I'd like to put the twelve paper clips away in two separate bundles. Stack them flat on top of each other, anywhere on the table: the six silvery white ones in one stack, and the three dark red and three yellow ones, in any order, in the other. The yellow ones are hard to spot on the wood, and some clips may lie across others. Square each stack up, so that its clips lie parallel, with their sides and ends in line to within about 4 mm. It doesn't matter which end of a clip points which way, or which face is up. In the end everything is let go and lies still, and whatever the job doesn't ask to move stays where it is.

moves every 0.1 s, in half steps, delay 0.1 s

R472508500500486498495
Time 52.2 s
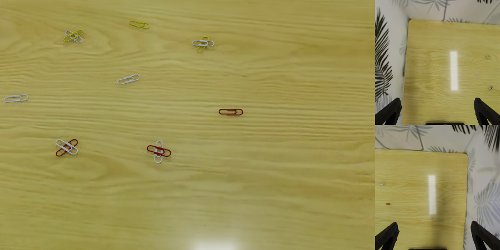C559 R574551337499588547600502498093 L397549337501588548600499501093

R444516501500470498495
R420524501500464498492
R414522499502464498495
R412518499504468498500
R438510502506478498500
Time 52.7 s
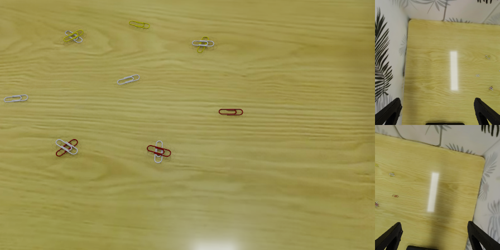C559 R561556337491590543598502518084 L397549337501588548600499501093

R442514503504482498495
R438516504504482498495
R422522502504478498500
R440516503504484498500
R442516505504486498495
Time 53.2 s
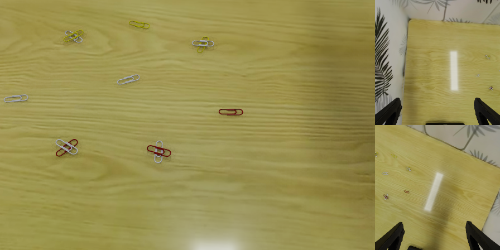C559 R545560336483590541593501536080 L397549337501588548600499501093

R438516508504484498495
R422526506502478498500
R440524507502484498500
R440526509502484498495
R436526510502482498495
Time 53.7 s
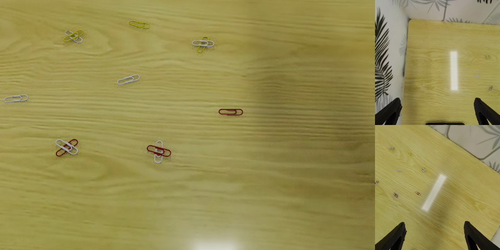C559 R532564336478590539587500550074 L397549337501588548600499501093

R420530509502476498500
R438528508500482498500
R438528508502484498495
R434526508502482498495
R418532507502476498500
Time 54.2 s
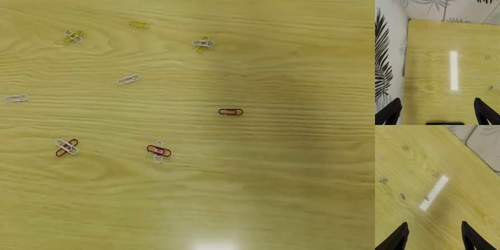C559 R518568336474590535578499562067 L397549337501588548600499501093

R436528508502482498500
R436526510502480500495
R432524508504478500495
R418530507504472500500
R430522506504478500500
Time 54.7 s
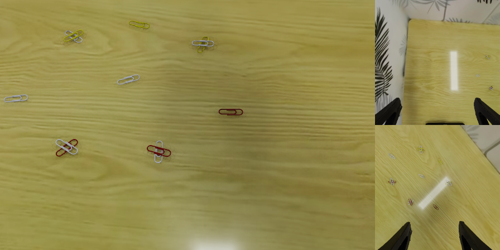C559 R505575336471591530569498573062 L397549337501588548600499501093

R430518510504476500494
R424514510506474502494
R410520509504470502500
R426518504504476502500
R428520504502474504495
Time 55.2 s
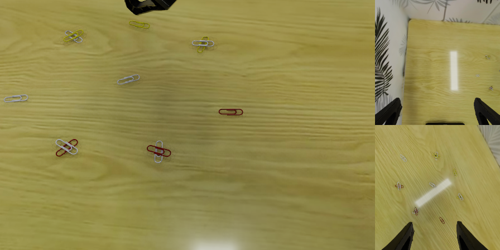C559 R491582336469592525556497583056 L397549337501588548600499501093

R424520504502472504495
R410524505502468504500
R424522502502474504500
R428528498500472504495
R426528498500472504495
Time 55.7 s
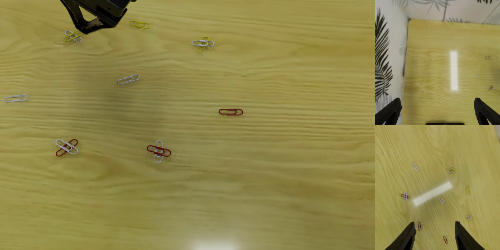C559 R478589336467592520543496590051 L397549337501588548600499501093

R412532501500468504500
R426528498500472504500
R432534496500472502495
R432536496500470502495
R418544499500468502500
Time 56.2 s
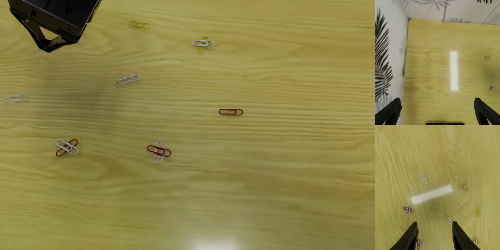C559 R466596337464592514529496596044 L397549337501588548600499501093

R434540494498472502500
R441548491498472502495
R448548493498472502495
R444548497498472504500
R448548493498472502500
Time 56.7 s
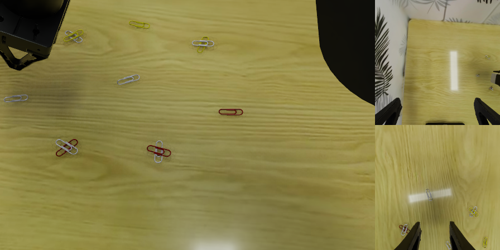C559 R455605337463593509514496599038 L397549337501588548600499501093

R461536490498478502500
R471528490498478502495
R477524491498478502495
R480526493496480502500
R481528491496482502500
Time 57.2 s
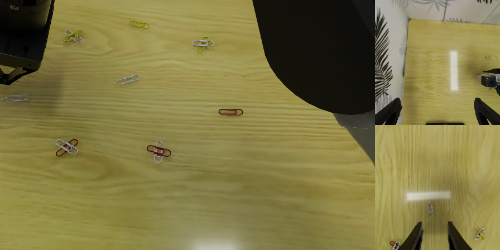C559 R450612337463593505502496600033 L397549337501588548600499501093

R485528491496482502500
R488524493496484502500
R488522493496484502500
R488524495496484500500
R490518495496488500500
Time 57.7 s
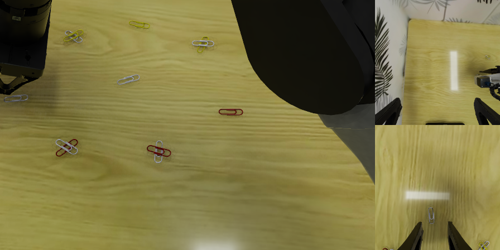C559 R449616336463593501494496600033 L397549337501588548600499501093

R492514494496492502500
R496508492496494500500
R496508492494496500500
R498508492494496500500
R498508492494496500500
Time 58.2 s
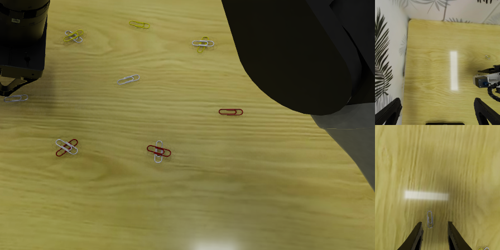C559 R448617337462593501491496599033 L397549337501588548600499501093

R500510492494496500500
R502508494
R502504496
hold
hold
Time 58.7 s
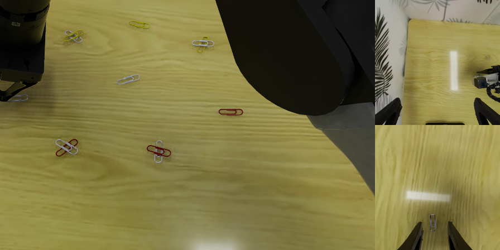C559 R447618335462592498489498599033 L397549337501588548600499501093

hold
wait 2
R510510501502502494500
R518518501502500492500
R518518503501502490500
R520522501504502492500
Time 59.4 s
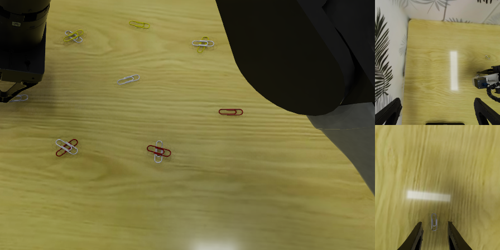C559 R447618335462593497488499599033 L397549337501588548600499501093

R520526499504502492500
R516530501504502494500
R510524505504502496500
R505516510506502500500
R504520508506502498500
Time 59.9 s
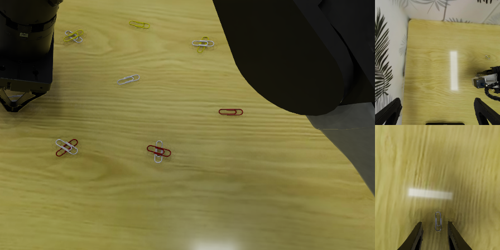C559 R449621334465594496488500599033 L397549337501588548600499501093

R506526506
R506528506
R506528508
R506524508
R506518508
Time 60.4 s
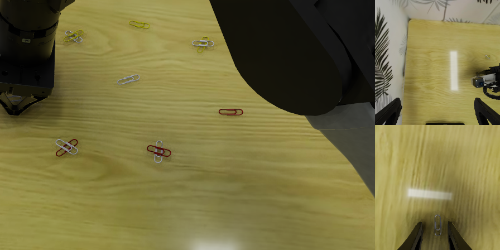C559 R449623334465593496488500599033 L397549337501588548600499501093

R506518506
R506518508
R506518508
R506518508
R506518506
R506518508
R508518506
R508518506
R508518504
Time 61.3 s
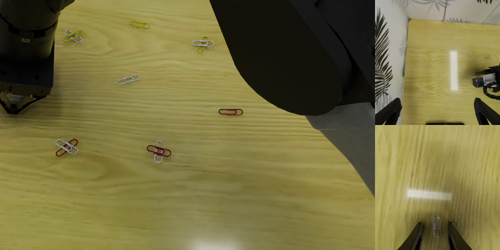C559 R449623335464593497488499599033 L397549337501588548600499501093

R510518503
R510518501
R510518501502500496467
R510518501502500496467
R510518501502502494487
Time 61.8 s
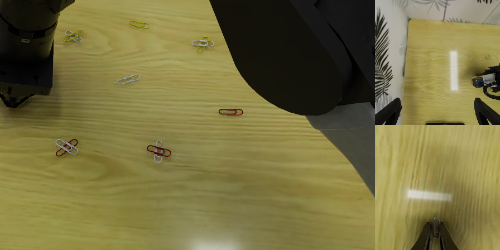C559 R448623334463593497488499599011 L397549337501588548600499501093

R512518501502502494493
R512518501502502494493
R512518501502502494493
R512488501502502494493
R512460501502502494493
R540446498502502494493
R562436494
R566432492
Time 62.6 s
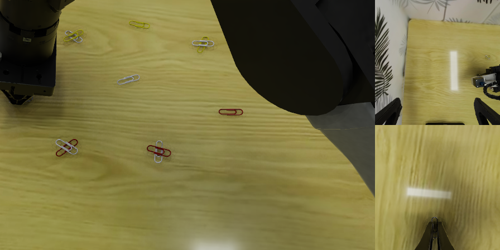C559 R451623334466594497488499599008 L397549337501588548600499501093

R574432496
R574436500506498508493
R582448495504498508493
R554452499507498510493
R548452501507496512493
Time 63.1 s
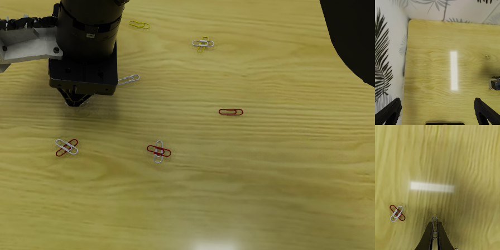C559 R469620332471596496490502599008 L397549337501588548600499501093

R550454497507496514493
R564456492505496514493
R550454497505496514493
R536456500507496516493
R526464499507494514493
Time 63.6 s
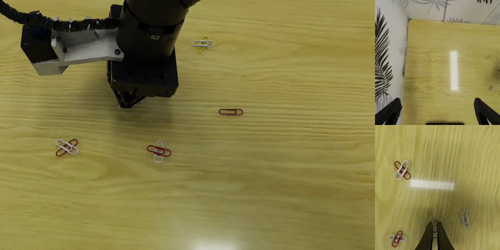C559 R483619331471596497491501600008 L397549337501588548600499501093

R526472493503494512493
R522470495503496512493
R516468499503498514493
R510466497505498514493
R498470498505496514493
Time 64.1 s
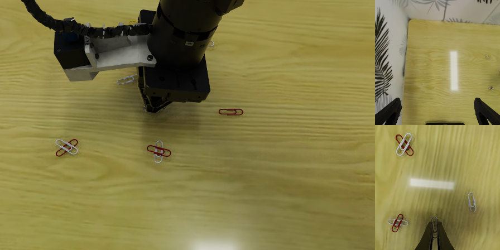C559 R490620330471596496489500599008 L397549337501588548600499501093

R492476498505496514493
R488480501503498512493
R488484501503498512493
R488480501503498512493
R490480499501498510493
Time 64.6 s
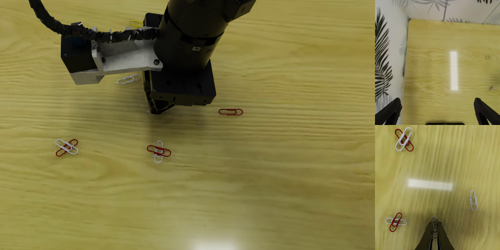C559 R491621330470595498488499599008 L397549337501588548600499501093

R492478498501500510493
R490476499499500510493
R492478498499500510493
R492476498498500508493
R492478498500500508493
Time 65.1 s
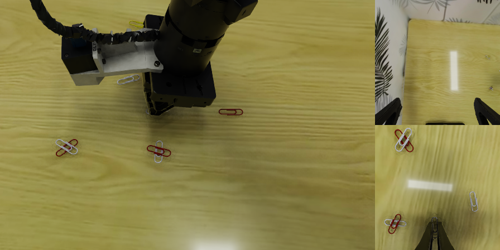C559 R491622330468595498488499599008 L397549337501588548600499501093

R494478498500500506493
R494482500
R498490500
hold
hold
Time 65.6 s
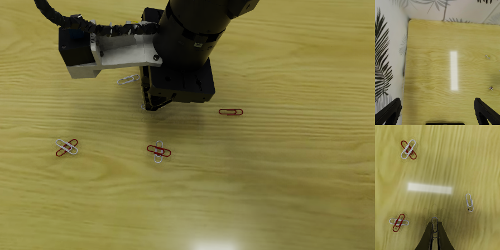C559 R489619330465594498488498599008 L397549337501588548600499501093

hold
R500506502
R500512502
R498516502
R498522502
R500528502
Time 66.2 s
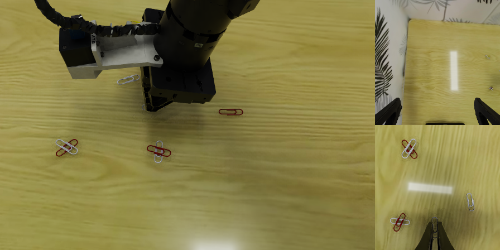C559 R490619330465594497488498599008 L397549337501588548600499501093

R500532500
R504538498
R504534498
R504534496
R504532496
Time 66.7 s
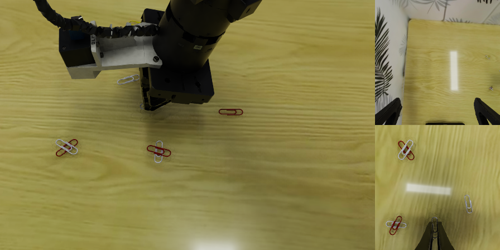C559 R489620331464593499488497599008 L397549337501588548600499501093

R506530496
R506530494
R506530494
R506526496
R502516498
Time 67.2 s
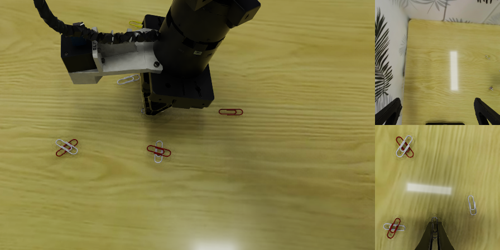C559 R489623330465594498488498599008 L397549337501588548600499501093

R500504502
R500504500
R502504500
R502504498
R502504498
R502504498
R502504498
R502504498
R502504498
R504504500
R504504500
R504504498
R502504498
R502502500500500500517
R502498500500500500517
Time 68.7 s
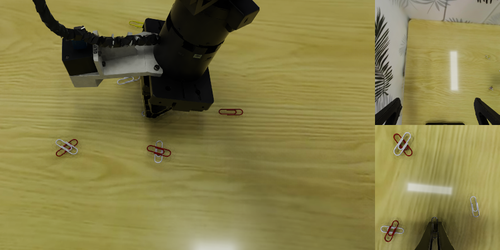C559 R489623330465594498488498599009 L397549337501588548600499501093

R502496500500500500514
R504492496
R504464494
R504436494
R492420508498514498500
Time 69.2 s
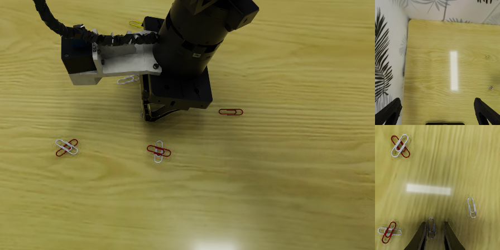C559 R489623330465594498488498599024 L397549337501588548600499501093

R474408530502530502500
R457418549506544506505
R451440553504550504505
R447460555502552502505
R445476557500554502500
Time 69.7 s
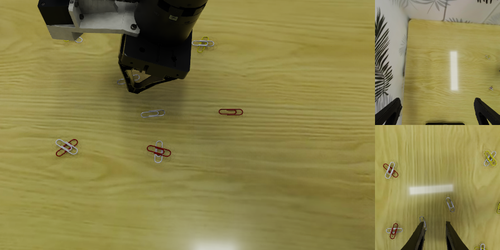C559 R484614337465594504508499600029 L397549337501588548600499501093

R447482559500554500500
R447476559500554502500
R444470563502556504500
R446470563504556504500
R447472561502556502506
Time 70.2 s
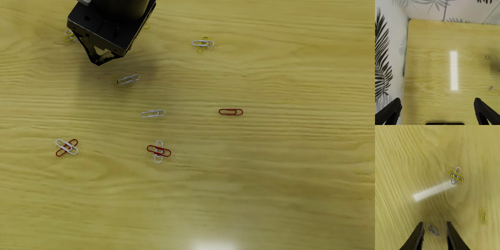C559 R474615347469594512539501592031 L397549337501588548600499501093

R451474555502552502506
R464474540502540502500
R476482529502538500500
R479486525502534500500
R478488527504532502500
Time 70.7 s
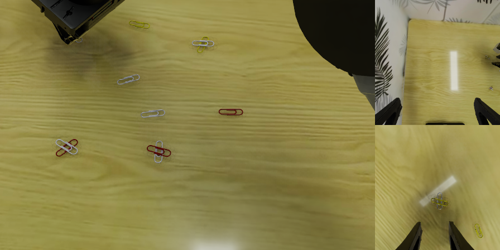C559 R466616356474595519563502578036 L397549337501588548600499501093

R479486523506526502500
R487486517506524502500
R489484515506522502500
R489486513506522504500
R489488513508520504500
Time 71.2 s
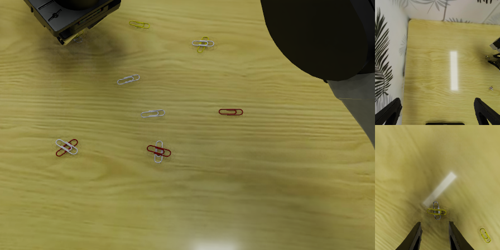C559 R465620357479595521574502567036 L397549337501588548600499501093

R489490513508520504500
R487486513508516504500
R487486513508510504500
R489484513508506504500
R489478513508504504500
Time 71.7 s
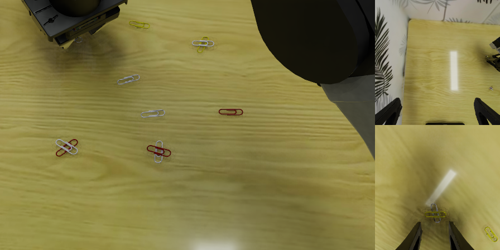C559 R465622357482596523580501560036 L397549337501588548600499501093

R487476513510502503500
R487476513510500503500
R487476511508500506500
R489476511506500506500
R491478511506500504500
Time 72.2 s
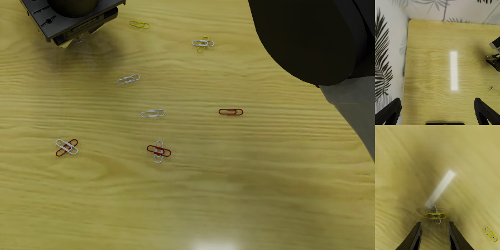C559 R465621358482595524581500559036 L397549337501588548600499501093

R492482508
R496488504
R500494498
R502496498
R502496498
R502496498
R502496498
R502496498
R502496498
R502496498
R502496498
R502496498
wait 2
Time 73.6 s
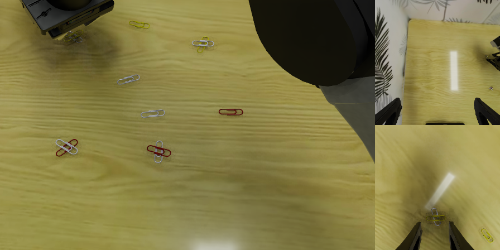C559 R463619359481594527581500559036 L397549337501588548600499501093

hold
hold
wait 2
R502510504500496500508
R504518508500492502508
R505518510500490502505
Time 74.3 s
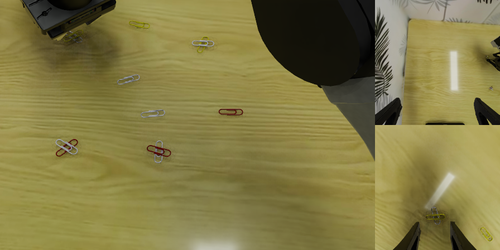C559 R464619359481594527581500559042 L397549337501588548600499501093

R499516510502492504500
R495512512502494506500
R497512512502496506500
R497512512
R497514512
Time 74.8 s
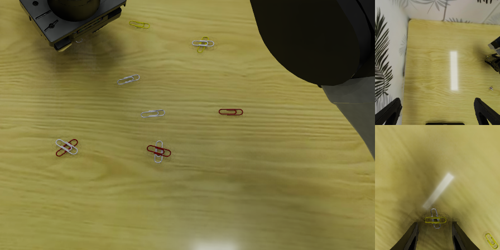C559 R464623358481594527578498562044 L397549337501588548600499501093

R497512510
R498512508
R500512508
R500512506
R500512506
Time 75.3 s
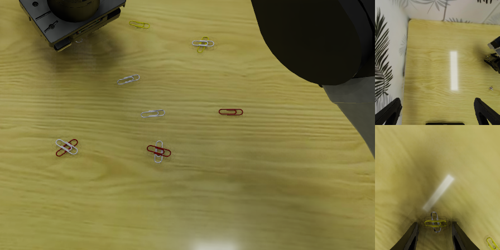C559 R464623359479594528578499563044 L397549337501588548600499501093

R502512506
R502512506
R502512504
R500512500
R500512498
R500512496
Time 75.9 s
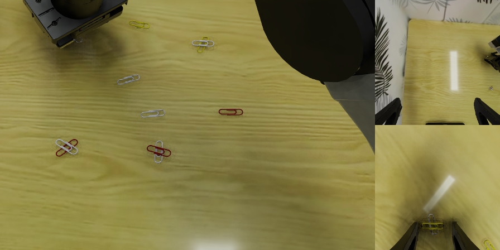C559 R464623360477593528578500563044 L397549337501588548600499501093

R500512496
R500512496
R500510498
R500510498
R502510498
R502510498
R502510500
R502510498
R502510498498500496460
R502508498498500498460
R506510498496500496476
R508510496496500496476
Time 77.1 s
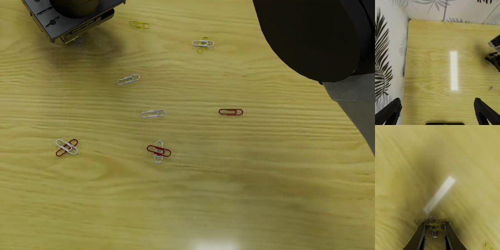C559 R463623361477593528578500563026 L397549337501588548600499501093

R506510494496500496476
R506484492
R506458492
R531446482496512496490
R555434473498524498490
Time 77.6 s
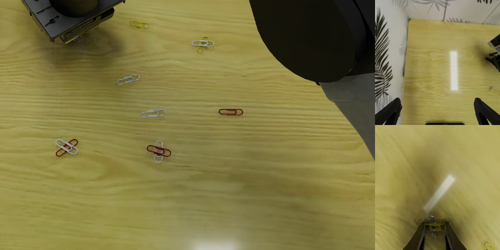C559 R464623360479594526578500563026 L397549337501588548600499501093

R551432477502524502490
R563432474504528504490
R567434482510530507490
R573436486512532507490
R572430494517534511490
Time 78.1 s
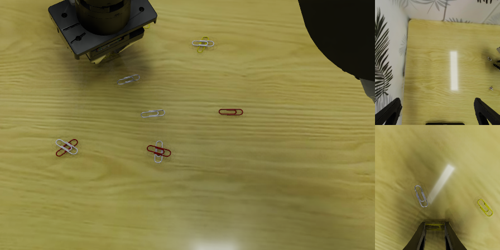C559 R476623351487597522585500553026 L397549337501588548600499501093

R570432496519536511490
R568438494519534511490
R568438494519536511490
R566440496519536511490
R564442496519534511490
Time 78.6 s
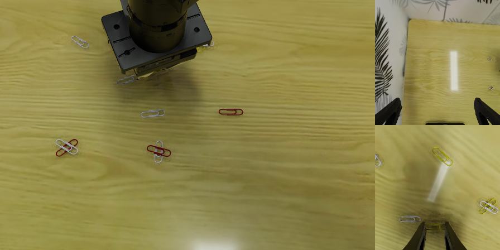C559 R492621345492597524593498537026 L397549337501588548600499501093

R542444506519526509490
R535452508519524509490
R531460508517524509490
R536466504516524507490
R532462506516524507490
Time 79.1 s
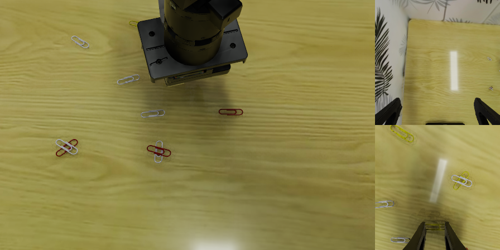C559 R501621341495596526597498524026 L397549337501588548600499501093

R523458511518520507490
R515456515517516509490
R509462518517512509490
R505466520516510507490
R503472518516508507490
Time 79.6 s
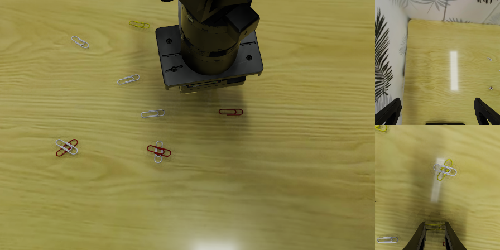C559 R505622340498596527599498517026 L397549337501588548600499501093

R501474520516506507490
R501474518514506507490
R499470518514506505490
R499468518514506505490
R501468518512506505490
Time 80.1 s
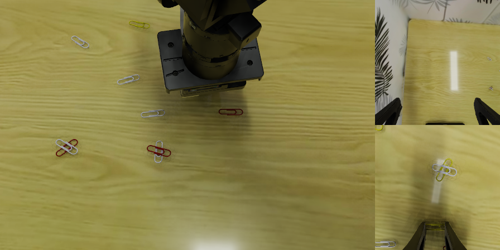C559 R505623340497596529599499516026 L397549337501588548600499501093

R501468516512506505490
R503468516512506503490
R501468514512504503490
R501472512510504503490
R500482508506502504490
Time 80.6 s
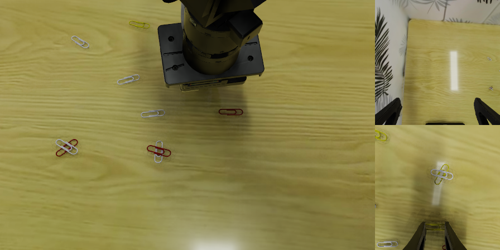C559 R505621341496595532599499514026 L397549337501588548600499501093

R502494504
hold
R500504498
hold
hold
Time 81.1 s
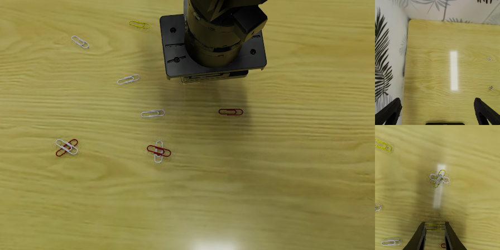C559 R506619342496594534599500513026 L397549337501588548600499501093

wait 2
R498510498
R498516498
R500522498
R498518498
R498522498
R498524498
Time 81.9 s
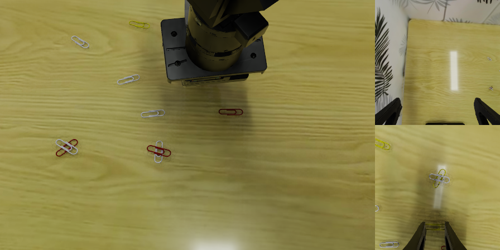C559 R506620342495594535599501513026 L397549337501588548600499501093

R500528498
R500532498
R500526498
R500520496
R500516496
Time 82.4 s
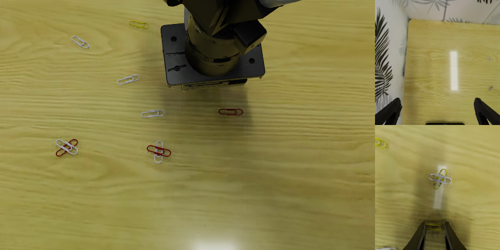C559 R506622342495593535599501513026 L397549337501588548600499501093

R500516496
R500516496
R502516496
R502514496
R502508498
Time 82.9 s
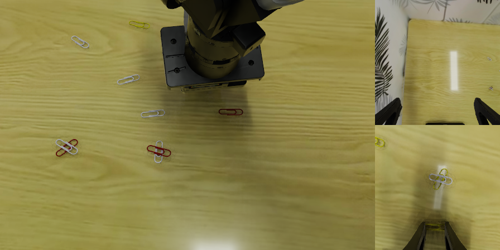C559 R505623342495594535599501513026 L397549337501588548600499501093

R500506496
R500508496
R500508496
R502506498
R502504498498500500515
R500500498500500500515
R498496498500500500513
R498494496
R500468498
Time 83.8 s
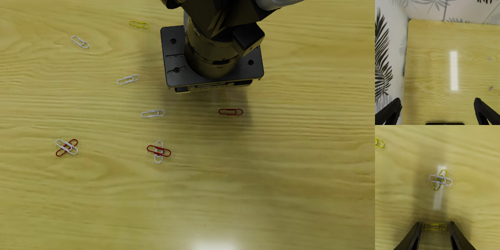C559 R505623343495593535599500513039 L397549337501588548600499501093

R502442498
R502428494496486496500
R500418494496470496500
R501428490496456496500
R505446486494450496500
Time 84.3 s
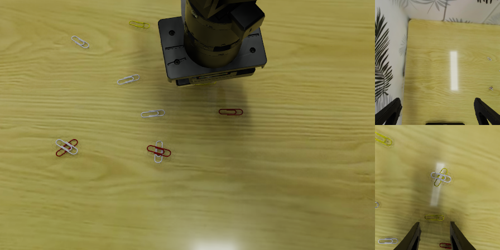C559 R506619342496595532598497520039 L397549337501588548600499501093

R509460483494446494500
R505466482494444494500
R503464482494442494500
R501462484494442496500
R501462486494442496500
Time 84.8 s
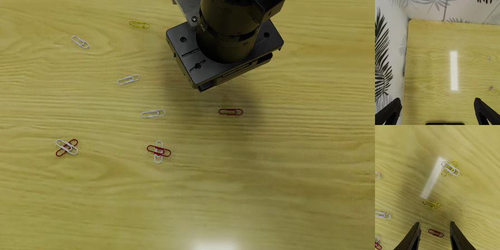C559 R508618338495597523587493549039 L397549337501588548600499501093

R501460486496444498500
R499460486496442498500
R501462484496442496500
R501460486494442496500
R501462486494444496500
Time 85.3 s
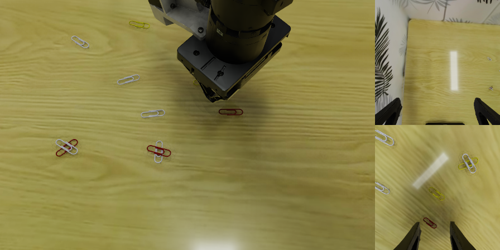C559 R510617335495599515566493574039 L397549337501588548600499501093

R503464484492444496500
R505470480492444496500
R507474478490442495500
R507476478490442495500
R505488482488444495500
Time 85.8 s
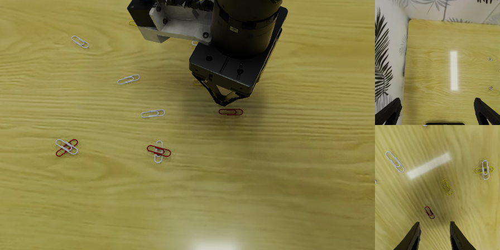C559 R512615333496600509539494592039 L397549337501588548600499501093

R505502482488444493500
R503518484488446493500
R501520488488448495500
R499514490490458497500
R496510494494472500500
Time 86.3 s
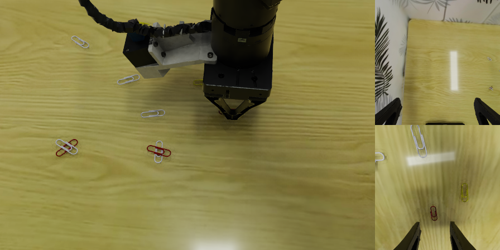C559 R513620331501600501508499600039 L397549337501588548600499501093

R494504496498484502500
R494498498500490504500
R496502496498494504500
R498506494
R498506492
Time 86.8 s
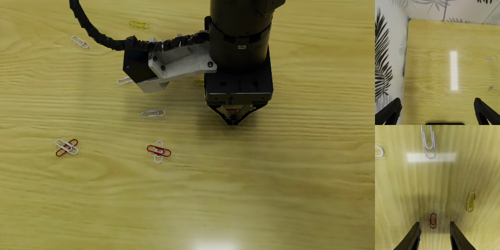C559 R513623331502600500500500600039 L397549337501588548600499501093

R498506492
R498506492
R498508492
R499508490
R499508490
R499508490
R499508490
R499508490
R499508490
R499508490
R499508490
R499508490496498502461
R499508490496498502461
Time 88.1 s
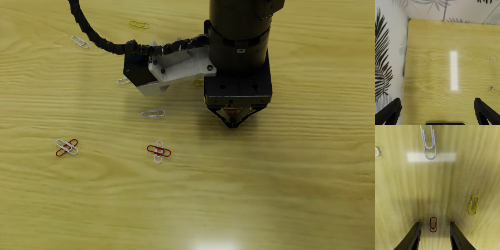C559 R513624331502600500499500600029 L397549337501588548600499501093

R499508490496498502483
R503502488496498502494
R503502488496498500494
R501502486496498500494
R503474486
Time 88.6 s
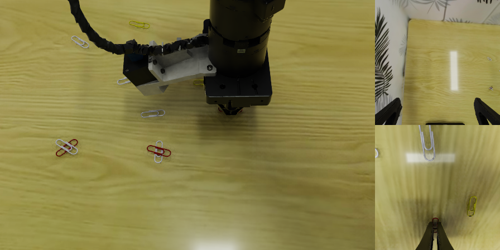C559 R513624332501600501499499600007 L397549337501588548600499501093

R503444488
R489430511496494500494
R474422532496490502494
R470430538498488504494
R479466525494486500494
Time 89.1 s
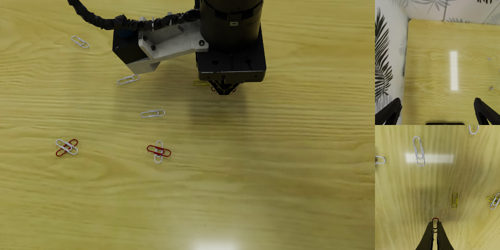C559 R509617336500600503496497600007 L397549337501588548600499501093

R491488511490488497494
R489494511492488498494
R487488515494490500494
R487482513496492502494
R491480511496494502494
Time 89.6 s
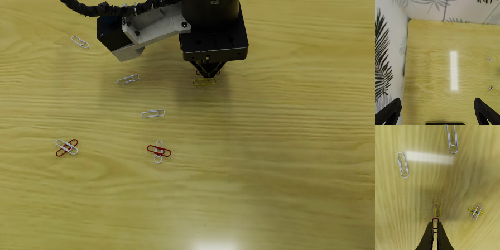C559 R506618341502600500490500599007 L397549337501588548600499501093

R496484502
R500490498
R500494496
R500498496
R498496496
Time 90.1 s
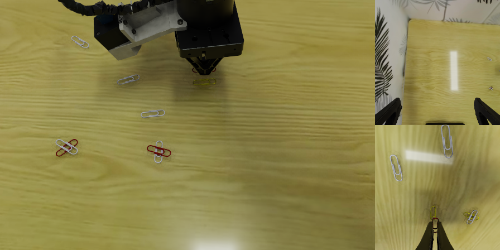C559 R505619342502600500488500599007 L397549337501588548600499501093

R500492496
R500490494
R500488494
R500488494
R502488494
R502488494
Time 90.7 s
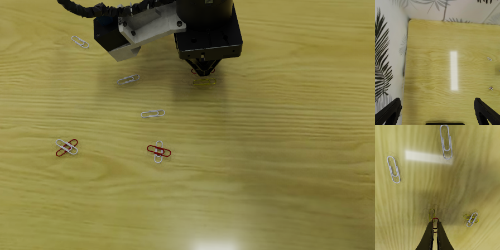C559 R505620343501600500487500599007 L397549337501588548600499501093

R502488494
R500488494
R500490496
R498490500
R498490502
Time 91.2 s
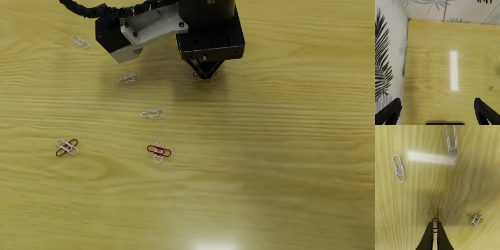C559 R505620341501600497488503599007 L397549337501588548600499501093

R496490504
R496490504
R496490504
R496492504
R496494504
R498498502
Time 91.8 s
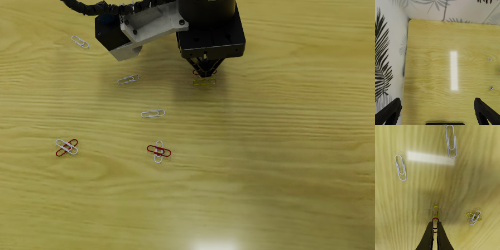C559 R505619342501600498487502599007 L397549337501588548600499501093

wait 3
R500506500
R502512498
R502518498502502500494
R504524496
R504528496500504500494
R504522498
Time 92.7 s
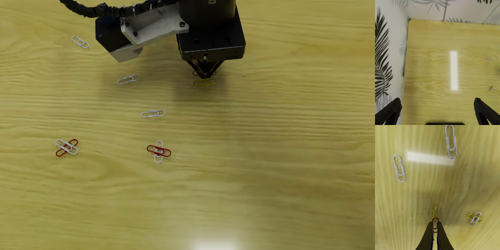C559 R505620341501600499487502599007 L397549337501588548600499501093

R502516500
R502516498
R504514496
R504514496
R504514496
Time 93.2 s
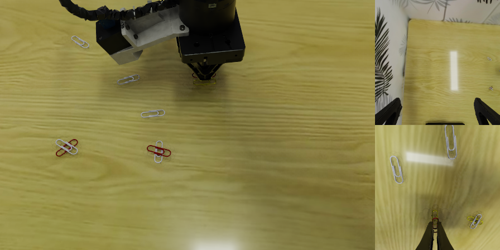C559 R505621342500600499488501599007 L397549337501588548600499501093

R502512496
R500508500
R500506500
R502504500
R502504498
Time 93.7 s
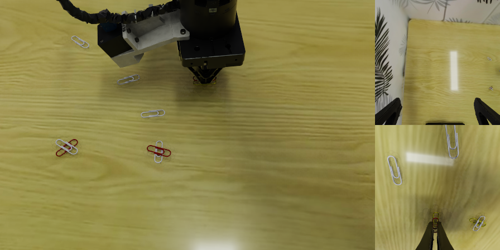C559 R505622341500600499489501599007 L397549337501588548600499501093

R502504498
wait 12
R500498498
R500492500
R500496500
R500502500
hold
hold
hold
hold
hold
hold
hold
hold
R498496504
R496490504
R496494504
R496498504
hold
R498498504
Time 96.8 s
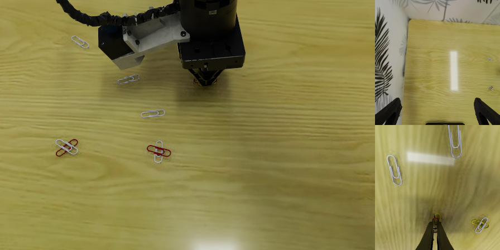C559 R505623341501600498489502599007 L397549337501588548600499501093

R498496504
R498496504
R496496504
R496496504
R496496504
R496496504
R498496504
R498496502
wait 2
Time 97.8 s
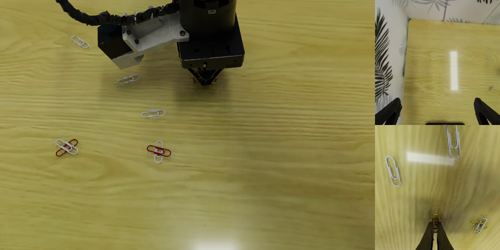C559 R505623341500600499489501599007 L397549337501588548600499501093

R500498500500500500526
R500498500500500500526
R500494500500500500520
R500492498
R502476498
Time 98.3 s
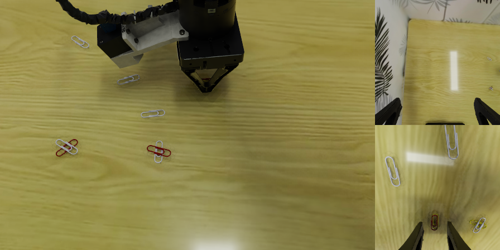C559 R505622342500600499489501599032 L397549337501588548600499501093

R504462496
R476460495498492498500
R446462493500484500500
R423470492498476498500
R441492483494478494500
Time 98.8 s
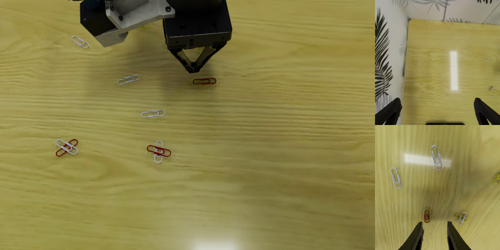C559 R499615344498600502486498599032 L397549337501588548600499501093

R447510481492478492500
R455516481491478490500
R447514487494478492500
R447514485496478494500
R469510484496484494500
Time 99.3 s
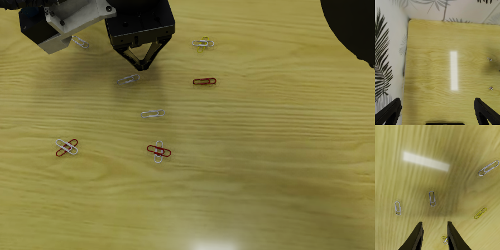C559 R485616344498600501472498596032 L397549337501588548600499501093

R493516484496490494500
R505524490496496494500
R510530491496496494500
R510538491496498494500
R510534491496498494500
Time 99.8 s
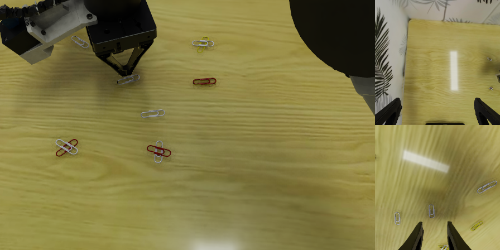C559 R481617343499600501468499595032 L397549337501588548600499501093

R508534494
R506532494
R508530494
R508532494
R508534494
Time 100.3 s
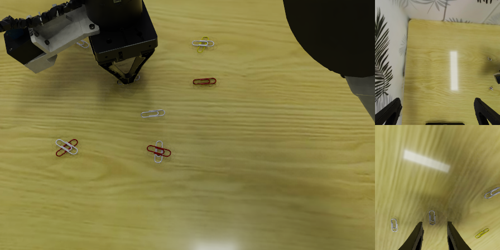C559 R481621343499600500468500595032 L397549337501588548600499501093

R508532494
R508526494
R508520494
R508518494
R508516492
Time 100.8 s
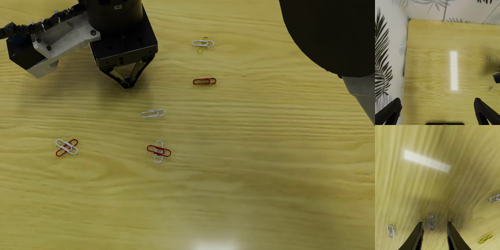C559 R481623343499600500468500595032 L397549337501588548600499501093

R508516492
R508514494
R506510496
R504506496
R504506498
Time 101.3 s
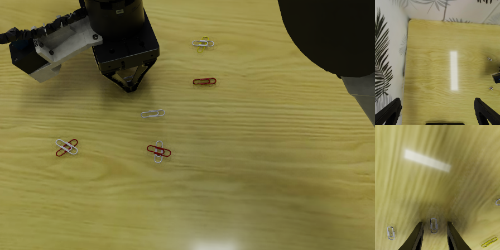C559 R482624342500600499468501595032 L397549337501588548600499501093

R504506496500498498468
R504506496500498498468
R506506494498498498487
R508506492498500496494
R508506492498500496494
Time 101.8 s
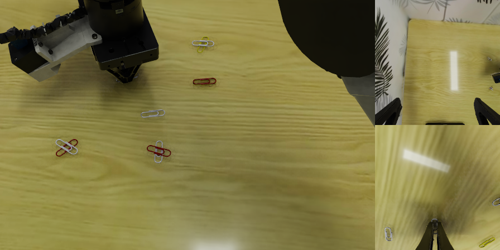C559 R481624343499600500467500594007 L397549337501588548600499501093

R508506494498500496494
R508478494
R508450492
R520438471498510498494
R526430460500520500494
R528434456502522502494
R522442461504524504494
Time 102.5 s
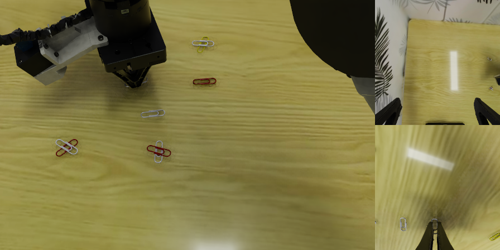C559 R485621339503600497471504595007 L397549337501588548600499501093

R514458467506524506494
R514474469504522506494
R507478478506520506494
R499474488508518508494
R492468496511514509494
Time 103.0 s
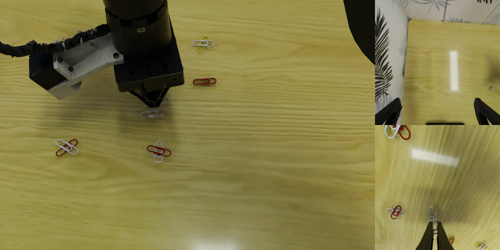C559 R491620331505600495481506598007 L397549337501588548600499501093

R490472503511510509494
R488478505511508509494
R488482507509506510494
R488484507509504510494
R488480509509504510494
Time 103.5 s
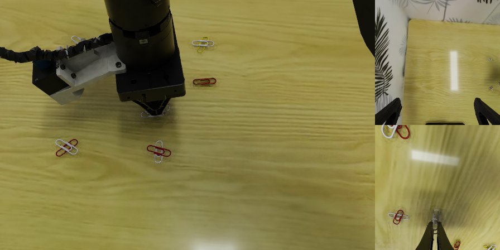C559 R491622330505600496485505599007 L397549337501588548600499501093

R488476507508504508494
R488472509508504508494
R488470507506502508494
R488470507506502508494
R488470507506502508494
R490472507506502508494
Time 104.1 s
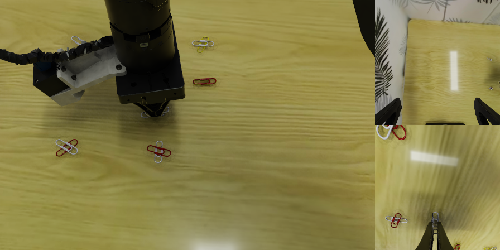C559 R491622330504600496486504599007 L397549337501588548600499501093

R490476507506502506494
R492486504
R496496502
hold
R498500504
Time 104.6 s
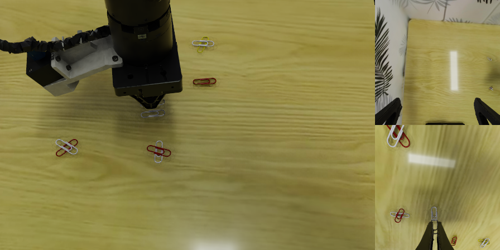C559 R490619330501600499487501599007 L397549337501588548600499501093

R498500504
hold
hold
R502504500
R502504500
hold
R502504500
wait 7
R502508498
R502514496
R504520494498502500494
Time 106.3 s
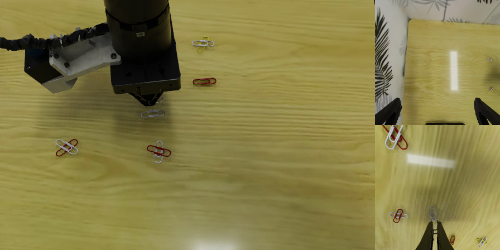C559 R489619331500600500487500599007 L397549337501588548600499501093

R505526490
R505528488
R501522490
R500516492
R500512492
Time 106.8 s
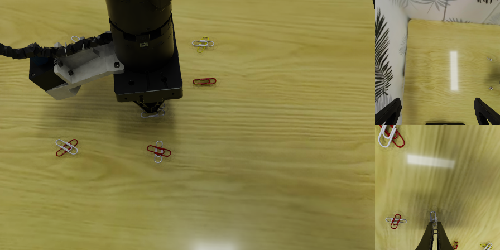C559 R490621331500600500487500599007 L397549337501588548600499501093

R502510492
R503510490
R503510490
R502508492
R500506496
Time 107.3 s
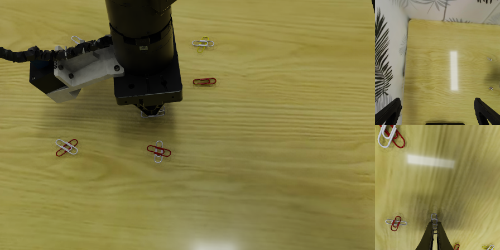C559 R490622330500600500487500599007 L397549337501588548600499501093

hold
hold
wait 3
R498494502
R498490502
R498494502
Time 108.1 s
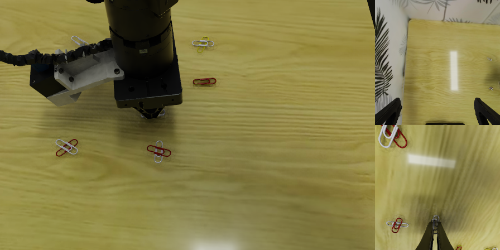C559 R490623329501600499487501599007 L397549337501588548600499501093

R498500502
R498498502
R498498502
R498498504
R498496504
R498496504
R496496504
R498496504
R498496504
R498496502
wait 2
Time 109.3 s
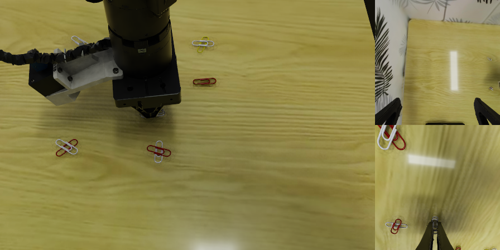C559 R489623330500600499487501599007 L397549337501588548600499501093

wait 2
R506496502
R510492505
R506496502
R502500498
R500502496
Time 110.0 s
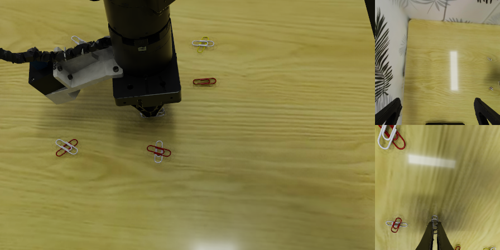C559 R489622330501600499488501599007 L397549337501588548600499501093

R500502496
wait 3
R502500498500500500518
R502500498500500500518
R502498498500500500514
R500494498
R500476500
R500460500
R513452521500506500500
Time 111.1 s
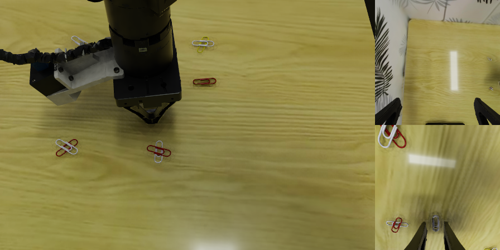C559 R490622329501600498488502599024 L397549337501588548600499501093

R523446547502514502500
R536454566502518502500
R550470577502518500500
R543484560500512498500
R541496556498510496500
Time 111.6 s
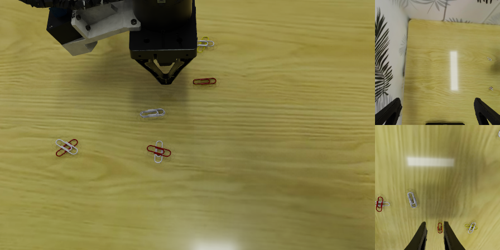C559 R495616340499600500498500600024 L397549337501588548600499501093

R537502554498508496500
R535500554498508496500
R526498537
R524500531498504498500
R519504525498504498500
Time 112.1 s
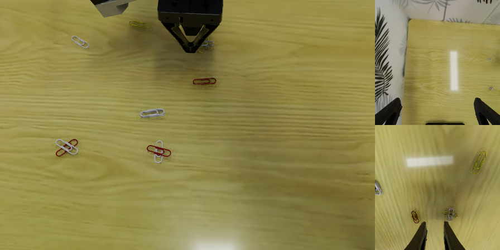C559 R502616351499600500506500600024 L397549337501588548600499501093

R518508527498504498500
R515508525500504498500
R515506523500504498500
R511502517
R505506514
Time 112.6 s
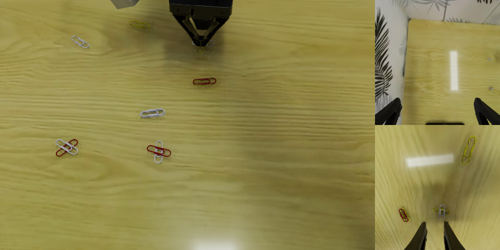C559 R504617354500600499509501600024 L397549337501588548600499501093

R503512510
R502516508
R502518508
R502516508
R504514504
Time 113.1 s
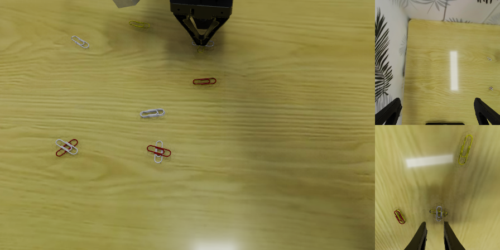C559 R504618355500600499510501600024 L397549337501588548600499501093

R504512504
R504510502
R504510502
R504510502
R504510502
R504506502
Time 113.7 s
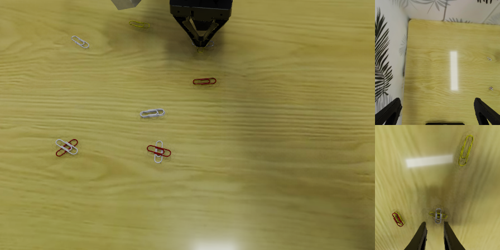C559 R504619355500600499509501600024 L397549337501588548600499501093

R504502502
hold
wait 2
R508500502500504494500
R512502503500508492500
R516506503497510488500
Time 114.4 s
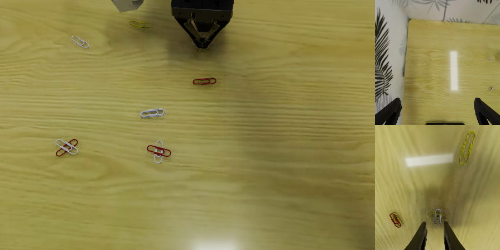C559 R505620356501600499509501600024 L397549337501588548600499501093

R518504503497512488500
R514498503499510490500
R508492502500508494500
R502488502502506496500
R500488502
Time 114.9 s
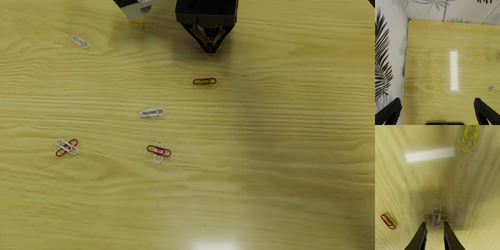C559 R508623356506600498513501599024 L397549337501588548600499501093

R500490502
R498490502
R498492500
R498494500
hold
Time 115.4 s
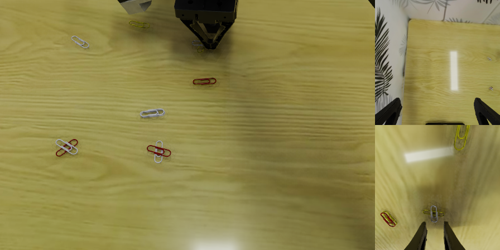C559 R508621356507600499515500599024 L397549337501588548600499501093

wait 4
R496500500500500502500
R492500500
R488500499
R486500499500502504500
R488502497
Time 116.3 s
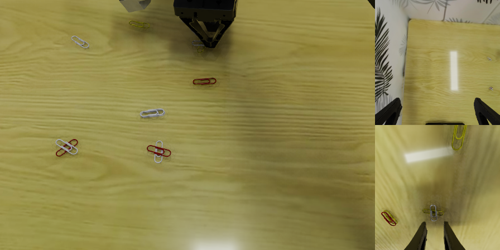C559 R508621357507600499516500599024 L397549337501588548600499501093

R490502495
R490502495
R490502497
R492502496
R494502496
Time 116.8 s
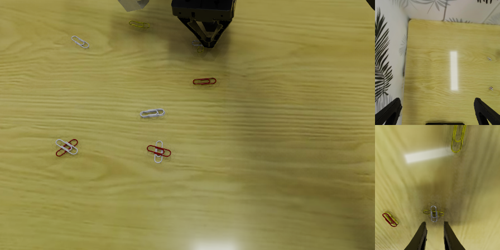C559 R507621356507600499516500599024 L397549337501588548600499501093

R496502498
hold
hold
hold
hold
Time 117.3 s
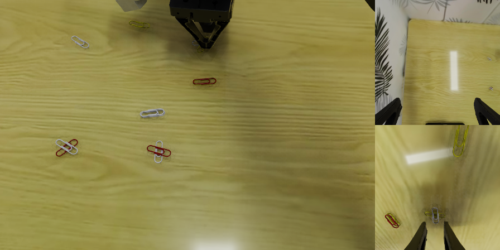C559 R506621356506600498516501599024 L397549337501588548600499501093

hold
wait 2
R506504500
R512506501
R514508501
R514510503
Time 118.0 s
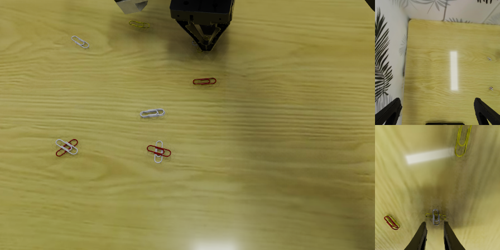C559 R507622356506600498516501599024 L397549337501588548600499501093

R508508506
R504502508
R504500508
R504500508
R504500508
R504500508
R506500508
R506500506
R506500506
R506498506
R506496506
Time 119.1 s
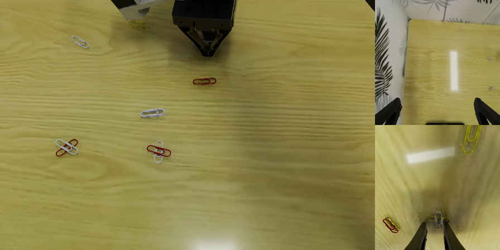C559 R507623355506600497516502599024 L397549337501588548600499501093

R506496506502500498477
R506498506502500498477
R506498500500500498491
R506498498498500498494
R504498498498500498494
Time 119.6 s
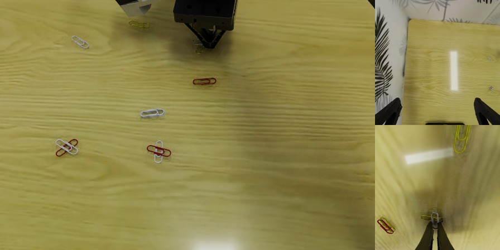C559 R507623356506600499516500599008 L397549337501588548600499501093

R504498498498498498494
R502472498
R502448498
R489436479500492498494
R476436457500484500494
R466450432500480500494
R455456418502476502494
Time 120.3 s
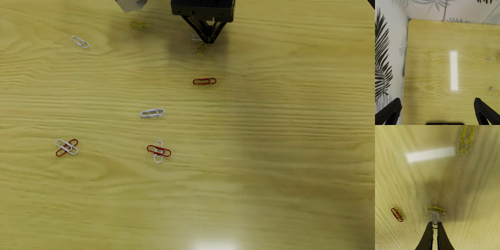C559 R506619353507600497513502599008 L397549337501588548600499501093

R462466432504480502494
R463474440504482502494
R463478448506486504494
R465478452506486506494
R464480458508486506494
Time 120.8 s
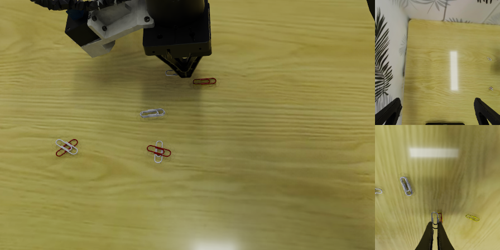C559 R499617338510599496498505600008 L397549337501588548600499501093

R466482470508490508494
R473486478508492508494
R477488483506494508494
R479486487506496508494
R482482495508498508494
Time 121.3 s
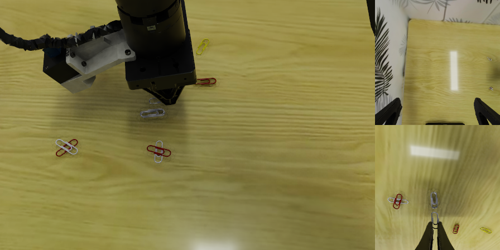C559 R495618331510599496489505599008 L397549337501588548600499501093

R486486499508500508494
R488488503506500508494
R490492505506502508494
R488496507506502508494
R490494505506502506494
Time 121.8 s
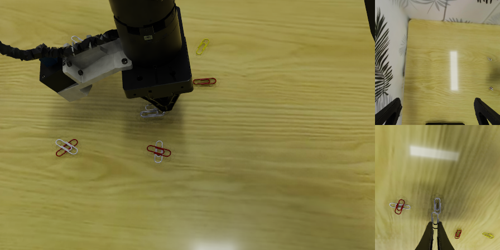C559 R494620330509600497488504599008 L397549337501588548600499501093

R490490507506502506494
R490488505506502506494
R492488504506502506494
R492488502504502504494
R492486504504502504494
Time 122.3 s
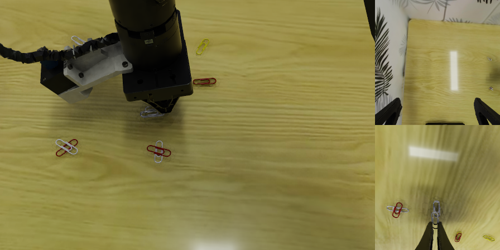C559 R494621330509600498488503599008 L397549337501588548600499501093

R492484504504502504494
R492484504504500504494
R492486504504500504494
R494490504
R496494504
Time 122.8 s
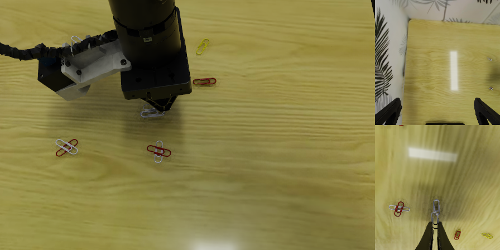C559 R493619330507600499488502599008 L397549337501588548600499501093

R498498504
R498498504
hold
hold
hold
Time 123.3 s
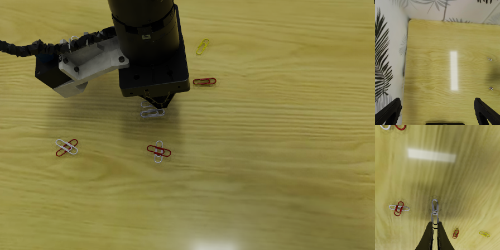C559 R493619330507600500488501599008 L397549337501588548600499501093

hold
R500508500
R500514500
R500520498500502500494
R500524496
R504528492
R507526490496502496494
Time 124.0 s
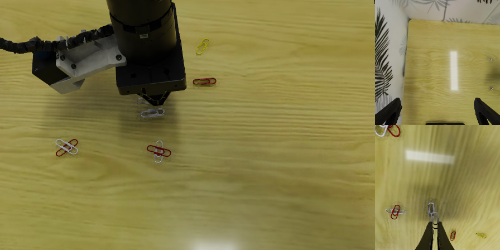C559 R491619331505600502489499599008 L397549337501588548600499501093

R507526490496502494494
R507522490496502494494
R509522489496502494494
R509522487496500494494
R509522489496500494494
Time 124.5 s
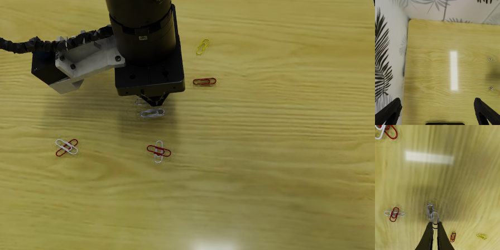C559 R491619332504600502490499599008 L397549337501588548600499501093

R509520489496500494494
R508516494
R506514496
R504512496
R502506498
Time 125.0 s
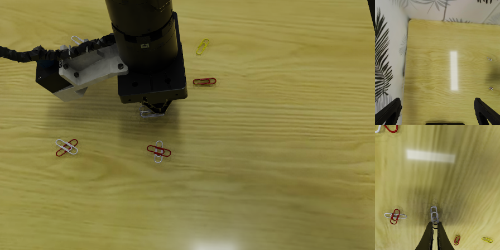C559 R492622330506600500490500599008 L397549337501588548600499501093

hold
hold
hold
R500500500500500500521
R500500500500500500521
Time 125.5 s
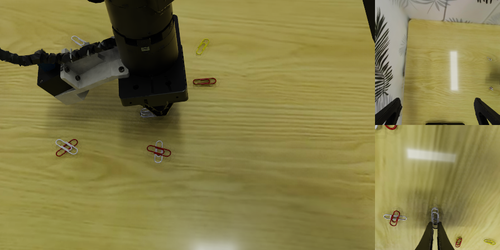C559 R492622330507600500490501599010 L397549337501588548600499501093

R500496500500500500516
R500494500
R500476500
R500460500
R479450491500516502500
R457446482502530504500
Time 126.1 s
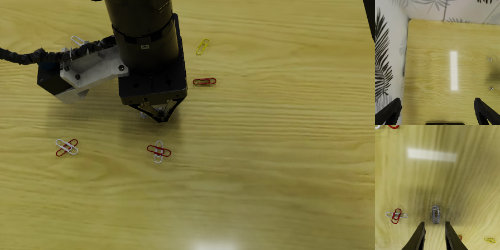C559 R492621330507600500491501600027 L397549337501588548600499501093

R434458470502542506500
R424476460500548504500
R446492467496542502500
R450500469494544500494
R452496473494542502494
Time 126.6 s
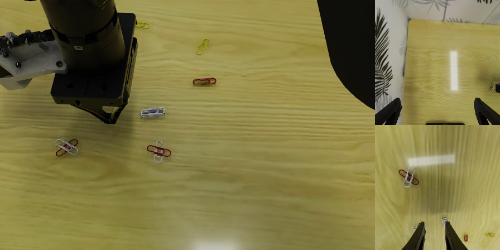C559 R479616325505600502510498599026 L397549337501588548600499501093

R447490477496540504500
R450494475496538504500
R460500474496534504500
R471504480496532504500
R475504485496528504500
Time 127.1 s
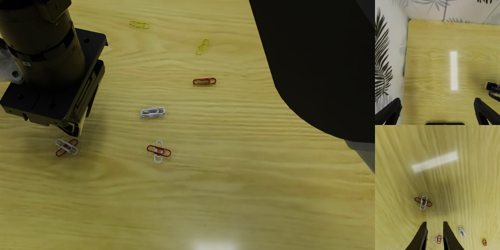C559 R471617321504600501531498595022 L397549337501588548600499501093

R475500491496524504500
R478500495498524506500
R486504497498524506500
R490508497498526506500
R492514498498528506500
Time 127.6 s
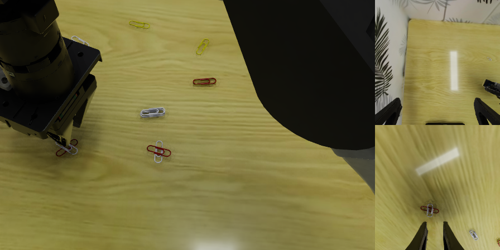C559 R468618320504600501545498589022 L397549337501588548600499501093

R492512498498520506500
R492506498498514506500
R492502498498508506500
R494500498498504504500
R494498498
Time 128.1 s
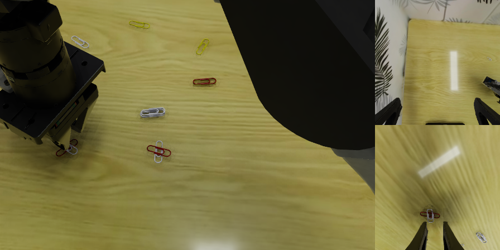C559 R468620320503600500553498585022 L397549337501588548600499501093

R494496498
R494498500
R496498500
R496498500
R498498502
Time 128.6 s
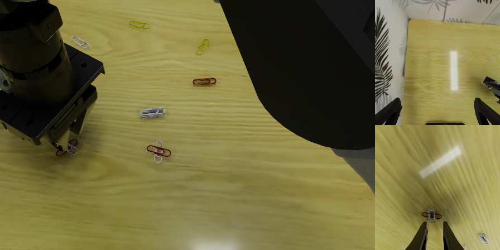C559 R467620319502600500554499584022 L397549337501588548600499501093

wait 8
R500502498
R500508496
R500514494
R502518494
R504520492
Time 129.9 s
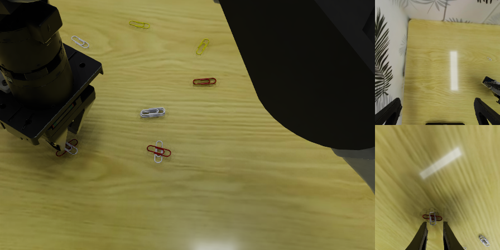C559 R467621320501600500554500584022 L397549337501588548600499501093

R504520492
R504516492
R504514492
R504512492
R506510492
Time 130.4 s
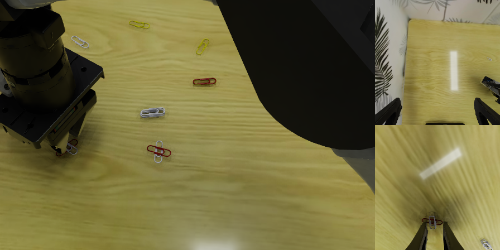C559 R467622320500600500554500584022 L397549337501588548600499501093

R506512492
R506512492
R506510492
R504506494
R502504498
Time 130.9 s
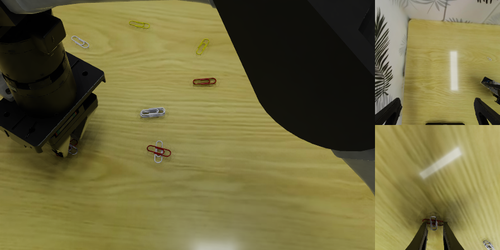C559 R467623319501600500554500584022 L397549337501588548600499501093

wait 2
R500502502
R500504502
R500504500500500500479
R500504500500500500479
R500504500500500500492
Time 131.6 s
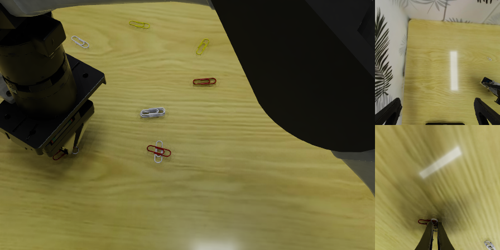C559 R467623319501600500554499584008 L397549337501588548600499501093

R500504500500500500494
R500504500498500500494
R502504500498500500494
R502476498
R502446498
R521432509500484500494
R537422520500468498494
R564434530500454498494
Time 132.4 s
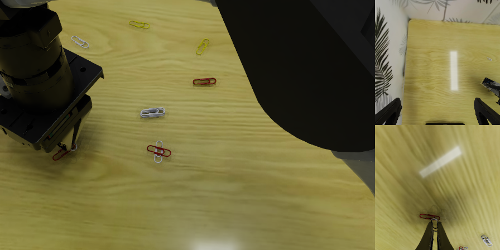C559 R468621319502600499551500586007 L397549337501588548600499501093

R581440543500448500494
R566448536502460502494
R562456533502458502494
R556464529504456500494
R554466525504458500494
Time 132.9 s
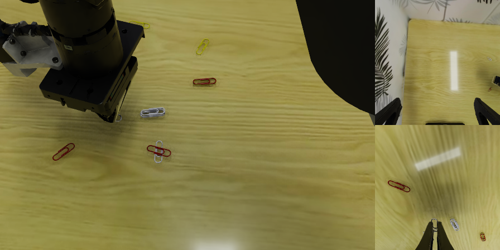C559 R480617325505600496531502595007 L397549337501588548600499501093

R548468529506460502494
R540470530506464504494
R534474526506466504494
R525474523506470506494
R519472521508474506494
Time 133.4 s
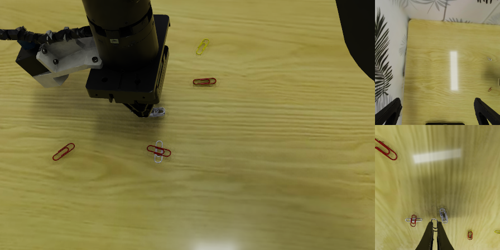C559 R489619327508600495511504599007 L397549337501588548600499501093

R511474517508474506494
R505478516508472506494
R503482514508472504494
R503486512506470504494
R503482512506478502494
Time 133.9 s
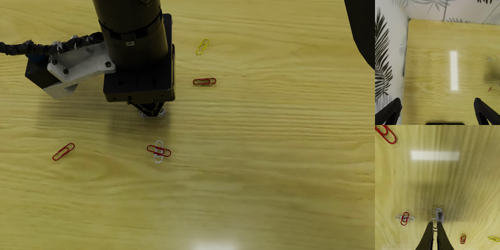C559 R490620329508600496497504600007 L397549337501588548600499501093

R503480510506484502494
R504478508506490502494
R504478508506494502494
R504478508506496502494
R504478508506496502494
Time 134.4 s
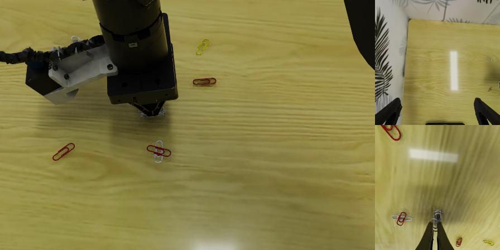C559 R490621329508600498490503599007 L397549337501588548600499501093

R504478506504498502494
R502480504
R502484502
R504492500
R504498500
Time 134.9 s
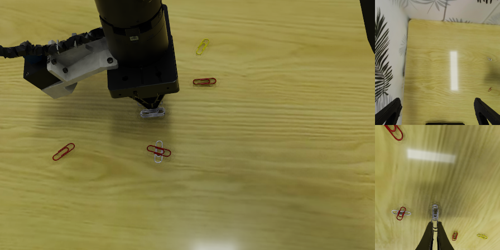C559 R490618330506600500488500599007 L397549337501588548600499501093

hold
hold
hold
hold
hold
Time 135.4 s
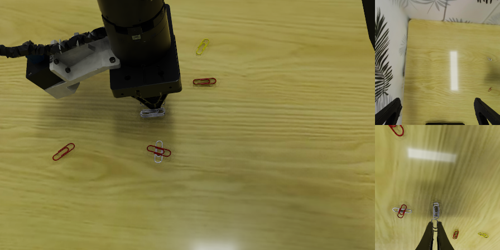C559 R491618330507600500488501599007 L397549337501588548600499501093

hold
R496500502498500500494
R496500502494500496494
R496502500492500494494
R500512496487500491494
R505524490483500487494
R509528487481500487494
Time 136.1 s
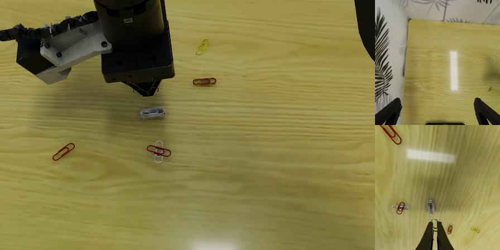C559 R489615332507600500489501599007 L397549337501588548600499501093

R507524488479502487494
R507520486479502489494
R503520486479502489494
R505524482479500489494
R505524482481500491494
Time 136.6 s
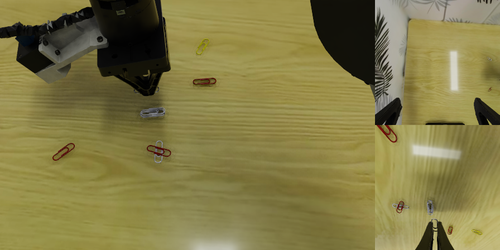C559 R489616332512599493490508599007 L397549337501588548600499501093

R507522482486500493494
R507520482488500495494
R505520486490500497494
R503520486490500497494
R503518488492500496494
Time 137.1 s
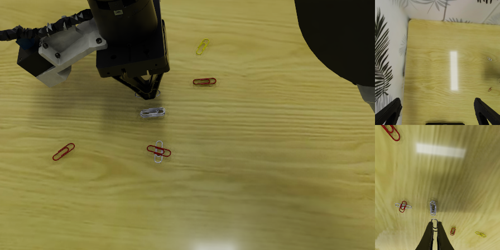C559 R490617331514598489490512599007 L397549337501588548600499501093

R504514492494500496494
R502506496
hold
hold
hold
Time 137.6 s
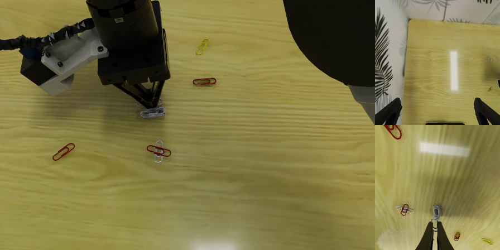C559 R490619330516598486491516598007 L397549337501588548600499501093

hold
R500506500
R500512500
R500518498
R500522498
R500520498
R498516500
R496512502
R496510502
R498510500
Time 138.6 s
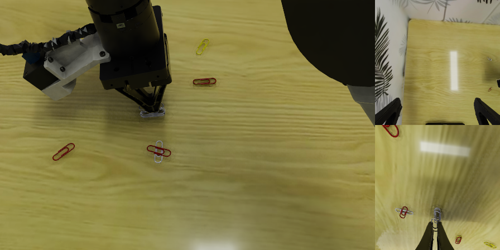C559 R490620330517598486491516598007 L397549337501588548600499501093

R498510500
R498508500
R498504502
hold
hold
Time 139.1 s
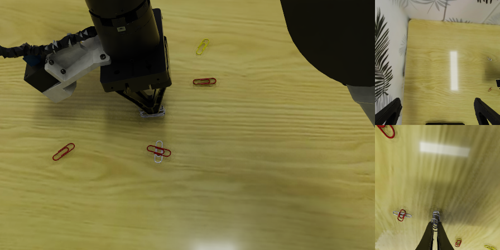C559 R490621330516598486491516598007 L397549337501588548600499501093

hold
hold
hold
R500500500500500500526
R500500500500500500526
R500496500500500500519
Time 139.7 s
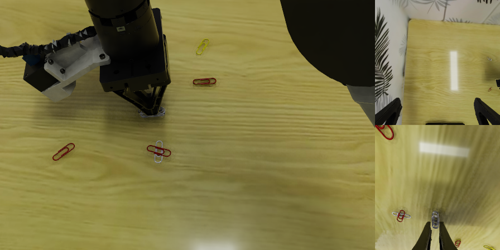C559 R490621330516598486491515598022 L397549337501588548600499501093

R500492500
R500476500
R500458500
R496450528507510510500
R489446557513520521500
R487456581516528527500
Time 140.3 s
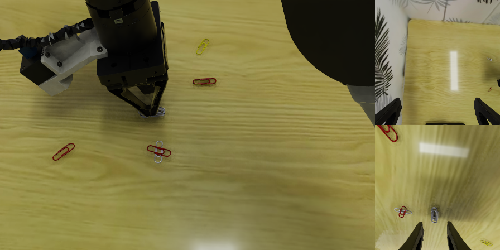C559 R490619331515598487492515599032 L397549337501588548600499501093

R482462597520530531500
R471466596520526531500
R467476592520524529500
R465484592518524529500
R469492588516524527500
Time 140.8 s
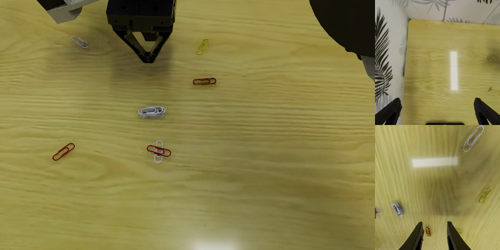C559 R489615348499600495507505600032 L397549337501588548600499501093

R471498588518526529500
R471498584518526531500
R470498574518524529500
R473506552513516521500
R478518531509510516500
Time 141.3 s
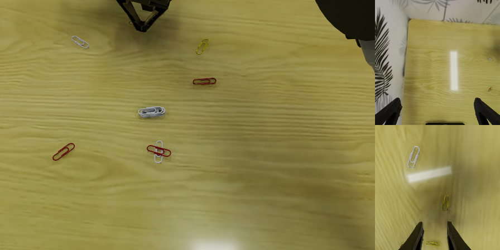C559 R486617361486599504521499598032 L397549337501588548600499501093

R483516517507506510500
R487518513504504508500
R485514513504504508500
R487508513504502508500
R487508511504502506500
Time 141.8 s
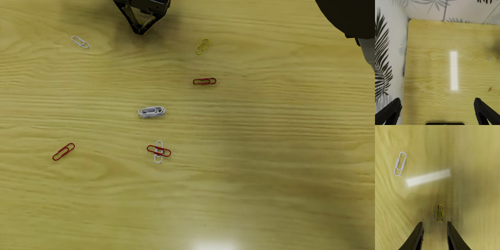C559 R486621363483598506523498597032 L397549337501588548600499501093

R489510511504502506500
R489508511504502506500
R490512509504502506500
R489512511504502506500
R489508511504502506500
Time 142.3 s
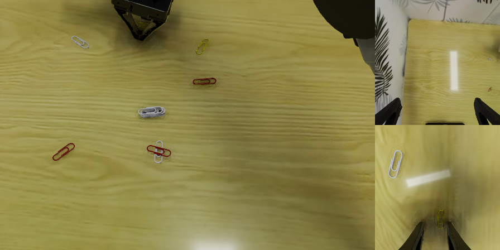C559 R485623363483598506523498597032 L397549337501588548600499501093

R491506511504502506500
R489506511504502506500
R489506511504502506500
R489506511504502506500
R491506511504502506500
R491506511504502506500
R489506511504502506500
R489506511504502506500
R491506511504502506469
R491506511504502506469
R491506513504502504487
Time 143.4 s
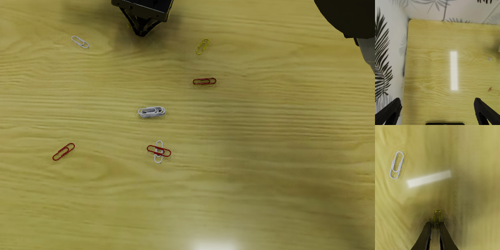C559 R485623363482598505523499597011 L397549337501588548600499501093

R493506512506502502493
R493506512506502502493
R493506512506502502493
R495478514506504502493
R495452514506504502493
R514438495506494502493
R531428478506484504493
R531438476506484504493
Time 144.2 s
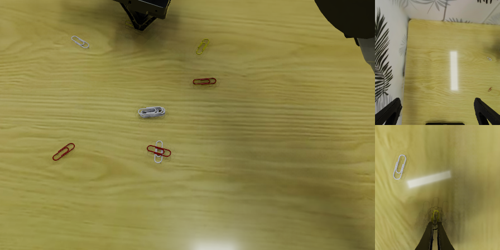C559 R486622362482598504522500598008 L397549337501588548600499501093

R538438468508482506493
R540446466511480509493
R542458462509478510493
R540458464511476511493
R534458472515476513493
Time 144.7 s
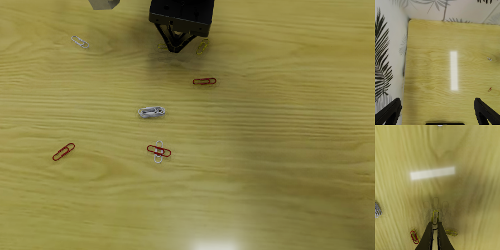C559 R497619350485599499511503599008 L397549337501588548600499501093

R532460470513478513493
R515458489513482513493
R508466496513484513493
R508474496513484511493
R511480489511484509493
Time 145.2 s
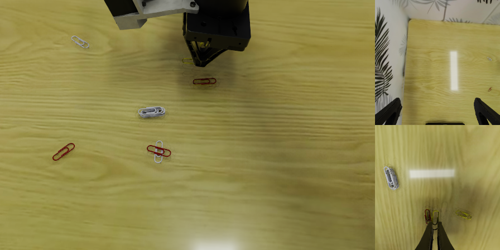C559 R504618344483599498500502600008 L397549337501588548600499501093

R510476493511486509493
R504472500513488511493
R500470504513490511493
R494476508511492511493
R491480513511496511493
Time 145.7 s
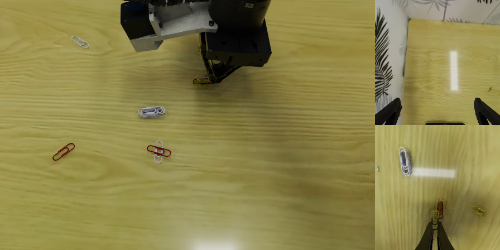C559 R508619340483598497493502600008 L397549337501588548600499501093

R489488513511498509493
R491490513509498510493
R489484513509498510494
R489482513509498510493
R491482511508500508494
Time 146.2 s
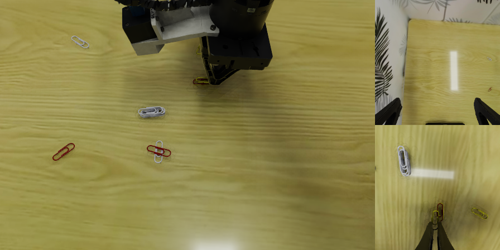C559 R508620340482598498492501600008 L397549337501588548600499501093

R493482510506500508494
R493480510506500508494
R491478513508500508494
R493480510506500506494
R492480508506500506494
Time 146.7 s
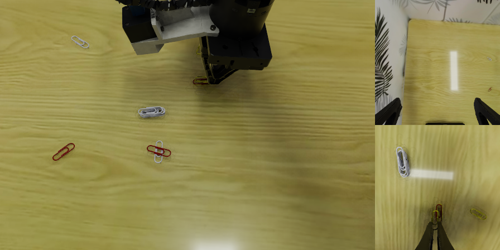C559 R507620340480598499492500600008 L397549337501588548600499501093

R494486506
R496492504
hold
hold
hold
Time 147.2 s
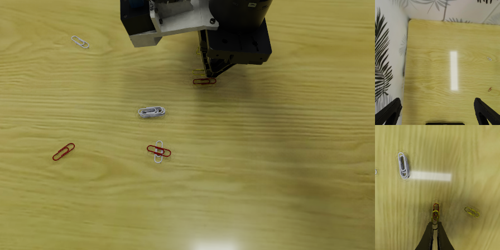C559 R507618341478598500492498600008 L397549337501588548600499501093

R500506502500496500494
R500512502500494500494
R500518504500492500494
R500524502498490498494
R500528500498490498494
R502528498496492496494
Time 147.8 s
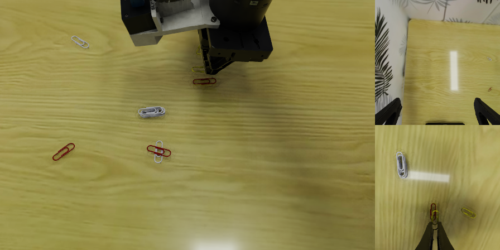C559 R507618342477597502488496599008 L397549337501588548600499501093

R502526496496496496494
R504526496494498496494
R504524496494498496494
R504524494494498496494
R504520494494500496494
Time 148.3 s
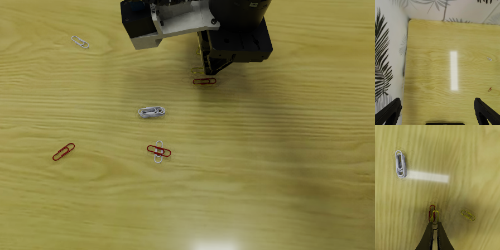C559 R507619342478597501486496599008 L397549337501588548600499501093

R502510496
R500504498
hold
hold
hold
hold
hold
R500494500
R500490498
R500494498
R500500498
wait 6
R502494496
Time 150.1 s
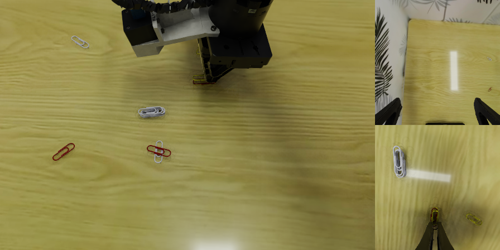C559 R507622342479598499485498599008 L397549337501588548600499501093

R504488496
R502494498
R502498498
R502498496
R502496498
R500494500
R500494502
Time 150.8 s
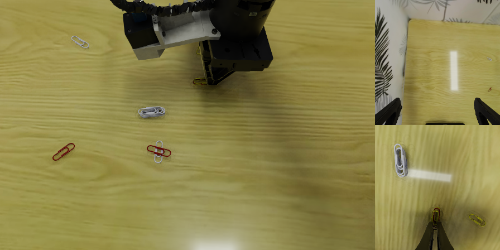C559 R507622341479598499486498599008 L397549337501588548600499501093

R500494502
R500494502
R498494500
R498494500
R500494502
R500494502
R500494502
hold
hold
hold
hold
R500496500
R498492502
R498496502
R498500502
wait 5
R498496504
R498492504
R498496504
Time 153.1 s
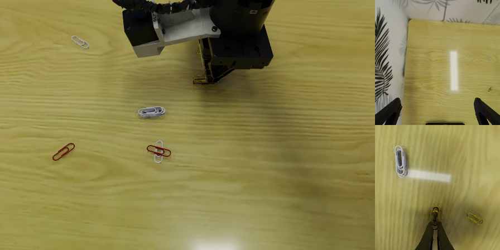C559 R507621342478598500486497599008 L397549337501588548600499501093

R500504502
R500506500
R500506500
R500506498
R500506500
R500506500
R500506500
R500506500
R500506500
R500506500
R500504500
hold
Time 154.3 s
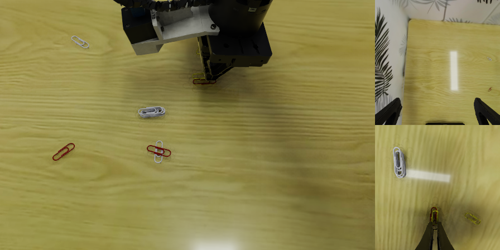C559 R507621342478598500486497599008 L397549337501588548600499501093

hold
hold
hold
hold
R502496498
R502492496
R502496496
R502502496
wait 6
R502496498
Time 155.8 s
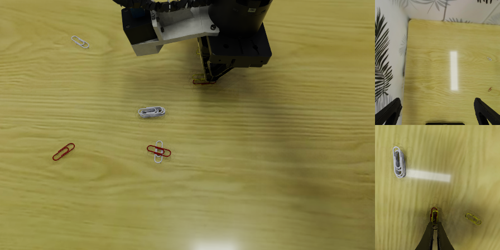C559 R507621342479598499486498599008 L397549337501588548600499501093

R502490498
R502494500
R502498500
hold
hold
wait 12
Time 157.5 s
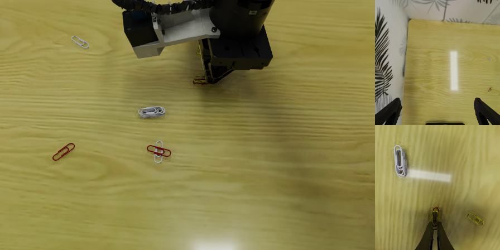C559 R507622341479598499486498599008 L397549337501588548600499501093

hold
hold
hold
R500500500500500500521
R500500500500500500521
R500496500500500500516
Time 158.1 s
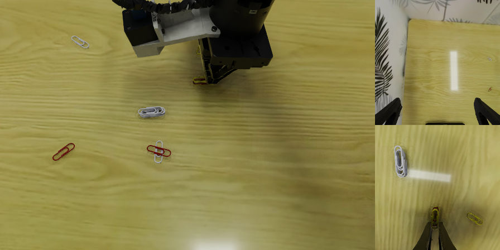C559 R507621342479598499486498599019 L397549337501588548600499501093

R500494500
R500478500
R500462500
R485458475498512494500
R469458454497522490500
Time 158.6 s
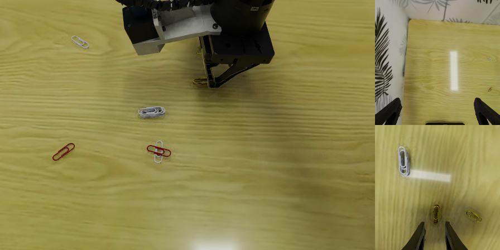C559 R507619341478598499486498599027 L397549337501588548600499501093

R469470450497524488500
R466484438495528484495
R472498435493532480495
R474506429493534480500
R481506441495530482500
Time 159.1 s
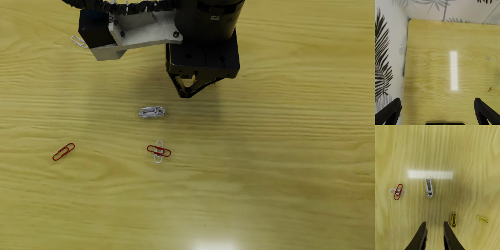C559 R498614331483599500497499600023 L397549337501588548600499501093

R489510451497530482500
R492510462499530484500
R492514466499528484500
R492514468499524486500
R497514474499522486500
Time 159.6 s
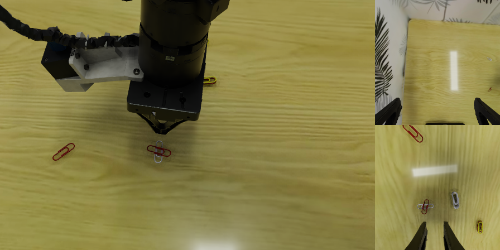C559 R493615321489599500511501599023 L397549337501588548600499501093

R501516482499518486500
R505522490497518486500
R508526496497520484500
R510532497497520482500
R508536500497522480500
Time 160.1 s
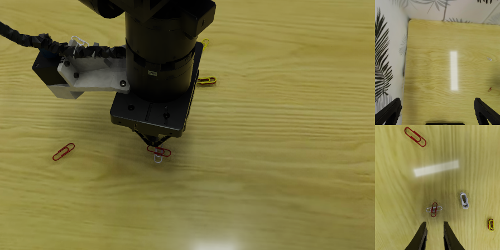C559 R492616318492600500521501598023 L397549337501588548600499501093

R506530500497518482500
R502522504499514486500
R502514504501508490500
R500510504502504492500
R500510504502502492500
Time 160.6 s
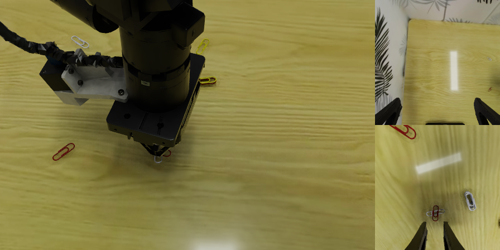C559 R493619317497600498530503595023 L397549337501588548600499501093

R500510504502502492500
R500510504502500492500
R500508502502500494500
R502506500
hold
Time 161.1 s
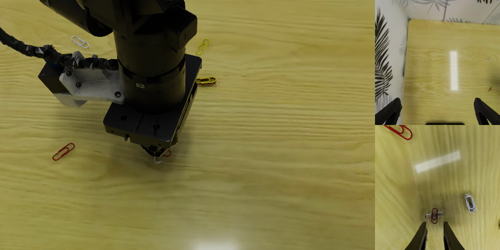C559 R493620318500600499530501595023 L397549337501588548600499501093

hold
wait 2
R500506498498502500500
R500512498498504500500
R502518496498506500500
R502516498
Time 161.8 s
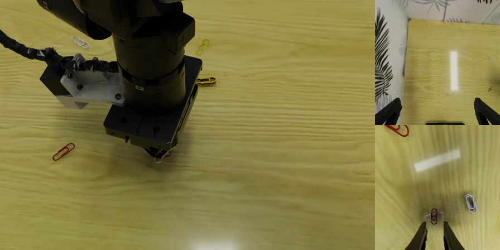C559 R493621318501600499531501595023 L397549337501588548600499501093

R500516498
R502520498
R504518496
R504516496
R504512496
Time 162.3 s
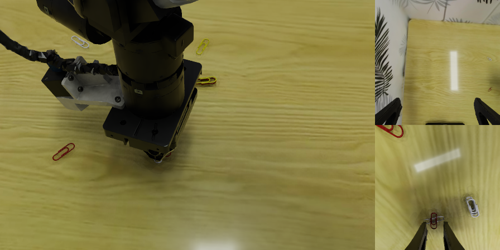C559 R493622318501600499533501595023 L397549337501588548600499501093

R502510496
R504510496
R504510496
R504508496
R500504500
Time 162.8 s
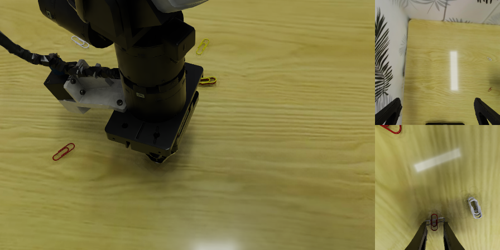C559 R493623317501600499533501594023 L397549337501588548600499501093

hold
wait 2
R500502500
R500502500500500500478
R502502500500500500478
R502502498500500500492
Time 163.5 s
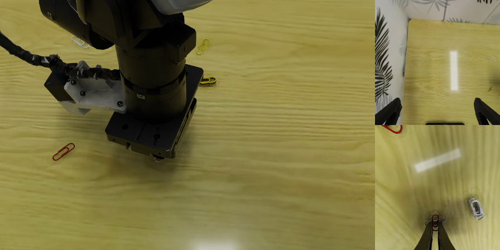C559 R493623317501600499533501594009 L397549337501588548600499501093

R504502498500500498494
R504502498500500498494
R504502498500500498494
R502472498
R502440498
R515428521496490500494
R523418547496480504494
R527428555496478506494
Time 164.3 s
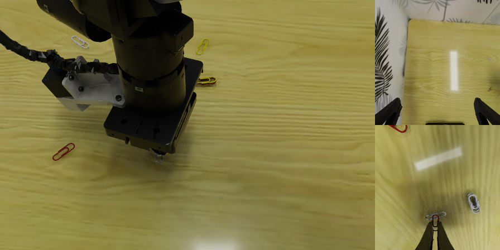C559 R494620318502600497531502595008 L397549337501588548600499501093

R538444562494474506494
R538460562492468506494
R536470564490466509494
R527482551492472506494
R522494539490470505494
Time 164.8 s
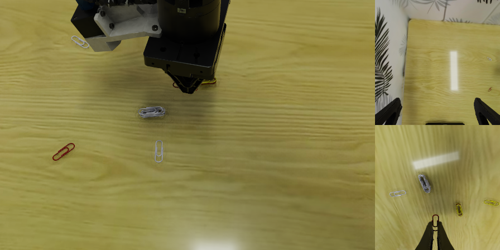C559 R501613333500600497521503598008 L397549337501588548600499501093

R516498529490470505494
R512496529490472507494
R512496529492476508494
R511492525492480506494
R505490516494484506494
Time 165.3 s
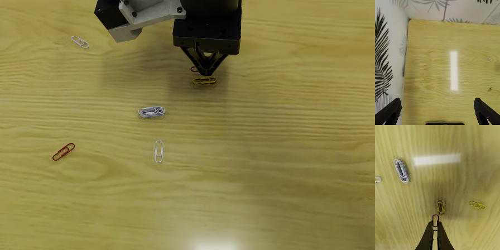C559 R506616340500600493507507599008 L397549337501588548600499501093

R498494506492484506494
R496498500492482506494
R496502498490480507494
R496504500490480509494
R494502500492482508494
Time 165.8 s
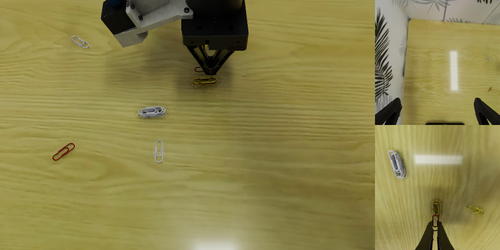C559 R507618341500599490498510599008 L397549337501588548600499501093

R494496502494486508494
R492492502496490506494
R492490504496494506494
R492488504496496506494
R492488504498498506494
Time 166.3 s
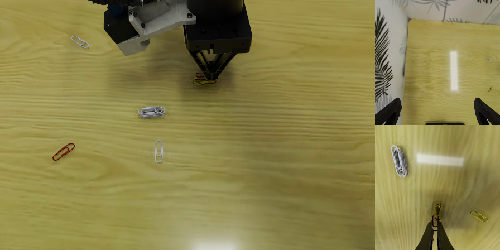C559 R507620341500599488492512599008 L397549337501588548600499501093

R492486502498498506494
R496488500
R498490500
R500494498
R502496498
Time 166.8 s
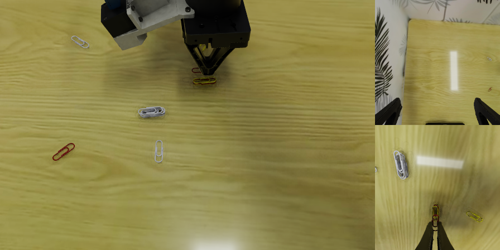C559 R506618342497599487490512599008 L397549337501588548600499501093

hold
hold
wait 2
R500502500504500500494
R502502500506498498494
R502508500510498497494
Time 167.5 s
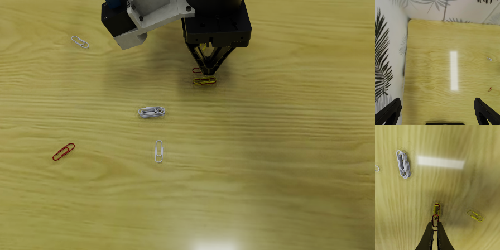C559 R506618341498599487490513599008 L397549337501588548600499501093

R502510502514496497494
R502512506516496497494
R499506510518496499494
R495500512520496501494
R493496512518496501494
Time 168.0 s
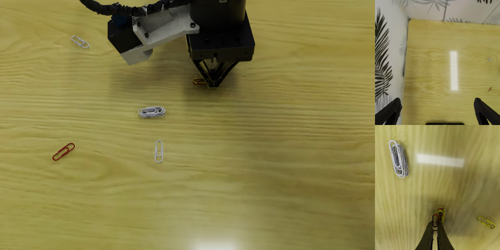C559 R508622340499599488490512599008 L397549337501588548600499501093

R493496512514496499494
R495494510512498499494
R495494510510498499494
R495494510510498499494
R495494510510498499494
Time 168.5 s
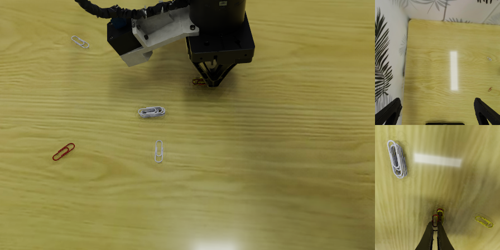C559 R507622340500600491489509599008 L397549337501588548600499501093

R494494508510498499494
R498496506506500502494
R500496502
hold
hold
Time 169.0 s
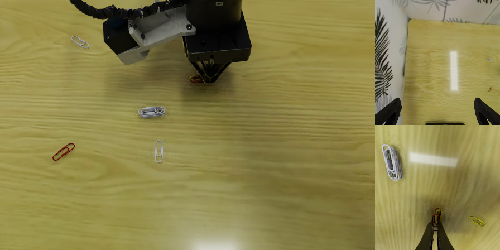C559 R507622342499600495487505599008 L397549337501588548600499501093

hold
hold
R504500498
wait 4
R500494496
R502490496
R498494494
R494500492
R494504492
R496506492
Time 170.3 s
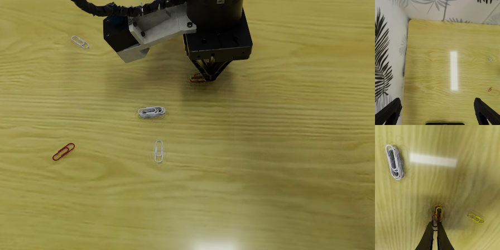C559 R507621342499600496488504599008 L397549337501588548600499501093

R496506492
R494504494
R494502496
R494502498
R494502498
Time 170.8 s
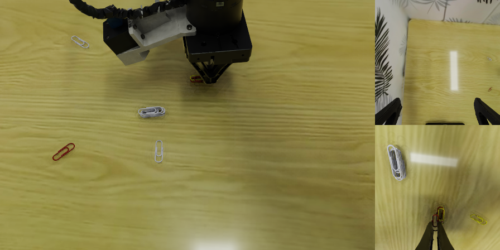C559 R507621341499600495488505599008 L397549337501588548600499501093

R496502500
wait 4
R498494500
R498486500
R498482504
R498478506
R501484510
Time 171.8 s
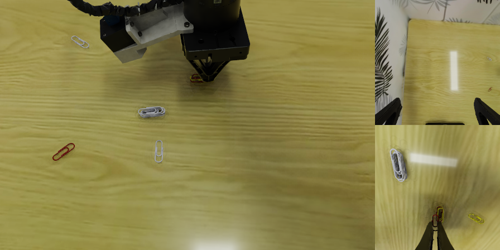C559 R506620341499600495488505599008 L397549337501588548600499501093

R507490510
R508498506
R508502502
R508504500
R506504502
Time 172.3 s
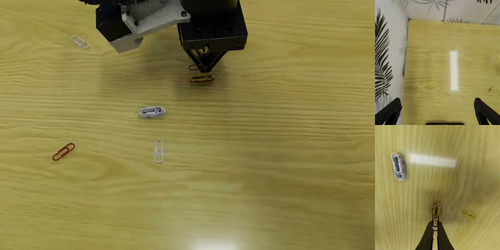C559 R505618342499600496488504599008 L397549337501588548600499501093

R506504502
R506504502
R506506502
R504506500
R502506500
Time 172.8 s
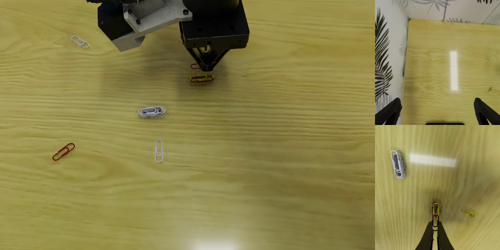C559 R506618343499600496488504599008 L397549337501588548600499501093

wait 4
R500506500
R500512500
R498518500
R498522500
R498522500
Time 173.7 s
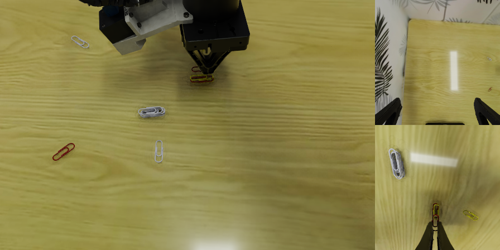C559 R506619342499600494487505599008 L397549337501588548600499501093

R498518498
R500516498
R500512496
R500512496
R500512496
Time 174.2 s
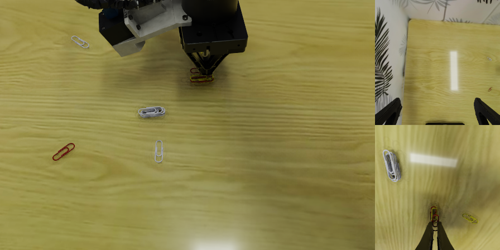C559 R505620343499600495487505599008 L397549337501588548600499501093

R500512496
R500510496
R500506498
hold
hold
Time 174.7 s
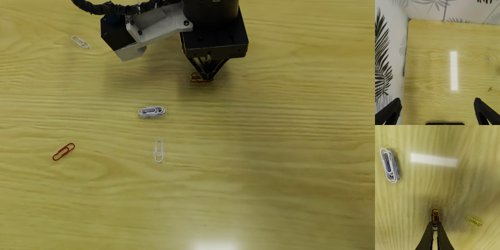C559 R506621342499600495487505599008 L397549337501588548600499501093

hold
hold
hold
R502494498
R502490498
R502494498
R502498498
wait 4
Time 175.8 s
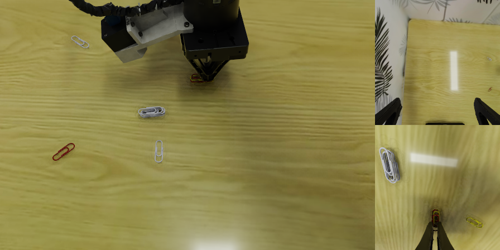C559 R506622342499600494487505599008 L397549337501588548600499501093

hold
R500498500500500500526
R500498500500500500526
R500494500500500500519
R500492500
R500474500
R500456500
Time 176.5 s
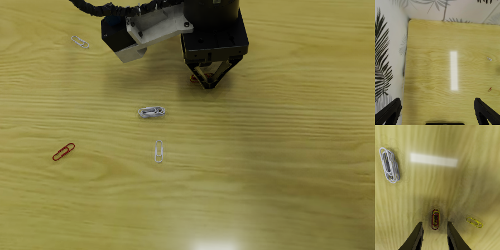C559 R506622342499600494487506599032 L397549337501588548600499501093

R499448510502484500500
R497444522504468502500
R500456530504454502500
R504472534504446500500
R508488538502442498500
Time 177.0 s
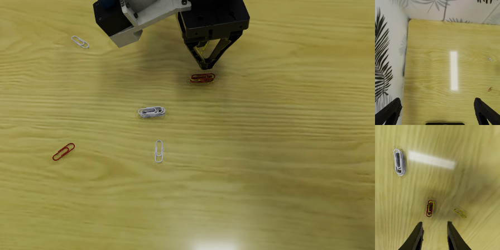C559 R504615345498600496475503597032 L397549337501588548600499501093

R510500537502440496500
R510506539502438494500
R510502539502438494500
R510508539504438494500
R512516535504438494500
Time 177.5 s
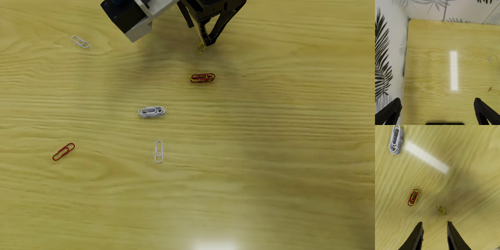C559 R504614353498600497445501583032 L397549337501588548600499501093

R513530521502438494500
R511534515504440494500
R507526514506454496500
R507528510504470496500
R507528510504482496500
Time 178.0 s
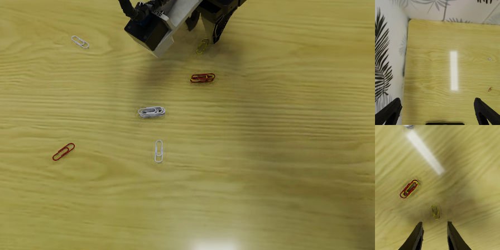C559 R505618355498600498422500562032 L397549337501588548600499501093

R507524510504490496500
R508526508502492494500
R508528508502494494500
R510526505502496494500
R510528503500496494500
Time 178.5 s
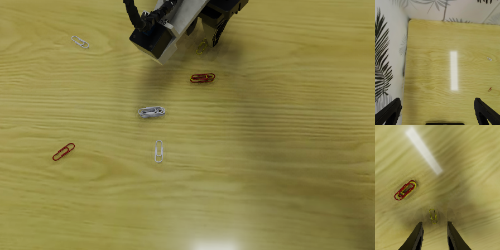C559 R505621356498600499419499558032 L397549337501588548600499501093

R510528505500496494500
R508526506502498494500
R510522505502498494500
R510516503500498494500
R508512506502498494500
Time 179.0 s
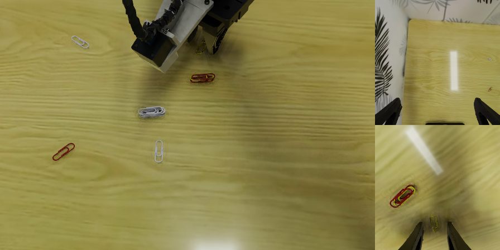C559 R505623355498600499419499558032 L397549337501588548600499501093

R508512506502498494500
R508512506502498494500
R508510504
R506508502
R504508502
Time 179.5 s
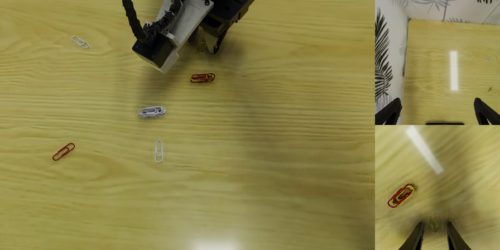C559 R505624356499600499419500558032 L397549337501588548600499501093

R504508502498498498468
R504508502498498498468
R506508500498498496487
R506508500498498496494
R506508498498500496494
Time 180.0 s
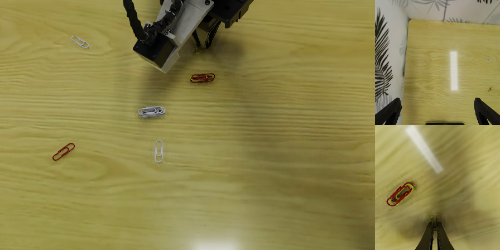C559 R505624356499600500418500557008 L397549337501588548600499501093

R504508498498500498494
R504474498
R504440498
R503424488498516498494
R501414480500534500494
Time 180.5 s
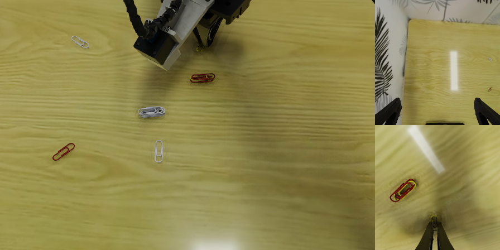C559 R506622357501600499418502557008 L397549337501588548600499501093

R500432464500548500494
R499440456504556502494
R493444454508560504494
R489450451508560506494
R486456459510562505494
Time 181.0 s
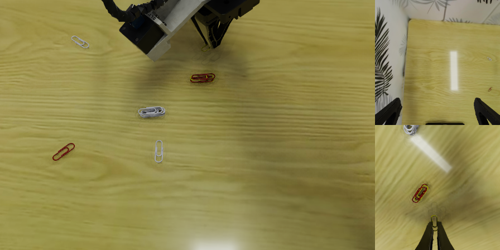C559 R508618350504600495437507577008 L397549337501588548600499501093

R486460465510562507494
R485460479512548507494
R483466485513544509494
R481472489513542509494
R483476487513540509494
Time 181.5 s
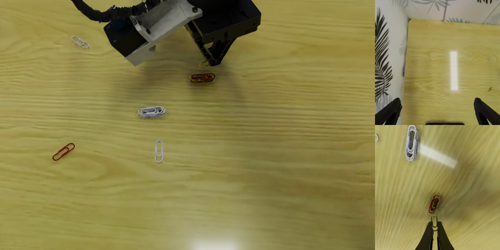C559 R508617344505600494463508592008 L397549337501588548600499501093

R482472493513530509494
R480472499513526511494
R480472505515526511494
R482476505513528509494
R482478505513530509494
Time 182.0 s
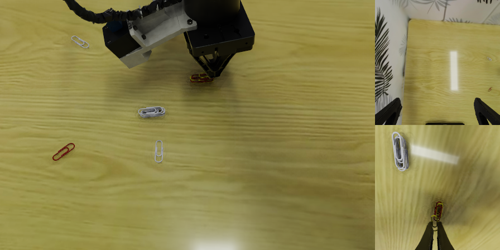C559 R508620342505600494480507598008 L397549337501588548600499501093

R482476505513524509494
R482474503511516509494
R484470503511510509494
R482468505511506509494
R482468503511504509494
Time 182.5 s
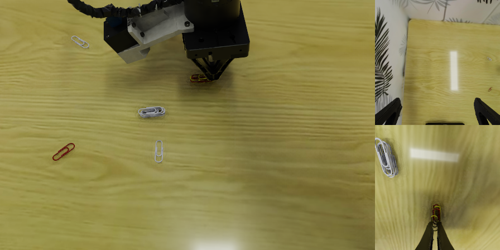C559 R508621342505600495490506599008 L397549337501588548600499501093

R484468503511502509494
R486470503509500510494
R488476505506500508494
R492490502
R496500498
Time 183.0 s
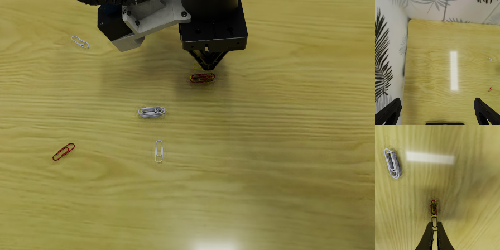C559 R506617343501600499491501600008 L397549337501588548600499501093

R498502498
R498502498
R498502498
hold
hold
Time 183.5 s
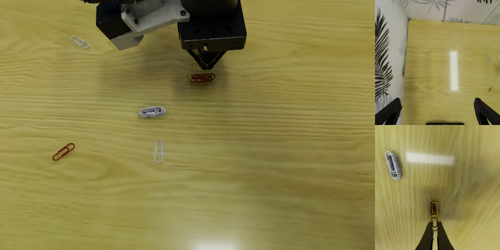C559 R506617343500600499491501600008 L397549337501588548600499501093

hold
R500508500
R500514498500502498494
R500520498
R502526496500504498494
R502526498500506498494
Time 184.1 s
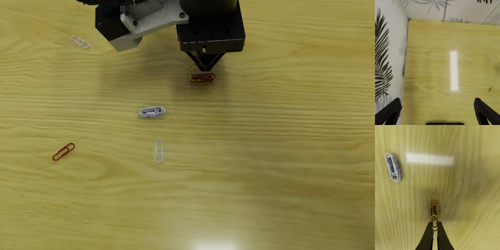C559 R505618343500600500492500600008 L397549337501588548600499501093

R502522500
R500516502
R502514502
R504514500
R504514498
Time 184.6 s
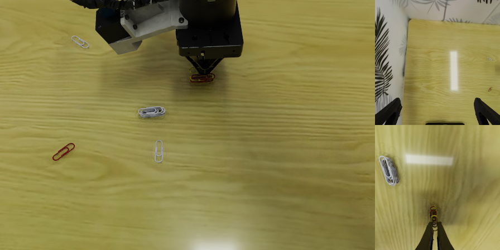C559 R505619343499600500494500600008 L397549337501588548600499501093

R504512498
R504508498
R504504500
hold
hold
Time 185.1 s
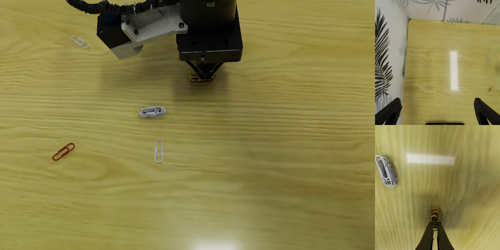C559 R505621342500600499494501600008 L397549337501588548600499501093

hold
R502500500500500500526
R500500500500500500526
R500496500500500500519
R500494500
R500478500
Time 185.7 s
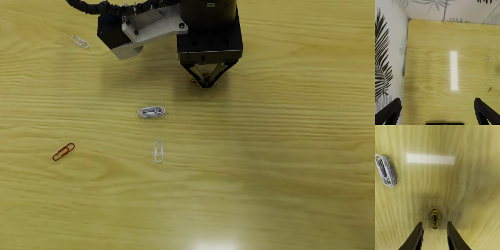C559 R505621342501600499494501600032 L397549337501588548600499501093

R500462500
R496452494500516500500
R491448488502532502500
R487456479502546502500
R486460473502554502500
R484464471504558504500
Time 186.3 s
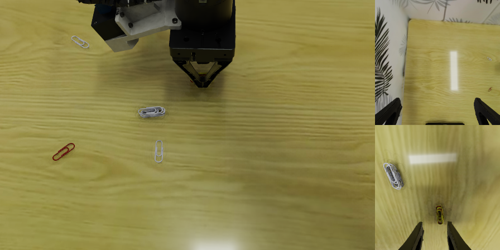C559 R504618340502600498508502600032 L397549337501588548600499501093

R488468471504560504500
R488472469504560502500
R486474471504562504500
R484474473504562504500
R486474473504562504500
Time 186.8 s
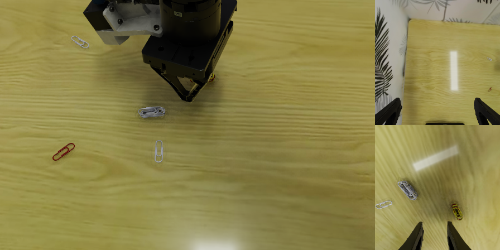C559 R501617334503600497540501592032 L397549337501588548600499501093

R483474475506562504500
R484474473506562506500
R482474473506562506500
R483474477506562506500
R479474479508562506500
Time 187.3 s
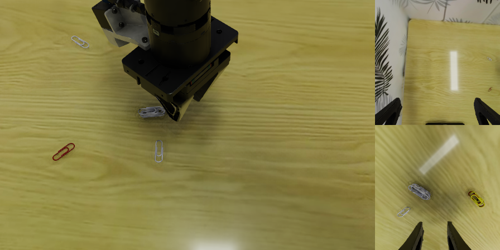C559 R499617327504600497569500572032 L397549337501588548600499501093

R481476477506562506500
R481476475506562508500
R479476477506562508500
R479474477506562508500
R477476477506562508500
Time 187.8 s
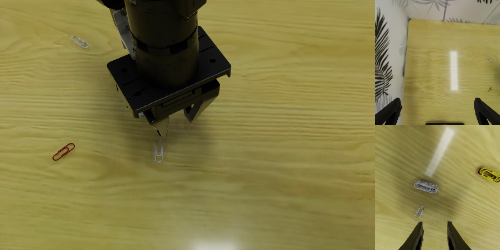C559 R497617322504600497590498544032 L397549337501588548600499501093

R479486479506564508500
R481494481506564508500
R485506491506564508500
R488512499506560508500
R488506507507546510500
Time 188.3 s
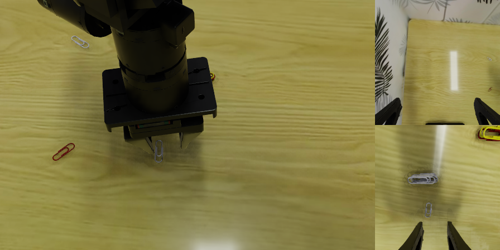C559 R495619317505600497599496510032 L397549337501588548600499501093

R486506507507528510500
R488506507504516508500
R488504507504508506500
R490504505502504506500
R492510504
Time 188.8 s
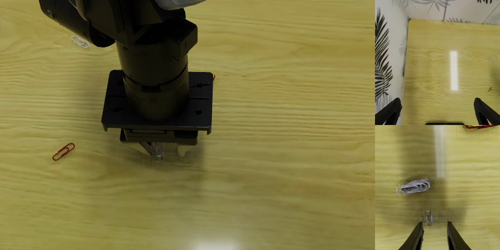C559 R494622317502600498600498495032 L397549337501588548600499501093

R494510502
R494512502
R494514502
R496512502
R496510502
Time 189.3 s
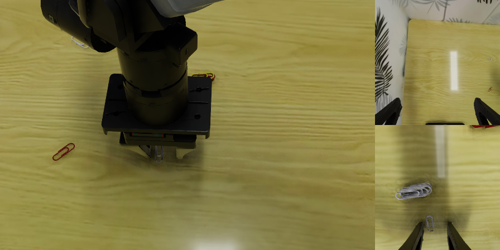C559 R494624317502600499600498494032 L397549337501588548600499501093

R498510500
R498510500
R498510500
R498510500
R498510500
R498510500
R498510500
R498510500500502502468
R498510500500502502468
R504508498500502498487
R506508498498502498494
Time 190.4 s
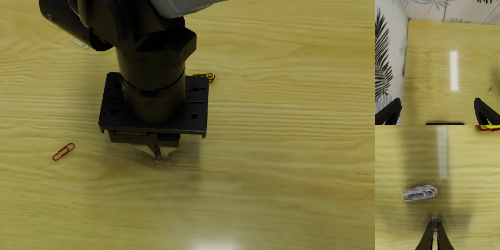C559 R493624318500600500600500494008 L397549337501588548600499501093

R506508498498502498494
R506508498498502498494
R506474498
R506440498
R504424500498484498494
R498410508502468502494
R495424514502452504494
R499440516502444504494
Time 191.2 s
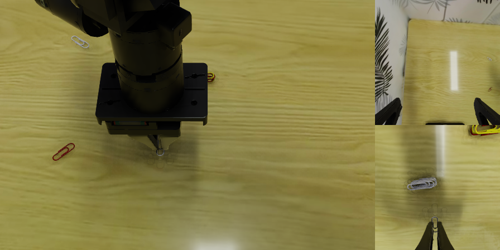C559 R493619318502600498600498501008 L397549337501588548600499501093

R497456518502440504494
R499466520502438504494
R497470524502438504494
R493474524502438504494
R493478524502436504494
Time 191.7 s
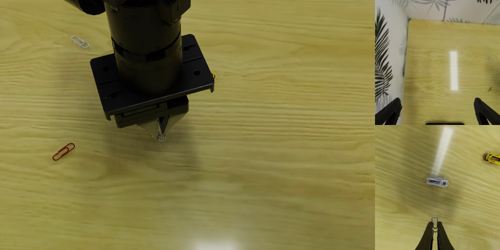C559 R493615320502600498594499534008 L397549337501588548600499501093

R493482524502436504494
R495482524502436502494
R493480526502436504494
R491480527502436504494
R493480526502436504494
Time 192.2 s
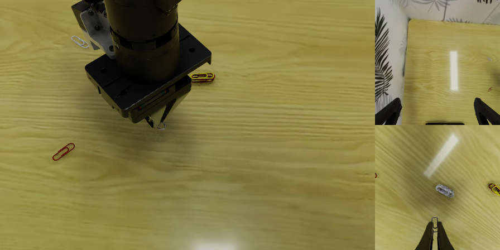C559 R492615322502600498575500566008 L397549337501588548600499501093

R493480526502438502494
R493480526502438502494
R493480526502436502494
R495480526502436502494
R497482526502436502494
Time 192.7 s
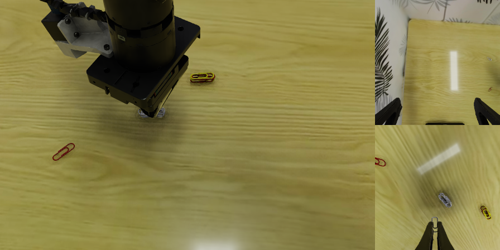C559 R491615325502600498547501588008 L397549337501588548600499501093

R497482526502436502494
R497490524502438502494
R497494522502442504494
R497496518502454504494
R495498516502460504494
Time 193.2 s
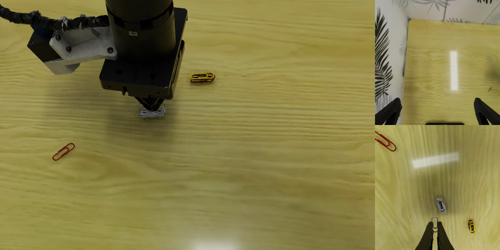C559 R491615328502600497515502599008 L397549337501588548600499501093

R493500514504464504494
R495506514504466504494
R495508512502468504494
R497506510502476504494
R497500510502484502494
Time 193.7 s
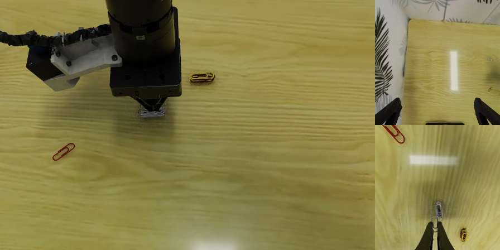C559 R491618329502600498495502600008 L397549337501588548600499501093

R498494508502490502494
R498492508502494504494
R498490508502496504494
R498490508
R498490508
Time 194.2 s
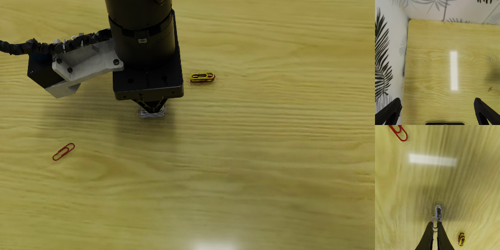C559 R491619329502600499490502599008 L397549337501588548600499501093

R498490506
R496490504
R494490502
R494490502
R494490502
R494490502
R496492502
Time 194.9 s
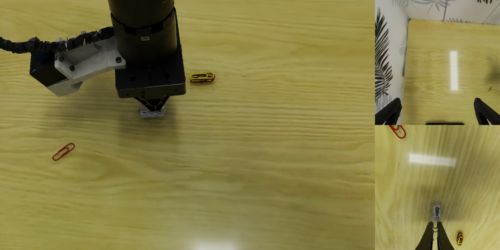C559 R491618329502600499489501599008 L397549337501588548600499501093

R496494500
R498494500
R498494500
R498494500
R498496500
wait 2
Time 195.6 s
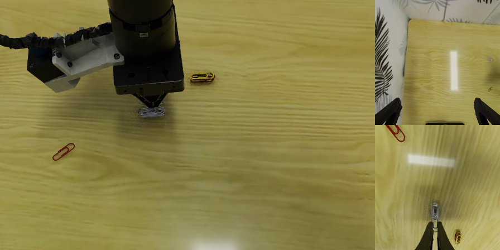C559 R490618330501600500489500599008 L397549337501588548600499501093

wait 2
R500506498
R500512498500502500494
R500518498500504498494
R498524498500506498494
R500528496498506498494
R504528496498506498494
R506528494498504496494
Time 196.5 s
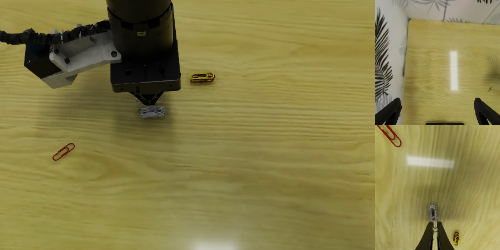C559 R489618331499600501491499600008 L397549337501588548600499501093

R508526492496504494494
R508524492496502494494
R508524494496502494494
R508524494496502494494
R508524494496502494494
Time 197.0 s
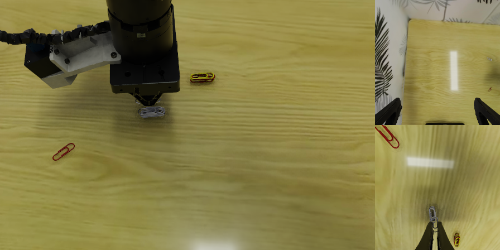C559 R489618331499600501492499600008 L397549337501588548600499501093

R508522494
R506518496
R504510498
hold
hold
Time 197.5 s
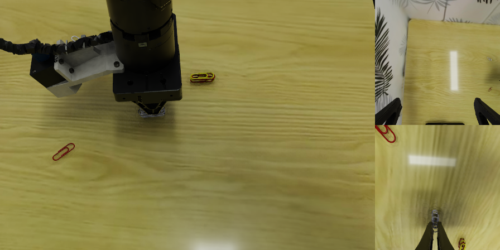C559 R490621330501600499493501600008 L397549337501588548600499501093

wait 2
R500498500500500500526
R500500500500500500526
R500496500500500500519
R500494500
R500476500
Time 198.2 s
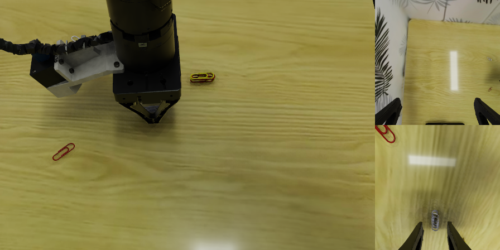C559 R490621330501600499493501600032 L397549337501588548600499501093

R500458500
R479448491500484500500
R459444482502468502500
R436458468502456502500
R427476454500448498500
R450492465498460496500
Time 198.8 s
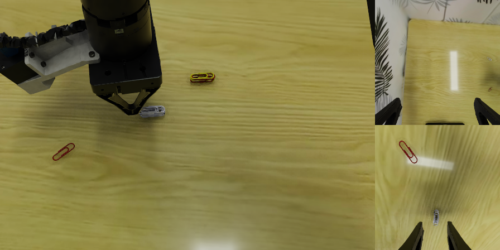C559 R483614327499600500480499598032 L397549337501588548600499501093

R452498467498460494500
R448496467498458496500
R455490479500466498500
R452500473500460498500
R460508472500458496500
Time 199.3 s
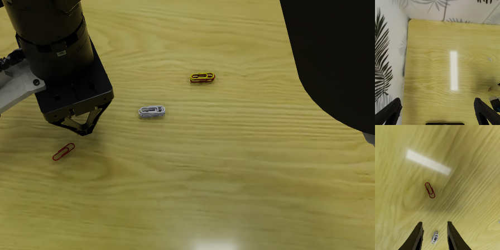C559 R471615321500600500458500591032 L397549337501588548600499501093

R469510480500464496500
R483520487500460498500
R496522494500458498500
R498518500500464500500
R500522502500474500500
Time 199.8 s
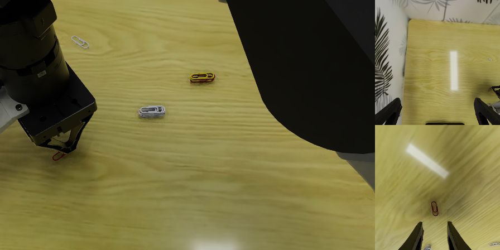C559 R467618318501600499439501579032 L397549337501588548600499501093

R500524502500484500500
R500520502500490500500
R498520500500494500500
R498520500
R500518500
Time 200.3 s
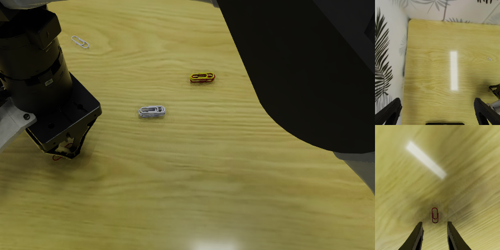C559 R467621318501600500433501575032 L397549337501588548600499501093

R500520500
R500520502
R500518502
R500512500
R500508500
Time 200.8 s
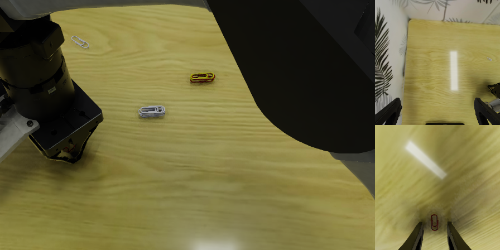C559 R467624318500600500433501575032 L397549337501588548600499501093

R500508500
R500508500
R500508500
R502508500
R500508500
R502508500
R500508500500496498468
R500508500500496498468
R504508500500496498487
R504508498500496496494
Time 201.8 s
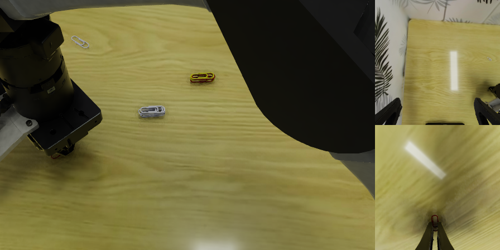C559 R466624318500600500433500574008 L397549337501588548600499501093

R504508498500496496494
R504508498500498496494
R504474498
R504440498
R529422514500512498494
R554416531500528498494
R580434539500538498494
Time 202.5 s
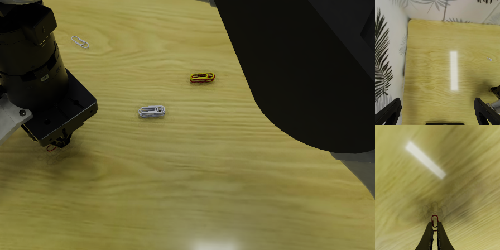C559 R467620319501600500434501575008 L397549337501588548600499501093

R591446549500542500494
R587460543500538500494
R576468540502536502494
R572472540502534502494
R569470542504534504494
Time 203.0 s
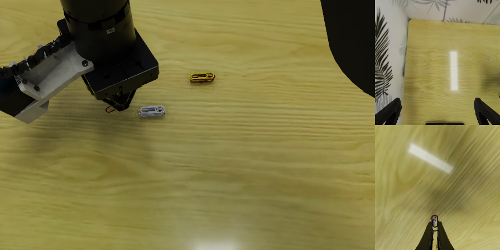C559 R484616328504600497455504589008 L397549337501588548600499501093

R567468550506534508494
R565468550508534508494
R561470547508532508494
R538470534508524506494
R532476526508522506494
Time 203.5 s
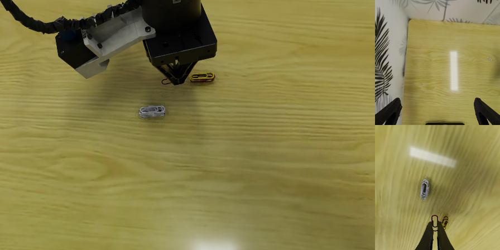C559 R498615337503600496475505597008 L397549337501588548600499501093

R527480524506522506494
R529484522506522506494
R526482527508520506494
R521480523508518506494
R511476517508514506494
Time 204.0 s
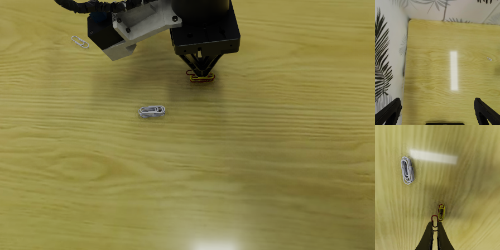C559 R505617340503600496488505599008 L397549337501588548600499501093

R505478512508510506494
R501484510508506506494
R500488508506504506494
R498490508506502506494
R498488508506502506494
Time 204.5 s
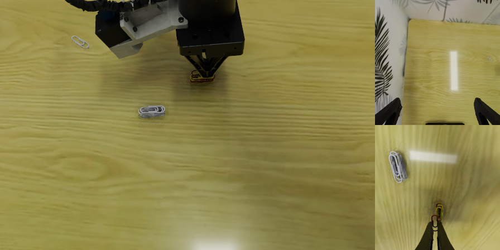C559 R506618341503600496492504600008 L397549337501588548600499501093

R498484508506502504494
R498482506506502504494
R498480506506502504494
R498480506506502504494
R498480506506502504494
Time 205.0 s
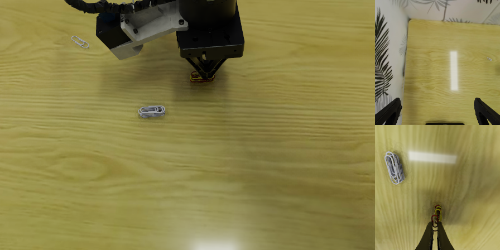C559 R506619341502600497492503600008 L397549337501588548600499501093

R498480506506502504494
R500482504
R500488504
hold
hold
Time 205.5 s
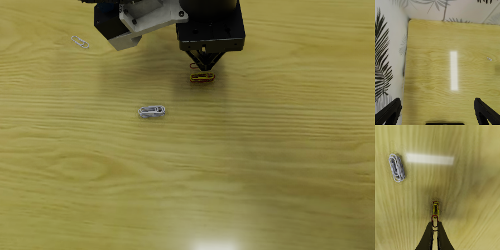C559 R505616342500600500492500600008 L397549337501588548600499501093

R502504500
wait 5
R500508500
R500514500498502500494
R500520500
R500524500
R500526500498504498494
R498522500
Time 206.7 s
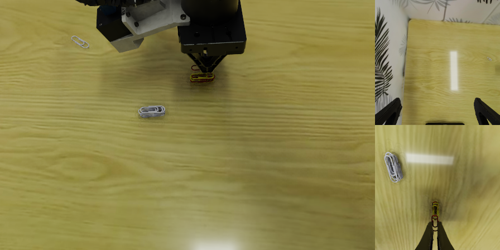C559 R506618342500600500493500600008 L397549337501588548600499501093

R498518500
R500518498
R500518498
R500518498
R500518496
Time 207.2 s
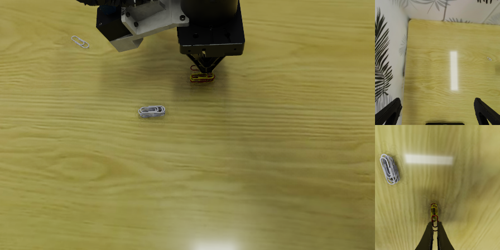C559 R505618343500600501495499600008 L397549337501588548600499501093

R500514496
R500506498
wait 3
R494496496
R490490495
R494494498
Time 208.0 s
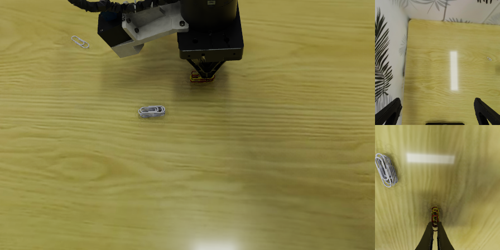C559 R506620342501600499495501600008 L397549337501588548600499501093

R498498500
R500500502
hold
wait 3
R500498502500500500526
R500500500500500500526
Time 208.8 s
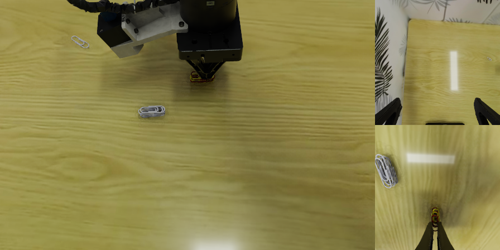C559 R506620342501600499496501600010 L397549337501588548600499501093

R500496500500500500519
R500492500
R500474500
R500454500
R473446512504514508500
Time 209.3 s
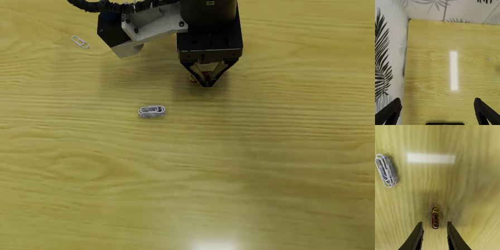C559 R506620342501600499496501600032 L397549337501588548600499501093

R447444521507526514500
R453458515505524512500
R439478514503526514500
R433496512499528514500
R425502516499530516500
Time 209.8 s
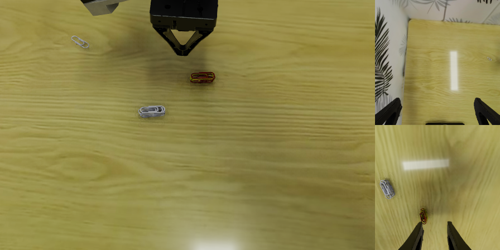C559 R498612348496600505507495600032 L397549337501588548600499501093

R413498523501532518500
R407492527503534522500
R408490531505534522500
R410490529505534522500
R406492531505534522500
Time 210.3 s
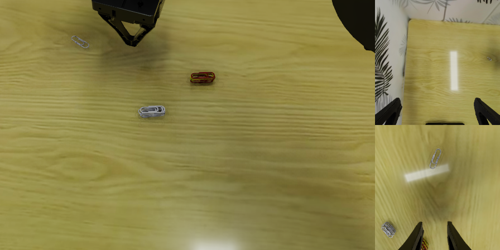C559 R483614353490599508525494597032 L397549337501588548600499501093

R408492531505532522500
R418498529505532522500
R433504522503530520500
R443506519505528518500
R449504521505524518500
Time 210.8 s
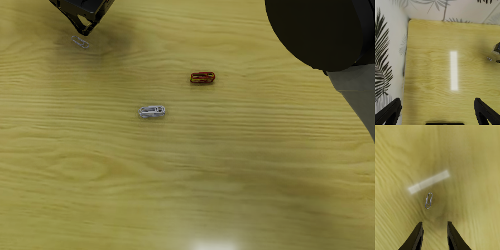C559 R470615358484598514543494590032 L397549337501588548600499501093

R455500519507518516500
R465500516507518516500
R473502514509518516500
R479506511509518516500
R484508507509516514500
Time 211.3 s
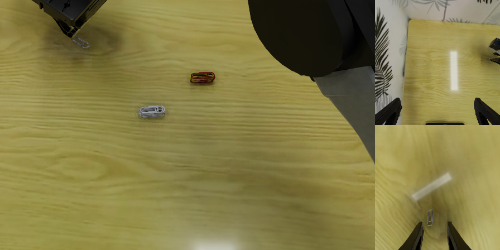C559 R466619359480597517553496585032 L397549337501588548600499501093

R478494509511516517500
R475480513513516519500
R477476513513512517500
R479476511511508513500
R480476509511504509500
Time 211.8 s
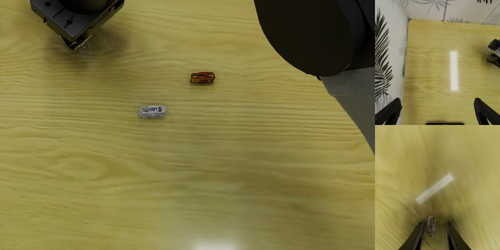C559 R466623359478596519560498580032 L397549337501588548600499501093

R484476507508502508500
R486476507508500508500
R486476507506500508500
R488476505506500506500
R490478505506500506500
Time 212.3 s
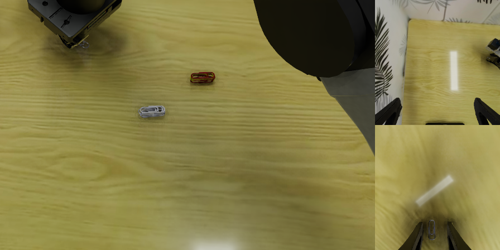C559 R465623360477595520561498579032 L397549337501588548600499501093

R490478505506500506500
R494478504504500504500
R494480504
R496486504
R498492504
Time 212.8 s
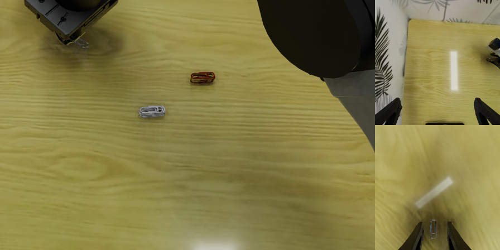C559 R464621360475594522561497579032 L397549337501588548600499501093

R498494502
R498494502
R498494502
R498496502
hold
R504502498
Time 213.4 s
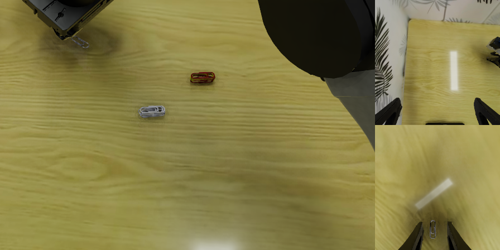C559 R463620361474594523561497579032 L397549337501588548600499501093

R504506496
R504506496
R504504498
R502504498
R502504498
R502504498
R506504494
R509506489498500496500
R511506489496500496500
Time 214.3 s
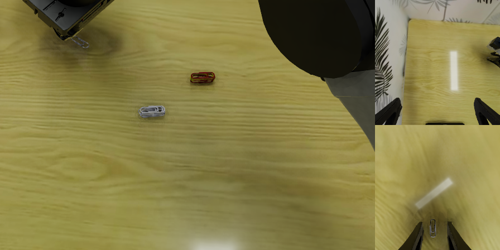C559 R464620360475594523561497579032 L397549337501588548600499501093

R509506489496498494500
R511510487496498494500
R513510485496498494500
R509510489496498494500
R507508490
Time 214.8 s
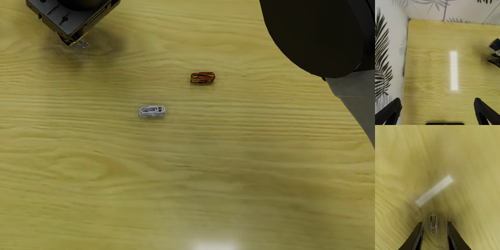C559 R465621359477595521561497579032 L397549337501588548600499501093

R506506494
R502504496
R502502498
hold
hold
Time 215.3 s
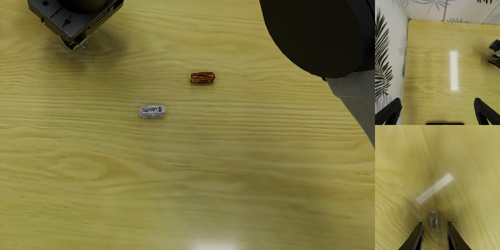C559 R466622358479596519561497579032 L397549337501588548600499501093

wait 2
R500506500
R500510498
R500516500
R500522500
R500524500
R502524498
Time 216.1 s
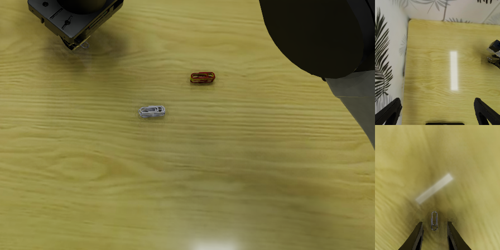C559 R466622358479596519560497580032 L397549337501588548600499501093

R502522498
R502520498
R500518500
R502518500
R502516498
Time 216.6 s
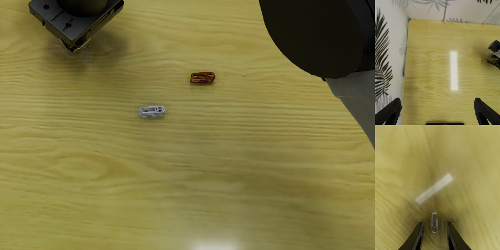C559 R466623358478596520560497580032 L397549337501588548600499501093

R502514498
R502512498
R502510498
R502512498
R502514498
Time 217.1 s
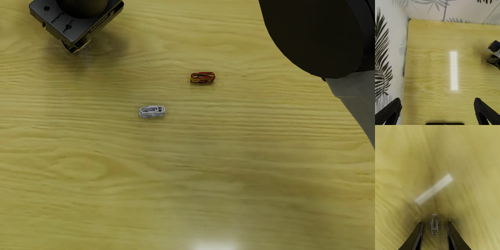C559 R466623358478595520560497580032 L397549337501588548600499501093

R502516498
R502516498
R502516498
R504516498
R504516496
R504516496
R504516496
R504516496
R504516496
R504516496498500498468
R504516496498500498468
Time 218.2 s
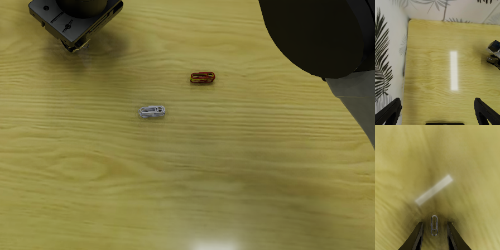C559 R465623358477595520560497580023 L397549337501588548600499501093

R508514498498500496487
R510514497498500496494
R510514497498500496494
R510514499498502496494
R510482497
R512448497
R531430476498484496494
R546414455500468498494
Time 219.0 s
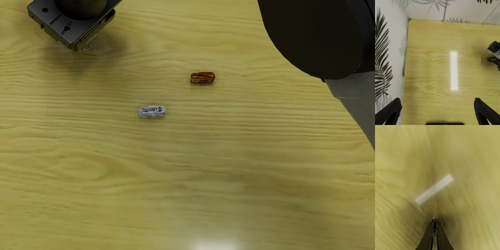C559 R466623357479596519559497581007 L397549337501588548600499501093

R559418441502458502494
R556416435504456508494
R547426445505458514494
R541440450505460516494
R539450452505460516494
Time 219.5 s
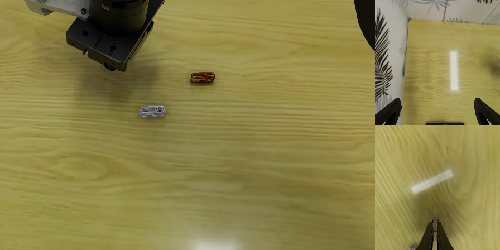C559 R479618343481598511539497592007 L397549337501588548600499501093

R535452454507462516494
R516448471507470518494
R509452479507472518494
R505458484507472518494
R511466479505474514494
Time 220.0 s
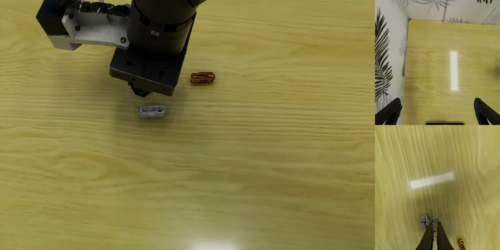C559 R488618333478597506520498598007 L397549337501588548600499501093

R509464483505476514494
R501460490505480516494
R500460494505484516494
R494464498505482516494
R490470501503476514494
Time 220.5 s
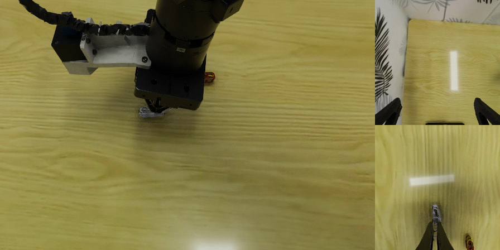C559 R491619329477597503507499600007 L397549337501588548600499501093

R488476505503472514494
R488480505503472514494
R488480505501480512494
R488480503501488510494
R490480501499494510494
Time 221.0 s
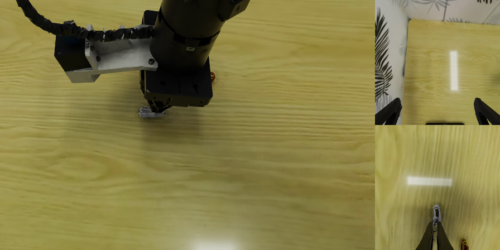C559 R491619329474597501493497600007 L397549337501588548600499501093

R490478503499496510494
R490478503498498508494
R492478502498498508494
R492480502498500508494
R492480502498500506494
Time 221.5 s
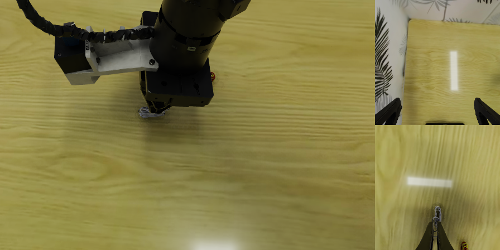C559 R491619329473596500491498600007 L397549337501588548600499501093

R494482502
R494484502
R498490500
R500492500
R500494502
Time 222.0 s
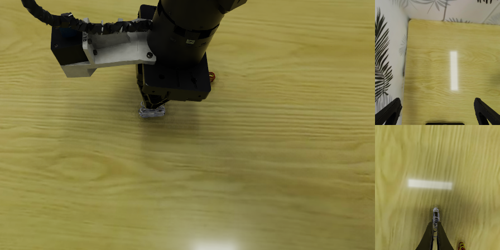C559 R490617329470596499491498600007 L397549337501588548600499501093

R500494502
R500494502
hold
hold
hold
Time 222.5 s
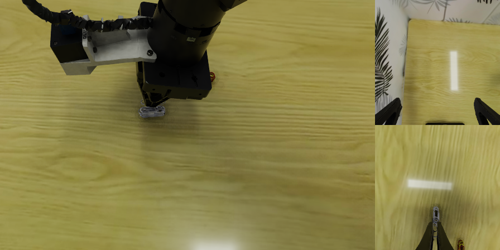C559 R490616329470595499491498600007 L397549337501588548600499501093

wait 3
R498508502
R496514500
R494518500
R492524500500502500494
R492528498
R496528498
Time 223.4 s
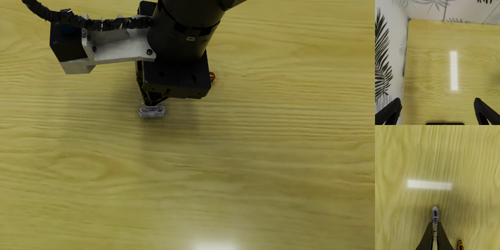C559 R489616330469595500491497600007 L397549337501588548600499501093

R500528496
R502530494496502496494
R504530492496502494494
R504530492496502494494
R504528492496502494494
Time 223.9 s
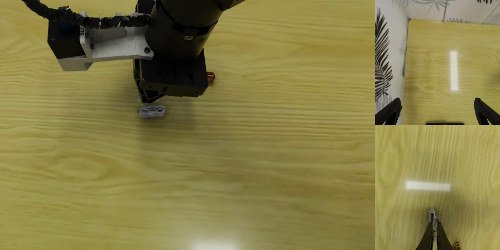C559 R489617330468595501491496600007 L397549337501588548600499501093

R504520494
R500508496
hold
hold
hold
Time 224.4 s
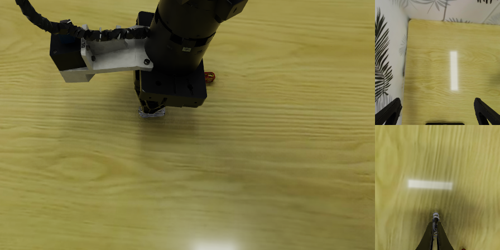C559 R489620329470595500492498600007 L397549337501588548600499501093

hold
hold
R502500500500500500522
R500500500500500500522
R500498500500500500517
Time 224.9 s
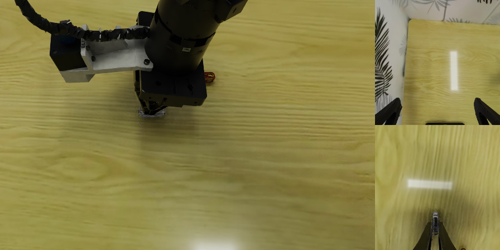C559 R489620329471596500492498600019 L397549337501588548600499501093

R500494500
R506468498
R512442495
R533408490500500502507
R551374487504500504507
R573364480504500504507
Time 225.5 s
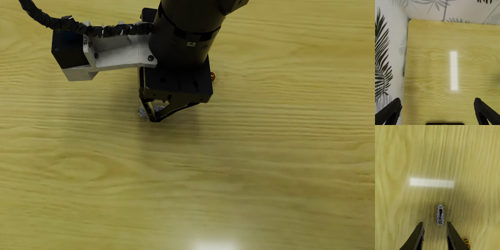C559 R492615328472596499492499600032 L397549337501588548600499501093

R589372473
R588402467498496500505
R580426463496494498500
R550452471494494500500
R525470479494492500500
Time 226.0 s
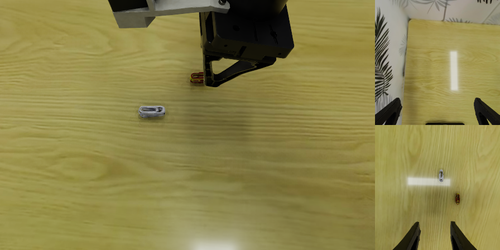C559 R507595325471596503495495600040 L397549337501588548600499501093

R507480486496494502500
R499482490498494504500
R498482494498496506500
R498480496500496506500
R496482498500498506500
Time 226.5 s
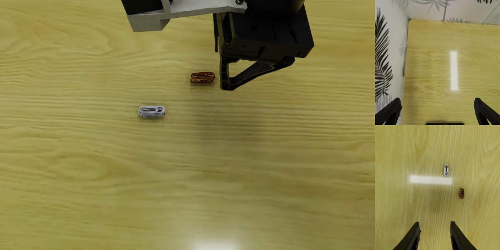C559 R509594323472596500492498600040 L397549337501588548600499501093

R498484500
R498490500
R500496500
hold
hold
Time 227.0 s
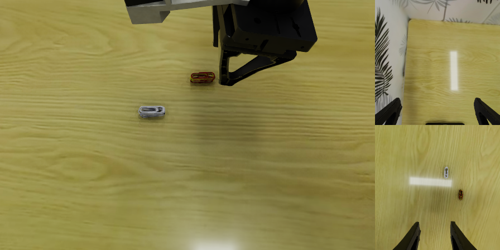C559 R508592323470595500492497600040 L397549337501588548600499501093

hold
hold
hold
hold
hold
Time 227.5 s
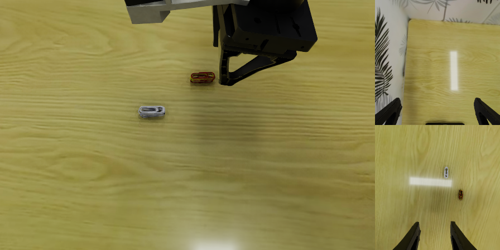C559 R508592323470595500492497600040 L397549337501588548600499501093

hold
hold
hold
hold
hold
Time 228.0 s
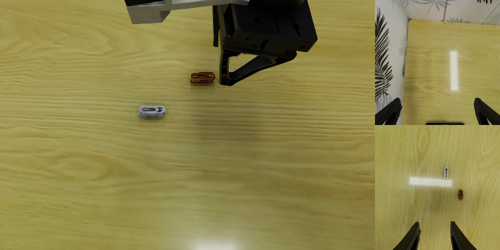C559 R508592323470595500492497600040 L397549337501588548600499501093

hold
hold
hold
hold
hold
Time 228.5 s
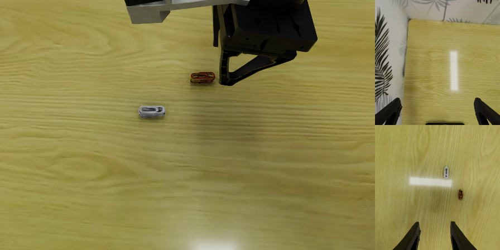C559 R508592323470595500492497600040 L397549337501588548600499501093

done
